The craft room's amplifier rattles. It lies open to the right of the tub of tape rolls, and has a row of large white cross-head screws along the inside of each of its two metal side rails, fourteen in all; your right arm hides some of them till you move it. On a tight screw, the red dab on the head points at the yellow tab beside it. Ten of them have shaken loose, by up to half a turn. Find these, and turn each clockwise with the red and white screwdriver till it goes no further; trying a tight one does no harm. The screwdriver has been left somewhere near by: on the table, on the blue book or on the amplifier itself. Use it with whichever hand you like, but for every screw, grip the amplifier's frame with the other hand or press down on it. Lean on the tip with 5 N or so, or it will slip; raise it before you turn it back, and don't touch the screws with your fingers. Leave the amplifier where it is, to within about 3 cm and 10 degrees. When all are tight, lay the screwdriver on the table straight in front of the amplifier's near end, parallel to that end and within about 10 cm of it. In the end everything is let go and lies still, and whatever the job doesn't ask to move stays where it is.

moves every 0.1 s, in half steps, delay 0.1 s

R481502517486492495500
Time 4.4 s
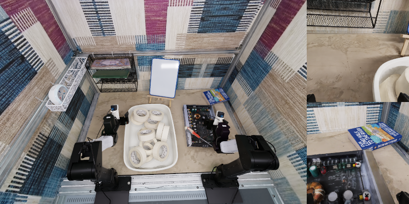C551 R598696373511521597599499489092 L435692378505534594600495497093

R463504533471484490500
R446500543462478486494
R439506539456474486494
R439528520447472484493
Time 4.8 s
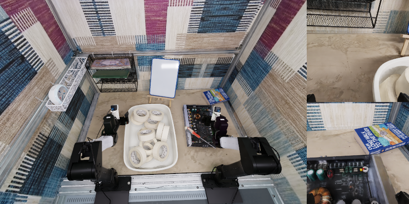C551 R594693380506528596600494496088 L435692378505534594600495497093

R440542506440470481500
R437534496440468481494
R436528488442468481495
R437524478442468481494
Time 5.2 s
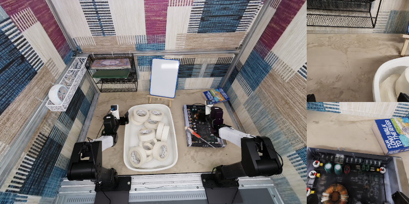C551 R583692385495551586598487514079 L435692378505534594600495497093

R439528469442466481500
R443526458440466481494
R445522451440466481495
R447514440442466481494
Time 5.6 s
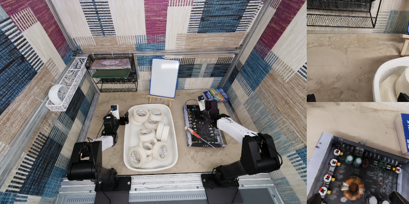C551 R574691384488568572594484531073 L435692378505534594600495497093

R450510434442464481500
R453510423442464481494
R458510417442464481500
R462514408442464481494
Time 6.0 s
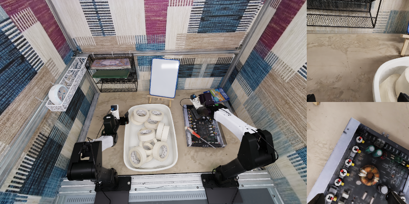C551 R565689377483585550585486552065 L435692378505534594600495497093

R467514401443464483500
R472518400446464482494
R480518404451468485500
R486516415456472486500
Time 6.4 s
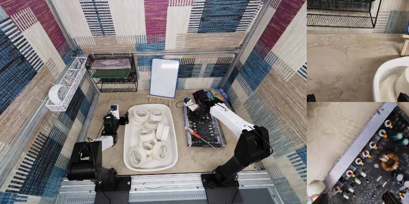C551 R559689366484595528574493567058 L435692378505534594600495497093

R491514428462478488500
R492510440469482491500
R494510446474484494500
R493506454478486495500
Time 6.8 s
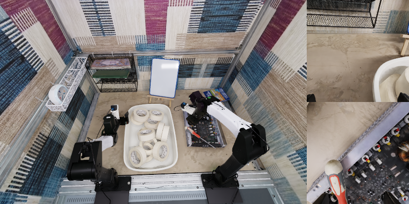C551 R558690360486598515568498573058 L435692378505534594600495497093

R495506460481488496500
R494504464481488496500
R494504464481488496500
R494504466483490496500
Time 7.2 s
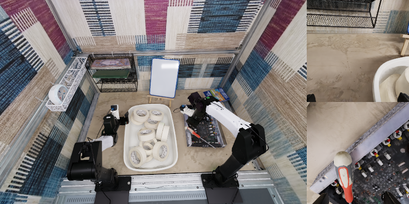C551 R557691356488599509564501577058 L435692378505534594600495497093

R495504470485492497500
R496504476487494499500
R498504482489496498500
R496502484489496498500
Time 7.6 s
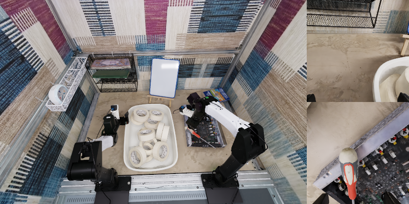C551 R557691354488599506563503578058 L435692378505534594600495497093

R496502484491496498500
R496502484491496498500
R499502486492496500500
R500502492
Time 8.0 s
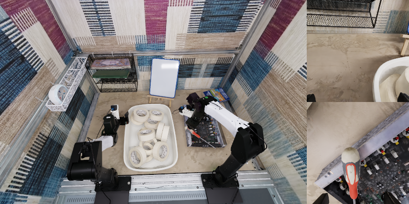C551 R557691353489599504562504579058 L435692378505534594600495497093

R501500496
hold
hold
hold
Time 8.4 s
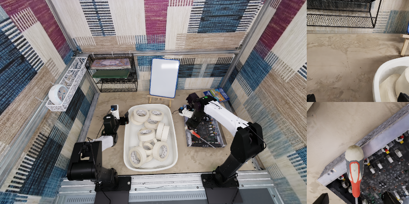C551 R556691352488599501561506579058 L435692378505534594600495497093

hold
R499506502500502498490
R497512503499500496490
R497518503499500494495
R497518503499500494500
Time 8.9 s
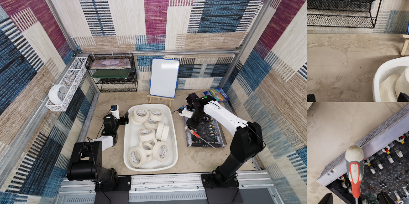C551 R556692352489599499561507579049 L435692378505534594600495497093

R495518503498500492500
R497520505498500492500
R497520505498500490500
R499514506500502492500
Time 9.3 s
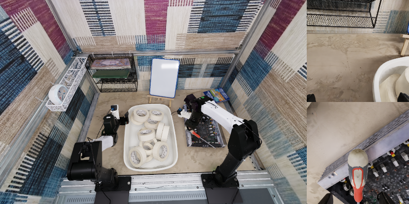C551 R555695351490599496560509580049 L435692378505534594600495497093

R499512506503502493500
R500512508503502493500
R499518506503502493500
R499522506502502491500
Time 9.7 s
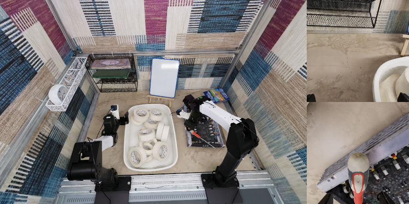C551 R555697352492600495559509580049 L435692378505534594600495497093

R499522506502502491500
R501518504503502493500
R505520503501502494500
R506522501501502494500
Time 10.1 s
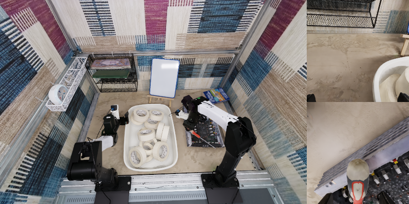C551 R554699353493600495559508580049 L435692378505534594600495497093

R506528499501502494500
R507530496501502494500
R509530496501502494500
R507530496501502494500
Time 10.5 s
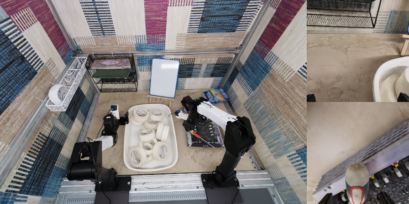C551 R554701353493600495559508580049 L435692378505534594600495497093

R507532496501502494500
R507528496501502494500
R507528496501502494500
R507528496501502494500
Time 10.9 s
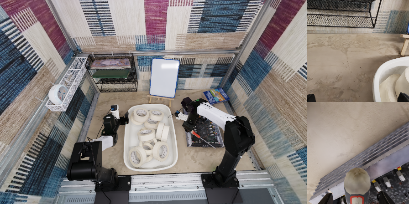C551 R554703353493600495559508580049 L435692378505534594600495497093

R507528496501502494500
R509530496501502494500
R507530496501502494500
R509526496501502494500
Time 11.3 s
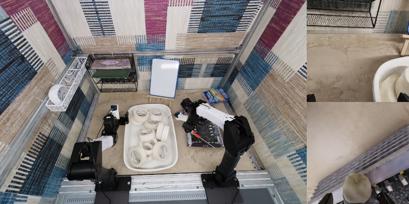C551 R554706353493600496559508580049 L435692378505534594600495497093

R507520496501502494500
R509516496501502494500
R509514496501502494500
R509514494499502494500
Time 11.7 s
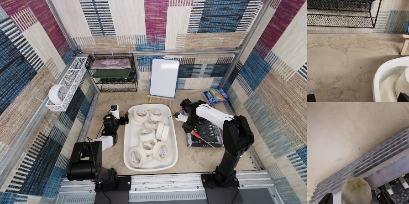C551 R554707353493600496559507580049 L435692378505534594600495497093

R509514494499502494500
R507512494499502494500
R505506497
hold
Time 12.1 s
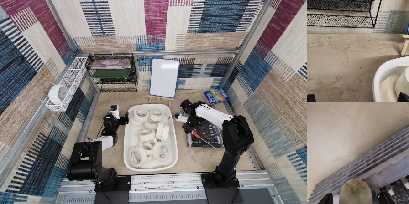C551 R554708353495600495560507580049 L435692378505534594600495497093

hold
hold
hold
R500500498500500500460
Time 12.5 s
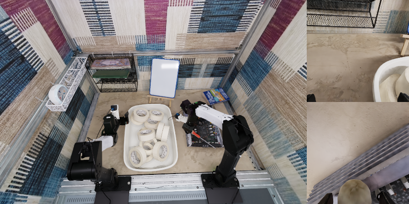C551 R555708353496600496560506580049 L435692378505534594600495497093

R500500498500500500460
R500500498500500500472
R500500498498500500471
R500500498499500502471
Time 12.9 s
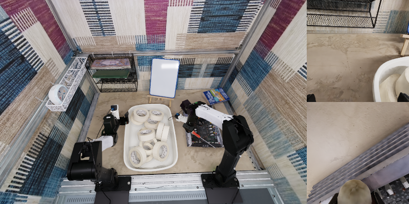C551 R555709353497600496560505580030 L435692378505534594600495497093

R500472498
R500444498
R499418502502502501490
R494400512507502504490
R493402524519508512490
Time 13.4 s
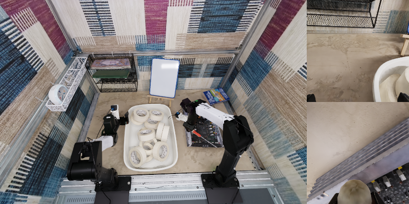C551 R555704353497600495561506579030 L435692378505534594600495497093

R493406532527512518490
R493414539534516523490 L500470500
R489420550537518526490 L502440500
R488428552537518526490 L502418501
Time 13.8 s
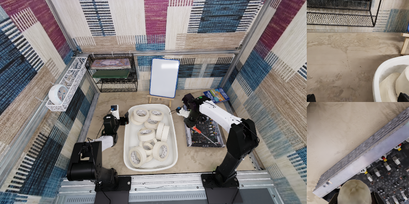C551 R554694356492600504564502577030 L435692378505536593600495497093

R486424563542518529490 L523402517508508500493
R485418567547520532490 L542414523506516499493
R489416566547518532490 L568448525501524498493
R490418562547518532490 L582464526501528498500
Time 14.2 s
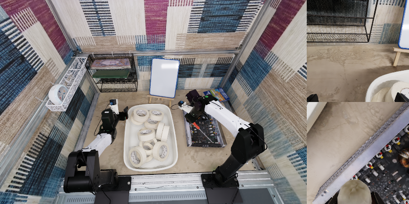C551 R553686362483596521570497571030 L438678381508531595600495493086

R491422558544516531490 L588472527504530499500
R490422556542514529490 L591478528506532499500
R490418556544514531490 L593476528508532498500
R493412557544514531490 L592470526512532499500
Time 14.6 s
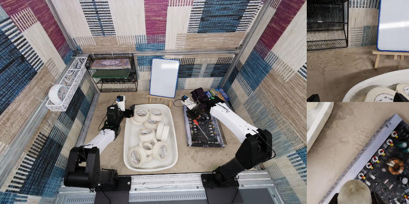C551 R553680368476590537576494565030 L451675384522531593598493479084

R494408553546512530490 L596460525516534498492
R496400554548512532490 L598454522520534497492
R496398552548512532490 L597454520520532497500
R497394550548512532490 L598456516520534497500
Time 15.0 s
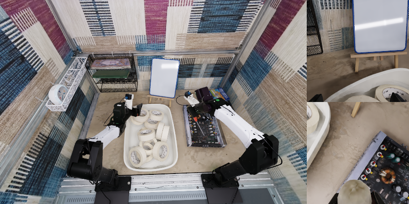C551 R553674372470581550581493559030 L466675387537529588593492464076

R497388548550510531490 L599456512520534497500
R500386545550510531490 L599458510520532497500
R503382540552510531490 L599460504519532495493
R505376538553510533490 L601462501519534495493
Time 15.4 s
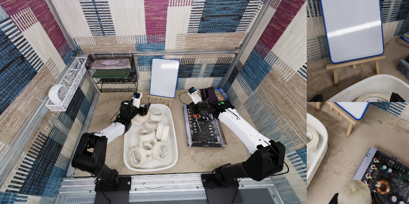C551 R554666376466570563584493553030 L481672388551524583586493449075

R504374536553508533490 L598462498519532495500
R505370532555508532490 L600464495519532495500
R508366527557506532490 L600464489521532495500
R509364522556506530490 L598466487519532495500
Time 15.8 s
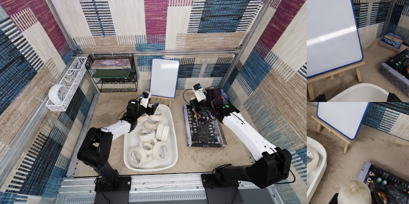C551 R555657379462556574588495548030 L496671388563520575577493436070

R512360518556506530490 L597468484519532495492
R511356514558506530490 L596468480519532494492
R514358507558504530490 L595470478519532494500
R504364501554504529490 L596472471519532494500
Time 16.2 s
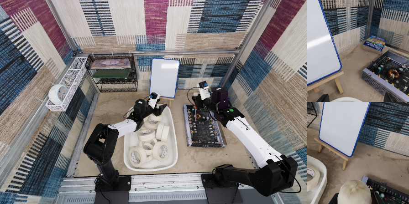C551 R557648380460540583590497544030 L511670385574515565566495425062

R497372495551502525490 L594474470519532494500
R490380492546502522490 L587474467519530494500
R492394494541502517490 L564476477517524494500
R486406493536502514490 L553478479515520494493
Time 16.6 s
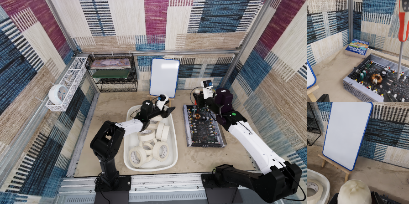C551 R556641379458526587590499543030 L525669380584511554554497416062

R488416493531504511490 L547478483513518495493
R486422491529504510490 L547480483513516495500
R490422492527506510490 L545482483513516495500
R496424493527506510490 L538484485511514495500
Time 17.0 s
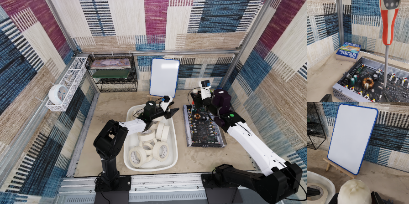C551 R552639378457523587590499545030 L532668377588509548548498412056

R501424494527506510490 L533484490511512495500
R503424495527506510490 L529482491511510495500
R501424494527506510490 L529482491511510495500
R499424494527506510490 L529484491511510495500
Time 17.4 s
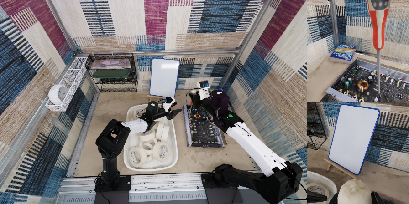C551 R551639377457523588590498544030 L535668375590507544544499410056

R499424494526506513490 L527484492510510498500
R505424497526506513490 L521486495510508498500
R510424498526506513490 L518486496510506498500
R510424500525504511490 L514490499508504498500
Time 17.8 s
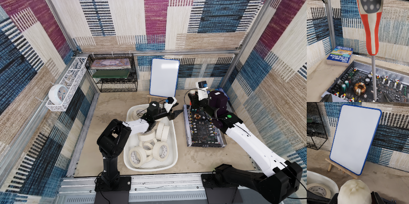C551 R549639376458523588590498544030 L537668374591506542542500409056

R510424498527504510490 L514490499508504498500
R510424498527504510490 L512490499508504498500
R508428500525504511490 L512490499506504499500
R504444501520502508490 L510490500506504499500
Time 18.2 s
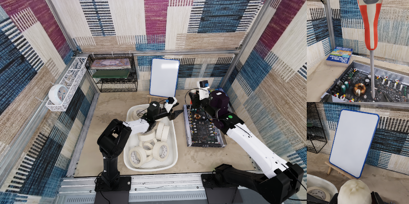C551 R550634376459517589591498542030 L538667374591506541541501409056

R503464503514502505490 L506492499
R501480504507500503490 L502496500
R500488502
R500494502
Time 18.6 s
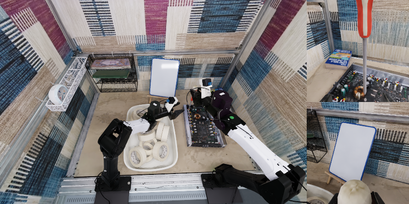C551 R550630376459511590591498542030 L539666374592504540540503408056

hold
hold
hold
hold
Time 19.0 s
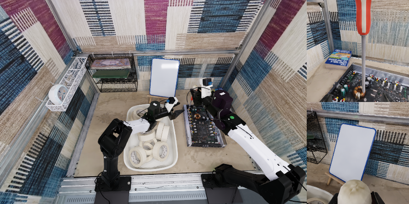C551 R550629376459510591591498542030 L539666374592504540540503408056

R498504500
R498506500
R498506500
R498506500
R498506500
R498506500
R500506500
R500506500
R500506500
R500506500
R500506500 L519496504498498499500
R500506500 L539492507495500497500
R500506500 L553492508493500497500
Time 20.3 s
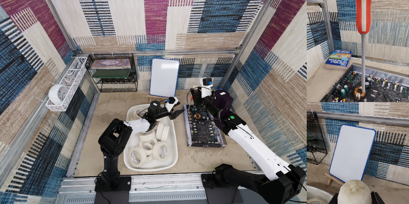C551 R550628376459510591591498542030 L541666374592503539539503408056

R500504500 L553496506492498500500
L532506505490496502500
L525512511490496502500
L524514515490496502500
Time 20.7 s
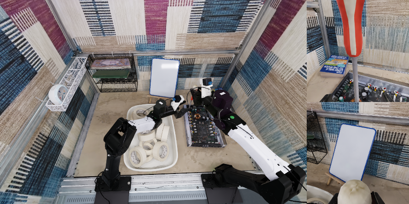C551 R550629376459510591591498542030 L549663374593502538538503407056

L520514514492496502500
L520514508493496504500
L519510504493498504500
L520506508494498501500
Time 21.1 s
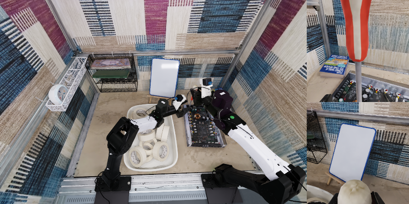C551 R550629376459511590591498542030 L551664376592502539538502408056

L516508507494498501500
L514514507493498504483
L516514507493498504483
L518510506492498502491
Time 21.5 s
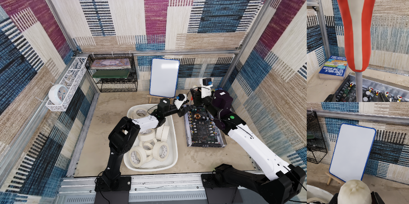C551 R550629376459511590591498542030 L554664377592502538538502408044

L515510503494498501500
L508512500493498504500
L504512501493498504500
L502510501495496503500
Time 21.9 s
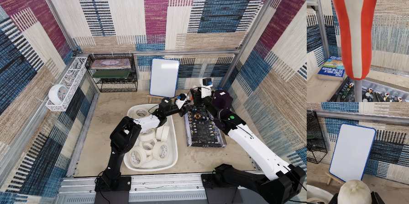C551 R550629376459511590591498542030 L556664378592503538538502408039

L502508501494496501500
L502506501
L502506500
L502504500
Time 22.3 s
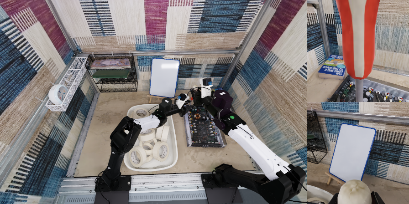C551 R550629376459511590591498542030 L556665378592504539539501408039

hold
hold
hold
hold
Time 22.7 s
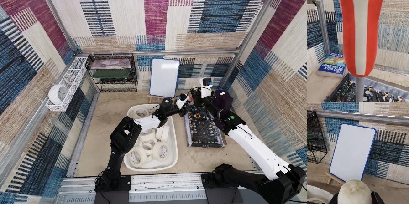C551 R550629376459511590591498542030 L556665378592505540540500408039

hold
L500498498502502500462
L500498500502502500462
L500498498502502500484
L497498503
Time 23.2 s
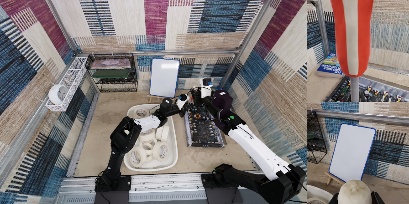C551 R550629376459511591591497542030 L556665377592505539539500408005

L497498503
L497498503
R500500500500500500519
R500500500500500500519
R500500500500500500517
hold
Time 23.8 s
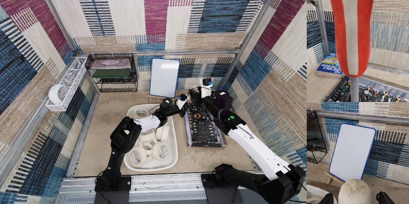C551 R550629376459511590591497542048 L556666377592505539539499408005

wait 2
R504500491494500499500 L500496500511500504497
R506500482489500496500 L500498500518500506497
R512500471482500494500 L500496500527500510497
R515500459478500493500 L500496500536500512497
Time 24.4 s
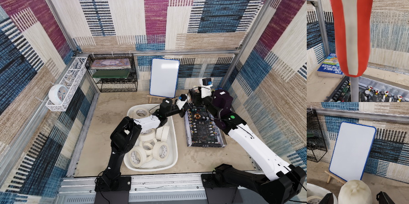C551 R550629376459513590591497542048 L556665377592505539539503408005

R522506452473502490500 L500496500541500515497
R523516447469502489500 L500496500545500516497
R522528446464502488500 L500496500547500518497
R521538442460502487500 L500496500550500519497
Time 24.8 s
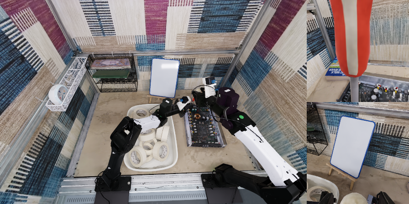C551 R553626369460523588591498542048 L556665378592504539537524410005

R521546440459500485500 L500496500552500519497
R522548437459500485500 L500496500552500519497
R524550437459502485500 L500496500552500519497
R523548441462502486500 L500496500547500518497
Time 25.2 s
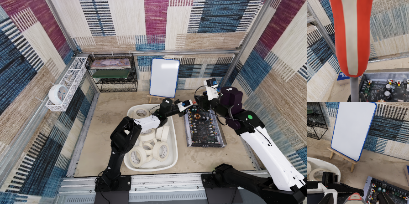C551 R556629363461538584591499543048 L556664378592503539534544417005

R518540453469502489500 L500498500536500514497
R517538459473502490500 L500496500531500511497
R514534464475502491500 L500496500529500510497
R513530466478502493500 L500496500527500508497
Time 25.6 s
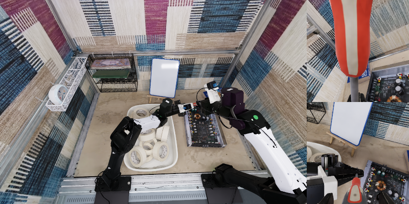C551 R558633357463550579591500542048 L556664378592502539530560426005

R510526471482502494500 L500496500522500507497
R508526473484502493500 L500496500520500506497
R509526475484500493500 L500498500518500506497
R511524475484502493500 L500496500518498506497
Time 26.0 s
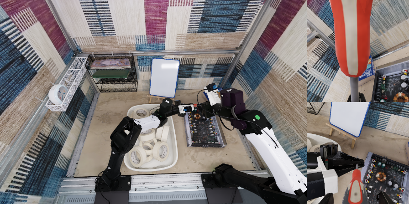C551 R559636354464555575590501543048 L556663378592502539528568432005

R511520477484502493500 L500496500518498506497
R510514481488502494500 L500498500513500503497
R507512486491502496500 L499496502509500502497
R506514490493502496500
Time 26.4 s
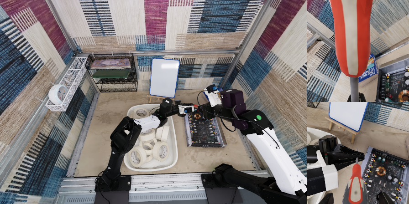C551 R559637352465559573590501543048 L556663378592502540526573437005

R504512491493502497500
R504512493493502497500
R504510493495502497500
R503506495
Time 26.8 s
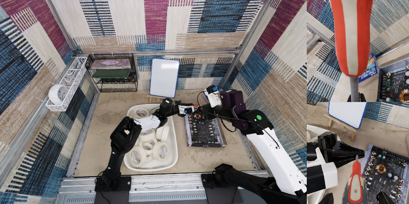C551 R560638351466561571591502542048 L556663378592502540525574438005

hold
hold
hold
hold
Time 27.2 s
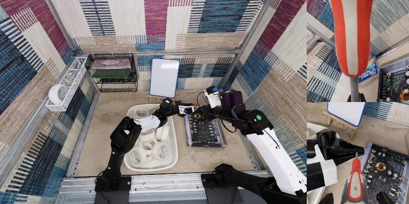C551 R560639351466562571591501542048 L556663378592502540525574438005

hold
hold
hold
hold
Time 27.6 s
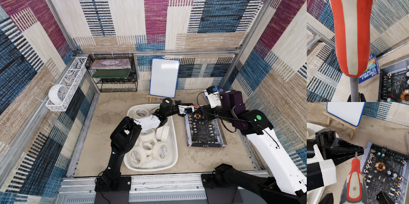C551 R560639351467562571591501542048 L556662379592501540526574438005

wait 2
R496508507
R493516514
R490524519500502500500
R490530521
R490530521
R493520516
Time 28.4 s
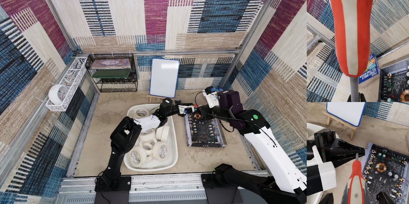C551 R559641352467562571591501541048 L556662379592501540526574438005

R495518515500502498500
R493520516
R493524516
R493526516
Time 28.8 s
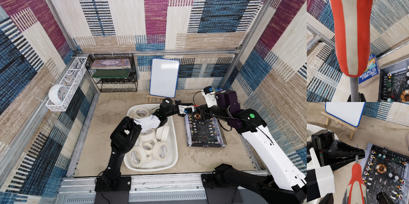C551 R558642354468562571591500541048 L556662379592501540526574438005

R496522511
R498516509
R497514507
R499512506
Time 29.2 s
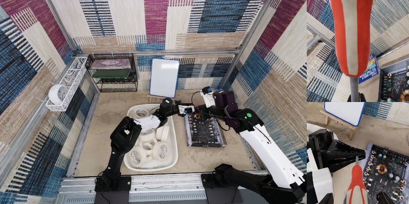C551 R558643355468562571591500541048 L556662379592501540526574438005

R499512504
R499514504
R499512504
R500506502
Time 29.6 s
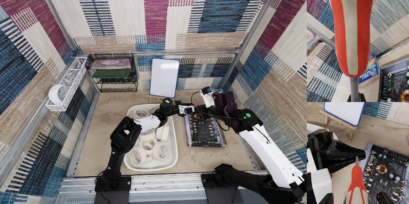C551 R558645355468563571591500541048 L556662379592501540526574438005

hold
hold
hold
hold
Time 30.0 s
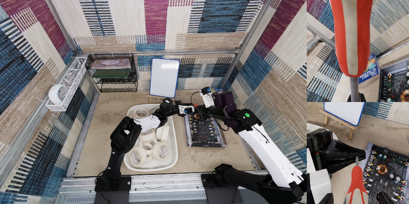C551 R558645356468562571591500541048 L556662379592501540526574438005

R500502500500500500460
R500500500500500500460
R500500500500500500473
R498500499498498500473
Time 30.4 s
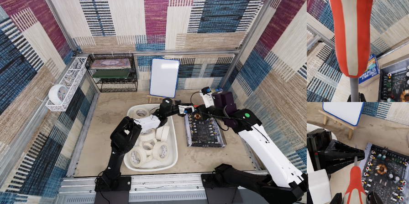C551 R558645356469563571592500540028 L556662379592501539526574438005

R498500499498498500473
L500500498500500500533
L500500500500500500533
L500502498500500500522
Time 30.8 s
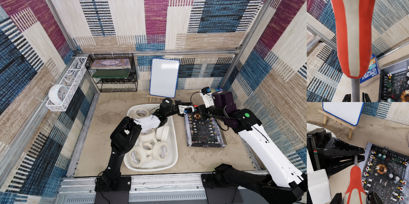C551 R558645356469563571592500540028 L556662379592501539526574438025

R500496498 L498506500
R500492498 L498508499
R500492500 L500510498
R500492500 L472510486
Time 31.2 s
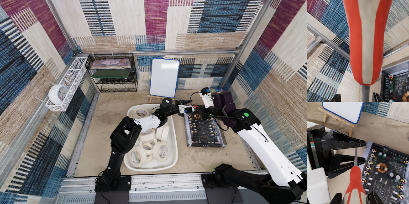C551 R558646356469564570591500540028 L556661379592500539526575439036

R500492500 L443508476
R500492500 L437514467493496506500
R500492500 L443492468495494505500
R518504516491508498490 L483486469492488510494
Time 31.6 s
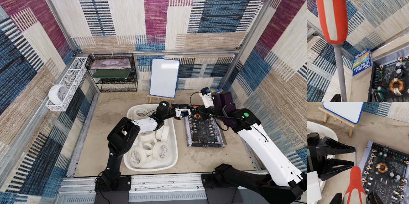C551 R558646356469564570591500541028 L550668376591506541524573435036

R534516533478518495490 L513508468484484518494
R550532546465524492490 L531544464476478530491
R555550543457526490490 L541568456472478539494
R560560529451526493490 L533570455476474545492
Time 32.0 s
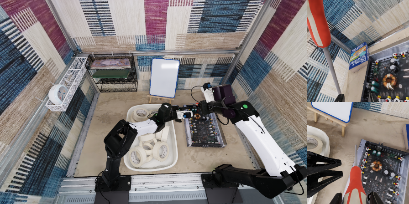C551 R563646362476570567595501532028 L552671371587516546522570433027

R562558520450526495490 L520568461478472546495
R564558512450526497490 L505576458483472549492
R565558507448526498490 L495584454486472553494
R544548494461518499490 L488566468489478542500
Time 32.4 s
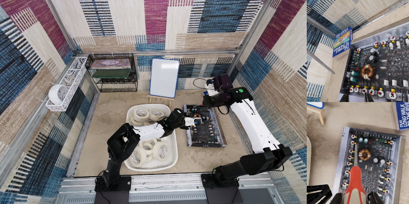C551 R575654370488585551599504516028 L557681361575540552514568428016

R545548490459518501490 L484566467493480543495
R548550487457520502490 L479570464496480544495
R537540491466516502490 L479562472496484538500
R524536486473512500490 L481564463499488539500
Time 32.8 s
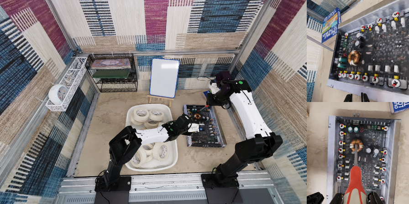C551 R582659373492592539600507505028 L556689355563553557507568427011

R507524476480506501490 L480558466501488539500
R499514478486502501490 L478552468502488536500
R500512482490502500490 L482540474502492528500
R501514485490502500490 L479534478502492526490
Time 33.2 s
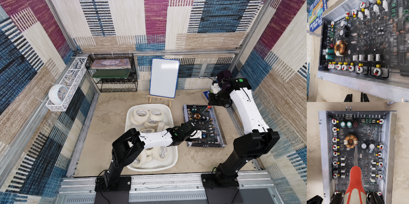C551 R584660372493593535600507503028 L555694350554560559500570428011

R499514488490502500490 L479530482502492524490
R500514490492500500490 L481528482504494524500
R499510494 L485528479503496522500
R500506498 L485526481503496520500
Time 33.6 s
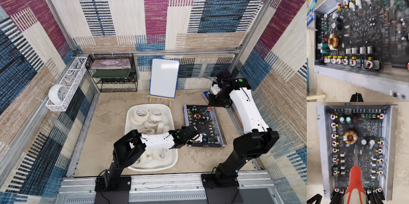C551 R584661370493594532600507502028 L553697347546564562496571430000

R500504498 L484526483503496520500
R500504500 L484524483503496520500
R500504500 L486520485502496518500
R500504500 L489516488501498514500
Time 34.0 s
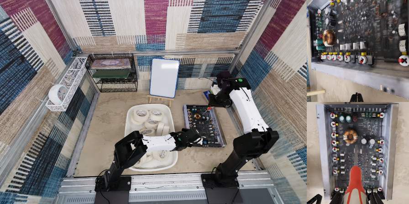C551 R584661370493595532600507502028 L552699345541566563492571430000

L490512492500498510500
L491512496500498508500
L493510496500498508500
L493510496499500506500
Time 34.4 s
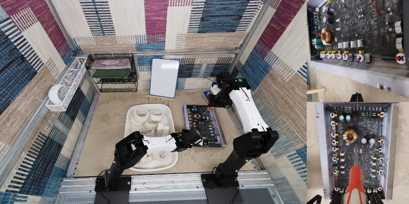C551 R584661370493595531600507502028 L551699345539566564491572431000

L495510495
L497508497
L497506497
L497506497
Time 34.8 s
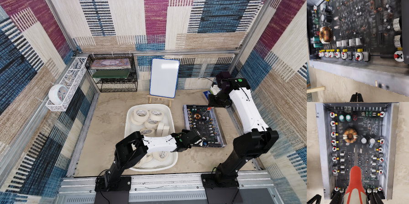C551 R584662370493595531600507502028 L551700344538567564490571431000

hold
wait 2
R527506508499494496490 L502510491
R553512514498488492490 L507518484500498502500
R572518520495482489490 L509526477
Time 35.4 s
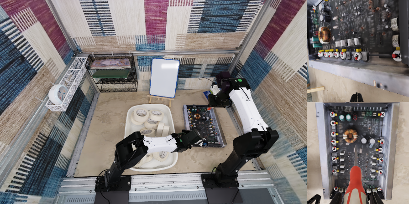C551 R584662370492595530600507503028 L551700344538567564489571431000

R584518524497478486490 L511532475
R582512524499472486490 L506530482
R580504527501470485490 L504524491
R556494522504476489490 L501518498499496496500
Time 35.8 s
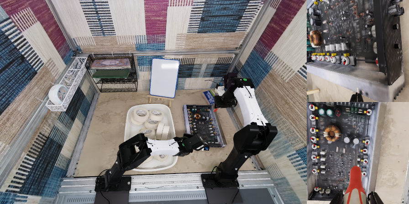C551 R597668372495597524599502511028 L553705339537568563487571431000

R528488514504440483490 L500518502
R510486506502404475490 L500522502
R502500510497416480490 L498526499
R503514514495444487490 L495530497
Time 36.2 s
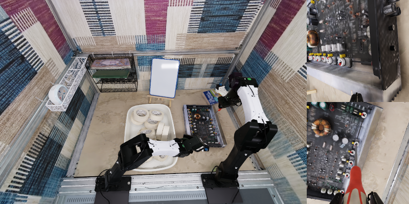C551 R603669374495598522591495542028 L553708339537568563488571430000

R503518514494470493490 L497522497
R502510510497484495490 L494524491
R501496506501492496490 L491530486
R501488504503496497490 L488536482
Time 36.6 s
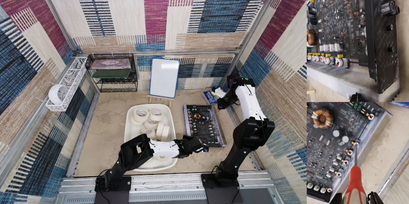C551 R603673375495598517585495552028 L553708339537566565491572432000

R502488501 L486534485
R502488501 L483538481493502506500
R500488502 L480544478491502506500
R500488502 L478548474492502508500
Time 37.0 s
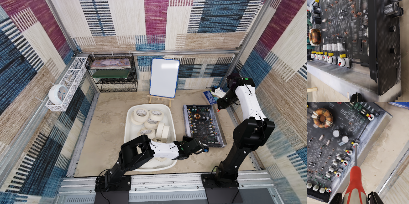C551 R603673376495598517585495553028 L553708339538563568494575434000

R500488502 L477552471490504509500
R502492500 L475552471488504511500
R501496498 L475552471487506513500
R501498498 L475554471485508514500
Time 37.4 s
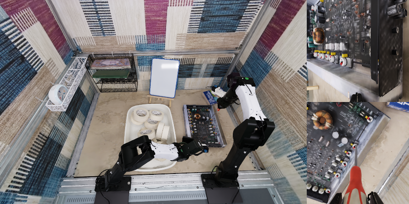C551 R603671376495598519584494554028 L553708339538560570497577436000

R501498496 L475554471483508516500
R499498496 L475554471483508516500
R499498496 L477554471483508516500
L477554471483508516500
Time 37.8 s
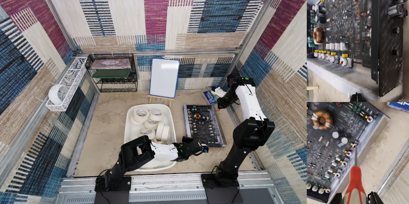C551 R603671376495598519584494554028 L553708339538560570498577436000

L475554471483508516500
L475554471483508516500
L477554471483508516500
L477554471483508516500
L477552471483508516500
R503500495 L475552471483508516500
R504502493498502500490 L475552471483508516500
R505506495 L477552471483508516500
R505512497494502501490 L477552471483508516500
R504516499494500501490 L477554471483508516500
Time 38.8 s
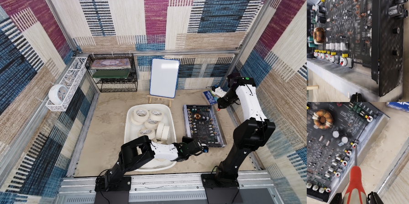C551 R603671376495598519584494554028 L553708339538560570498577436000

R504520499492500502490 L475552471483508516500
R505524503492500502490 L477552471483508516500
R505530505490500500490 L477552471484508518500
R504536507488500501490 L477552471484508518500
R504540507488500501490 L477552471485508516500
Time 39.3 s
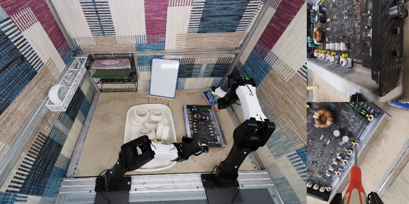C551 R603671375495598518584495554028 L553708339538560570498577436000

R506538507488502503490 L477550472485508516500
R506530507492502502490 L477552471485508516500
R506526507492502502490 L477552471484508518500
R505526505492500502490 L477552471484508518500
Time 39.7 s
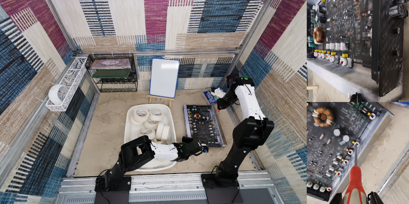C551 R603673375495599516584496554028 L553708339539560570499577436000

R506526507492500502490 L477552471484508518500
R505526505494500501490 L477552472485508516500
R503520505 L477550472485508516500
R503510503 L477550472485508516500
R502508501 L477552471484508518500
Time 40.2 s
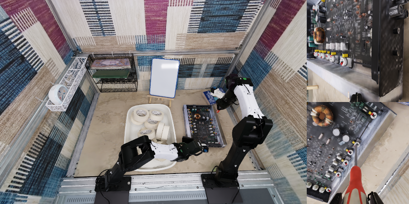C551 R603675376495599514584497554028 L553708339539560570499577436000

R502508501 L477554471484508518500
R502506501 L477552471484508518500
R500504500 L477552471485508516500
R500504500 L477550472485508516500
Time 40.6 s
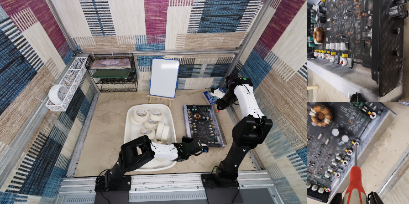C551 R604675376495599514584497554028 L553708339539560570499577436000

R500504500499546506490 L477552472485508516500
R500504500501592512490 L477552471484508518500
R500504500502630516490 L475552471484508518500
R498504499500648518490 L477552471484508518500
R498504499501658520490 L477552471485508516500
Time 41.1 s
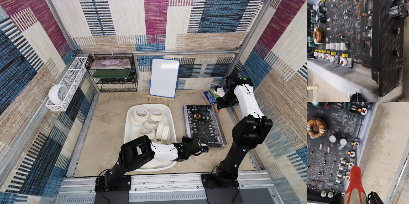C551 R604675376496599517598501519028 L553708339539560570499577436000

R498504499501664522490 L477550472485508516500
R497504497501666522490 L477550472485510516500
R495504497501666522490 L477552471484510518500
R495504497501668522490 L477552471484510518500
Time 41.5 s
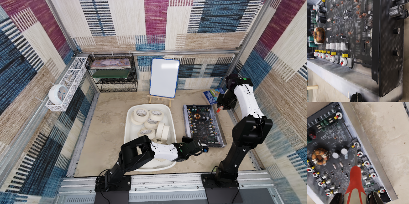C551 R604675376501598520584510446028 L553708339539559571499577436000

R495504497501668522490 L477554471484510518500
R494484493508622519490 L477552471484508518500
R493462489513576511490 L477552471484508518500
R492442485518540506490 L477552471484510518500
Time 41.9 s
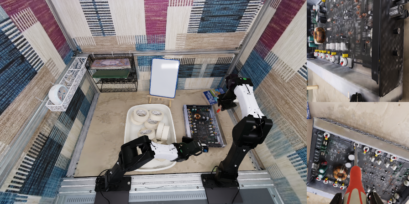C551 R604675376506598519529516406028 L553708339539559571499577436000

R492422481523522503490 L477550472486510518500
R492430455520500499490 L479550472486510518500
R493446434512484497490 L477550472486508518500
R494466438505482497490 L477552471484508518500
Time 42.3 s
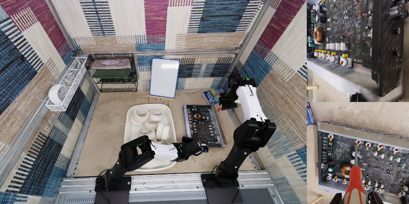C551 R603671372506597523519522404028 L553708339539559571499577436000

R496476449503478495490 L477552471484510518500
R498484455503478495490 L477550472486510518500
R496484456503478495490 L479550472486508518500
R497476462507480494490 L477552472486510518500
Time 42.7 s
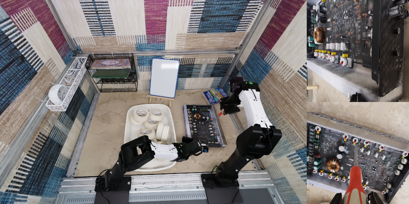C551 R603671364505598520528518406028 L553708339539559571499577436000

R499472471509484496490 L477552471484510518500
R499472480509488496490 L477552471484510518500
R501474487508454490490 L477552471484510518500
R498476492507416484490 L477552472486508518500
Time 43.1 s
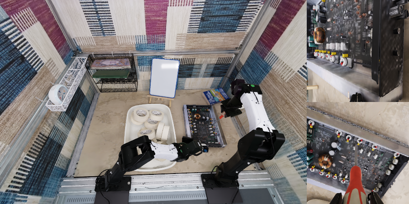C551 R603671360504598520538517409028 L553708339539559571499577436000

R499476494505386478490 L477550472486510518500
R499476494505370476490 L477552471484510518500
R499474494504364474490 L477552471484510518500
R499476494504360474490 L477552471484510518500
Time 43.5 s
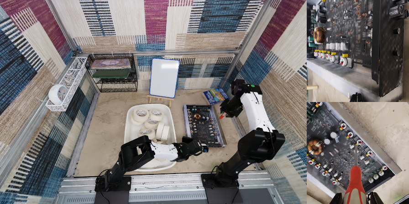C551 R603671360500598521577513438028 L553708339539559571499577436000

R499474494504358474490 L477552471484510518500
R499474494504356474490 L477552472486510518500
R499474496504356472490 L477552471486510518500
R499474496506356472490 L477552471484510518500
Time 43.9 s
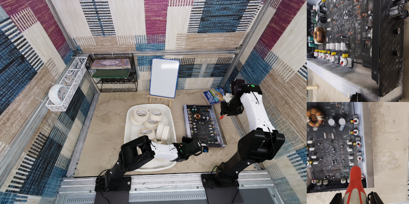C551 R603671360496598518600504500028 L553708339539559571499577436000

R499474496504356472490 L477552471484510518500
R499474496504356472490 L477552471484510518500
R500480498504394481490 L477552471484510518500
R500486500503434487490 L477552471484510518500
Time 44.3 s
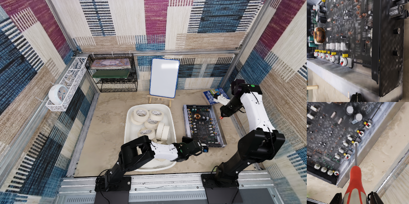C551 R603671360494599513573495568028 L553708339539559571499577436000

R500492502503466493490 L477552471484510518500
R501498504501482496490 L477552471486510518500
R501498504500490498490 L477550472486510518500
R501496504 L477552471484510518500
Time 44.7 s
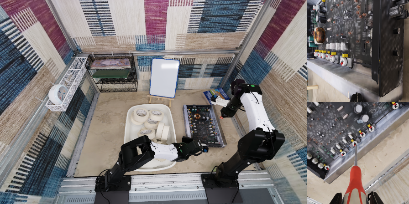C551 R603671360495599512564494577028 L553708339539559571499577436000

R500492502 L477552471484510518500
R500486500 L477552471484510518500
R500484500506500499490 L477552471484510518500
R500484500 L477552471484510518500
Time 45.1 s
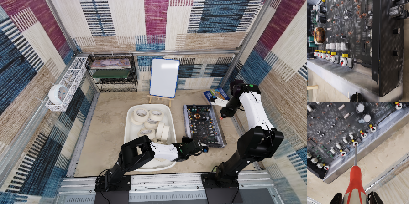C551 R603673361494599510562496578028 L553708339539559571499577436000

R500484500 L477552471484510518500
R500484500 L477552472486508518500
R500484500 L477550472486510518500
R500486500 L477550472486510518500
R500488498 L477552471484510518500
R500492498 L477552471484510518500
L477552471484510518500
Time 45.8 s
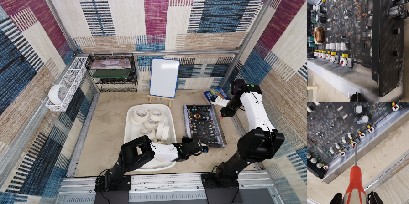C551 R603671361495599512562494578028 L553708339539559571499577436000

L477552471484510518500
L477552471484510518500
L477552471486510518500
R498508500496500499490 L477552472486510518500
R498516500494498499490 L477552471484510518500
R499518502492500502490 L477552471484510518500
R499522502492500502490 L477552471484510518500
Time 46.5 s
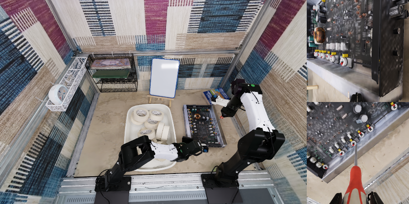C551 R603670361495599512562493578028 L553708339539559571499577436000

R499528504490500502490 L477552471484510518500
R499534506488500503490 L477552471484510518500
R499538506486500503490 L477552471484510518500
R499540506486500503490 L477552471484510518500
R499532504488500503490 L477550472486508518500
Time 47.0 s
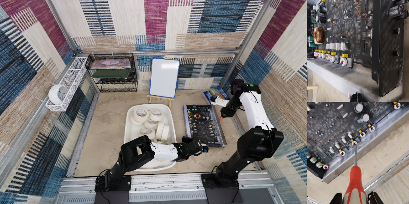C551 R603673361495599510562495578028 L553708339539559571499577436000

R499526502490500502490 L477550472486510518500
R499522502492500502490 L477550472486510518500
R499520502492500502490 L477552472484510518500
R499520502492500502490 L477552471484510518500
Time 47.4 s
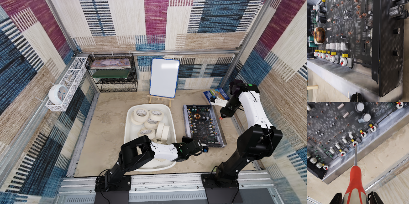C551 R604674361495600508562497578028 L553708339539559571499577436000

R499516502494500501490 L477552471484508518500
R500510500 L477552472486510518500
R500506498 L477550472486510518500
R500506498 L477550472486510518500
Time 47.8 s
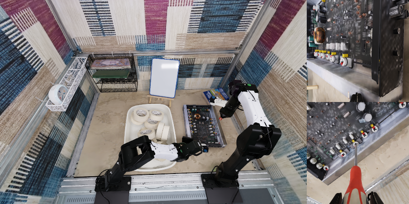C551 R604675362494600506562498578028 L553708339539559571499577436000

R500506498 L477552471484510518500
R500506498 L477552471484510518500
R500506498 L477552471484510518500
R500506498 L477552471484510518500
R500506498 L477552471484510518500
R500506498 L477552471484510518500
R500506498 L477552471486510518500
R500506498 L477552472486510518500
R500506498 L477552471484510518500
R500506498 L477552471484510518500
R500506498 L477552471484510518500
R500506498499542504490 L477552471484510518500
R500506498500586508490 L477552471484510518500
R500506498500622510490 L477552471484510518500
R498506499503640512490 L477550471486510518500
R498506499503650512490 L477552471486510518500
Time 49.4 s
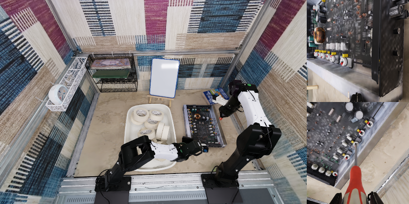C551 R604675362495599509586500551028 L553708339539559571499577436000

R500506498503654512490 L477552471484510518500
R500506498503656514490 L477552471484510518500
R498506499503656512490 L477552471484510518500
R498506499503656512490 L477552471484510518500
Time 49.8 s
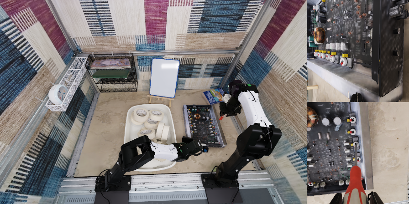C551 R604675362498599514598505481028 L553708339539559571499577436000

R498506499503658512490 L477552471484510518500
R496506499503658514490 L477552471484510518500
R496506499503656514490 L477552472486510518500
R494506499503656514490 L477550472486510518500
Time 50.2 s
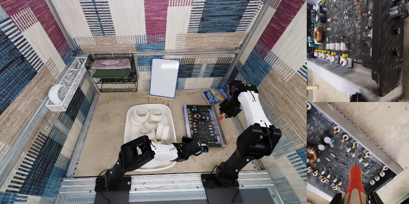C551 R604675361504599515558510419028 L553708339539559571499577436000

R494506499503656514490 L477552472484510518500
R494506499503656512490 L477552471484510518500
R494506501503656512490 L477552471484510518500
R493486497509614510490 L477552471484510518500
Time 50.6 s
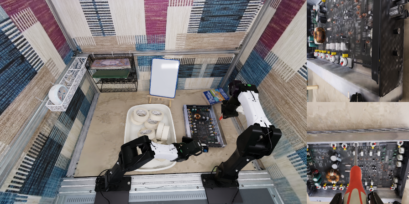C551 R604675361509599512487513402028 L553708339539559571499577436000

R492466494516570507490 L477552471484510518500
R491448490521536501490 L477552471484510518500
R492428483526518498490 L477550472486510518500
R492434467526500498490 L479550472486510518500
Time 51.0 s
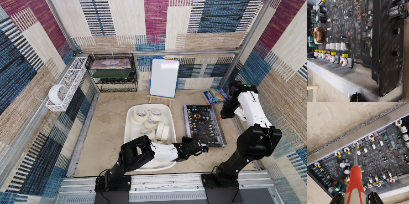C551 R604675360510599511452514414028 L553708339539559571499577436000

R493446452520488497490 L477552472486510518500
R496462456514486497490 L477552471484510518500
R498472464511484495490 L477552471484510518500
R501476469509484496490 L477552471484510518500
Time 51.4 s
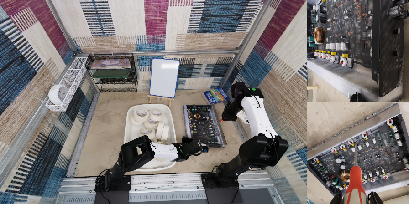C551 R602671354509598515454518413028 L553708339539559571499577436000

R503476469509484496490 L477552471484510518500
R502470475514484497490 L477552471484510518500
R503468477514486497490 L477552471484510518500
R501468485512450491490 L477552471484510518500
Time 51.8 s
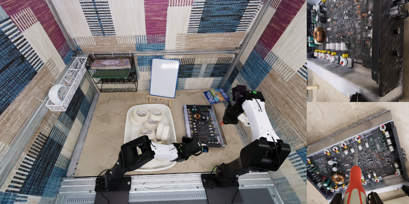C551 R602672349508599514460516410028 L553708339539559571499577436000

R503468493510412483490 L477550472486510518500
R501470498509380477490 L479550472486510518500
R503470497509364475490 L477552471484510518500
R503470497508356473490 L477552471484510518500
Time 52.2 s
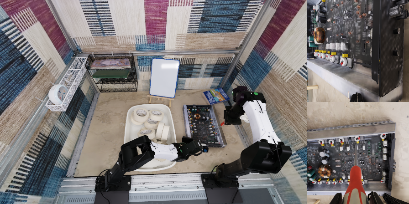C551 R602672348506598517497517401028 L553708339539559571499577436000

R503470497508354473490 L477552471484510518500
R503470497508352473490 L477550472486508518500
R503470497508350473490 L477552472486510518500
R503470497508350473490 L477550472486510518500
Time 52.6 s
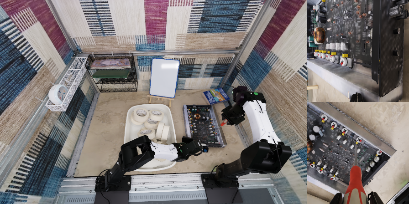C551 R602672348501598518568513428028 L553708339539559571499577436000

R504470499508350473490 L477552471484510518500
R504470499508350473490 L477552471484510518500
R504470499508348473490 L477552471484510518500
R504470499508348473490 L477552471484510518500
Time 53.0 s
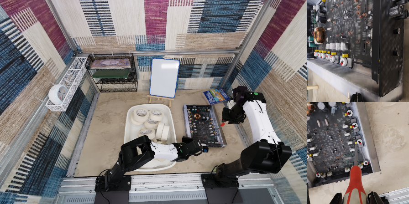C551 R602672348497599517598507482028 L553708339539559571499577436000

R504470499508350473490 L477552471484510518500
R504476501508390480490 L477552472484510518500
R505482505505432486490 L477552472486510518500
R506486507504464493490 L477550472486510518500
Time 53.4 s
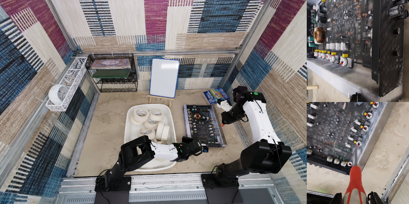C551 R602672348494599513590500544028 L553708339539559571499577436000

R506490507503480495490 L477552472484510518500
R506486507505490497490 L477552471484510518500
R505480505507494496490 L477552471484510518500
R505476503509496496490 L477552471484510518500
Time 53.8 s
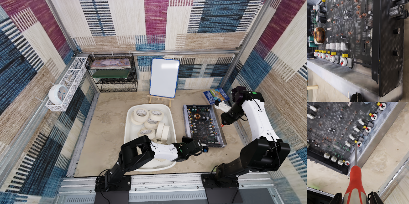C551 R602674349493599510585500553028 L553708339539559571499577436000

R505476503509498496490 L477552472484510518500
R505476503509498496490 L477552471484510518500
R505476503509498496490 L477552472486508518500
R505476503510498498490 L477552472486510518500
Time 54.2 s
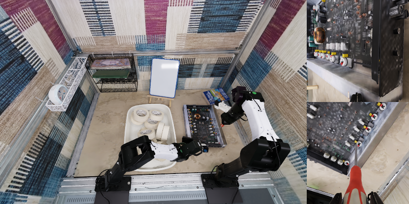C551 R602674349494599510584500554028 L553708339539559571499577436000

R503478503510500498490 L477550472486510518500
R503480503508500498490 L477552471484510518500
R500486502506500499490 L477552471484510518500
R500492502 L477552471484510518500
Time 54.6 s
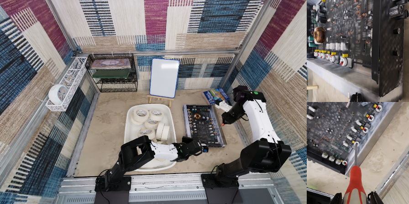C551 R602672349495599513584498554028 L553708339539559571499577436000

L477552471484510518500
L477552471484510518500
L477552472484510518500
R502502500 L477552472486510518500
R506502499500502500490 L477552472486510518500
R506506501498502500490 L477552471484510518500
R505512503496502501490 L477552471484510518500
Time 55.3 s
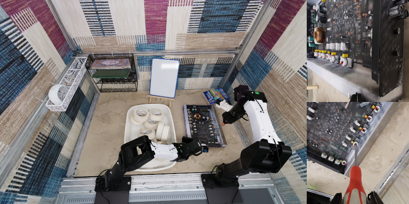C551 R603671349495599514584497554028 L553708339539559571499577436000

R501516504 L477552471484510518500
R501518504492500502490 L477552471484510518500
R501524506490500502490 L477552471484510518500
R502530508488500503490 L477552471484510518500
R502532508488500503490 L477550472486508518500
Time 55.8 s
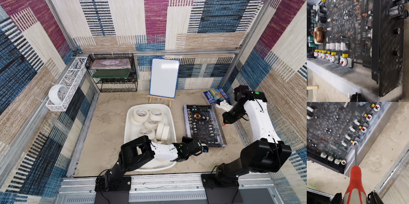C551 R603672349495599511585498553028 L553708339539559571499577436000

R502530508488500503490 L477550472486508518500
R501524506490500502490 L477550472486510518500
R501520504492500502490 L477550472486510518500
R500514502 L477552472484510518500
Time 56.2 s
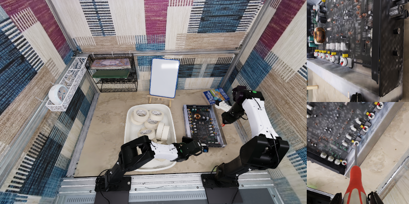C551 R603675350494599508585501553028 L553708339539559571499577436000

R500512502 L477552471484510518500
R500512502 L477552471484510518500
R500512502 L477552471484510518500
R500510502 L477552471484510518500
R500510500 L477552472486510518500
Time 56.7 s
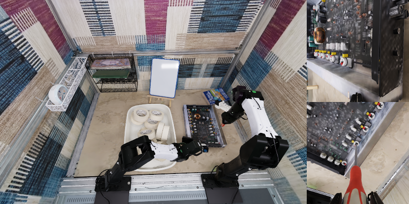C551 R604675350494600508585501553028 L553708339539559571499577436000

R500506500 L477550472486510518500
R500506498 L477552471484510518500
R500506498 L477552471484510518500
R500506498 L477552471484510518500
R500506498 L477552471484510518500
R500506498 L477552472484508518500
R500506498499544502490 L477552472486510518500
R500506498499590506490 L479550472486510518500
R500506498500628508490 L477552472486510518500
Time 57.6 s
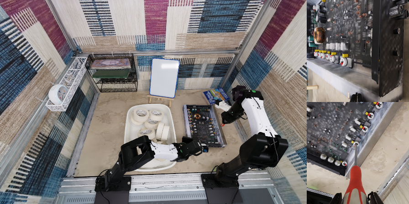C551 R604675350494600508589502546028 L553708339539559571499577436000

R499506496500646510490 L477552471484510518500
R499506496500656510490 L477552471484510518500
R497506497501660512490 L477552471484510518500
R497506497503664512490 L477552471484510518500
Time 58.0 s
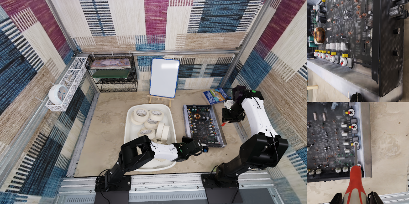C551 R604675350497599512598505483028 L553708339539559571499577436000

R497506497503666512490 L477552471484510518500
R497506497503666512490 L477552471484510518500
R495506497503666512490 L477552472484510518500
R495506497503664512490 L477552472486510518500
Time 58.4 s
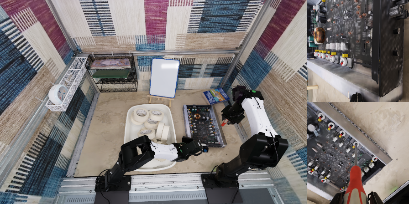C551 R604675350503599513549510414028 L553708339539559571499577436000

R495506497505664511490 L477550472486510518500
R494484491512620509490 L477552472484510518500
R492462485522576505490 L477552471484510518500
R491442479529540501490 L477552471484510518500
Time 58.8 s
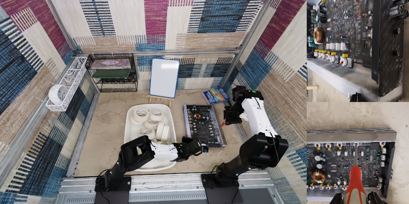C551 R604675349507599511489512401028 L553708339539559571499577436000

R491422478536522498490 L477552472484510518500
R493442461528504496490 L477552471484510518500
R496470446513492495490 L477552471484510518500
R495494433501482496490 L477552472486508518500
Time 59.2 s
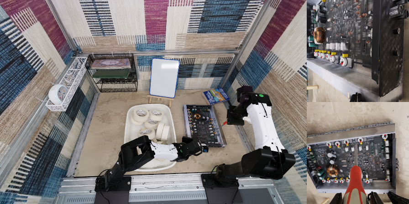C551 R603667345510597523483524404028 L553708339539559571499577436000

R497502433497476495490 L477550472486510518500
R496498449501480496490 L477550472486510518500
R497494453503482495490 L477552471484510518500
R497494460503482495490 L477552471484510518500
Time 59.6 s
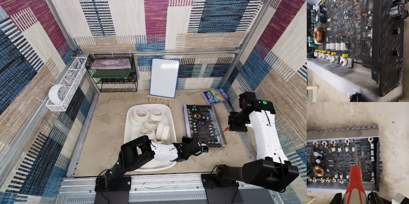C551 R603668336509597521491521403028 L553708339539559571499577436000

R497496460501482496490 L477552471484510518500
R498496464501484496490 L477552471484510518500
R498494476502448489490 L477552471484510518500
R498494484500412484490 L477552472484508518500
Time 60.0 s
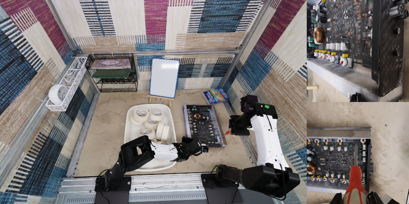C551 R603669331508598520503520402028 L553708339539559571499577436000

R498492492499380480490 L477550472486510518500
R497492495499364478490 L479550472486510518500
R497492495498358476490 L479550472486510518500
R497492497500354475490 L477552471484510518500
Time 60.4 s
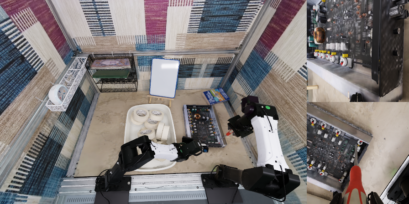C551 R603669330505598521551516415028 L553708339539559571499577436000

R497492497500352473490 L477552471484510518500
R498492499500350473490 L477552471484510518500
R498492499500350473490 L477550472486510518500
R500492498500348473490 L477552472486510518500
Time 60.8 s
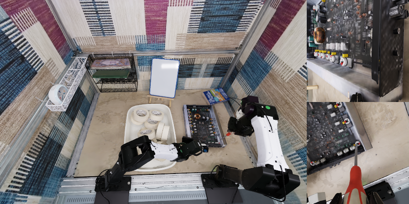C551 R603669330499598520595507469028 L553708339539559571499577436000

R500492498500348473490 L477552472484510518500
R500492498500348473490 L477552471484510518500
R498492500500350473490 L477552471484510518500
R498492500500350473490 L477552471484510518500
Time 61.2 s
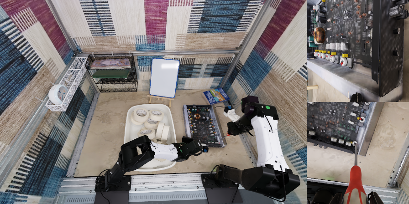C551 R603669330496599516592497539028 L553708339539559571499577436000

R500492500500350473490 L477552471484510518500
R500492500500350473490 L477552471484510518500
R500498502500390482490 L477552472486508518500
R499502506498430490490 L477550472486508518500
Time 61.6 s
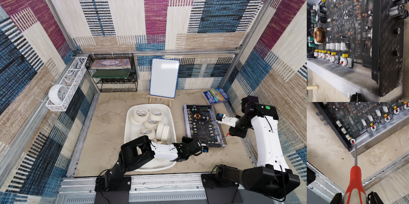C551 R603669330497599510538492592028 L553708339539559571499577436000

R502508508497464495490 L477552472486510518500
R500512510496480499490 L477552471484510518500
R500510508496490501490 L477552471484510518500
R499506506 L477552471484510518500
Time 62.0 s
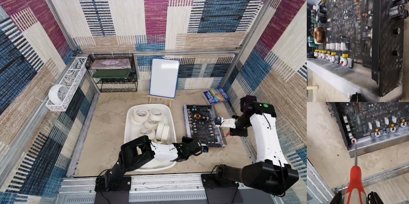C551 R603671331497600505525496597028 L553708339539559571499577436000

R499502504 L477552471484510518500
R498496500 L477552472486510518500
R496494499 L477552472486510518500
R496494499 L477552472484508518500
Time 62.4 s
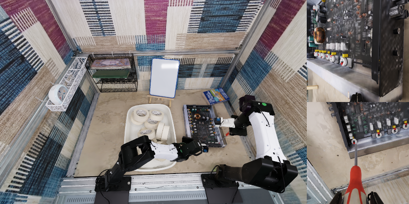C551 R603672332496600503523498597028 L553708339539559571499577436000

R498494499 L477552471484510518500
R498494499 L477552471484510518500
R498496499 L477552472486508518500
R498496499 L477552471484510518500
L477552472484510518500
L477552471484510518500
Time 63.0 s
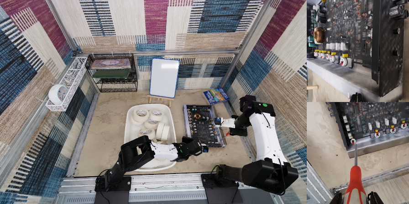C551 R603671332497600505523496597028 L553708339539559571499577436000

L477550471486510518500
L479550472486510518500
R494502499498498500490 L477552472486508518500
R492502500 L477552471484510518500
R494506501494498501490 L477552471484510518500
R495512503492498502490 L477552471484510518500
R497516505490498502490 L477552471484510518500
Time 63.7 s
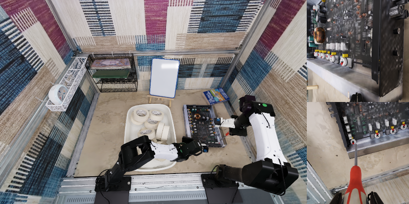C551 R603672332497600505522496597028 L553708339539559571499577436000

R497518505488500503490 L477552471484510518500
R499520504488500503490 L477550472486510518500
R499520504488500503490 L479550472486510518500
R499520506488500503490 L477552472486510518500
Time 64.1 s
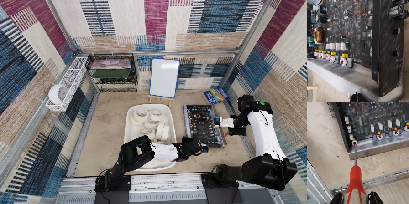C551 R603674333496600501522500598028 L553708339539559571499577436000

R499522506486500503490 L477552471484510518500
R499518504488500503490 L477552471484510518500
R499512502492500502490 L477552471484510518500
R498508500 L477552471484510518500
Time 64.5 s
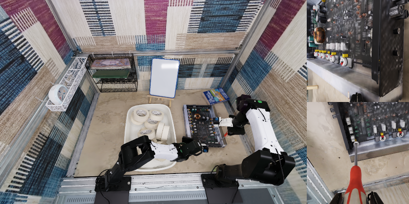C551 R603676334495600497522504597028 L553708339539559571499577436000

R498508500 L477552471484510518500
R498508500 L477552471484510518500
R498508500 L477552472486510518500
R498508500 L477552472486510518500
R498508500 L477552471484510518500
R498508500 L477552471484510518500
R498508500496544501490 L477552471484510518500
R498508500496590501490 L477552471484510518500
R498508500496628501490 L477552471484510518500
R500508500496648501490 L477552471484510518500
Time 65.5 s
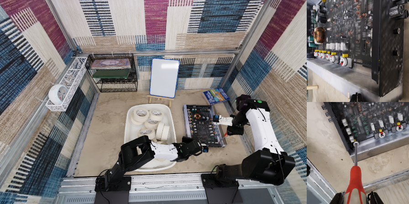C551 R603676334494600499549504587028 L553708339539559571499577436000

R500508500496658501490 L477552472486510518500
R500508500496662501490 L477550472486508518500
R500508498496666501490 L477552472484510518500
R500508498496666501490 L477552471484510518500
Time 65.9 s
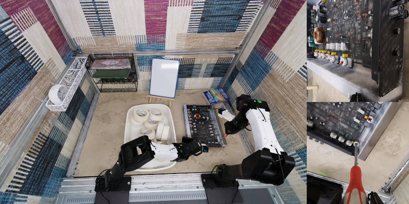C551 R603676334494600505595504530028 L553708339539559571499577436000

R500508498496668501490 L477552471484510518500
R498508499496668501490 L477552472484510518500
R497508497496668501490 L477552472486508518500
R497508497496666501490 L477550472486508518500
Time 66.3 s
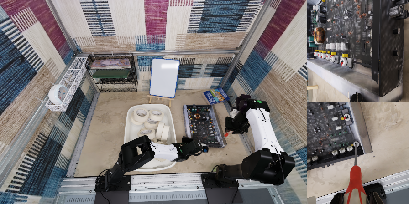C551 R604676334499600508592504462028 L553708339539559571499577436000

R497508497497666503490 L477550472486510518500
R497508497499668502490 L477552472484510518500
R497508497497668503490 L477552472484510518500
R497508497497668503490 L477552471484508518500
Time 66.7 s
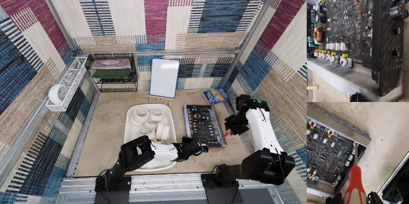C551 R604676334505600508538505408028 L553708339539559571499577436000

R496508499497668503490 L477550471486510518500
R496508499497668503490 L477550472486508518500
R494484491511622502490 L477550472486510518500
R492460483525576500490 L477552471484510518500
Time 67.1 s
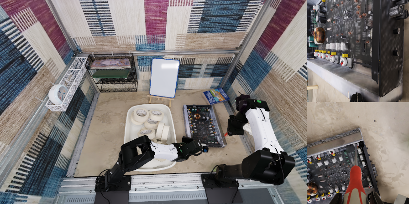C551 R603676333509600503456507411028 L553708339539559571499577436000

R490438474536540496490 L477552472484510518500
R490420467546520493490 L477552471484510518500
R482444475531496493490 L477552471486510518500
R470474486515476492490 L477552472486510518500
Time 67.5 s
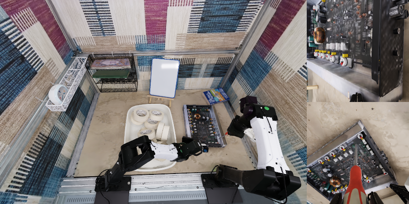C551 R601666329511597522444524421028 L553708339539559571499577436000

R461496499501462494490 L477552472484510518500
R460502505500454492490 L477552471484510518500
R464500502500452490490 L477552471484510518500
R464498502502450489490 L477552471484510518500
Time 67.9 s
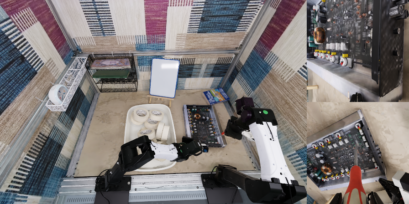C551 R594666329507597524461525412028 L553708339539559571499577436000

R464496502502450489490 L477552471484510518500
R464498502504450489490 L477552471484510518500
R464498504504450489490 L477552472486510518500
R464498504504450489490 L477552472486510518500
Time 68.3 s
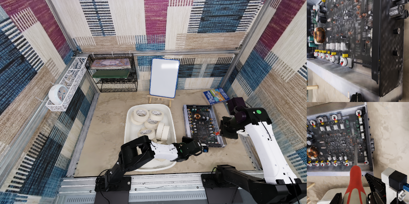C551 R585666329502597525490525404028 L553708339539559571499577436000

R465498508504450489490 L477552471484510518500
R465498510504450489490 L477552471484510518500
R465496510506448488490 L477552471484510518500
R464492513508448490490 L477552471484510518500
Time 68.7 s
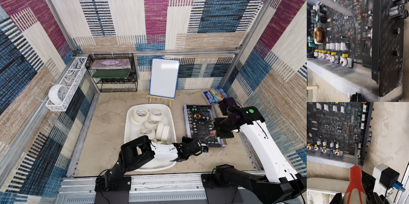C551 R578668328498597523517523404028 L553708339539559571499577436000

R462490515508448492490 L477552471484510518500
R461488517510448491490 L477552471484510518500
R459486520511448493490 L477552472486510518500
R457484520513448493490 L477550472486510518500
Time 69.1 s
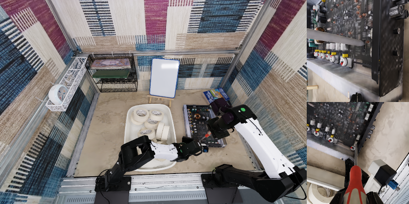C551 R572669328495598521540521411028 L553708339539559571499577436000

R457482520513448495490 L477552471484510518500
R459484520511452495490 L477552471484510518500
R472484519512464497490 L477552471484510518500
R486484518514434491490 L477552471484510518500
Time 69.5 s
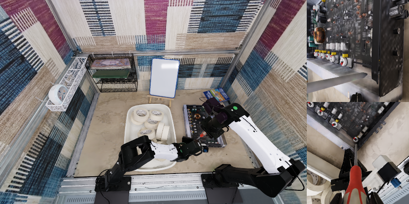C551 R565669328492598519562520424028 L553708339539559571499577436000

R495482515519400485490 L477552472484510518500
R497482515522368480490 L477552471484510518500
R497482515524352478490 L477550472486510518500
R497482515523344476490 L477552472486510518500
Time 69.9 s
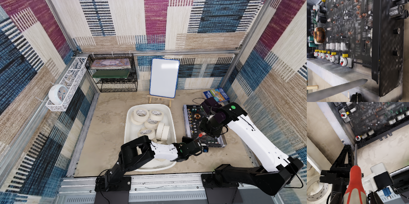C551 R564669329489598518590518460028 L553708339539559571499577436000

R499482515523342476490 L477552472486510518500
R499482515525340476490 L477552471484510518500
R499484515525338476490 L477552471484510518500
R498492517516382482490 L477554471484510518500
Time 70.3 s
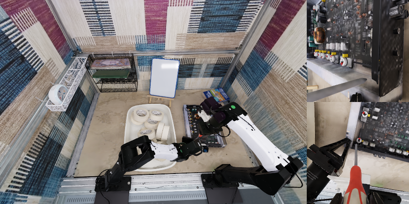C551 R563669329485598515594510533028 L553708339539559571499577436000

R496498519509426488490 L477552471484510518500
R497504521504462491490 L477552471484510518500
R497504521503480493490 L477552471484510518500
R497502521503490495490 L477552471484510518500
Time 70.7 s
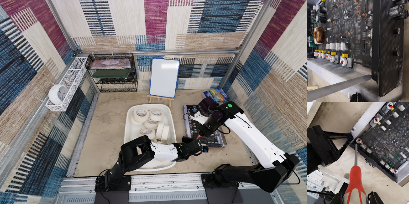C551 R563671330486599508574505567028 L553708339539559571499577436000

R497502521501496496490 L477552472484508518500
R497500521 L477552472484510518500
R498496519 L479550472486510518500
R498488517508498500490 L477550472486510518500
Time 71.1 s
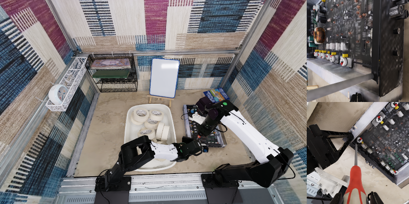C551 R563673330488599504573506568028 L553708339539559571499577436000

R500486516508498500490 L477550472486508518500
R500486516508500500490 L477552471484510518500
R500486516508500500490 L477552471484510518500
R501486514508500500490 L477552472486510518500
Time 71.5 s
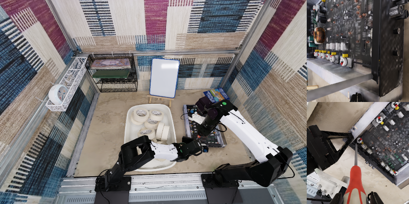C551 R562673331488599504572506569028 L553708339539559571499577436000

R501488512508500500490 L477550472486510518500
R502494510 L477552471484510518500
R501496506 L477552471484510518500
R501496504 L477552471484510518500
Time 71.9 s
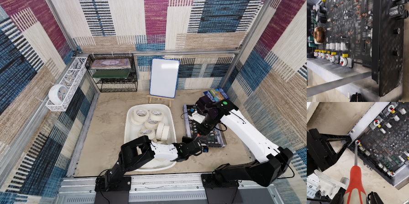C551 R562672332488599506572504569028 L553708339539559571499577436000

L477552471484510518500
L477552472484510518500
L477552472484510518500
L477552472486510518500
R501500504 L477550472486510518500
R500502508498502500490 L477552471484510518500
R500506508 L477552471484510518500
R497510507495502497490 L477552471484510518500
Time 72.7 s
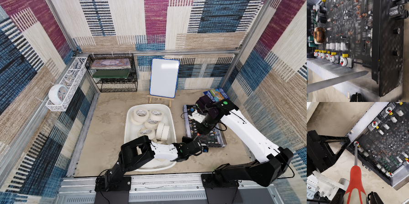C551 R562671333488599508572503569028 L553708339539559571499577436000

R497518505491500496490 L477552471484510518500
R497520503491500496490 L477552472484510518500
R499522502491500496490 L477552472486510518500
R499520502491500496490 L477552472486510518500
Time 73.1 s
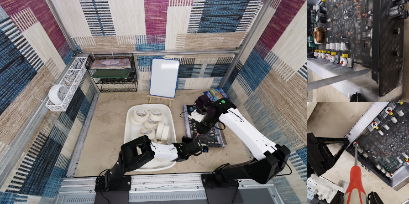C551 R562673334489599506573504569028 L553708339539559571499577436000

R499524502488500494490 L477552471484510518500
R497528503486500493490 L477552471484510518500
R498524500488500494490 L477552471484510518500
R500514500493500497490 L477552471484508518500
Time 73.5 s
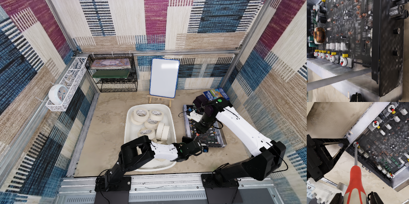C551 R562676335491600502573505569028 L553708339539559571499577436000

R501510498 L477552472484510518500
R500510498 L477552472484510518500
R500510498 L479550472486510518500
R500510498 L477550472486510518500
R500510498 L477550472486508518500
R500510498 L477552471484510518500
R500510498 L477552471484510518500
R500510498 L477552472484510518500
R500510498496540499490 L477552472486508518500
R500510498494582499490 L477552472486510518500
R500510498494616499490 L477550472486510518500
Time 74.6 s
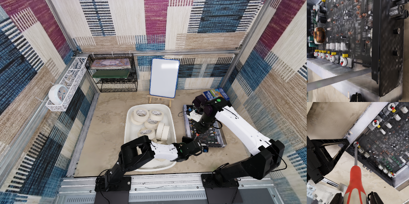C551 R562676335491600502577505563028 L553708339539559570499577436000

R500510498494634499490 L477552471484510518500
R501510498494644499490 L477554471484510518500
R501510496494648501490 L477552471484510518500
R499510496494650501490 L477552471484510518500
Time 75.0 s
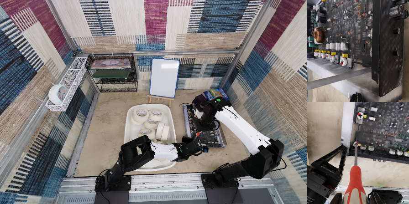C551 R562676335494600506600506500028 L553708339539559570499577436000

R499510496494650501490 L477552471484510518500
R499510496494652501490 L477552471484510518500
R499510496494652501490 L477552471484510518500
R497510497494652501490 L477552472484510518500
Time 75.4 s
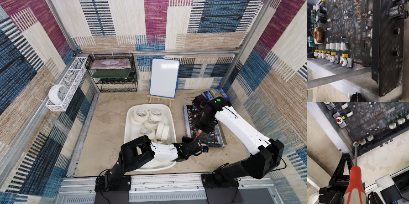C551 R562676335499600508576506435028 L553708339539559570499577436000

R497510497494652501490 L477550472486510518500
R500490492502612508490 L477552472486510518500
R501470487511570512490 L477552472486510518500
R504452481520538516490 L477552471484510518500
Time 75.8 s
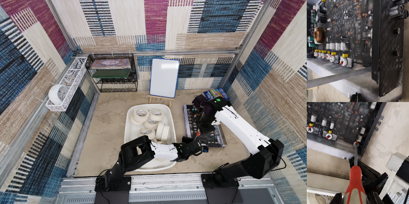C551 R562676335503600508532507405028 L553708339539559570499577436000

R511436475529520518490 L477552471484510520500
R510452500521502511490 L477552471484510520500
R506478527511488502490 L477552471484510518500
R502500553503478495490 L479550472486510518500
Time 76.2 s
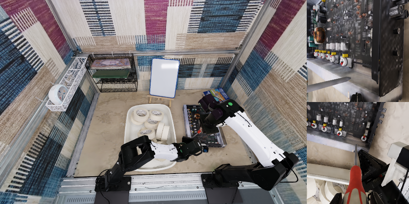C551 R563668334496598520521520405028 L553708339539559570499577436000

R500500562503474495490 L479550472486510518500
R499492549506476499490 L477550472486510518500
R499484539508478498490 L477552472484510518500
R497486531508480498490 L477552471484510518500
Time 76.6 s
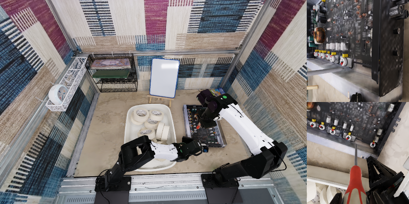C551 R563670343497598519531519407028 L553708339539559570499577436000

R499488529506482499490 L477552471484510518500
R502490524504486499490 L477552472486510518500
R501488522504488499490 L477552472486510518500
R500488518506488501490 L477552471484510518500
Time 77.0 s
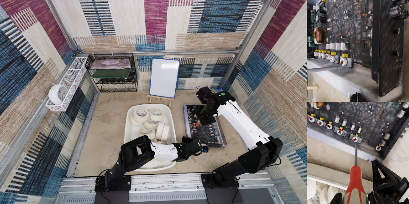C551 R563671347497598519538519410028 L553708339539559570499577436000

R499486513507448494490 L477552471484510518500
R499486506509406488490 L477552471484510518500
R499486504510374483490 L477552471484510518500
R500488500511356479490 L477552471484510518500
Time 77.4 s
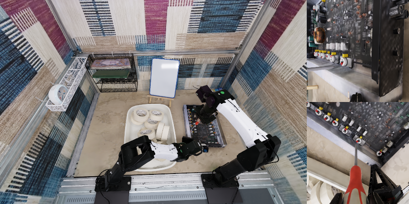C551 R563671349495598520561519423028 L553708339539559570499577436000

R500488500511348479490 L477552471484510518500
R500488500511342477490 L477552472486510518500
R502488500513340476490 L477552472486510518500
R502488500513340476490 L477552471484510518500
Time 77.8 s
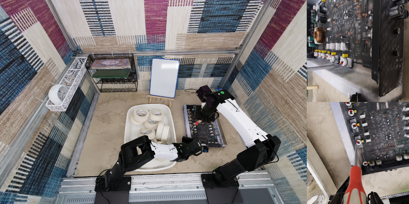C551 R563671349490598518598513483028 L553708339539559570499577436000

R502486500513340476490 L477552471484510520500
R502486501513340476490 L477552471484510518500
R502486501513340476490 L477552472484510518500
R502486501513340476490 L477550472486508518500
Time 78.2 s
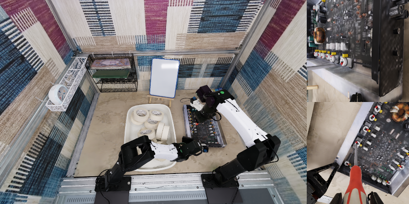C551 R563671349487598513582503557028 L553708339539559570499577436000

R500486502513340476490 L477550472486510518500
R500486502513340476490 L479550472486510518500
R501492504509382484490 L477552472486510518500
R499498504502426489490 L477552471484510518500
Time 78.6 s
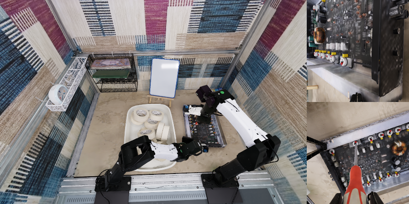C551 R563671349489599509521494597028 L553708339539559570499577436000

R499500506501462494490 L477552471484510518500
R499496504500482498490 L477552471484510518500
R500492500502490500490 L477552471484510518500
R500488500 L477552471484510518500
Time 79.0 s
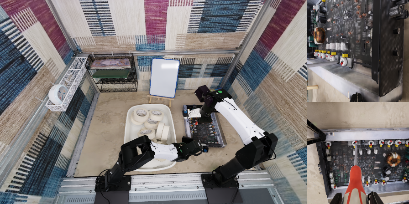C551 R562672350491599505498494600028 L553708339539559570499577436000

R500488500 L477552472484510518500
R500488500 L477550472486510518500
R500488500 L477550472486510518500
R501488498 L477552472484510518500
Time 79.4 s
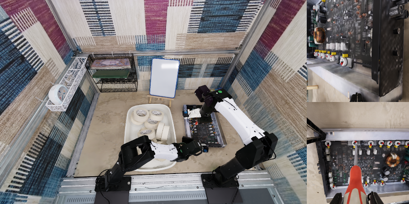C551 R562672350491599506497494600028 L553708339539559570499577436000

R501490498 L477552471484510518500
R501494496 L477552471484510518500
R501494496 L477552472484510518500
R503496495 L477552472486510518500
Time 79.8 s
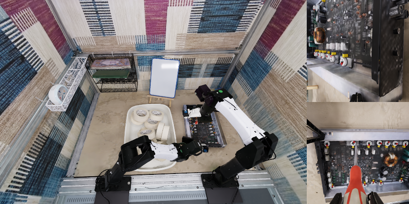C551 R562671351491599506497493600028 L553708339539559570499577436000

R501496496 L477552472486510518500
R501496498 L477552472484510518500
R500496498 L475552471484510520500
L477552471484510518500
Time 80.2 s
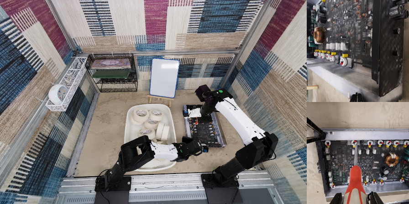C551 R563671350491599506497494600028 L553708339539559570499577436000

L477552472484510518500
L477552472486510518500
L477550472486510518500
L477552472484510518500
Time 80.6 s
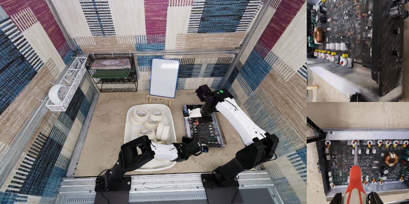C551 R563671350491599506497493600028 L553708339539559570499577436000

R498506500498500500490 L477552471484510518500
R498510499496500499490 L477552471484510518500
R498514500 L477552472484510518500
R496518501493500497490 L477552472484510518500
R497524503491500498490 L477552472484510518500
R497530503489500496490 L479550470486510518500
R497534505486500495490 L477550472486510518500
R495538505486500495490 L477550472486510518500
R497532503489500496490 L477552472484508518500
R497524503491500498490 L477552471484510518500
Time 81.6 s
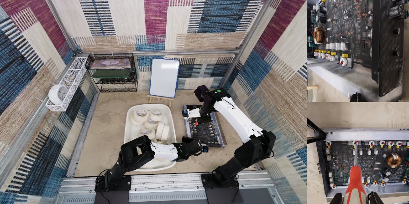C551 R562673351492600503497497600028 L553708339539559570499577436000

R498520500493500497490 L477552471484510518500
R498520500493500497490 L477552472486510518500
R498520500493500497490 L477552472486510518500
R498520500493500497490 L477552471484510518500
R498518500493500497490 L477552471484510518500
R498514500 L477552471484510518500
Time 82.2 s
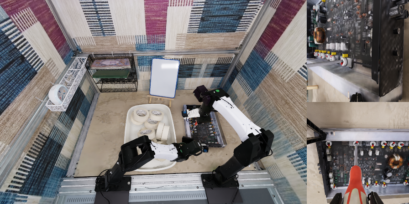C551 R562674351493600502496498600028 L553708339539559570499577436000

R500510500 L477552471484510518500
R500510500 L477552471484510518500
R500510500 L477552471484510518500
R500510500497546503490 L477552472484510518500
R500510500495590505490 L477552472486510518500
R500510500494628510490 L477550472486510518500
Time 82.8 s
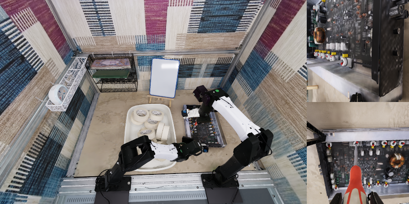C551 R562675351492600502511499599028 L553708339539559570499577436000

R500508498494648510490 L477552472486510518500
R500510498494658512490 L477552471484510518500
R500510498494662512490 L477554471484510520500
R501510498494664512490 L477552471484510520500
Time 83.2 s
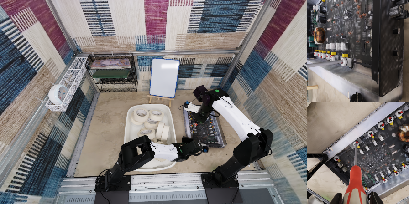C551 R562675351491599507573502568028 L553708339539559570499577436000

R501510498494666512490 L477552471484510518500
R501510498494666512490 L479550472486510518500
R501510498494666512490 L477550472486510518500
R501510498494666510490 L477550472486510518500
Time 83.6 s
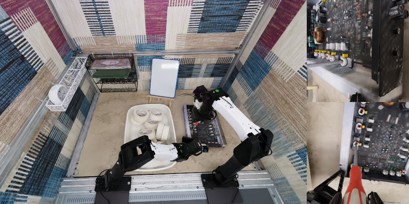C551 R563675351492599512600507506028 L553708339539559570499577436000

R501510498494666510490 L477552472484510518500
R501510496494666512490 L477552471484510518500
R499510496494666512490 L477552471484510518500
R499510496494666512490 L477552471484510518500
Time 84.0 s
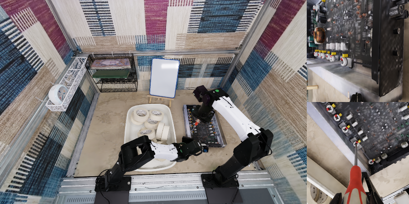C551 R563675351498599514567512427028 L553708339539559570499577436000

R497510497494666512490 L477552472486510518500
R498492492500620510490 L477552472486510518500
R500476490507576511490 L477552472484508518500
R503462485514538509490 L477552471484510520500
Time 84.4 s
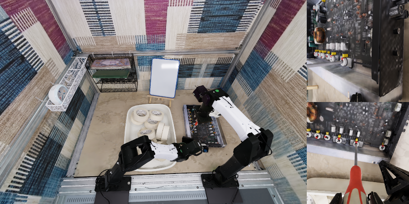C551 R563675351503599513509512401028 L553708339539559570499577436000

R504446483521520510490 L477552471484510518500
R505450511522500507490 L479550472486510518500
R504462542517484504490 L477550472486510518500
R504480571512474499490 L477552472486508518500
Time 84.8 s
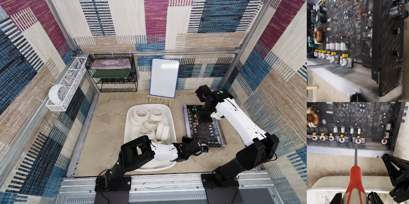C551 R563670351500598518504518402028 L553708339539559570499577436000

R505488581512470497490 L477552471484510518500
R504490561509472496490 L477552471484510518500
R503484549512474497490 L477552471484510518500
R502478545512476497490 L477552472486510518500
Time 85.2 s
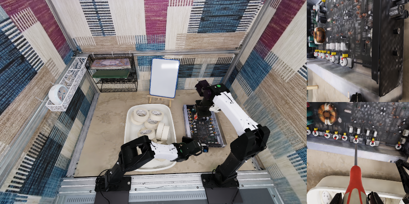C551 R563672361499598519515519403028 L553708339539559570499577436000

R504478542512480497490 L477552472486510518500
R503482538510482498490 L477552471484510518500
R505484530508484498490 L477552471484510520500
R505482521508488498490 L477552471484510520500
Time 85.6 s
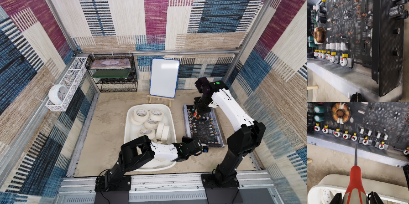C551 R563672367498598521523521405028 L553708339539559570499577436000

R505482513510450491490 L477552472486510518500
R503482505511410485490 L477550472486508518500
R503482505513378478490 L477550472486508518500
R503482505515362476490 L477552471484510518500
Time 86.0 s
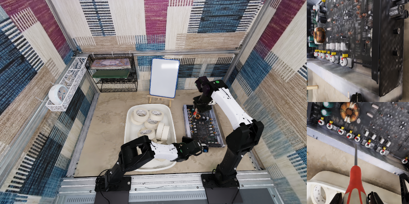C551 R563672368496598522552521417028 L553708339539559570499577436000

R503482505514354474490 L477552472484510518500
R503482505514350474490 L477552472486510518500
R503482505514348472490 L477552472486508518500
R503480505516346474490 L477552472484510518500
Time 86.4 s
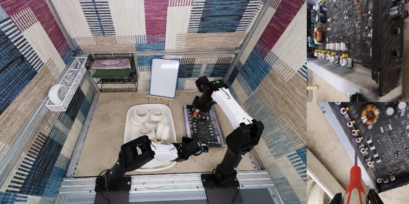C551 R563672368491597521592516463028 L553708339539559570499577436000

R502480508516346474490 L477552471484510518500
R502480508516346474490 L477552471484510518500
R502486510512388481490 L477552472486510518500
R500492510507430488490 L477552472486510518500
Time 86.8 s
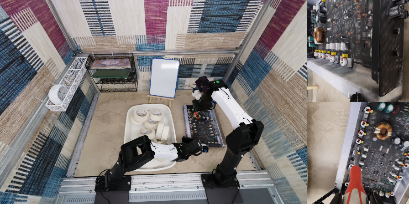C551 R563672368488598517594506533028 L553708339539559570499577436000

R501498512504464493490 L477552471484510518500
R501500512503480495490 L477552471484510520500
R502494510503490497490 L477554471484510520500
R502486510506494499490 L477552472484510518500
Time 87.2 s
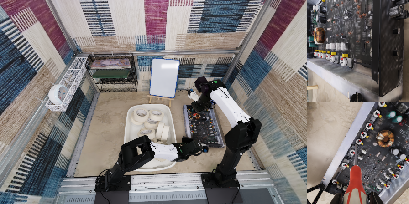C551 R563674369488599512585504552028 L553708339539559570499577436000

R502482508508496500490 L479550472486510518500
R502478508508498500490 L479550472486510518500
R502480508508498500490 L477550472486510518500
R502480508508498500490 L477552472486508518500
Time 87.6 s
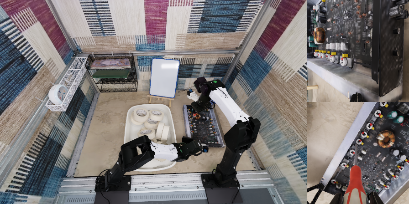C551 R563675369488599512584504554028 L553708339539559570499577436000

R503482505508498500490 L477552471484510518500
R503486503506500501490 L477552471484510518500
R503488503 L477552471484510518500
R503488503 L477552471484510518500
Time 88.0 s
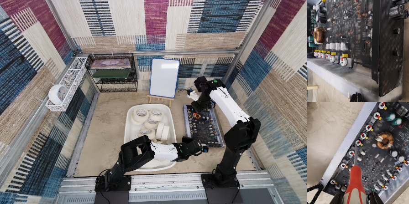C551 R563674369488598513584503554028 L553708339539559570499577436000

R500488502 L477552472486510518500
R500488502 L477552472486510518500
R500490502 L477552472484510518500
R500494502 L477552471484510518500
L477552471484510518500
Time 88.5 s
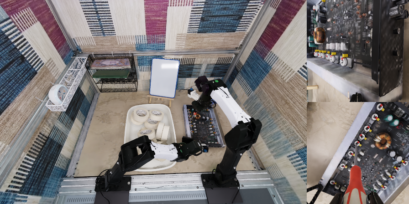C551 R564672370488598515584502554028 L553708339539559570499577436000

L477552471484510518500
L477552471484510518500
L477552472484510518500
R502502500 L477552472486510518500
R504502501 L477550472486510518500
R505508503498500499490 L477552472484510518500
R503514503496500499490 L477552471484510518500
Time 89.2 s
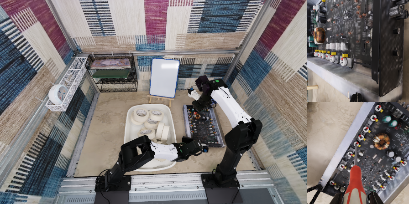C551 R564672370488598516584502554028 L553708339539559570499577436000

R499518502 L477552471484510518500
R499520502493500497490 L477552471484510518500
R497526505491500498490 L477552472484510518500
R497532503489500496490 L477552472484510518500
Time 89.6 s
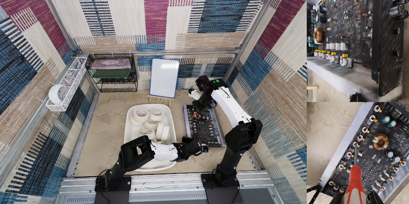C551 R564672370488598516584502554028 L553708339539559570499577436000

R497538505487500497490 L477552472486510518500
R497542505486500495490 L477550472486510518500
R497536503489500496490 L477552472484510518500
R499528502491500496490 L477552471484510518500
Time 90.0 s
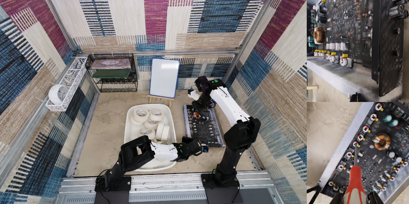C551 R564674371489598514584502554028 L553708339539559570499577436000

R498524500491500498490 L477552471484510518500
R498524500491500498490 L477552472484510518500
R498524500491500498490 L477552471484510518500
R498524500491500498490 L477552471484510518500
R498520500491500498490 L477550472486510518500
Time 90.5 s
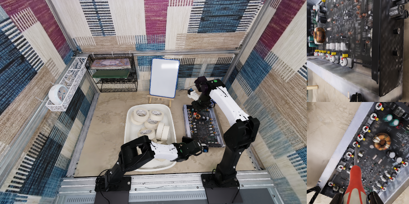C551 R564675371489599513584503554028 L553708339539559570499577436000

R498512499 L477552472486510518500
R500510498 L477552472486510518500
R500510498 L477552471484510518500
R501510498 L475552471484510520500
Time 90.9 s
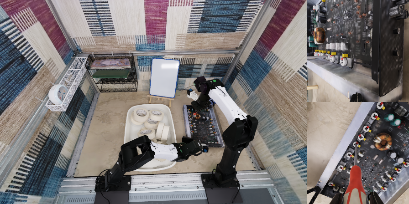C551 R564676371489599511584503554028 L553708339539559570499577436000

R501510498 L477552471484510520500
R501510498 L477552471484510518500
R501510498 L477550472486508518500
R501510498497544503490 L479550472486510518500
R500510498494588508490 L477550472486510518500
R501510498493624512490 L477550472486510518500
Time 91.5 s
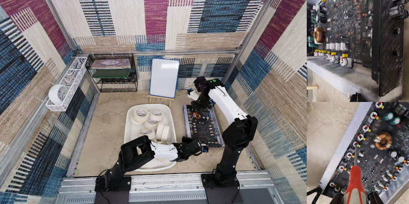C551 R564676371489599512589504546028 L553708339539559570499577436000

R501510498493644514490 L477552471484510518500
R501510498493654514490 L477552471484510518500
R500510498493658516490 L477552471484510518500
R501510498493660516490 L477552472484510518500
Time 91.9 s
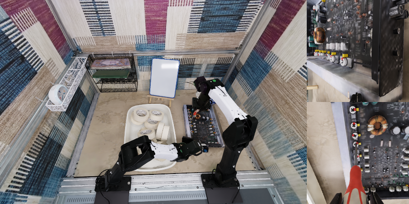C551 R564676371492598516598510482028 L553708339539559570499577436000

R501510498493662516490 L477552472486508518500
R501510498493662516490 L477550472486510518500
R500510498493662516490 L477550472486510518500
R501492496499618515490 L477552471484510518500
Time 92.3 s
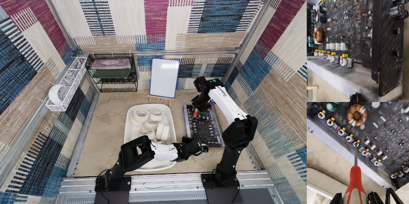C551 R565676371498599517558515420028 L553708339539559570499577436000

R502474491507574511490 L477552471484510518500
R502456489512538509490 L477552471484510518500
R503438485518520508490 L477552471484510518500
R503442495520502506490 L477552471484510518500
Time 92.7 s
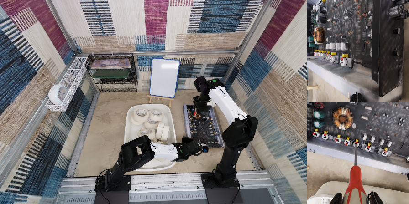C551 R565676371501599516523516404028 L553708339539559570499577436000

R503448505519490504490 L477552472484510518500
R503462514517484502490 L477552472486510518500
R503466520515480501490 L477552472486510518500
R499470523515480501490 L477552471484510518500
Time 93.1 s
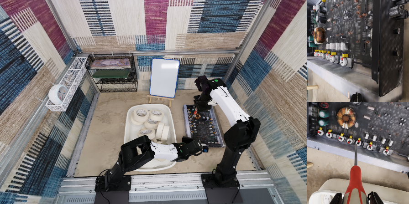C551 R565673371499598520526520406028 L553708339539559570499577436000

R501474522513484501490 L477552471484510520500
R501478512513448493490 L477552471484510518500
R500478508513410487490 L477552472486510518500
R499474506516380482490 L479550472486510518500
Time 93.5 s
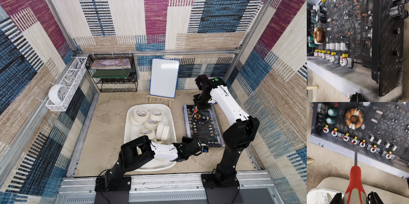C551 R565673373498598522545520413028 L553708339539559570499577436000

R499474506515364478490 L477552472484510518500
R499474506517358477490 L477552471484510518500
R499474506517354476490 L477552471484510518500
R499474506517352476490 L477552472484510518500
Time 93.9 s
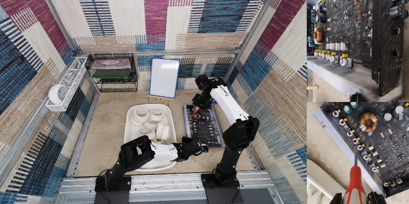C551 R565673373494597522586516451028 L553708339539559570499577436000

R499474506517350476490 L477552472486510518500
R499474506517350476490 L477552472486510518500
R499474506517350476490 L477552471484510518500
R499474506517350476490 L477552471484510520500
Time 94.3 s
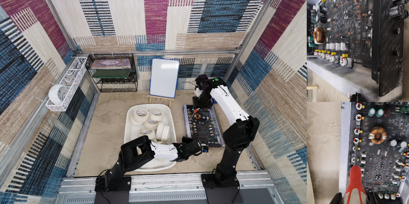C551 R565673373490598518598507520028 L553708339539559570499577436000

R499474506517350476490 L477552471484510518500
R497474507517350476490 L477552472486510518500
R499474506517350476490 L477550472486508518500
R499474506517350476490 L477552472484510518500
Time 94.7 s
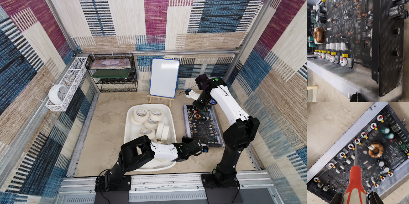C551 R565673374489598513561496579028 L553708339539559570499577436000

R499474506517350476490 L477552471484510518500
R498480509512390483490 L477552472486510518500
R498486509510432489490 L477552472486510518500
R498488509507464494490 L477552471484510518500
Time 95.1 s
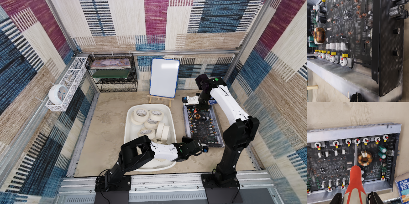C551 R565673374492599509499490600028 L553708339539559570499577436000

R499486504506482499490 L475552471484510520500
R499482504506490501490 L477552471484510520500
R499478502507494503490 L477552472484510518500
R499476502507496503490 L477550472486510518500
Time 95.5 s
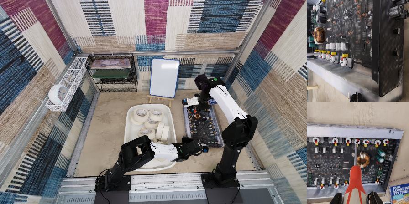C551 R565674375493599508492491599028 L553708339539559570499577436000

R499478502507496503490 L479550472486510518500
R499478502507498503490 L477550472486508518500
R498480500507498503490 L477552472484508518500
R498482499505498503490 L477552472484510518500
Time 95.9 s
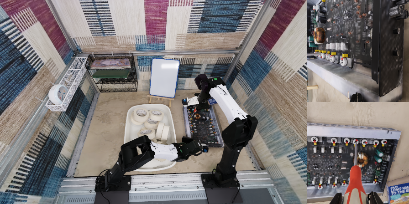C551 R565673375492599509490490599028 L553708339539559570499577436000

R500484498 L477552472486510518500
R499486496 L477550472486508518500
R499488496 L477552472486510518500
R499490494 L477552471484510518500
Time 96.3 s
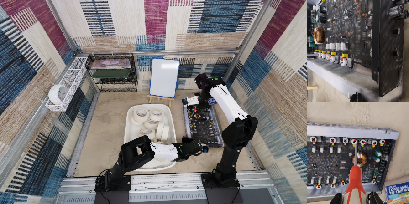C551 R565672375492599510490489599028 L553708339539559570499577436000

R499492496 L477552471484510518500
R499496496 L477552471484510518500
L477552471484510518500
L477552472486510518500
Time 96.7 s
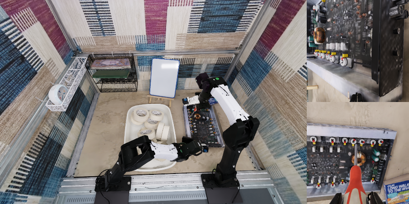C551 R565671375491599512490488599028 L553708339539559570499577436000

L477552472486510518500
R497504497 L477552471484510518500
R495504495 L475554471484510520500
R495508497 L477554471484510520500
R496514499496500499490 L477552472484508518500
R498518500 L477550472486508518500
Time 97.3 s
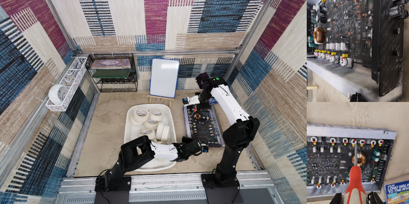C551 R565671375491599511490488599028 L553708339539559570499577436000

R497522503493500497490 L479550472486510518500
R497526503493500497490 L479550472486510518500
R497532503491500496490 L477552472486508518500
R497538505489500496490 L477552472484510518500
R497544505489500496490 L477552472484510518500
R497542505489500496490 L477552471484510518500
R497538505489500496490 L477552472486510518500
R495536505491500496490 L477550472486508518500
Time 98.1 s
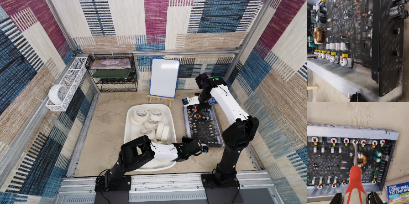C551 R565672375491599510490489599028 L553708339539559570499577436000

R495534505491500496490 L477552472484510518500
R497530505491500498490 L477552471484510518500
R497530505491500498490 L477552472484510518500
R497526505493500497490 L477552472486508518500
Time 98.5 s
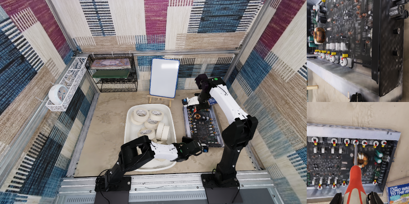C551 R565674375492599508490491599028 L553708339539559570499577436000

R499516502 L477552472486510518500
R499518502 L477552472486510518500
R498502500500500500490 L477552471484510518500
R499486496504500501490 L477552471484510520500
R499482496506500501490 L477552471484510520500
R499476496508500500490 L477552472484510518500
R499478496508500500490 L477550472486508518500
R501478496506500501490 L479550472486510518500
R499478496508500500490 L477550472486510518500
R499478496508500500490 L477550472486510518500
R499478496509500502490 L477552472484510518500
R499478496506500501490 L477552471484510518500
R501478496506500501490 L477552471484510518500
R501480496506500501490 L477552472484510518500
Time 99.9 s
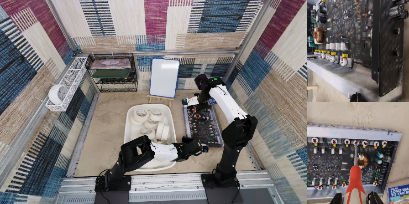C551 R564673375492599509489490599028 L553708339539559570499577436000

R501486498 L477552472486510518500
R502492500 L477550472486510518500
L477552472484508518500
R502506501 L477552471484510518500
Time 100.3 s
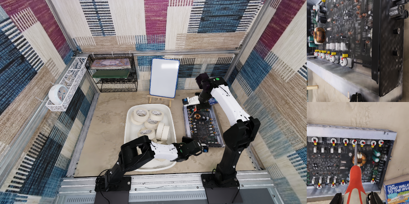C551 R564671374491599512489487599028 L553708339539559570499577436000

R500506502 L477552471484510518500
R500506502 L477550472486508518500
R500506502 L477552472486510518500
R500506502 L477552472486510518500
R500506502 L477552472484510518500
R500506502 L477552471484510520500
R500506500 L477552471484510520500
R500506500 L477552472486510518500
R500506500 L479550472486510518500
L477550472486508518500
L477552471484510518500
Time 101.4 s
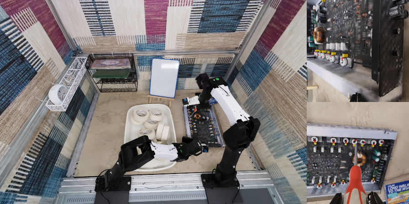C551 R565671374491599512490487599028 L553708339539559570499577436000

L477552472484510518500
R498508500 L477552472484508518500
R494512501496500499490 L477552472486510518500
R495514503 L479550472486510518500
R497514503496498499490 L477552472486510518500
R497512503496500499490 L477552471484510518500
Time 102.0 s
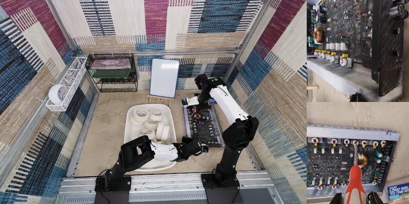C551 R564673375492599510490489599028 L553708339539559570499577436000

R499512504496500499490 L477552471484510518500
R499516504494500499490 L477552471484510520500
R499516504 L477552471484510518500
R499512502 L477552472484510518500
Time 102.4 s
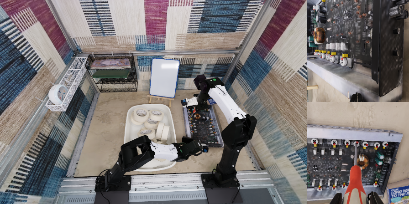C551 R564675375492599508490491599028 L553708339539559570499577436000

R499512502 L477550472486510518500
R499510502 L477550472486508518500
R499510502 L477552472486510518500
R499512502 L477552472484510518500
R499510502 L477552472484510518500
R498510500 L477552471484510518500
R498510500 L477552471486510518500
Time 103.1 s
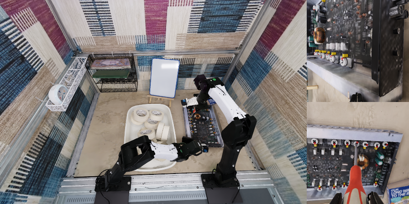C551 R564675375492599508490491599028 L553708339539559570499577436000

R500510500495542505490 L477552472486508518500
R500510500494584512490 L477552472484510518500
R500510500493618516490 L477552471484510520500
R500510500492636518490 L477552471484510518500
R500510500492644520490 L477552472486508518500
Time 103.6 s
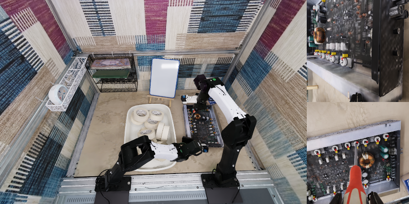C551 R564675375490599510526493596028 L553708339539559570499577436000

R500510500492648520490 L479550472486510518500
R500512500492652520490 L477550472486510518500
R500512498492652520490 L477552472484510518500
R500510498492654520490 L477552471484510518500
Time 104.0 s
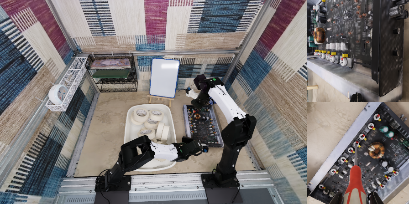C551 R564675376490598515583500556028 L553708339539559570499577436000

R500512498492654520490 L477552471484510518500
R500512498494654520490 L477552472486510518500
R497512497494652520490 L477552472486508518500
R497512497494652520490 L477552472484510518500
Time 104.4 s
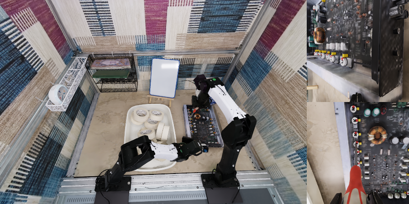C551 R564675376493598520598510486028 L553708339539559570499577436000

R499512496492652520490 L475554471484510520500
R499512496493652522490 L477552471484510518500
R499512496493652522490 L477552472484510518500
R499512496493654522490 L477552472486508518500
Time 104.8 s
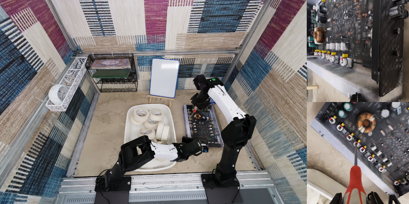C551 R564675375498598522563518424028 L553708339539559570499577436000

R497510497492654520490 L477550472486510518500
R499496494498610517490 L477552472486510518500
R498480492503568514490 L477552472484510518500
R499464488508534508490 L477552471484510518500
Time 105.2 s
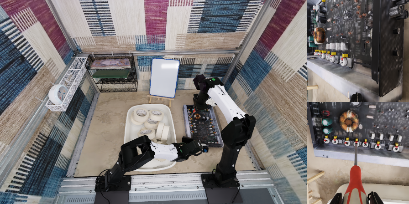C551 R564675375503598519502519402028 L553708339539559570499577436000

R501450485514516507490 L477552471484510520500
R501452498514502505490 L477552471484510518500
R502454508515490505490 L477552472486510518500
R504460518515486503490 L479550472486508518500
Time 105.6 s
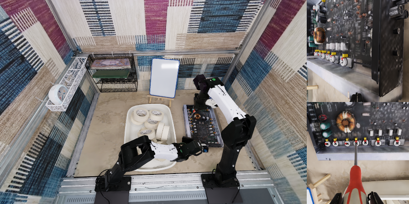C551 R564674375503598520493520402028 L553708339539559570499577436000

R505462521515484503490 L477552472486510518500
R505468523513484501490 L477552472484510518500
R507476523511484502490 L477552471484510518500
R506480517508488500490 L477552471484510518500
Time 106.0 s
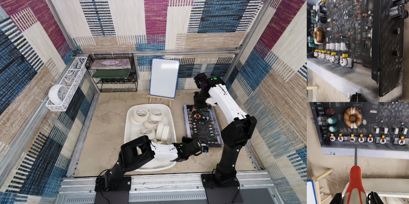C551 R563672377500597523498523403028 L553708339539559570499577436000

R505478511510452491490 L477552471484510518500
R504474507513414485490 L477552472486510518500
R505472505515384478490 L477552472486508518500
R505474505516370474490 L477552472484510518500
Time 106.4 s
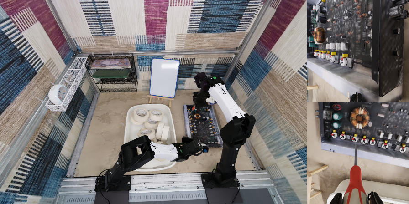C551 R563673379498597524528523407028 L553708339539559570499577436000

R507474504516362472490 L477552471484510518500
R507474504516358472490 L477552471484510518500
R507474504518356471490 L477552472484510518500
R507474504517354469490 L477552471484510518500
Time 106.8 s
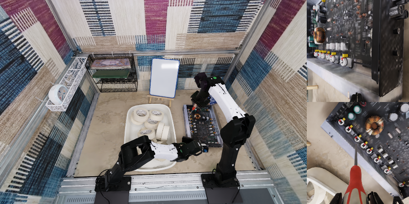C551 R564673379493597524581520445028 L553708339539559570499577436000

R505474505517354469490 L477552472486508518500
R505474505517354469490 L477552472486510518500
R505474505516354470490 L477552472486508518500
R505474505517354469490 L477552471484510518500
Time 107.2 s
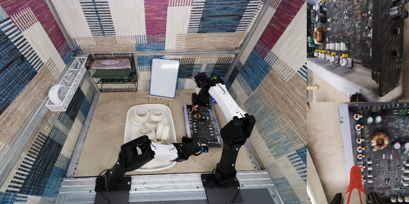C551 R564673379489597522599511502028 L553708339539559570499577436000

R506480507513394478490 L477552471484510520500
R506486507509432486490 L477552471484510518500
R506488507506464492490 L477552472486510518500
R506486507507482496490 L477550472486510518500
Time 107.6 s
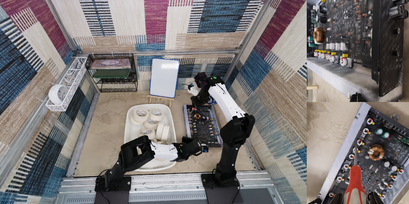C551 R563674379488598517586502551028 L553708339539559570499577436000

R506480507508490498490 L477552472484508518500
R505474505508494500490 L477552471484510518500
R505474505508496500490 L477552472484510518500
R505474505508496500490 L477550472486510518500
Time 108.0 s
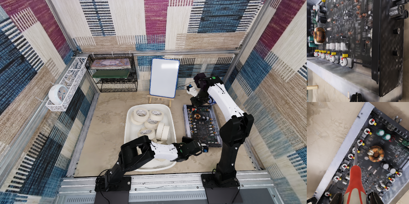C551 R563675379488598517584502553028 L553708339539559570499577436000

R507478504508498500490 L477550472486508518500
R506482501 L477552472486510518500
R504486499 L477552472484510518500
R501486498 L477552471484510518500
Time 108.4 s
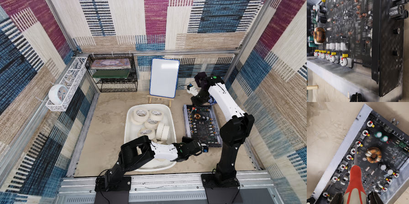C551 R564674380488598518584501555028 L553708339539559570499577436000

R501486498 L477552471484510520500
R500486498 L477552471484510518500
R500490500 L477550472486508518500
L479550472486510518500
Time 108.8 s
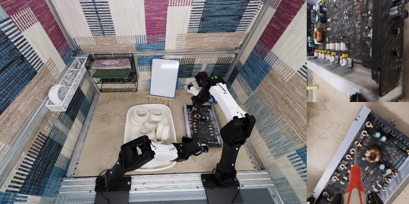C551 R564672380487597520584500555028 L553708339539559570499577436000

L477550472486510518500
L477550472486508518500
L477552472484510518500
R503504503 L477552471484510518500
R505504505500502500490 L477552472486510518500
R505508505498502500490 L477552472486508518500
R505514505 L477552471484510518500
R503518505496502499490 L477552471484510518500
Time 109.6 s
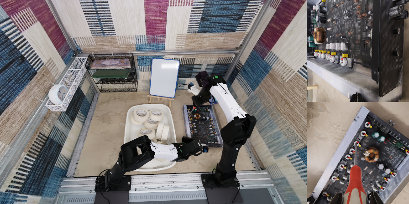C551 R565671380487597521584499554028 L553708339539559570499577436000

R499520506494500499490 L477552471484510518500
R499526504491500498490 L477552472484508518500
R499532506489500498490 L477552472484510518500
R499538506489500496490 L477552472486510518500
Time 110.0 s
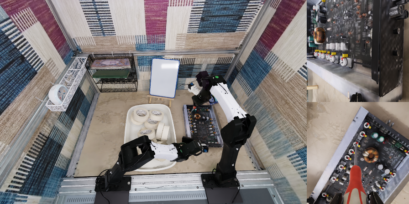C551 R565671381487597521584499554028 L553708339539559570499577436000

R499542506487500497490 L479550472486510518500
R501538504489500496490 L477552472486508518500
R500532502489500498490 L477552471484510518500
R500528502491500498490 L477552472484510518500
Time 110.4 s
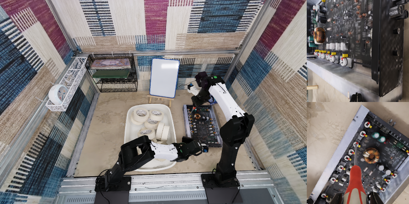C551 R565673381488597519584500554028 L553708339539559570499577436000

R500526502491500498490 L477552472484510518500
R500526502491500498490 L477552472484510518500
R500526502491500498490 L477552472486508518500
R500522502492500500490 L477552471486510518500
R500512500 L477552472486510518500
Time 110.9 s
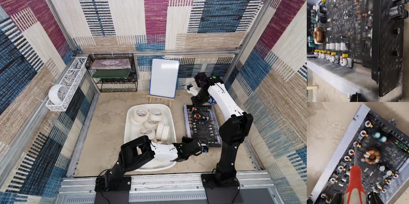C551 R565675381488598517584500554028 L553708339539559570499577436000

R500516500 L477552472484508518500
R500518500 L477552471484510520500
R500518500 L477552471484510518500
R500518500 L477550472486508518500
R500518500 L477550472486508518500
R500518500 L477552472486510518500
R500516500 L477550472486510518500
R500516500 L477552472486510518500
R500516500 L477552471484510518500
R500516500 L477554471484510520500
R500516500493546506490 L475552471484508520500
R500516500493590512490 L477552472484508518500
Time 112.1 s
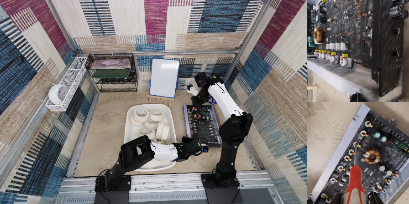C551 R565675382488598517585501553028 L553708339539559570499577436000

R500516498490628519490 L477550472486508518500
R500516498489648521490 L477550472486510518500
R498516499489658523490 L479550472486510518500
R498516499489664523490 L477550472486510518500
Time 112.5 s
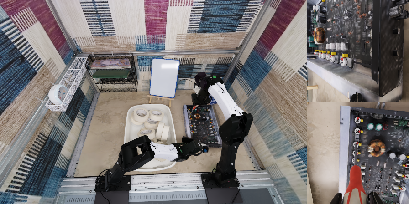C551 R565675382490597521600510501028 L553708339539559570499577436000

R497516497489666525490 L477552472484510518500
R500516498487668526490 L477552472484510518500
R500516498487668526490 L477552471484510518500
R498516499487666526490 L477552472484510518500
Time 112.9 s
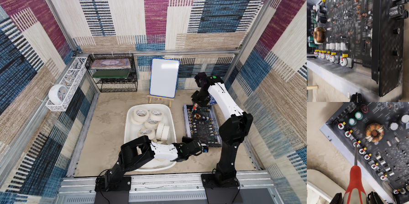C551 R565675381496597523562520424028 L553708339539559570499577436000

R497498495494622520490 L477552472486510518500
R496482493501576514490 L477552472486510518500
R498466490506540509490 L477552472486510518500
R499450486512522507490 L477552471484510520500
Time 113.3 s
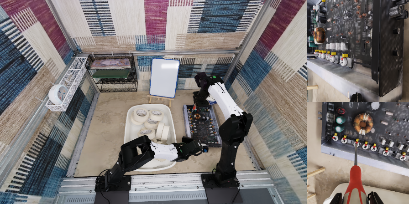C551 R565675381500598522521521404028 L553708339539559570499577436000

R501454514517498502490 L477552471484510520500
R502456534520482499490 L477552471484510518500
R501458541520478499490 L479550472486510518500
R500462551522476499490 L477550472486508518500
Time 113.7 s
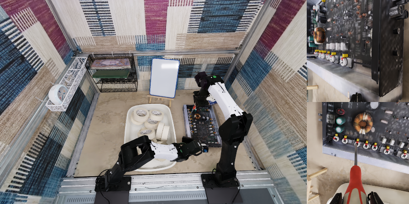C551 R565675382499598522520521404028 L553708339539559570499577436000

R498466560526476498490 L477552472486510518500
R497468568528478498490 L477552472486510518500
R496468573533480499490 L477552472484510518500
R497470577533484499490 L477552471484510520500
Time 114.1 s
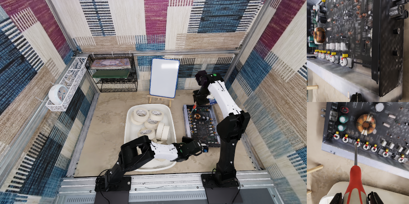C551 R566674383498598519531519407028 L553708339539559570499577436000

R497470577535488500490 L477552471484510520500
R497470575537454491490 L477552472486510518500
R496470573541418484490 L479550472486508518500
R496470573542388478490 L477550472486508518500
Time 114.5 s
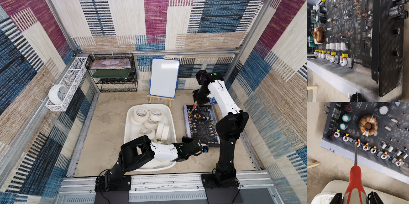C551 R566674384496598519544518412028 L553708339539559570499577436000

R496470573543374474490 L477552471484510518500
R496470573543366472490 L477552472486510518500
R496470571542362470490 L477550472486508518500
R496470569542360470490 L477552472484508518500
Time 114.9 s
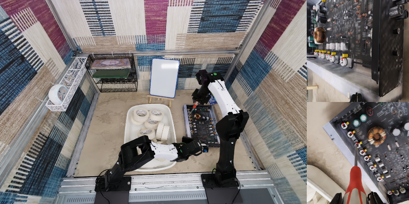C551 R566674384491598519587517453028 L553708339539559570499577436000

R497472564542360468490 L477552471484510518500
R496472563540358468490 L477552472486510518500
R496472554537358467490 L479550472486508518500
R498480537527398473490 L477552472484508518500
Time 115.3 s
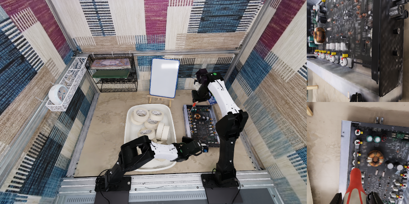C551 R566674390487597522598508520028 L553708339539559570499577436000

R500478525519436483490 L477552472484510518500
R500482525516468490490 L477550472486510518500
R500486525513484495490 L479550472486510518500
R500484525514492497490 L477552472486510518500
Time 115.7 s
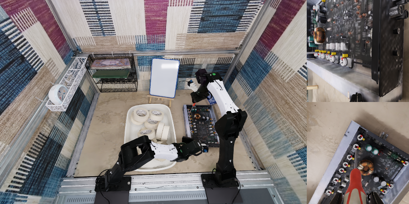C551 R565675391486597520585501552028 L553708339539559570499577436000

R500484525514496497490 L477552471484510518500
R500484525514498497490 L477552471484510518500
R500484525514500497490 L477552471484510520500
R502484524514500499490 L477552472484510518500
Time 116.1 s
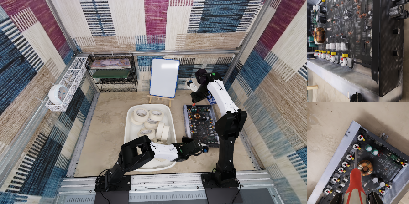C551 R565675391486597520584501554028 L553708339539559570499577436000

R502484524514500497490 L477550472486508518500
R501484522512500497490 L477550472486508518500
R501484522512500499490 L477550472486508518500
R503486520512500497490 L477550472486510518500
R502486518512500497490 L477550472486510518500
R500486510508500500490 L477552472486508518500
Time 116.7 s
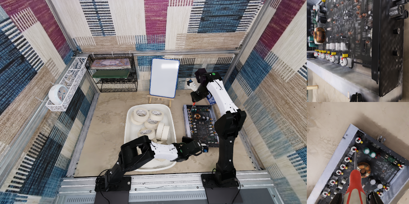C551 R565675392487597522584499554028 L553708339539559570499577436000

R500488508508500500490 L477552471484510518500
R500488508506500501490 L477552471484510518500
R501488506506500501490 L477552472484510518500
R501490506 L477552472484508518500
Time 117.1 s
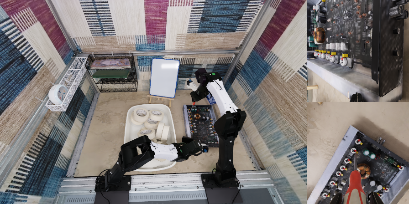C551 R565675393487596523584499554028 L553708339539559570499577436000

R503490503 L477552472486510518500
R502490501 L477550472486508518500
R502490501 L477550472486508518500
R504492499 L477552472484510518500
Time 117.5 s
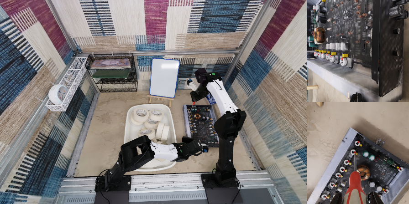C551 R565675394486596524584498554028 L553708339539559570499577436000

R504492499 L477552472484510518500
R503492497 L477552472486510518500
R503492497 L477552472486510518500
R503492497 L477552472486510518500
R503492497 L477554471484510520500
R503494497 L475552471484508520500
R503494495 L477552471484510520500
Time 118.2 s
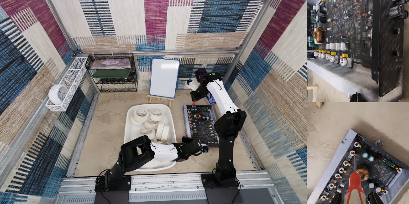C551 R565674395487596526584496554028 L553708339539559570499577436000

R499502488 L477550472486510518500
R489514470484498504490 L479550472486510518500
R486522464481498505490 L479550472486508518500
R488522466481498505490 L477552472484510518500
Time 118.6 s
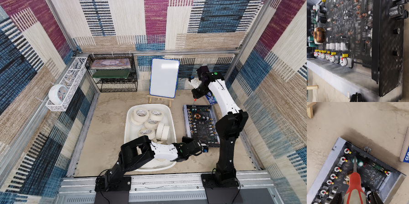C551 R568671398489594534585491552028 L553708339539559570499577436000

R491522469482498504490 L477552472484510518500
R490518476484498504490 L477550472486510518500
R494518481486500503490 L477550472486510518500
R493514489492500502490 L477550472486508518500
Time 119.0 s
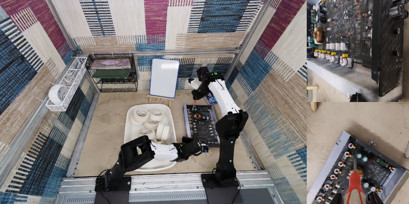C551 R567672395488595528584495553028 L553708339539559570499577436000

R494510499 L477552471484510518500
R495510503 L477552472484510518500
R497508505 L477552472484510518500
R499508504 L477552472486510518500
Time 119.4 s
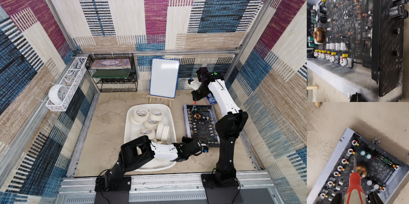C551 R566673393487596526584497554028 L553708339539559570499577436000

R501508506 L477552472486510518500
R501508506 L477552472484510518500
R501506506 L477554471484510520500
R501504504 L477552471484510520500
L477552472484510518500
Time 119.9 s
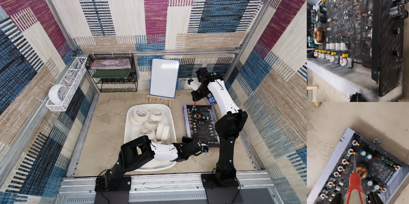C551 R566674394487596526584497553028 L553708339539559570499577436000

L479550472486508518500
L479550472486510518500
L479550472486510518500
L477550472486510518500
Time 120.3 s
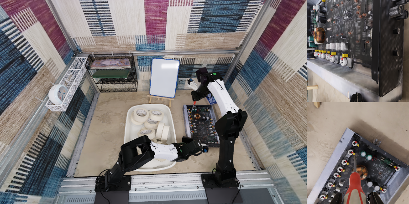C551 R566674394487596526584497553028 L553708339539559570499577436000

L477552472486510518500
R501494496 L477552472484510518500
R500488492 L477552471484510518500
R499486488 L477552471484510520500
R499480486502502500490 L477552472484510518500
R498474484504502501490 L477552472486510518500
R498466484506502501490 L477550472486508518500
R500460484508500500490 L477552472486510518500
R501452485511500502490 L477552472484510518500
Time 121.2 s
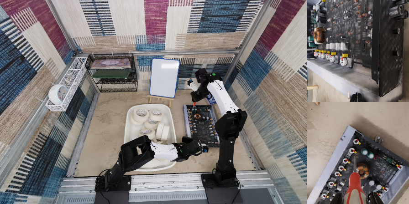C551 R566675393488596524585498553028 L553708339539559570499577436000

R500450484511500502490 L477552472484510518500
R500450482511500502490 L477552471484510520500
R498452482511500502490 L477552472484508518500
R498458484508500500490 L477552472486510518500
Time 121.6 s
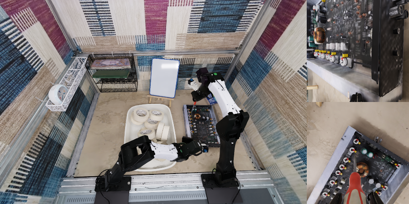C551 R566672392487596526585497553028 L553708339539559570499577436000

R496464482508498500490 L477550472486508518500
R492468481 L477550472486508518500
R489470478504498501490 L477552472484510518500
R489468480506498501490 L477552472484510518500
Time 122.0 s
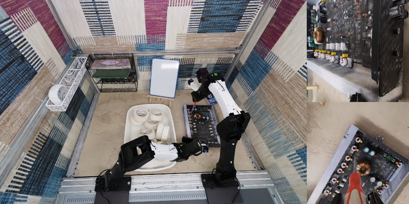C551 R565671390487596526584497554028 L553708339539559570499577436000

R491468479 L477552472486510518500
R491470478504498501490 L477550472486510518500
R489468480 L477552472486510518500
R491470479 L477552471484510520500
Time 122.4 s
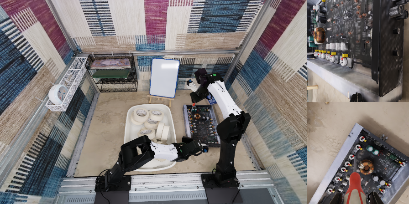C551 R563671388486596525584498555028 L553708339539559570499577436000

R494476483504498499490 L475552471484510520500
R498480490504500499490 L477552472484508518500
R499486494502500500490 L479550472486510518500
R501488496 L479550472486510518500
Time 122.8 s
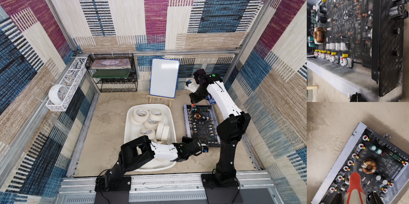C551 R562672387486596524583498555028 L553708339539559570499577436000

R501488496 L477550472486508518500
R501488496 L477552472486510518500
R501488496 L477552472484510518500
R501488496 L477552472484510518500
R501488496 L477552471484510518500
R501488496 L477552472486510518500
R501488496 L477552472486508518500
R501488496 L477552472484510518500
R499488496 L475552471484510520500
R500488498 L477552471484510518500
R500488498 L477552472486508518500
R500488500 L479550472486510518500
R500490502 L477552472486510518500
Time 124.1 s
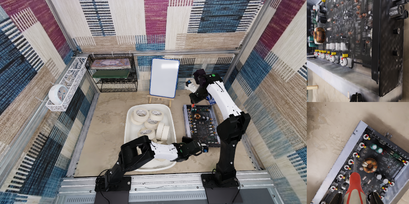C551 R562671386486596524583498555028 L553708339539559570499577436000

R500494502 L477552472484508518500
L477552471484510518500
L477552471484510518500
L477552472486508518500
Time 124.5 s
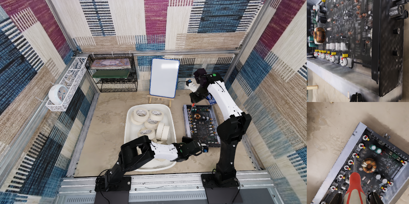C551 R561670387486596525583498555028 L553708339539559570499577436000

L477552472486510518500
L477552472486510518500
L477552471484510518500
L475552471484510520500
L477552471484510520500
L477552472484508518500
L477550472486508518500
L479550472486510518500
R500510502 L477550472486510518500
R501516506496500499490 L477550472486510518500
R499518506 L477552472484510518500
R499520506 L477552471484510518500
R500526508493500497490 L477552471484510518500
R500532508491500498490 L477552472484510518500
R498536509491500498490 L477552472486508518500
R498542511489500496490 L477552472486510518500
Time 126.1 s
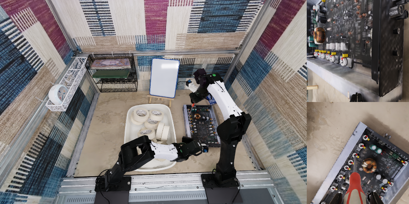C551 R561671387486596525583498555028 L553708339539559570499577436000

R500540510489500498490 L477552472486510518500
R500536508491500498490 L477552472484510518500
R499528506493500497490 L477552471484510520500
R499524506493500497490 L477552471484510520500
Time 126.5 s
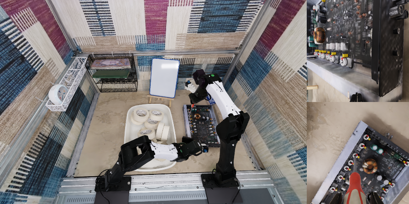C551 R561673387486596523583499555028 L553708339539559570499577436000

R499524506493500497490 L477552472484508518500
R499524506493500497490 L479550472486508518500
R501522504494500499490 L477550472486510518500
R502514501 L479550472486510518500
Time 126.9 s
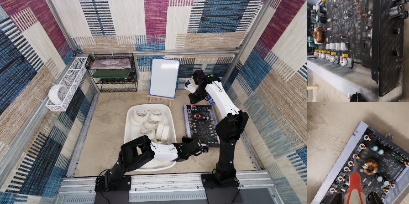C551 R561674388487597522583499555028 L553708339539559570499577436000

R502508500 L477550472486508518500
R502508500 L477552472484508518500
R500508500 L477552472484510518500
R500508500 L477550472486510518500
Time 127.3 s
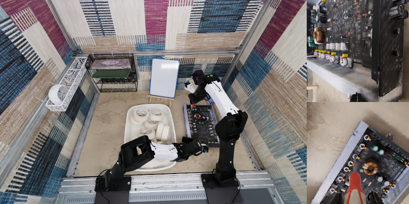C551 R561675388487597521583499555028 L553708339539559570499577436000

R500508498 L479550472486508518500
R500508498 L477552472486510518500
R500508498 L477552472484510518500
R502508500 L477552472486510518500
R502508500 L477552471484510518500
R500506498 L477552471484510518500
R500508498 L477552471484510520500
R500506498 L477552472484508518500
R502506500 L477552472486508518500
R503506495 L477550472486510518500
R504506493 L477550472486510518500
R506506488496500499490 L477552472486510518500
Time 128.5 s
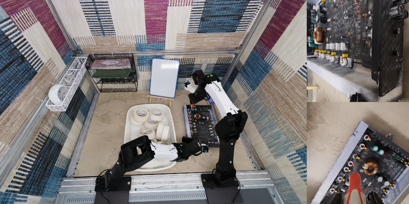C551 R561675388487597521583499555028 L553708339539559570499577436000

R509508486 L477552471484510518500
R510508483493502497490 L477552471484510520500
R513508478493502497490 L477552471484510520500
R514508480493502497490 L477552472484508518500
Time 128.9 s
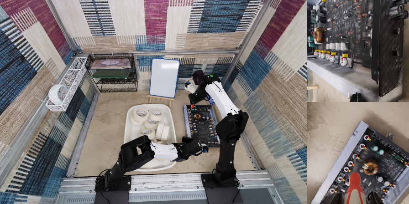C551 R561675388487597522583499555028 L553708339539559570499577436000

R512508481493502497490 L477550472486508518500
R512508481491502498490 L479550472486510518500
R510508481491502498490 L479550472486510518500
R510508481491502498490 L477550472486508518500
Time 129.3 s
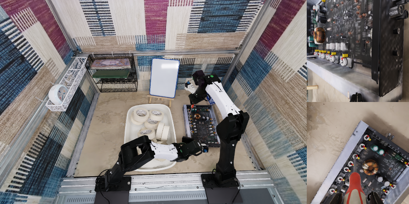C551 R561675387486596523583499555028 L553708339539559570499577436000

R510508481491502496490 L477552472486510518500
R510508481491502496490 L477552472484510518500
R510508481491502498490 L477552472484508518500
R511506479491502498508 L477552471484510520500
R511504479491502498500 L477552472486510518500
R514504474491502498500 L479550472486510518500
R517504469489502496500 L477550472486508518500
R521506466489502496500 L477552471484510518500
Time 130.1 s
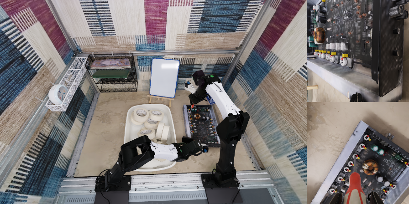C551 R561675387486596523583499555029 L553708339539559570499577436000

R522506464489504496500 L477552472484510518500
R522506464489504496500 L477552472486508518500
R524506462486504495500 L477552472486508518500
R523508460485504495500 L477552472486510518500
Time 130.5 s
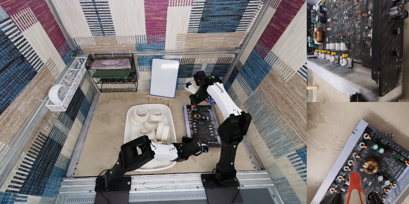C551 R562675386486596523584499554029 L553708339539559570499577436000

R522506462486502495500 L477552472484510518500
R520506462486502495500 L477552471484510520500
R517506467486502495500 L477552471484510520500
R516506470486502495500 L477552472486508518500
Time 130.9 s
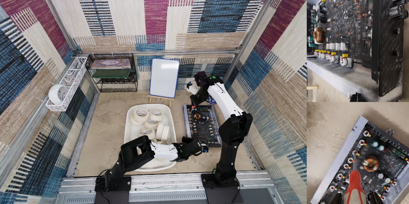C551 R563675385486596522584500554029 L553708339539559570499577436000

R516506470486502495500 L477550472486510518500
R516506470488502494500 L477550472486510518500
R516506470488502494500 L477552472484510518500
R516506470488502494500 L477552472484510518500
R514506472488502494500 L477552471484510518500
R514506472488502494500 L477552472486508518500
R517506469486502495500 L477552472486510518500
R519508465486502495500 L477552472486510518500
R520508462486502495500 L477552471484510518500
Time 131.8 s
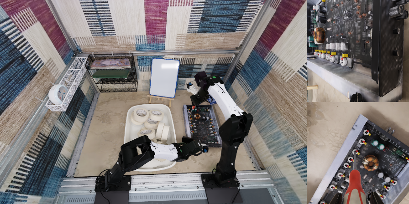C551 R564675385486597522584500554029 L553708339539559570499577436000

R521508460486504495500 L477552471484510520500
R522510462486504495500 L475554471484508520500
R520510462486502495500 L477552472484510518500
R517508467486502495500 L477550472486508518500
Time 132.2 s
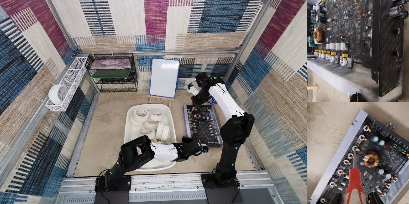C551 R565675382487597521585500553029 L553708339539559570499577436000

R514508472488502494500 L477550472486510518500
R513506474489502496500 L479550472486510518500
R509506477491502496500 L477550472486508518500
R510506479491500496500 L477552472484508518500
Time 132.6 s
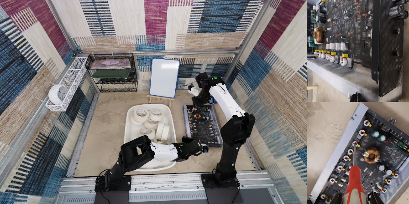C551 R566675381488598518585501553029 L553708339539559570499577436000

R508506482491500498500 L477552472484510518500
R508504482493500497500 L477550472486510518500
R507504484493500497500 L479550472486508518500
R507504484493500497500 L477552472486510518500
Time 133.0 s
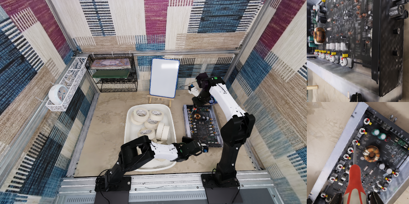C551 R566676380488598518585501553029 L553708339539559570499577436000

R507504484493500497500 L477552472486510518500
R504504489495500497490 L477552472486510518500
R500502492 L477554471484510520500
R499502496 L477552471484510520500
R498502499498500499490 L477552471484510520500
L477550472486508518500
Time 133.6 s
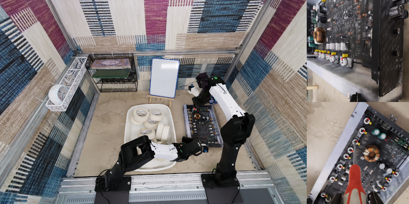C551 R566676380488598517585501553028 L553708339539559570499577436000

L479550472486510518500
L477550472486508518500
L477550472486508518500
L477552472486510518500
L477552472486510518500
L477552472484510518500
L477552471484510520500
R501502498493544506490 L477552471484508520500
R501502498491590514490 L477552472486510518500
R501502498489626521490 L477550472486510518500
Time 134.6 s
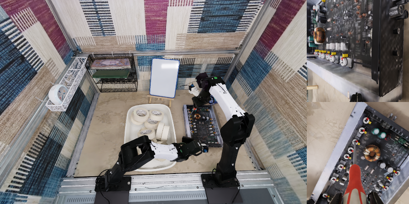C551 R566676380488598517589503545028 L553708339539559570499577436000

R500502498487646526490 L477550472486508518500
R499502496488656527490 L477552472484510518500
R499502496486660528490 L477552471484510518500
R500502498486664528490 L477552472486510518500
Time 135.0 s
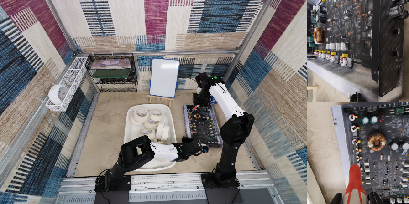C551 R566676380490597520597514482028 L553708339539559570499577436000

R500502498486664530490 L477552472486510518500
R501488496493620524490 L477552472484510518500
R502474491500576516490 L477552471484508520500
R502460489507540511490 L477552471484510520500
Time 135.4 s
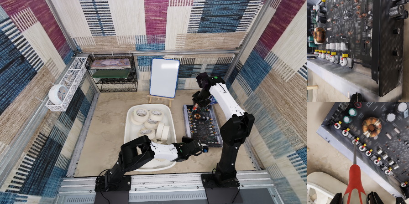C551 R566676380493597522562521424028 L553708339539559570499577436000

R503446485510522508490 L477552472486510518500
R504450501515504503490 L479550472486510518500
R505452513518492498490 L477552472486508518500
R504452518518488496490 L477552472484510518500
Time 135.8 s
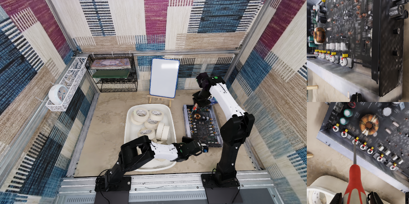C551 R566676380493597522553522418028 L553708339539559570499577436000

R504454526519484495490 L477552472484510518500
R505460532519484494490 L477552472484510518500
R507468531517484492490 L477552472486508518500
R509468531519486492490 L477552472486510518500
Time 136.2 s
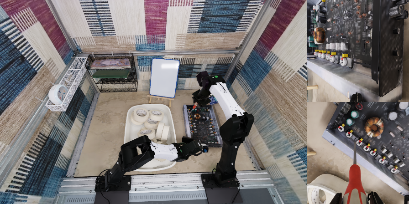C551 R565675383493597524560523423028 L553708339539559570499577436000

R508464527519488494490 L477552472486510518500
R509460521521452485490 L477552472484508518500
R507458521522416479490 L475552471484510520500
R507458521524386472490 L477552471484510520500
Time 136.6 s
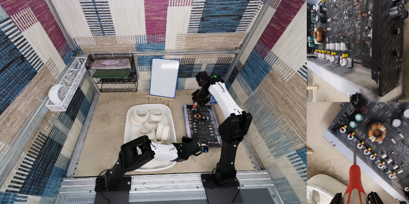C551 R566675384493597524570522432028 L553708339539559570499577436000

R506460519524372470490 L477552472486510518500
R509462512523364468490 L479550472486508518500
R507462513523360466490 L477550472486510518500
R507462513523358466490 L477552472484510518500
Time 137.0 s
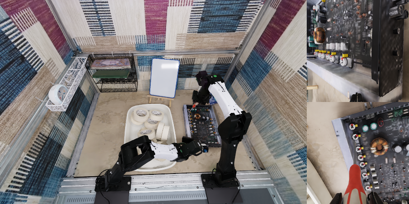C551 R566675385489597523598515485028 L553708339539559570499577436000

R505462513523358466490 L477552472486508518500
R503468514519396475490 L477552472484510518500
R504472516515434484490 L477552472486508518500
R502474516513466493490 L477552472484510518500
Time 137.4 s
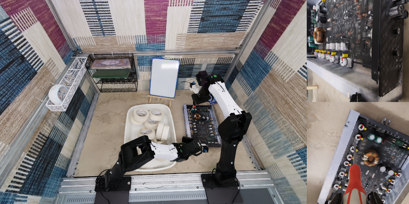C551 R566676385488597519590503544028 L553708339539559570499577436000

R501470514514482497490 L477552472486508518500
R501464512514492499490 L477552472484510518500
R503460512515496501490 L477552472486510518500
R503460512515498501490 L477552472484508518500
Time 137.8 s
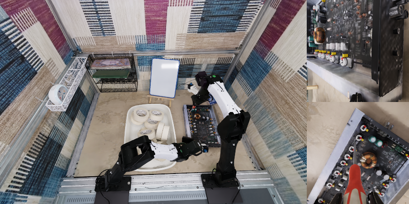C551 R566677386488598517585501553028 L553708339539559570499577436000

R501460512515498501490 L477552472484510518500
R501460512515500501490 L477552471484510518500
R500462510513500501490 L477550472486510518500
R501472506511500502490 L477550472486510518500
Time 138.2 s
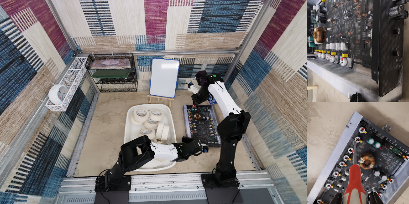C551 R566675387488597520585500553028 L553708339539559570499577436000

R501478504508500500490 L477552472486510518500
R502484500 L477552471484510518500
R501484498 L477552471484510520500
R500486498 L475552471484510520500
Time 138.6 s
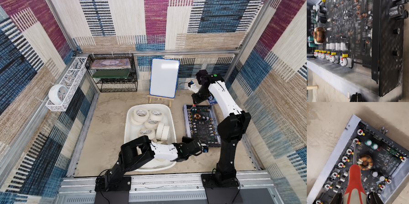C551 R566674387488597521585498553028 L553708339539559570499577436000

R500490500 L477552472486510518500
L477550472486508518500
R498504500 L477552472486510518500
R498506500 L477552472484510518500
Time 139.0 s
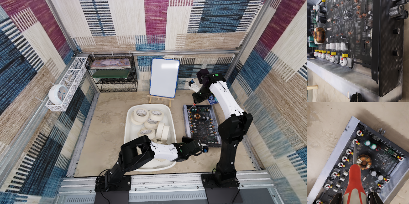C551 R566671387488596524585498553028 L553708339539559570499577436000

R498506500 L477552471484510518500
R500506500 L477552471484510520500
R500506500 L477552472484510518500
R500506498 L477550472486508518500
R500506498 L477550472486510518500
R500506498 L477550472486510518500
R500504498 L477552472486510518500
L477552471484510518500
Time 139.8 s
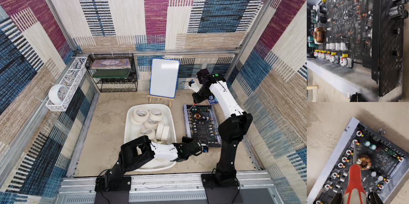C551 R566672387488596524585498553028 L553708339539559570499577436000

L477552471484510520500
L477552471484510520500
R502508501 L477552472486510518500
R505514503496502501490 L479550472486508518500
R505516503 L477550472486508518500
R503516505496502501490 L477552472484510518500
R501522504494500499490 L477552472486510518500
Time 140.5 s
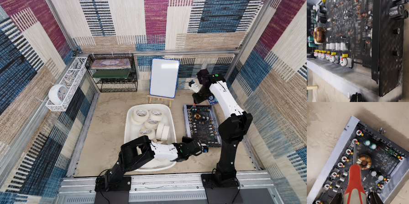C551 R567672387488597523585498553028 L553708339539559570499577436000

R499526504492500500490 L477550472486510518500
R497532507492500500490 L477552472486510518500
R497534507489500498490 L477552471484510520500
R497528507492500500490 L475552471484508520500
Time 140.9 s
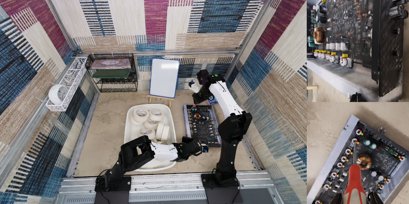C551 R567674387488597522585498553028 L553708339539559570499577436000

R497522505494500499490 L477552471484510520500
R499514502 L479550472486510518500
R499512502 L477550472486508518500
R499512502 L479550472486510518500
R499512502 L477552472486510518500
R499512502 L477550472486510518500
R498510500 L477552472484510518500
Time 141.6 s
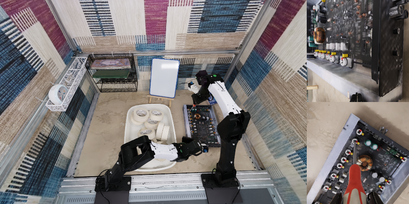C551 R567676388489597520585499553028 L553708339539559570499577436000

R498510500 L477552471484510520500
R500510500 L477552471484510520500
R500510500 L477552472486508518500
R500508500 L477550472486508518500
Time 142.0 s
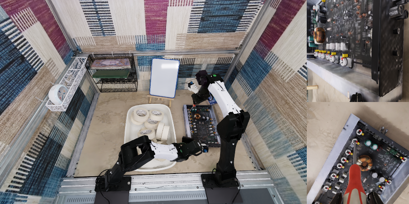C551 R567676388489597520585499553028 L553708339539559570499577436000

R500508500 L477550472486508518500
R500508500 L477552472486510518500
R500508500 L477550472486510518500
R500508500 L477552472486510518500
R500508500494538508490 L477552471484510520500
R500508500491578516490 L477552471484510520500
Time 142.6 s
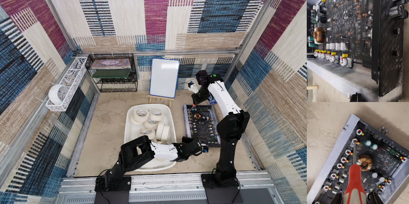C551 R567676388489597520586499552028 L553708339539559570499577436000

R501508498489610523490 L477552471484510520500
R501508498488628527490 L477550472486508518500
R501508498488638529490 L477550472486508518500
R502508500486642530490 L477550472486508518500
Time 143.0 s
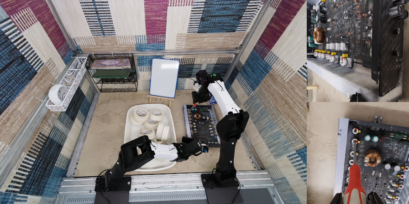C551 R567676388489597522599511499028 L553708339539559570499577436000

R501494496493604524490 L477550472486508518500
R503478493500566516490 L477550472486510518500
R502464489507534511490 L479550472486510518500
R503448487512518507490 L477550472486508518500
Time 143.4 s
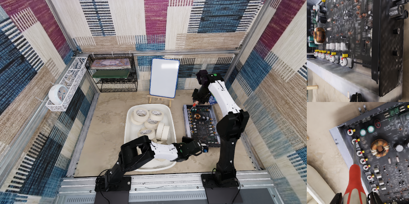C551 R567676388490597523590518461028 L553708339539559570499577436000

R502452500515502503490 L477552472484510518500
R503456512518490498490 L477552472484510518500
R503456512518490498490 L477552472486510518500
R503456520519486495490 L477550472486510518500
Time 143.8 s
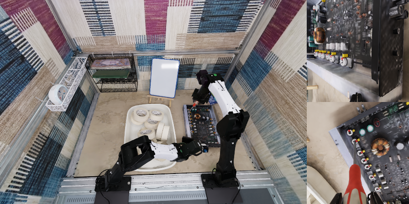C551 R567676388490597524589519460028 L553708339539559570499577436000

R502460526521484495490 L477552472486510518500
R503464530521484493490 L477552471484510520500
R504470526517488494490 L475554471484510520500
R505472519517458486490 L477552472484510520500
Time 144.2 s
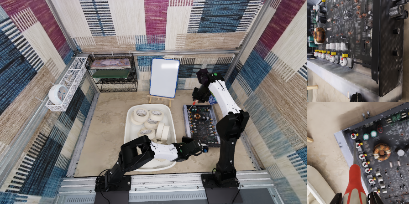C551 R566675391490596527592519466028 L553708339539559570499577436000

R505470513518428479490 L477550472486510518500
R504466509520402473490 L479550472486508518500
R504466509520390471490 L477550472486508518500
R504466509521384468490 L477552472486508518500
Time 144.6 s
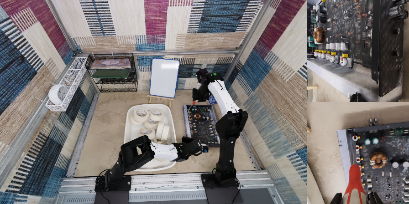C551 R566675391488596526599513497028 L553708339539559570499577436000

R504466507521380466490 L479550472486510518500
R504472509517412476490 L477550472486510518500
R502478510513444485490 L477552472486508518500
R502484510510472491490 L477552472484510518500
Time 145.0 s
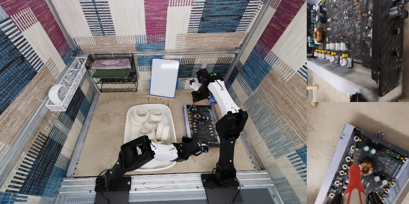C551 R567675392487596523589501545028 L553708339539559570499577436000

R502486510507486496490 L477552472484510520500
R502482508508492498490 L477552471484510518500
R500478508510496500490 L477552472486510518500
R501470506510498500490 L479550472486510518500
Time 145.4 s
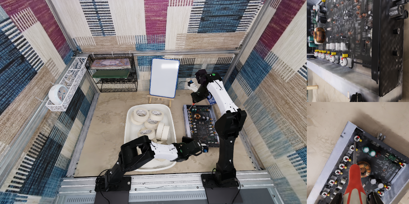C551 R567677392488597521585500552028 L553708339539559570499577436000

R501468506512498499490 L477552472486508518500
R501468506510498500490 L477552471484510520500
R501468506510498500490 L477552472484510518500
R501470504510498500490 L477552472484510518500
R501476504508500500490 L477550472486508518500
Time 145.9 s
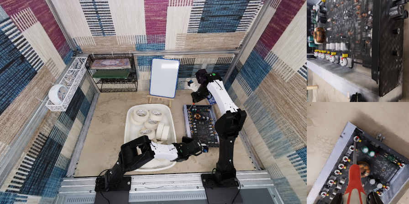C551 R567677393488597521585499553028 L553708339539559570499577436000

R500480502508500500490 L477550472486510518500
R502480500506500501490 L477550472486508518500
R500480498 L477552472486510518500
R501484496 L477552472484510518500
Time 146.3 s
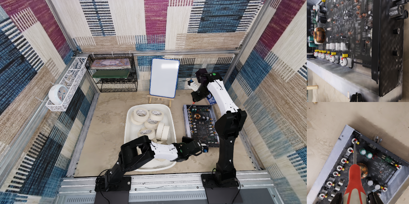C551 R567675394488596524585497553028 L553708339539559570499577436000

R499490496 L477552472484510518500
R500498498 L477552471484510520500
L477552472486508518500
R500504500 L477550472486508518500
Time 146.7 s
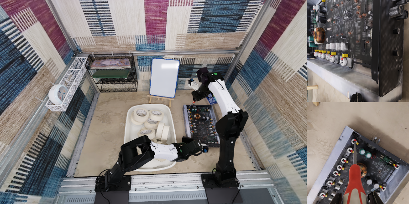C551 R567673393488596526585497553028 L553708339539559570499577436000

R500504500 L477550472486508518500
R500504500 L477552472486508518500
R500504500 L477552472486510518500
R500504500 L477552472486510518500
R500504498 L477552472484510518500
R500504498 L477552471484510520500
L477552471484510520500
L477552472486510518500
L477550472486508518500
R500510500 L477550472486510518500
R499516502496500501490 L477552472484508518500
R499518502 L477552472484510518500
R497520505496500499490 L477552472486510518500
R497526505494500499490 L479550472486510518500
R497532505492500500490 L477552472486510518500
R497536507492500500490 L477552471484510520500
R497540507489500498490 L475552471484510520500
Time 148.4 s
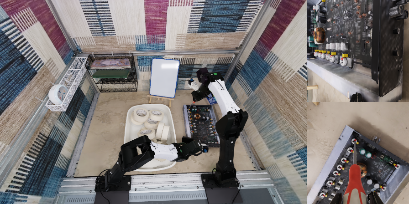C551 R567674393488596525585497553028 L553708339539559570499577436000

R497536507491500498490 L477552472484510520500
R497530505492500500490 L477550472486508518500
R499522504 L477550472486508518500
R499518502 L477550472486510518500
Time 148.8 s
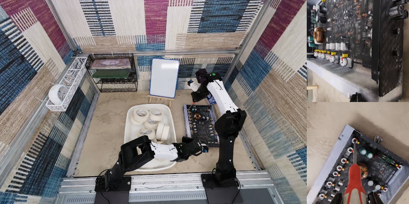C551 R567677394488597523585498553028 L553708339539559570499577436000

R497518503 L477550472486510518500
R497520503 L477550472486510518500
R499518502 L477552472484508518500
R500514500 L477552472484508518500
R500512500 L477552472484510518500
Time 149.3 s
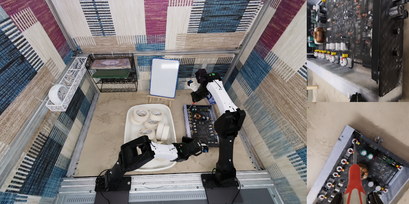C551 R567677394488597522585498553028 L553708339539559570499577436000

R500512500 L479550472486510518500
R500512500 L477550472486510518500
R500512500 L477550472486508518500
R500512498 L477552472486510518500
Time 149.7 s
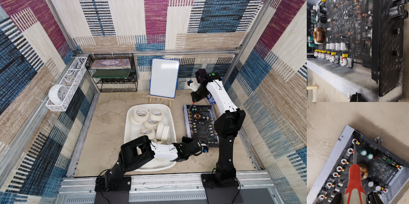C551 R567677394488597522585498553028 L553708339539559570499577436000

R500510498 L477552472484510518500
R500510500 L477552472484510518500
R500510500 L477552471484508520500
R500510500494544510490 L477552472484510518500
R500510498490590521490 L477550472486508518500
R500510498488626529490 L479550472486510518500
R500510498485646534490 L477550472486510518500
R500510500484656537490 L477550472486508518500
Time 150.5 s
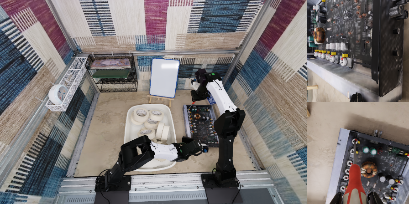C551 R567677394489596524598507518028 L553708339539559570499577436000

R500510500484662539490 L477552472486510518500
R502510500484664539490 L477552472484510518500
R500510498484664539490 L477552472484510518500
R500510498485664541490 L477552471484508520500
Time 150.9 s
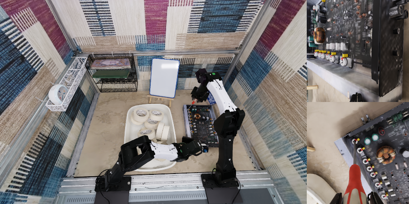C551 R566677394491596526581522446028 L553708339539559570499577436000

R500510498485664541490 L477552472484510518500
R501488494493620532490 L479550472486510518500
R500466492501576522490 L479550472486510518500
R501436485511540514490 L477550472486508518500
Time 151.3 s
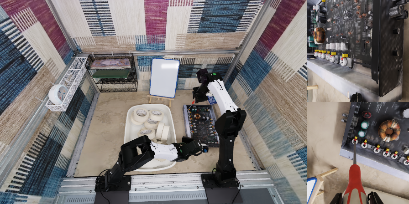C551 R566677394493596527521527406028 L553708339539559570499577436000

R503408479521520511490 L477552472486510518500
R505402476523512509490 L477552472486510518500
R504404481527462494490 L478524476484510518500
R503418487530416479490 L477496483484510520500
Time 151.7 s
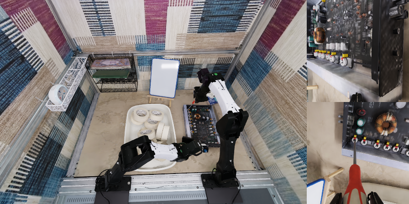C551 R566673392493595530515530406028 L553708339539559570499577436000

R502436489531378466490 L479466489486510518500
R502440491534358459490 L481440498489508513500
R502440491534354459490 L482412510495510503514
R502440491534358459490 L488384519500512490507
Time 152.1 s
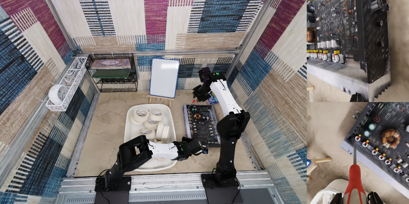C551 R566673392488594531570530435028 L550708335536569563488570430003

R502440491529382467490 L494376528504510483500
R503440493531380466490 L496366534508514472500
R503440493531374464490 L492368535509520467506
R503440495530396470490 L493390530507520470506
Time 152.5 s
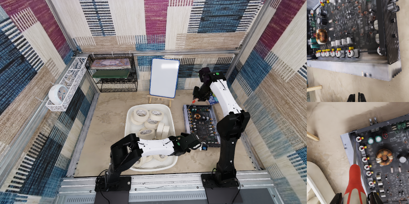C551 R566673392484595528597520489028 L548695338544567560488570430007

R498418474534424486490 L493402530511522467510
R495398454539450499490 L497410530512526462507
R494388446539466507490 L497420523510524465500
R489374443546472514490 L499412529513526460507
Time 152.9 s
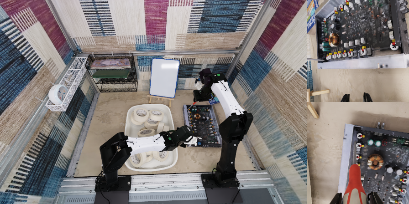C551 R567671387482595527597514519028 L545690341553564556489570430017

R483378444552474519490 L501402531516528453506
R484402450543478517490 L502406526516526455500
R483408446545478518490 L501404529516528455507
R481410445547476518490 L500400527517530451507
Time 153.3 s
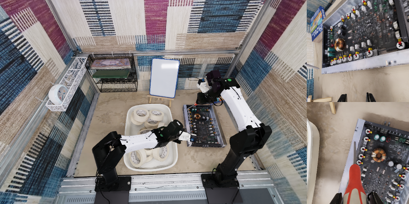C551 R566661377473589537594516531028 L542687345566557549491571430024

R484422448543478517490 L499408523519528457500
R482420442547478518490 L495406522520528454507
R480424439552476519490 L497404521521532450507
R483436446542480515490 L496408517521528456500
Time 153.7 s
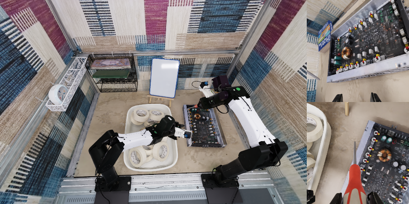C551 R565657367465583544590517541028 L541684349578547541494572430034

R481436445547478516490 L492406520522528454506
R479440443551474517490 L492408518522532452506
R482452449544478514490 L493420514521528458500
R480450449546478514490 L488432517520526461507
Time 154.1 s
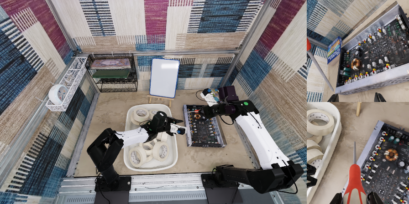C551 R564657354456575549584515552028 L539677353590529532500574433041

R480450459548478513490 L490442511516526463507
R481462455546478514490 L488450511515526466500
R483456469540482511490 L488452509514518472500
R482454477540484511490 L489454507514516474507
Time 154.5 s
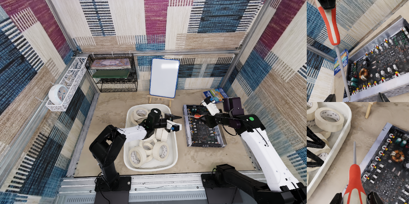C551 R563658347450568553580512559028 L538675355595518525503575434048

R484456485537486510490 L490454502513516476507
R485464481535486510490 L488460509513514476500
R485460481533488509490 L486466511511510479500
R486456485533488509490 L486466509512508481500
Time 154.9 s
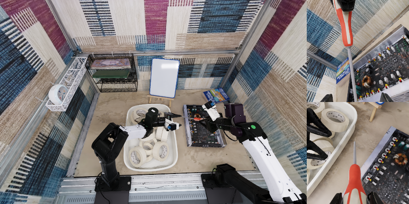C551 R562660343447564555577509563028 L538673355598510518504576435054

R487456487533488509490 L487464507512508483500
R487458487531488509490 L486466509510508483500
R486460485531490509490 L486470511511506485500
R487458489529490510490 L488472511509504486500
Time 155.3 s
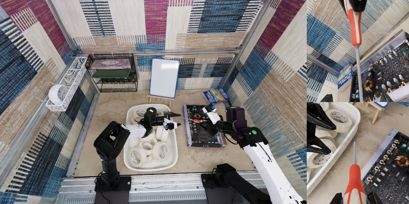C551 R561661341445561557575507566028 L537672356599505514506576435054

R490456494527492508490 L490468509511502487500
R489452498525492509490 L492468508512502489500
R490454500524494507490 L490470509510500491500
R490454500524494507490 L490474511509500494500
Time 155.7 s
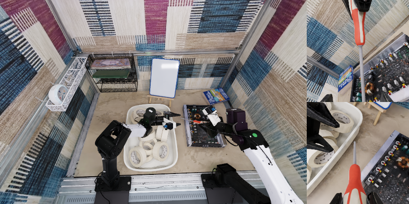C551 R561661340443559557574506567028 L537671356599502512506576435054

R492454500524496507490 L492478510509498494500
R494460499520496508490 L497480505507498496500
R494474501514496505490 L500484502505500497500
R496490501505498503490 L500488502
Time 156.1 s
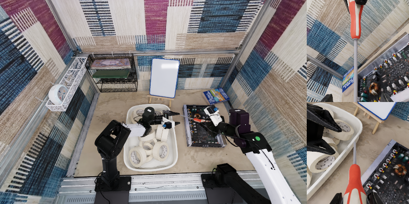C551 R560656339441552561573502569028 L535670357599499512508577437054

L500490502
L500490502
L500492502
L500496500
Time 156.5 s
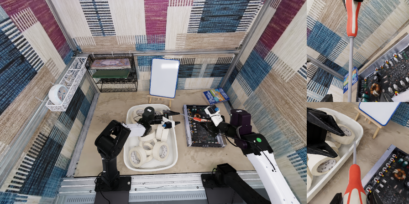C551 R560654339440550562572501569028 L536669357599499512509578438054

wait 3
L516488496
L534478494502500500500
L546472493504500501500
L551478490
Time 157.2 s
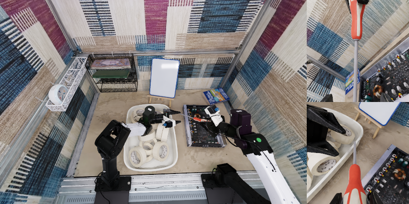C551 R560654339440550562572501569028 L538665357599497512509579440054

L537494493
L533506499497496505500
L531514503497496505500
L529516501
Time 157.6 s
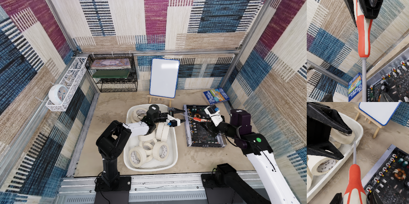C551 R560654339440550562572501569028 L543661356599496511510580441054

L529520501
L528530504496498507500
L530534503496498507500
L527532502496498507500
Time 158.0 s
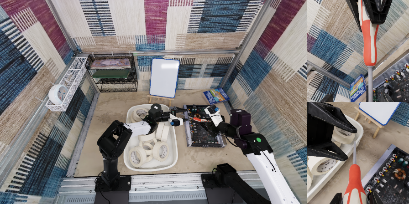C551 R560654339440550562572501569028 L546660357599496512510580441054

L527532500495498505484
L527530502495498505484
L527528502495498505491
L523526501495498505500
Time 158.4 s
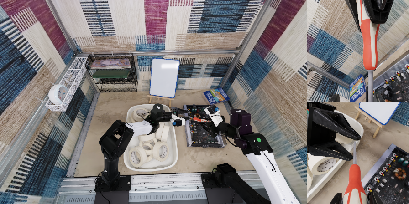C551 R560655339440551562572501569028 L548660357599496512510580441039

L516526500495498505500
L515528501497500505500
L513528501497500505500
L513528501497500505500
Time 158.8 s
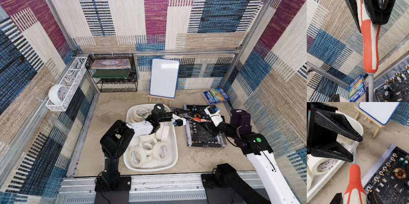C551 R560655339440551562572501569028 L549660357599496512510580441039

L512526499497500505500
L510524498
L508516498
L504506499
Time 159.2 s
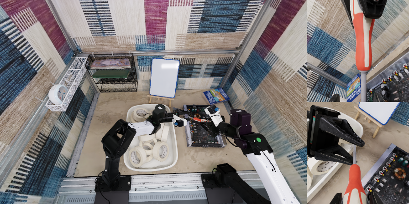C551 R560655339440551562572501569028 L551663357599498512509580440039

hold
hold
hold
hold
L500500500500500500462
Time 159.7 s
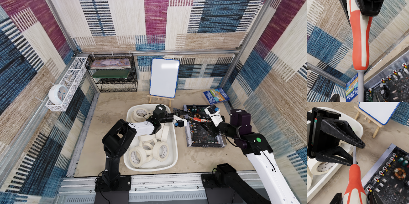C551 R560655339440551562572501569028 L551664357599499512509580440039

L500498500500500500462
L500500500500500500484
L499494502
L499494502
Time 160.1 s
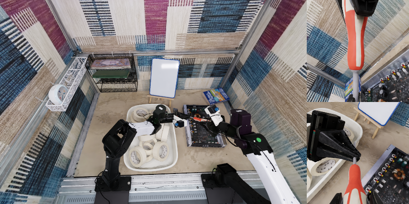C551 R560654340440550562572501569028 L551665357599499512508580440006

L499494502
R500502498498500500523 L499494502
R500502498498500500523 L499496502
R500502498500500500516 L498494500
L498494500
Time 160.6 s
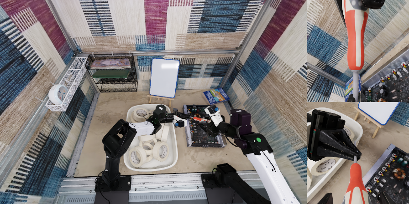C551 R560654340440550562572501569049 L551665357599499512508580440006

L500496498
L500494498
R516484482 L500494498
R533468464 L500496498
R530464462 L498496499
R528448452504494499500 L498496500
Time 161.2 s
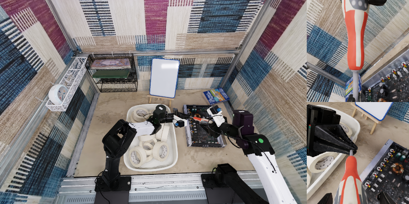C551 R564654338443552564575502566049 L551665357599499513508580440006

R528446444502490500500 L498496500
R520460454500490500500 L500496500
R521466477502494501500 L500496500
R527468502505500503500 L500496498
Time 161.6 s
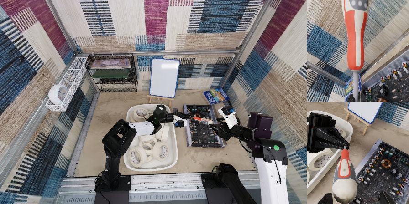C551 R571645332445550567577500564050 L551665357599499513509579440006

R542460531509512504500 L500496498
R544454547514516505500
R534456550517514504500
R542448556521520503500 L516508496489500505496
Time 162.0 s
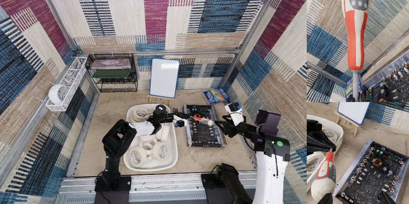C551 R579643336451549573583501555050 L551664357599499513509580440006

R551440562524524505500 L532518495478498511496
R553440561523526503500 L540524497473498515496
R562438562523528503500 L550538493468496520496
R567436558525530502500 L550558494460494524496
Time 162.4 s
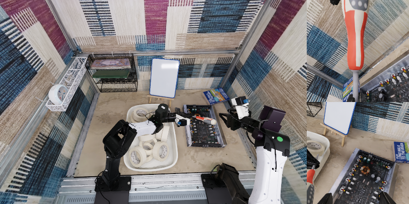C551 R585638344459542581589500545050 L555662356599501512507576436006

R568434554525530502500 L544568496461494526496
R570430552527530502500 L544574494459492528496
R571426549529530501500 L543572490460492530496
R570428545527528500500 L539564489464492529496
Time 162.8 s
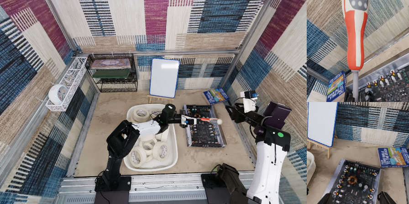C551 R595633352470534589595500531050 L562668355599511513502566425006

R573424540529530499500 L539564483464492529496
R577420540531530501500 L536568479462492531496
R574424534529528499500 L532568480466492531496
R551438525522520499500 L534574469463490535496
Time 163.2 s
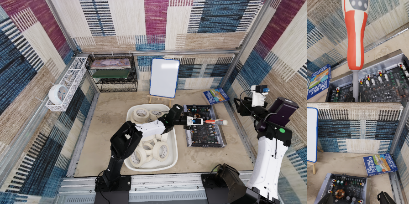C551 R606628358483526595599502517050 L568673352596523512498554416006

R526448513518512496500 L535578463460490540496
R512456506515506494500 L534582453459488544496
R509462504513504493500 L530584446459488546496
R507466503511504493500 L519588440460486550496
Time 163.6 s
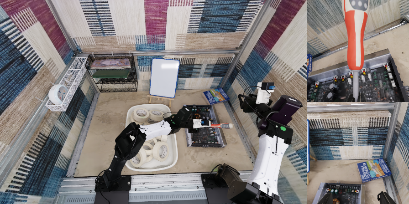C551 R610624360488521597599503512050 L574680346592539511494539408006

R506470501509504494500 L510590438461486552496
R504474501507502494500 L501588434466484555496
R502482500505502497500 L494586430468484557496
R502492500 L485582426470484558496
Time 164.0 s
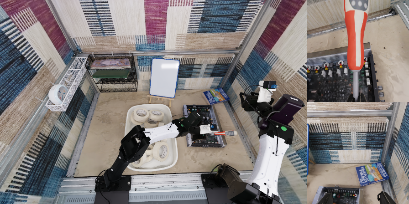C551 R611620360489518598599500511050 L578689335579560507494520402006

L476580423473484560496
L466578424477484561496
L458576424480484562496
L454584437484488553496
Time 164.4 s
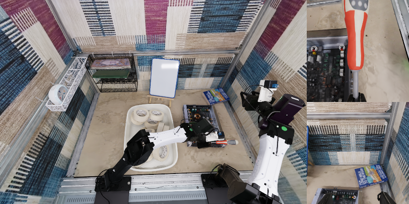C551 R611620361490517598599500510050 L578694324566575504496509400006

L456592451488490546496
L461600472494494534496
L469598489496496526496
L475592491498498519496
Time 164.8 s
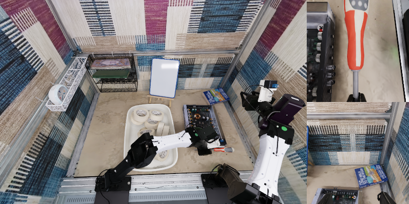C551 R611620360490517598599500510050 L574702317553585503500503400006

L482572494499500513496
L488562494500500508496
L493554496501502506496
L493554496501502506496
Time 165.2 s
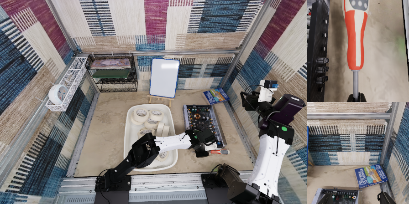C551 R611620360490517598599499510050 L572709317549587503501502400006

L490554494500502508496
L488556494500502510496
L486556495500502510496
L486558493500502510496
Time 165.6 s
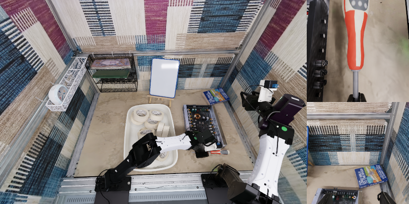C551 R611620360490517598599499510050 L573712317550586503502503400006

L484554493500502510496
L486548493500504510496
L486542493500504510496
L486538493500504508496
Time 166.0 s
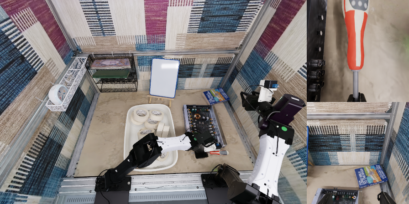C551 R611620360490517598599500510050 L573714317550587503502503400006

L486536493500504508496
L486536491500504510496
L486532493500502510496
L488524494500502508496
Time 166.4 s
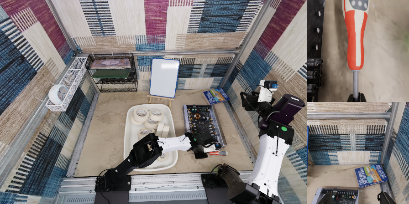C551 R611620360490517598599500510050 L572717317549587503502503400006

L490514494
L494504493
L497500495
L497500497
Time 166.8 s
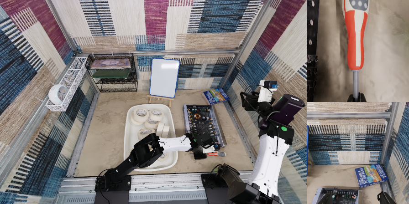C551 R611620360490517598599500510050 L571719316547588503501503400006

hold
hold
hold
hold
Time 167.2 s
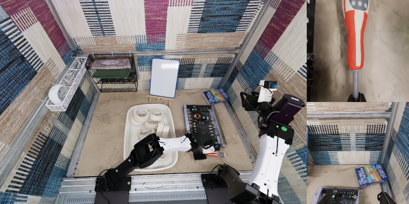C551 R611620360490517598599500510050 L570719316546589503500503400006

hold
hold
hold
L502496501
hold
hold
L502496501
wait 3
L502502501
L502510501
L502510501
L502516501
L502522501
L500522502
L498526500
L498530500
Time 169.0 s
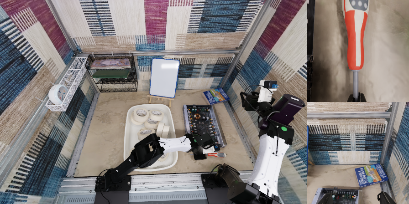C551 R611620360490517598599500510050 L571720316546589503500503400006

L498530499
L498532500
L496532499
L496528499
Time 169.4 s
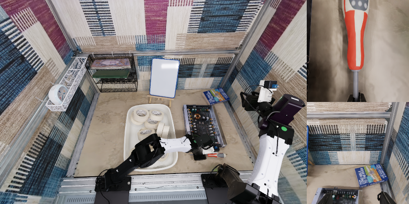C551 R611620360490517598599500510050 L571722316547588503500503400006

L496530499
L496534499
L494534499
L491532498
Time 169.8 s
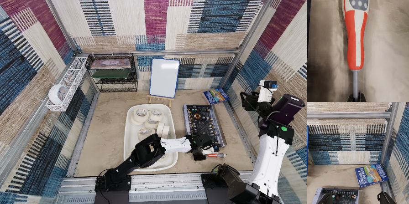C551 R611620360490517598599500510050 L572723316548588503500503400006

L489530498
L489530498
L489530496
L489530498
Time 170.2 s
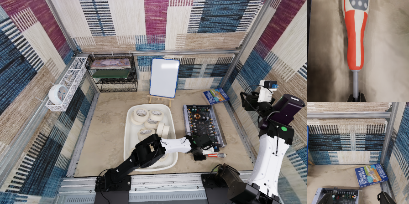C551 R611620360490517598599500510050 L572724316548587503501504400006

L489528496
L500500500500500500496
L500500500
hold
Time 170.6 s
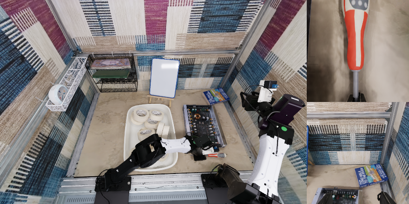C551 R611620360490517598599500510050 L572724316549587504501504400006

hold
L500500500500500500520
L500500500500500500520
L500498500500500500515
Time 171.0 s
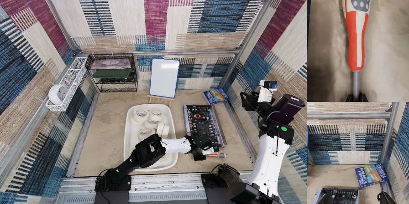C551 R611620360490517598599500510050 L573724316549587503500504400024

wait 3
L494478499
L490458500
L484440500
L480420501
L469396501
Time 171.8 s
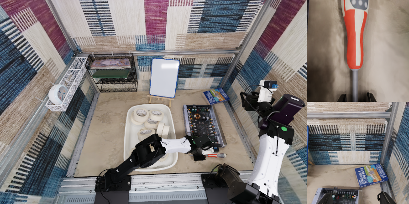C551 R611620360490517598599500510050 L571724316547588502500503400024

L466376506503500495500
L457358508504500491500
L443360511504500491500
L431370512503500493500
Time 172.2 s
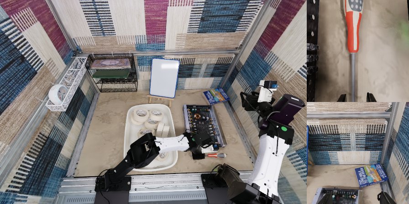C551 R611620360490517598599500510050 L566712315547588503500503400024

L429380511
L428386507
L426386501
L446412496
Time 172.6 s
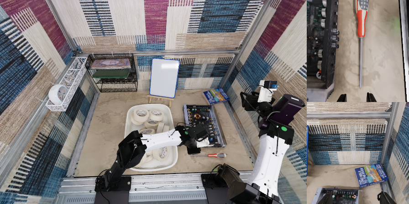C551 R611620360490517598599500510050 L556696319547588505502504400024

L465438492499504496500
L481464490
L488474491
L490472492499504496500
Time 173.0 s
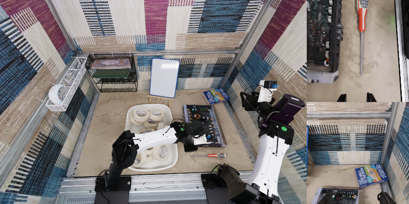C551 R611620360490517598599500510050 L552692319547588505502504400024

L492470494499504494500
L493470496499502494500
L496472499501502494500
L498480500
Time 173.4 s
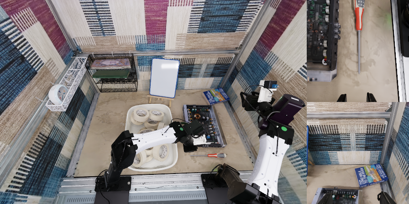C551 R611620360490517598599500510050 L552689318548587503500504400024

L500494502
hold
L500506502
L500506502
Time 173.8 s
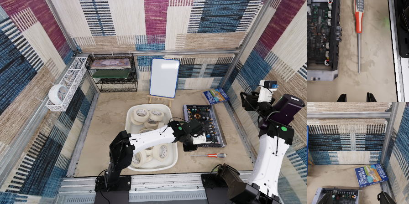C551 R611620360490517598599500510050 L551688318549587503500504400024

L500506500
L500506500
L500506500
L502504500
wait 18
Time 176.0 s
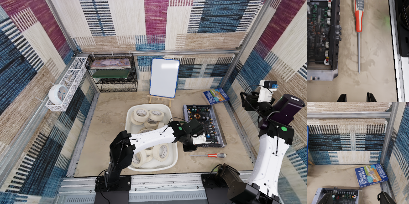C551 R611620360490517598599500510050 L551688318549587503500504400024

done
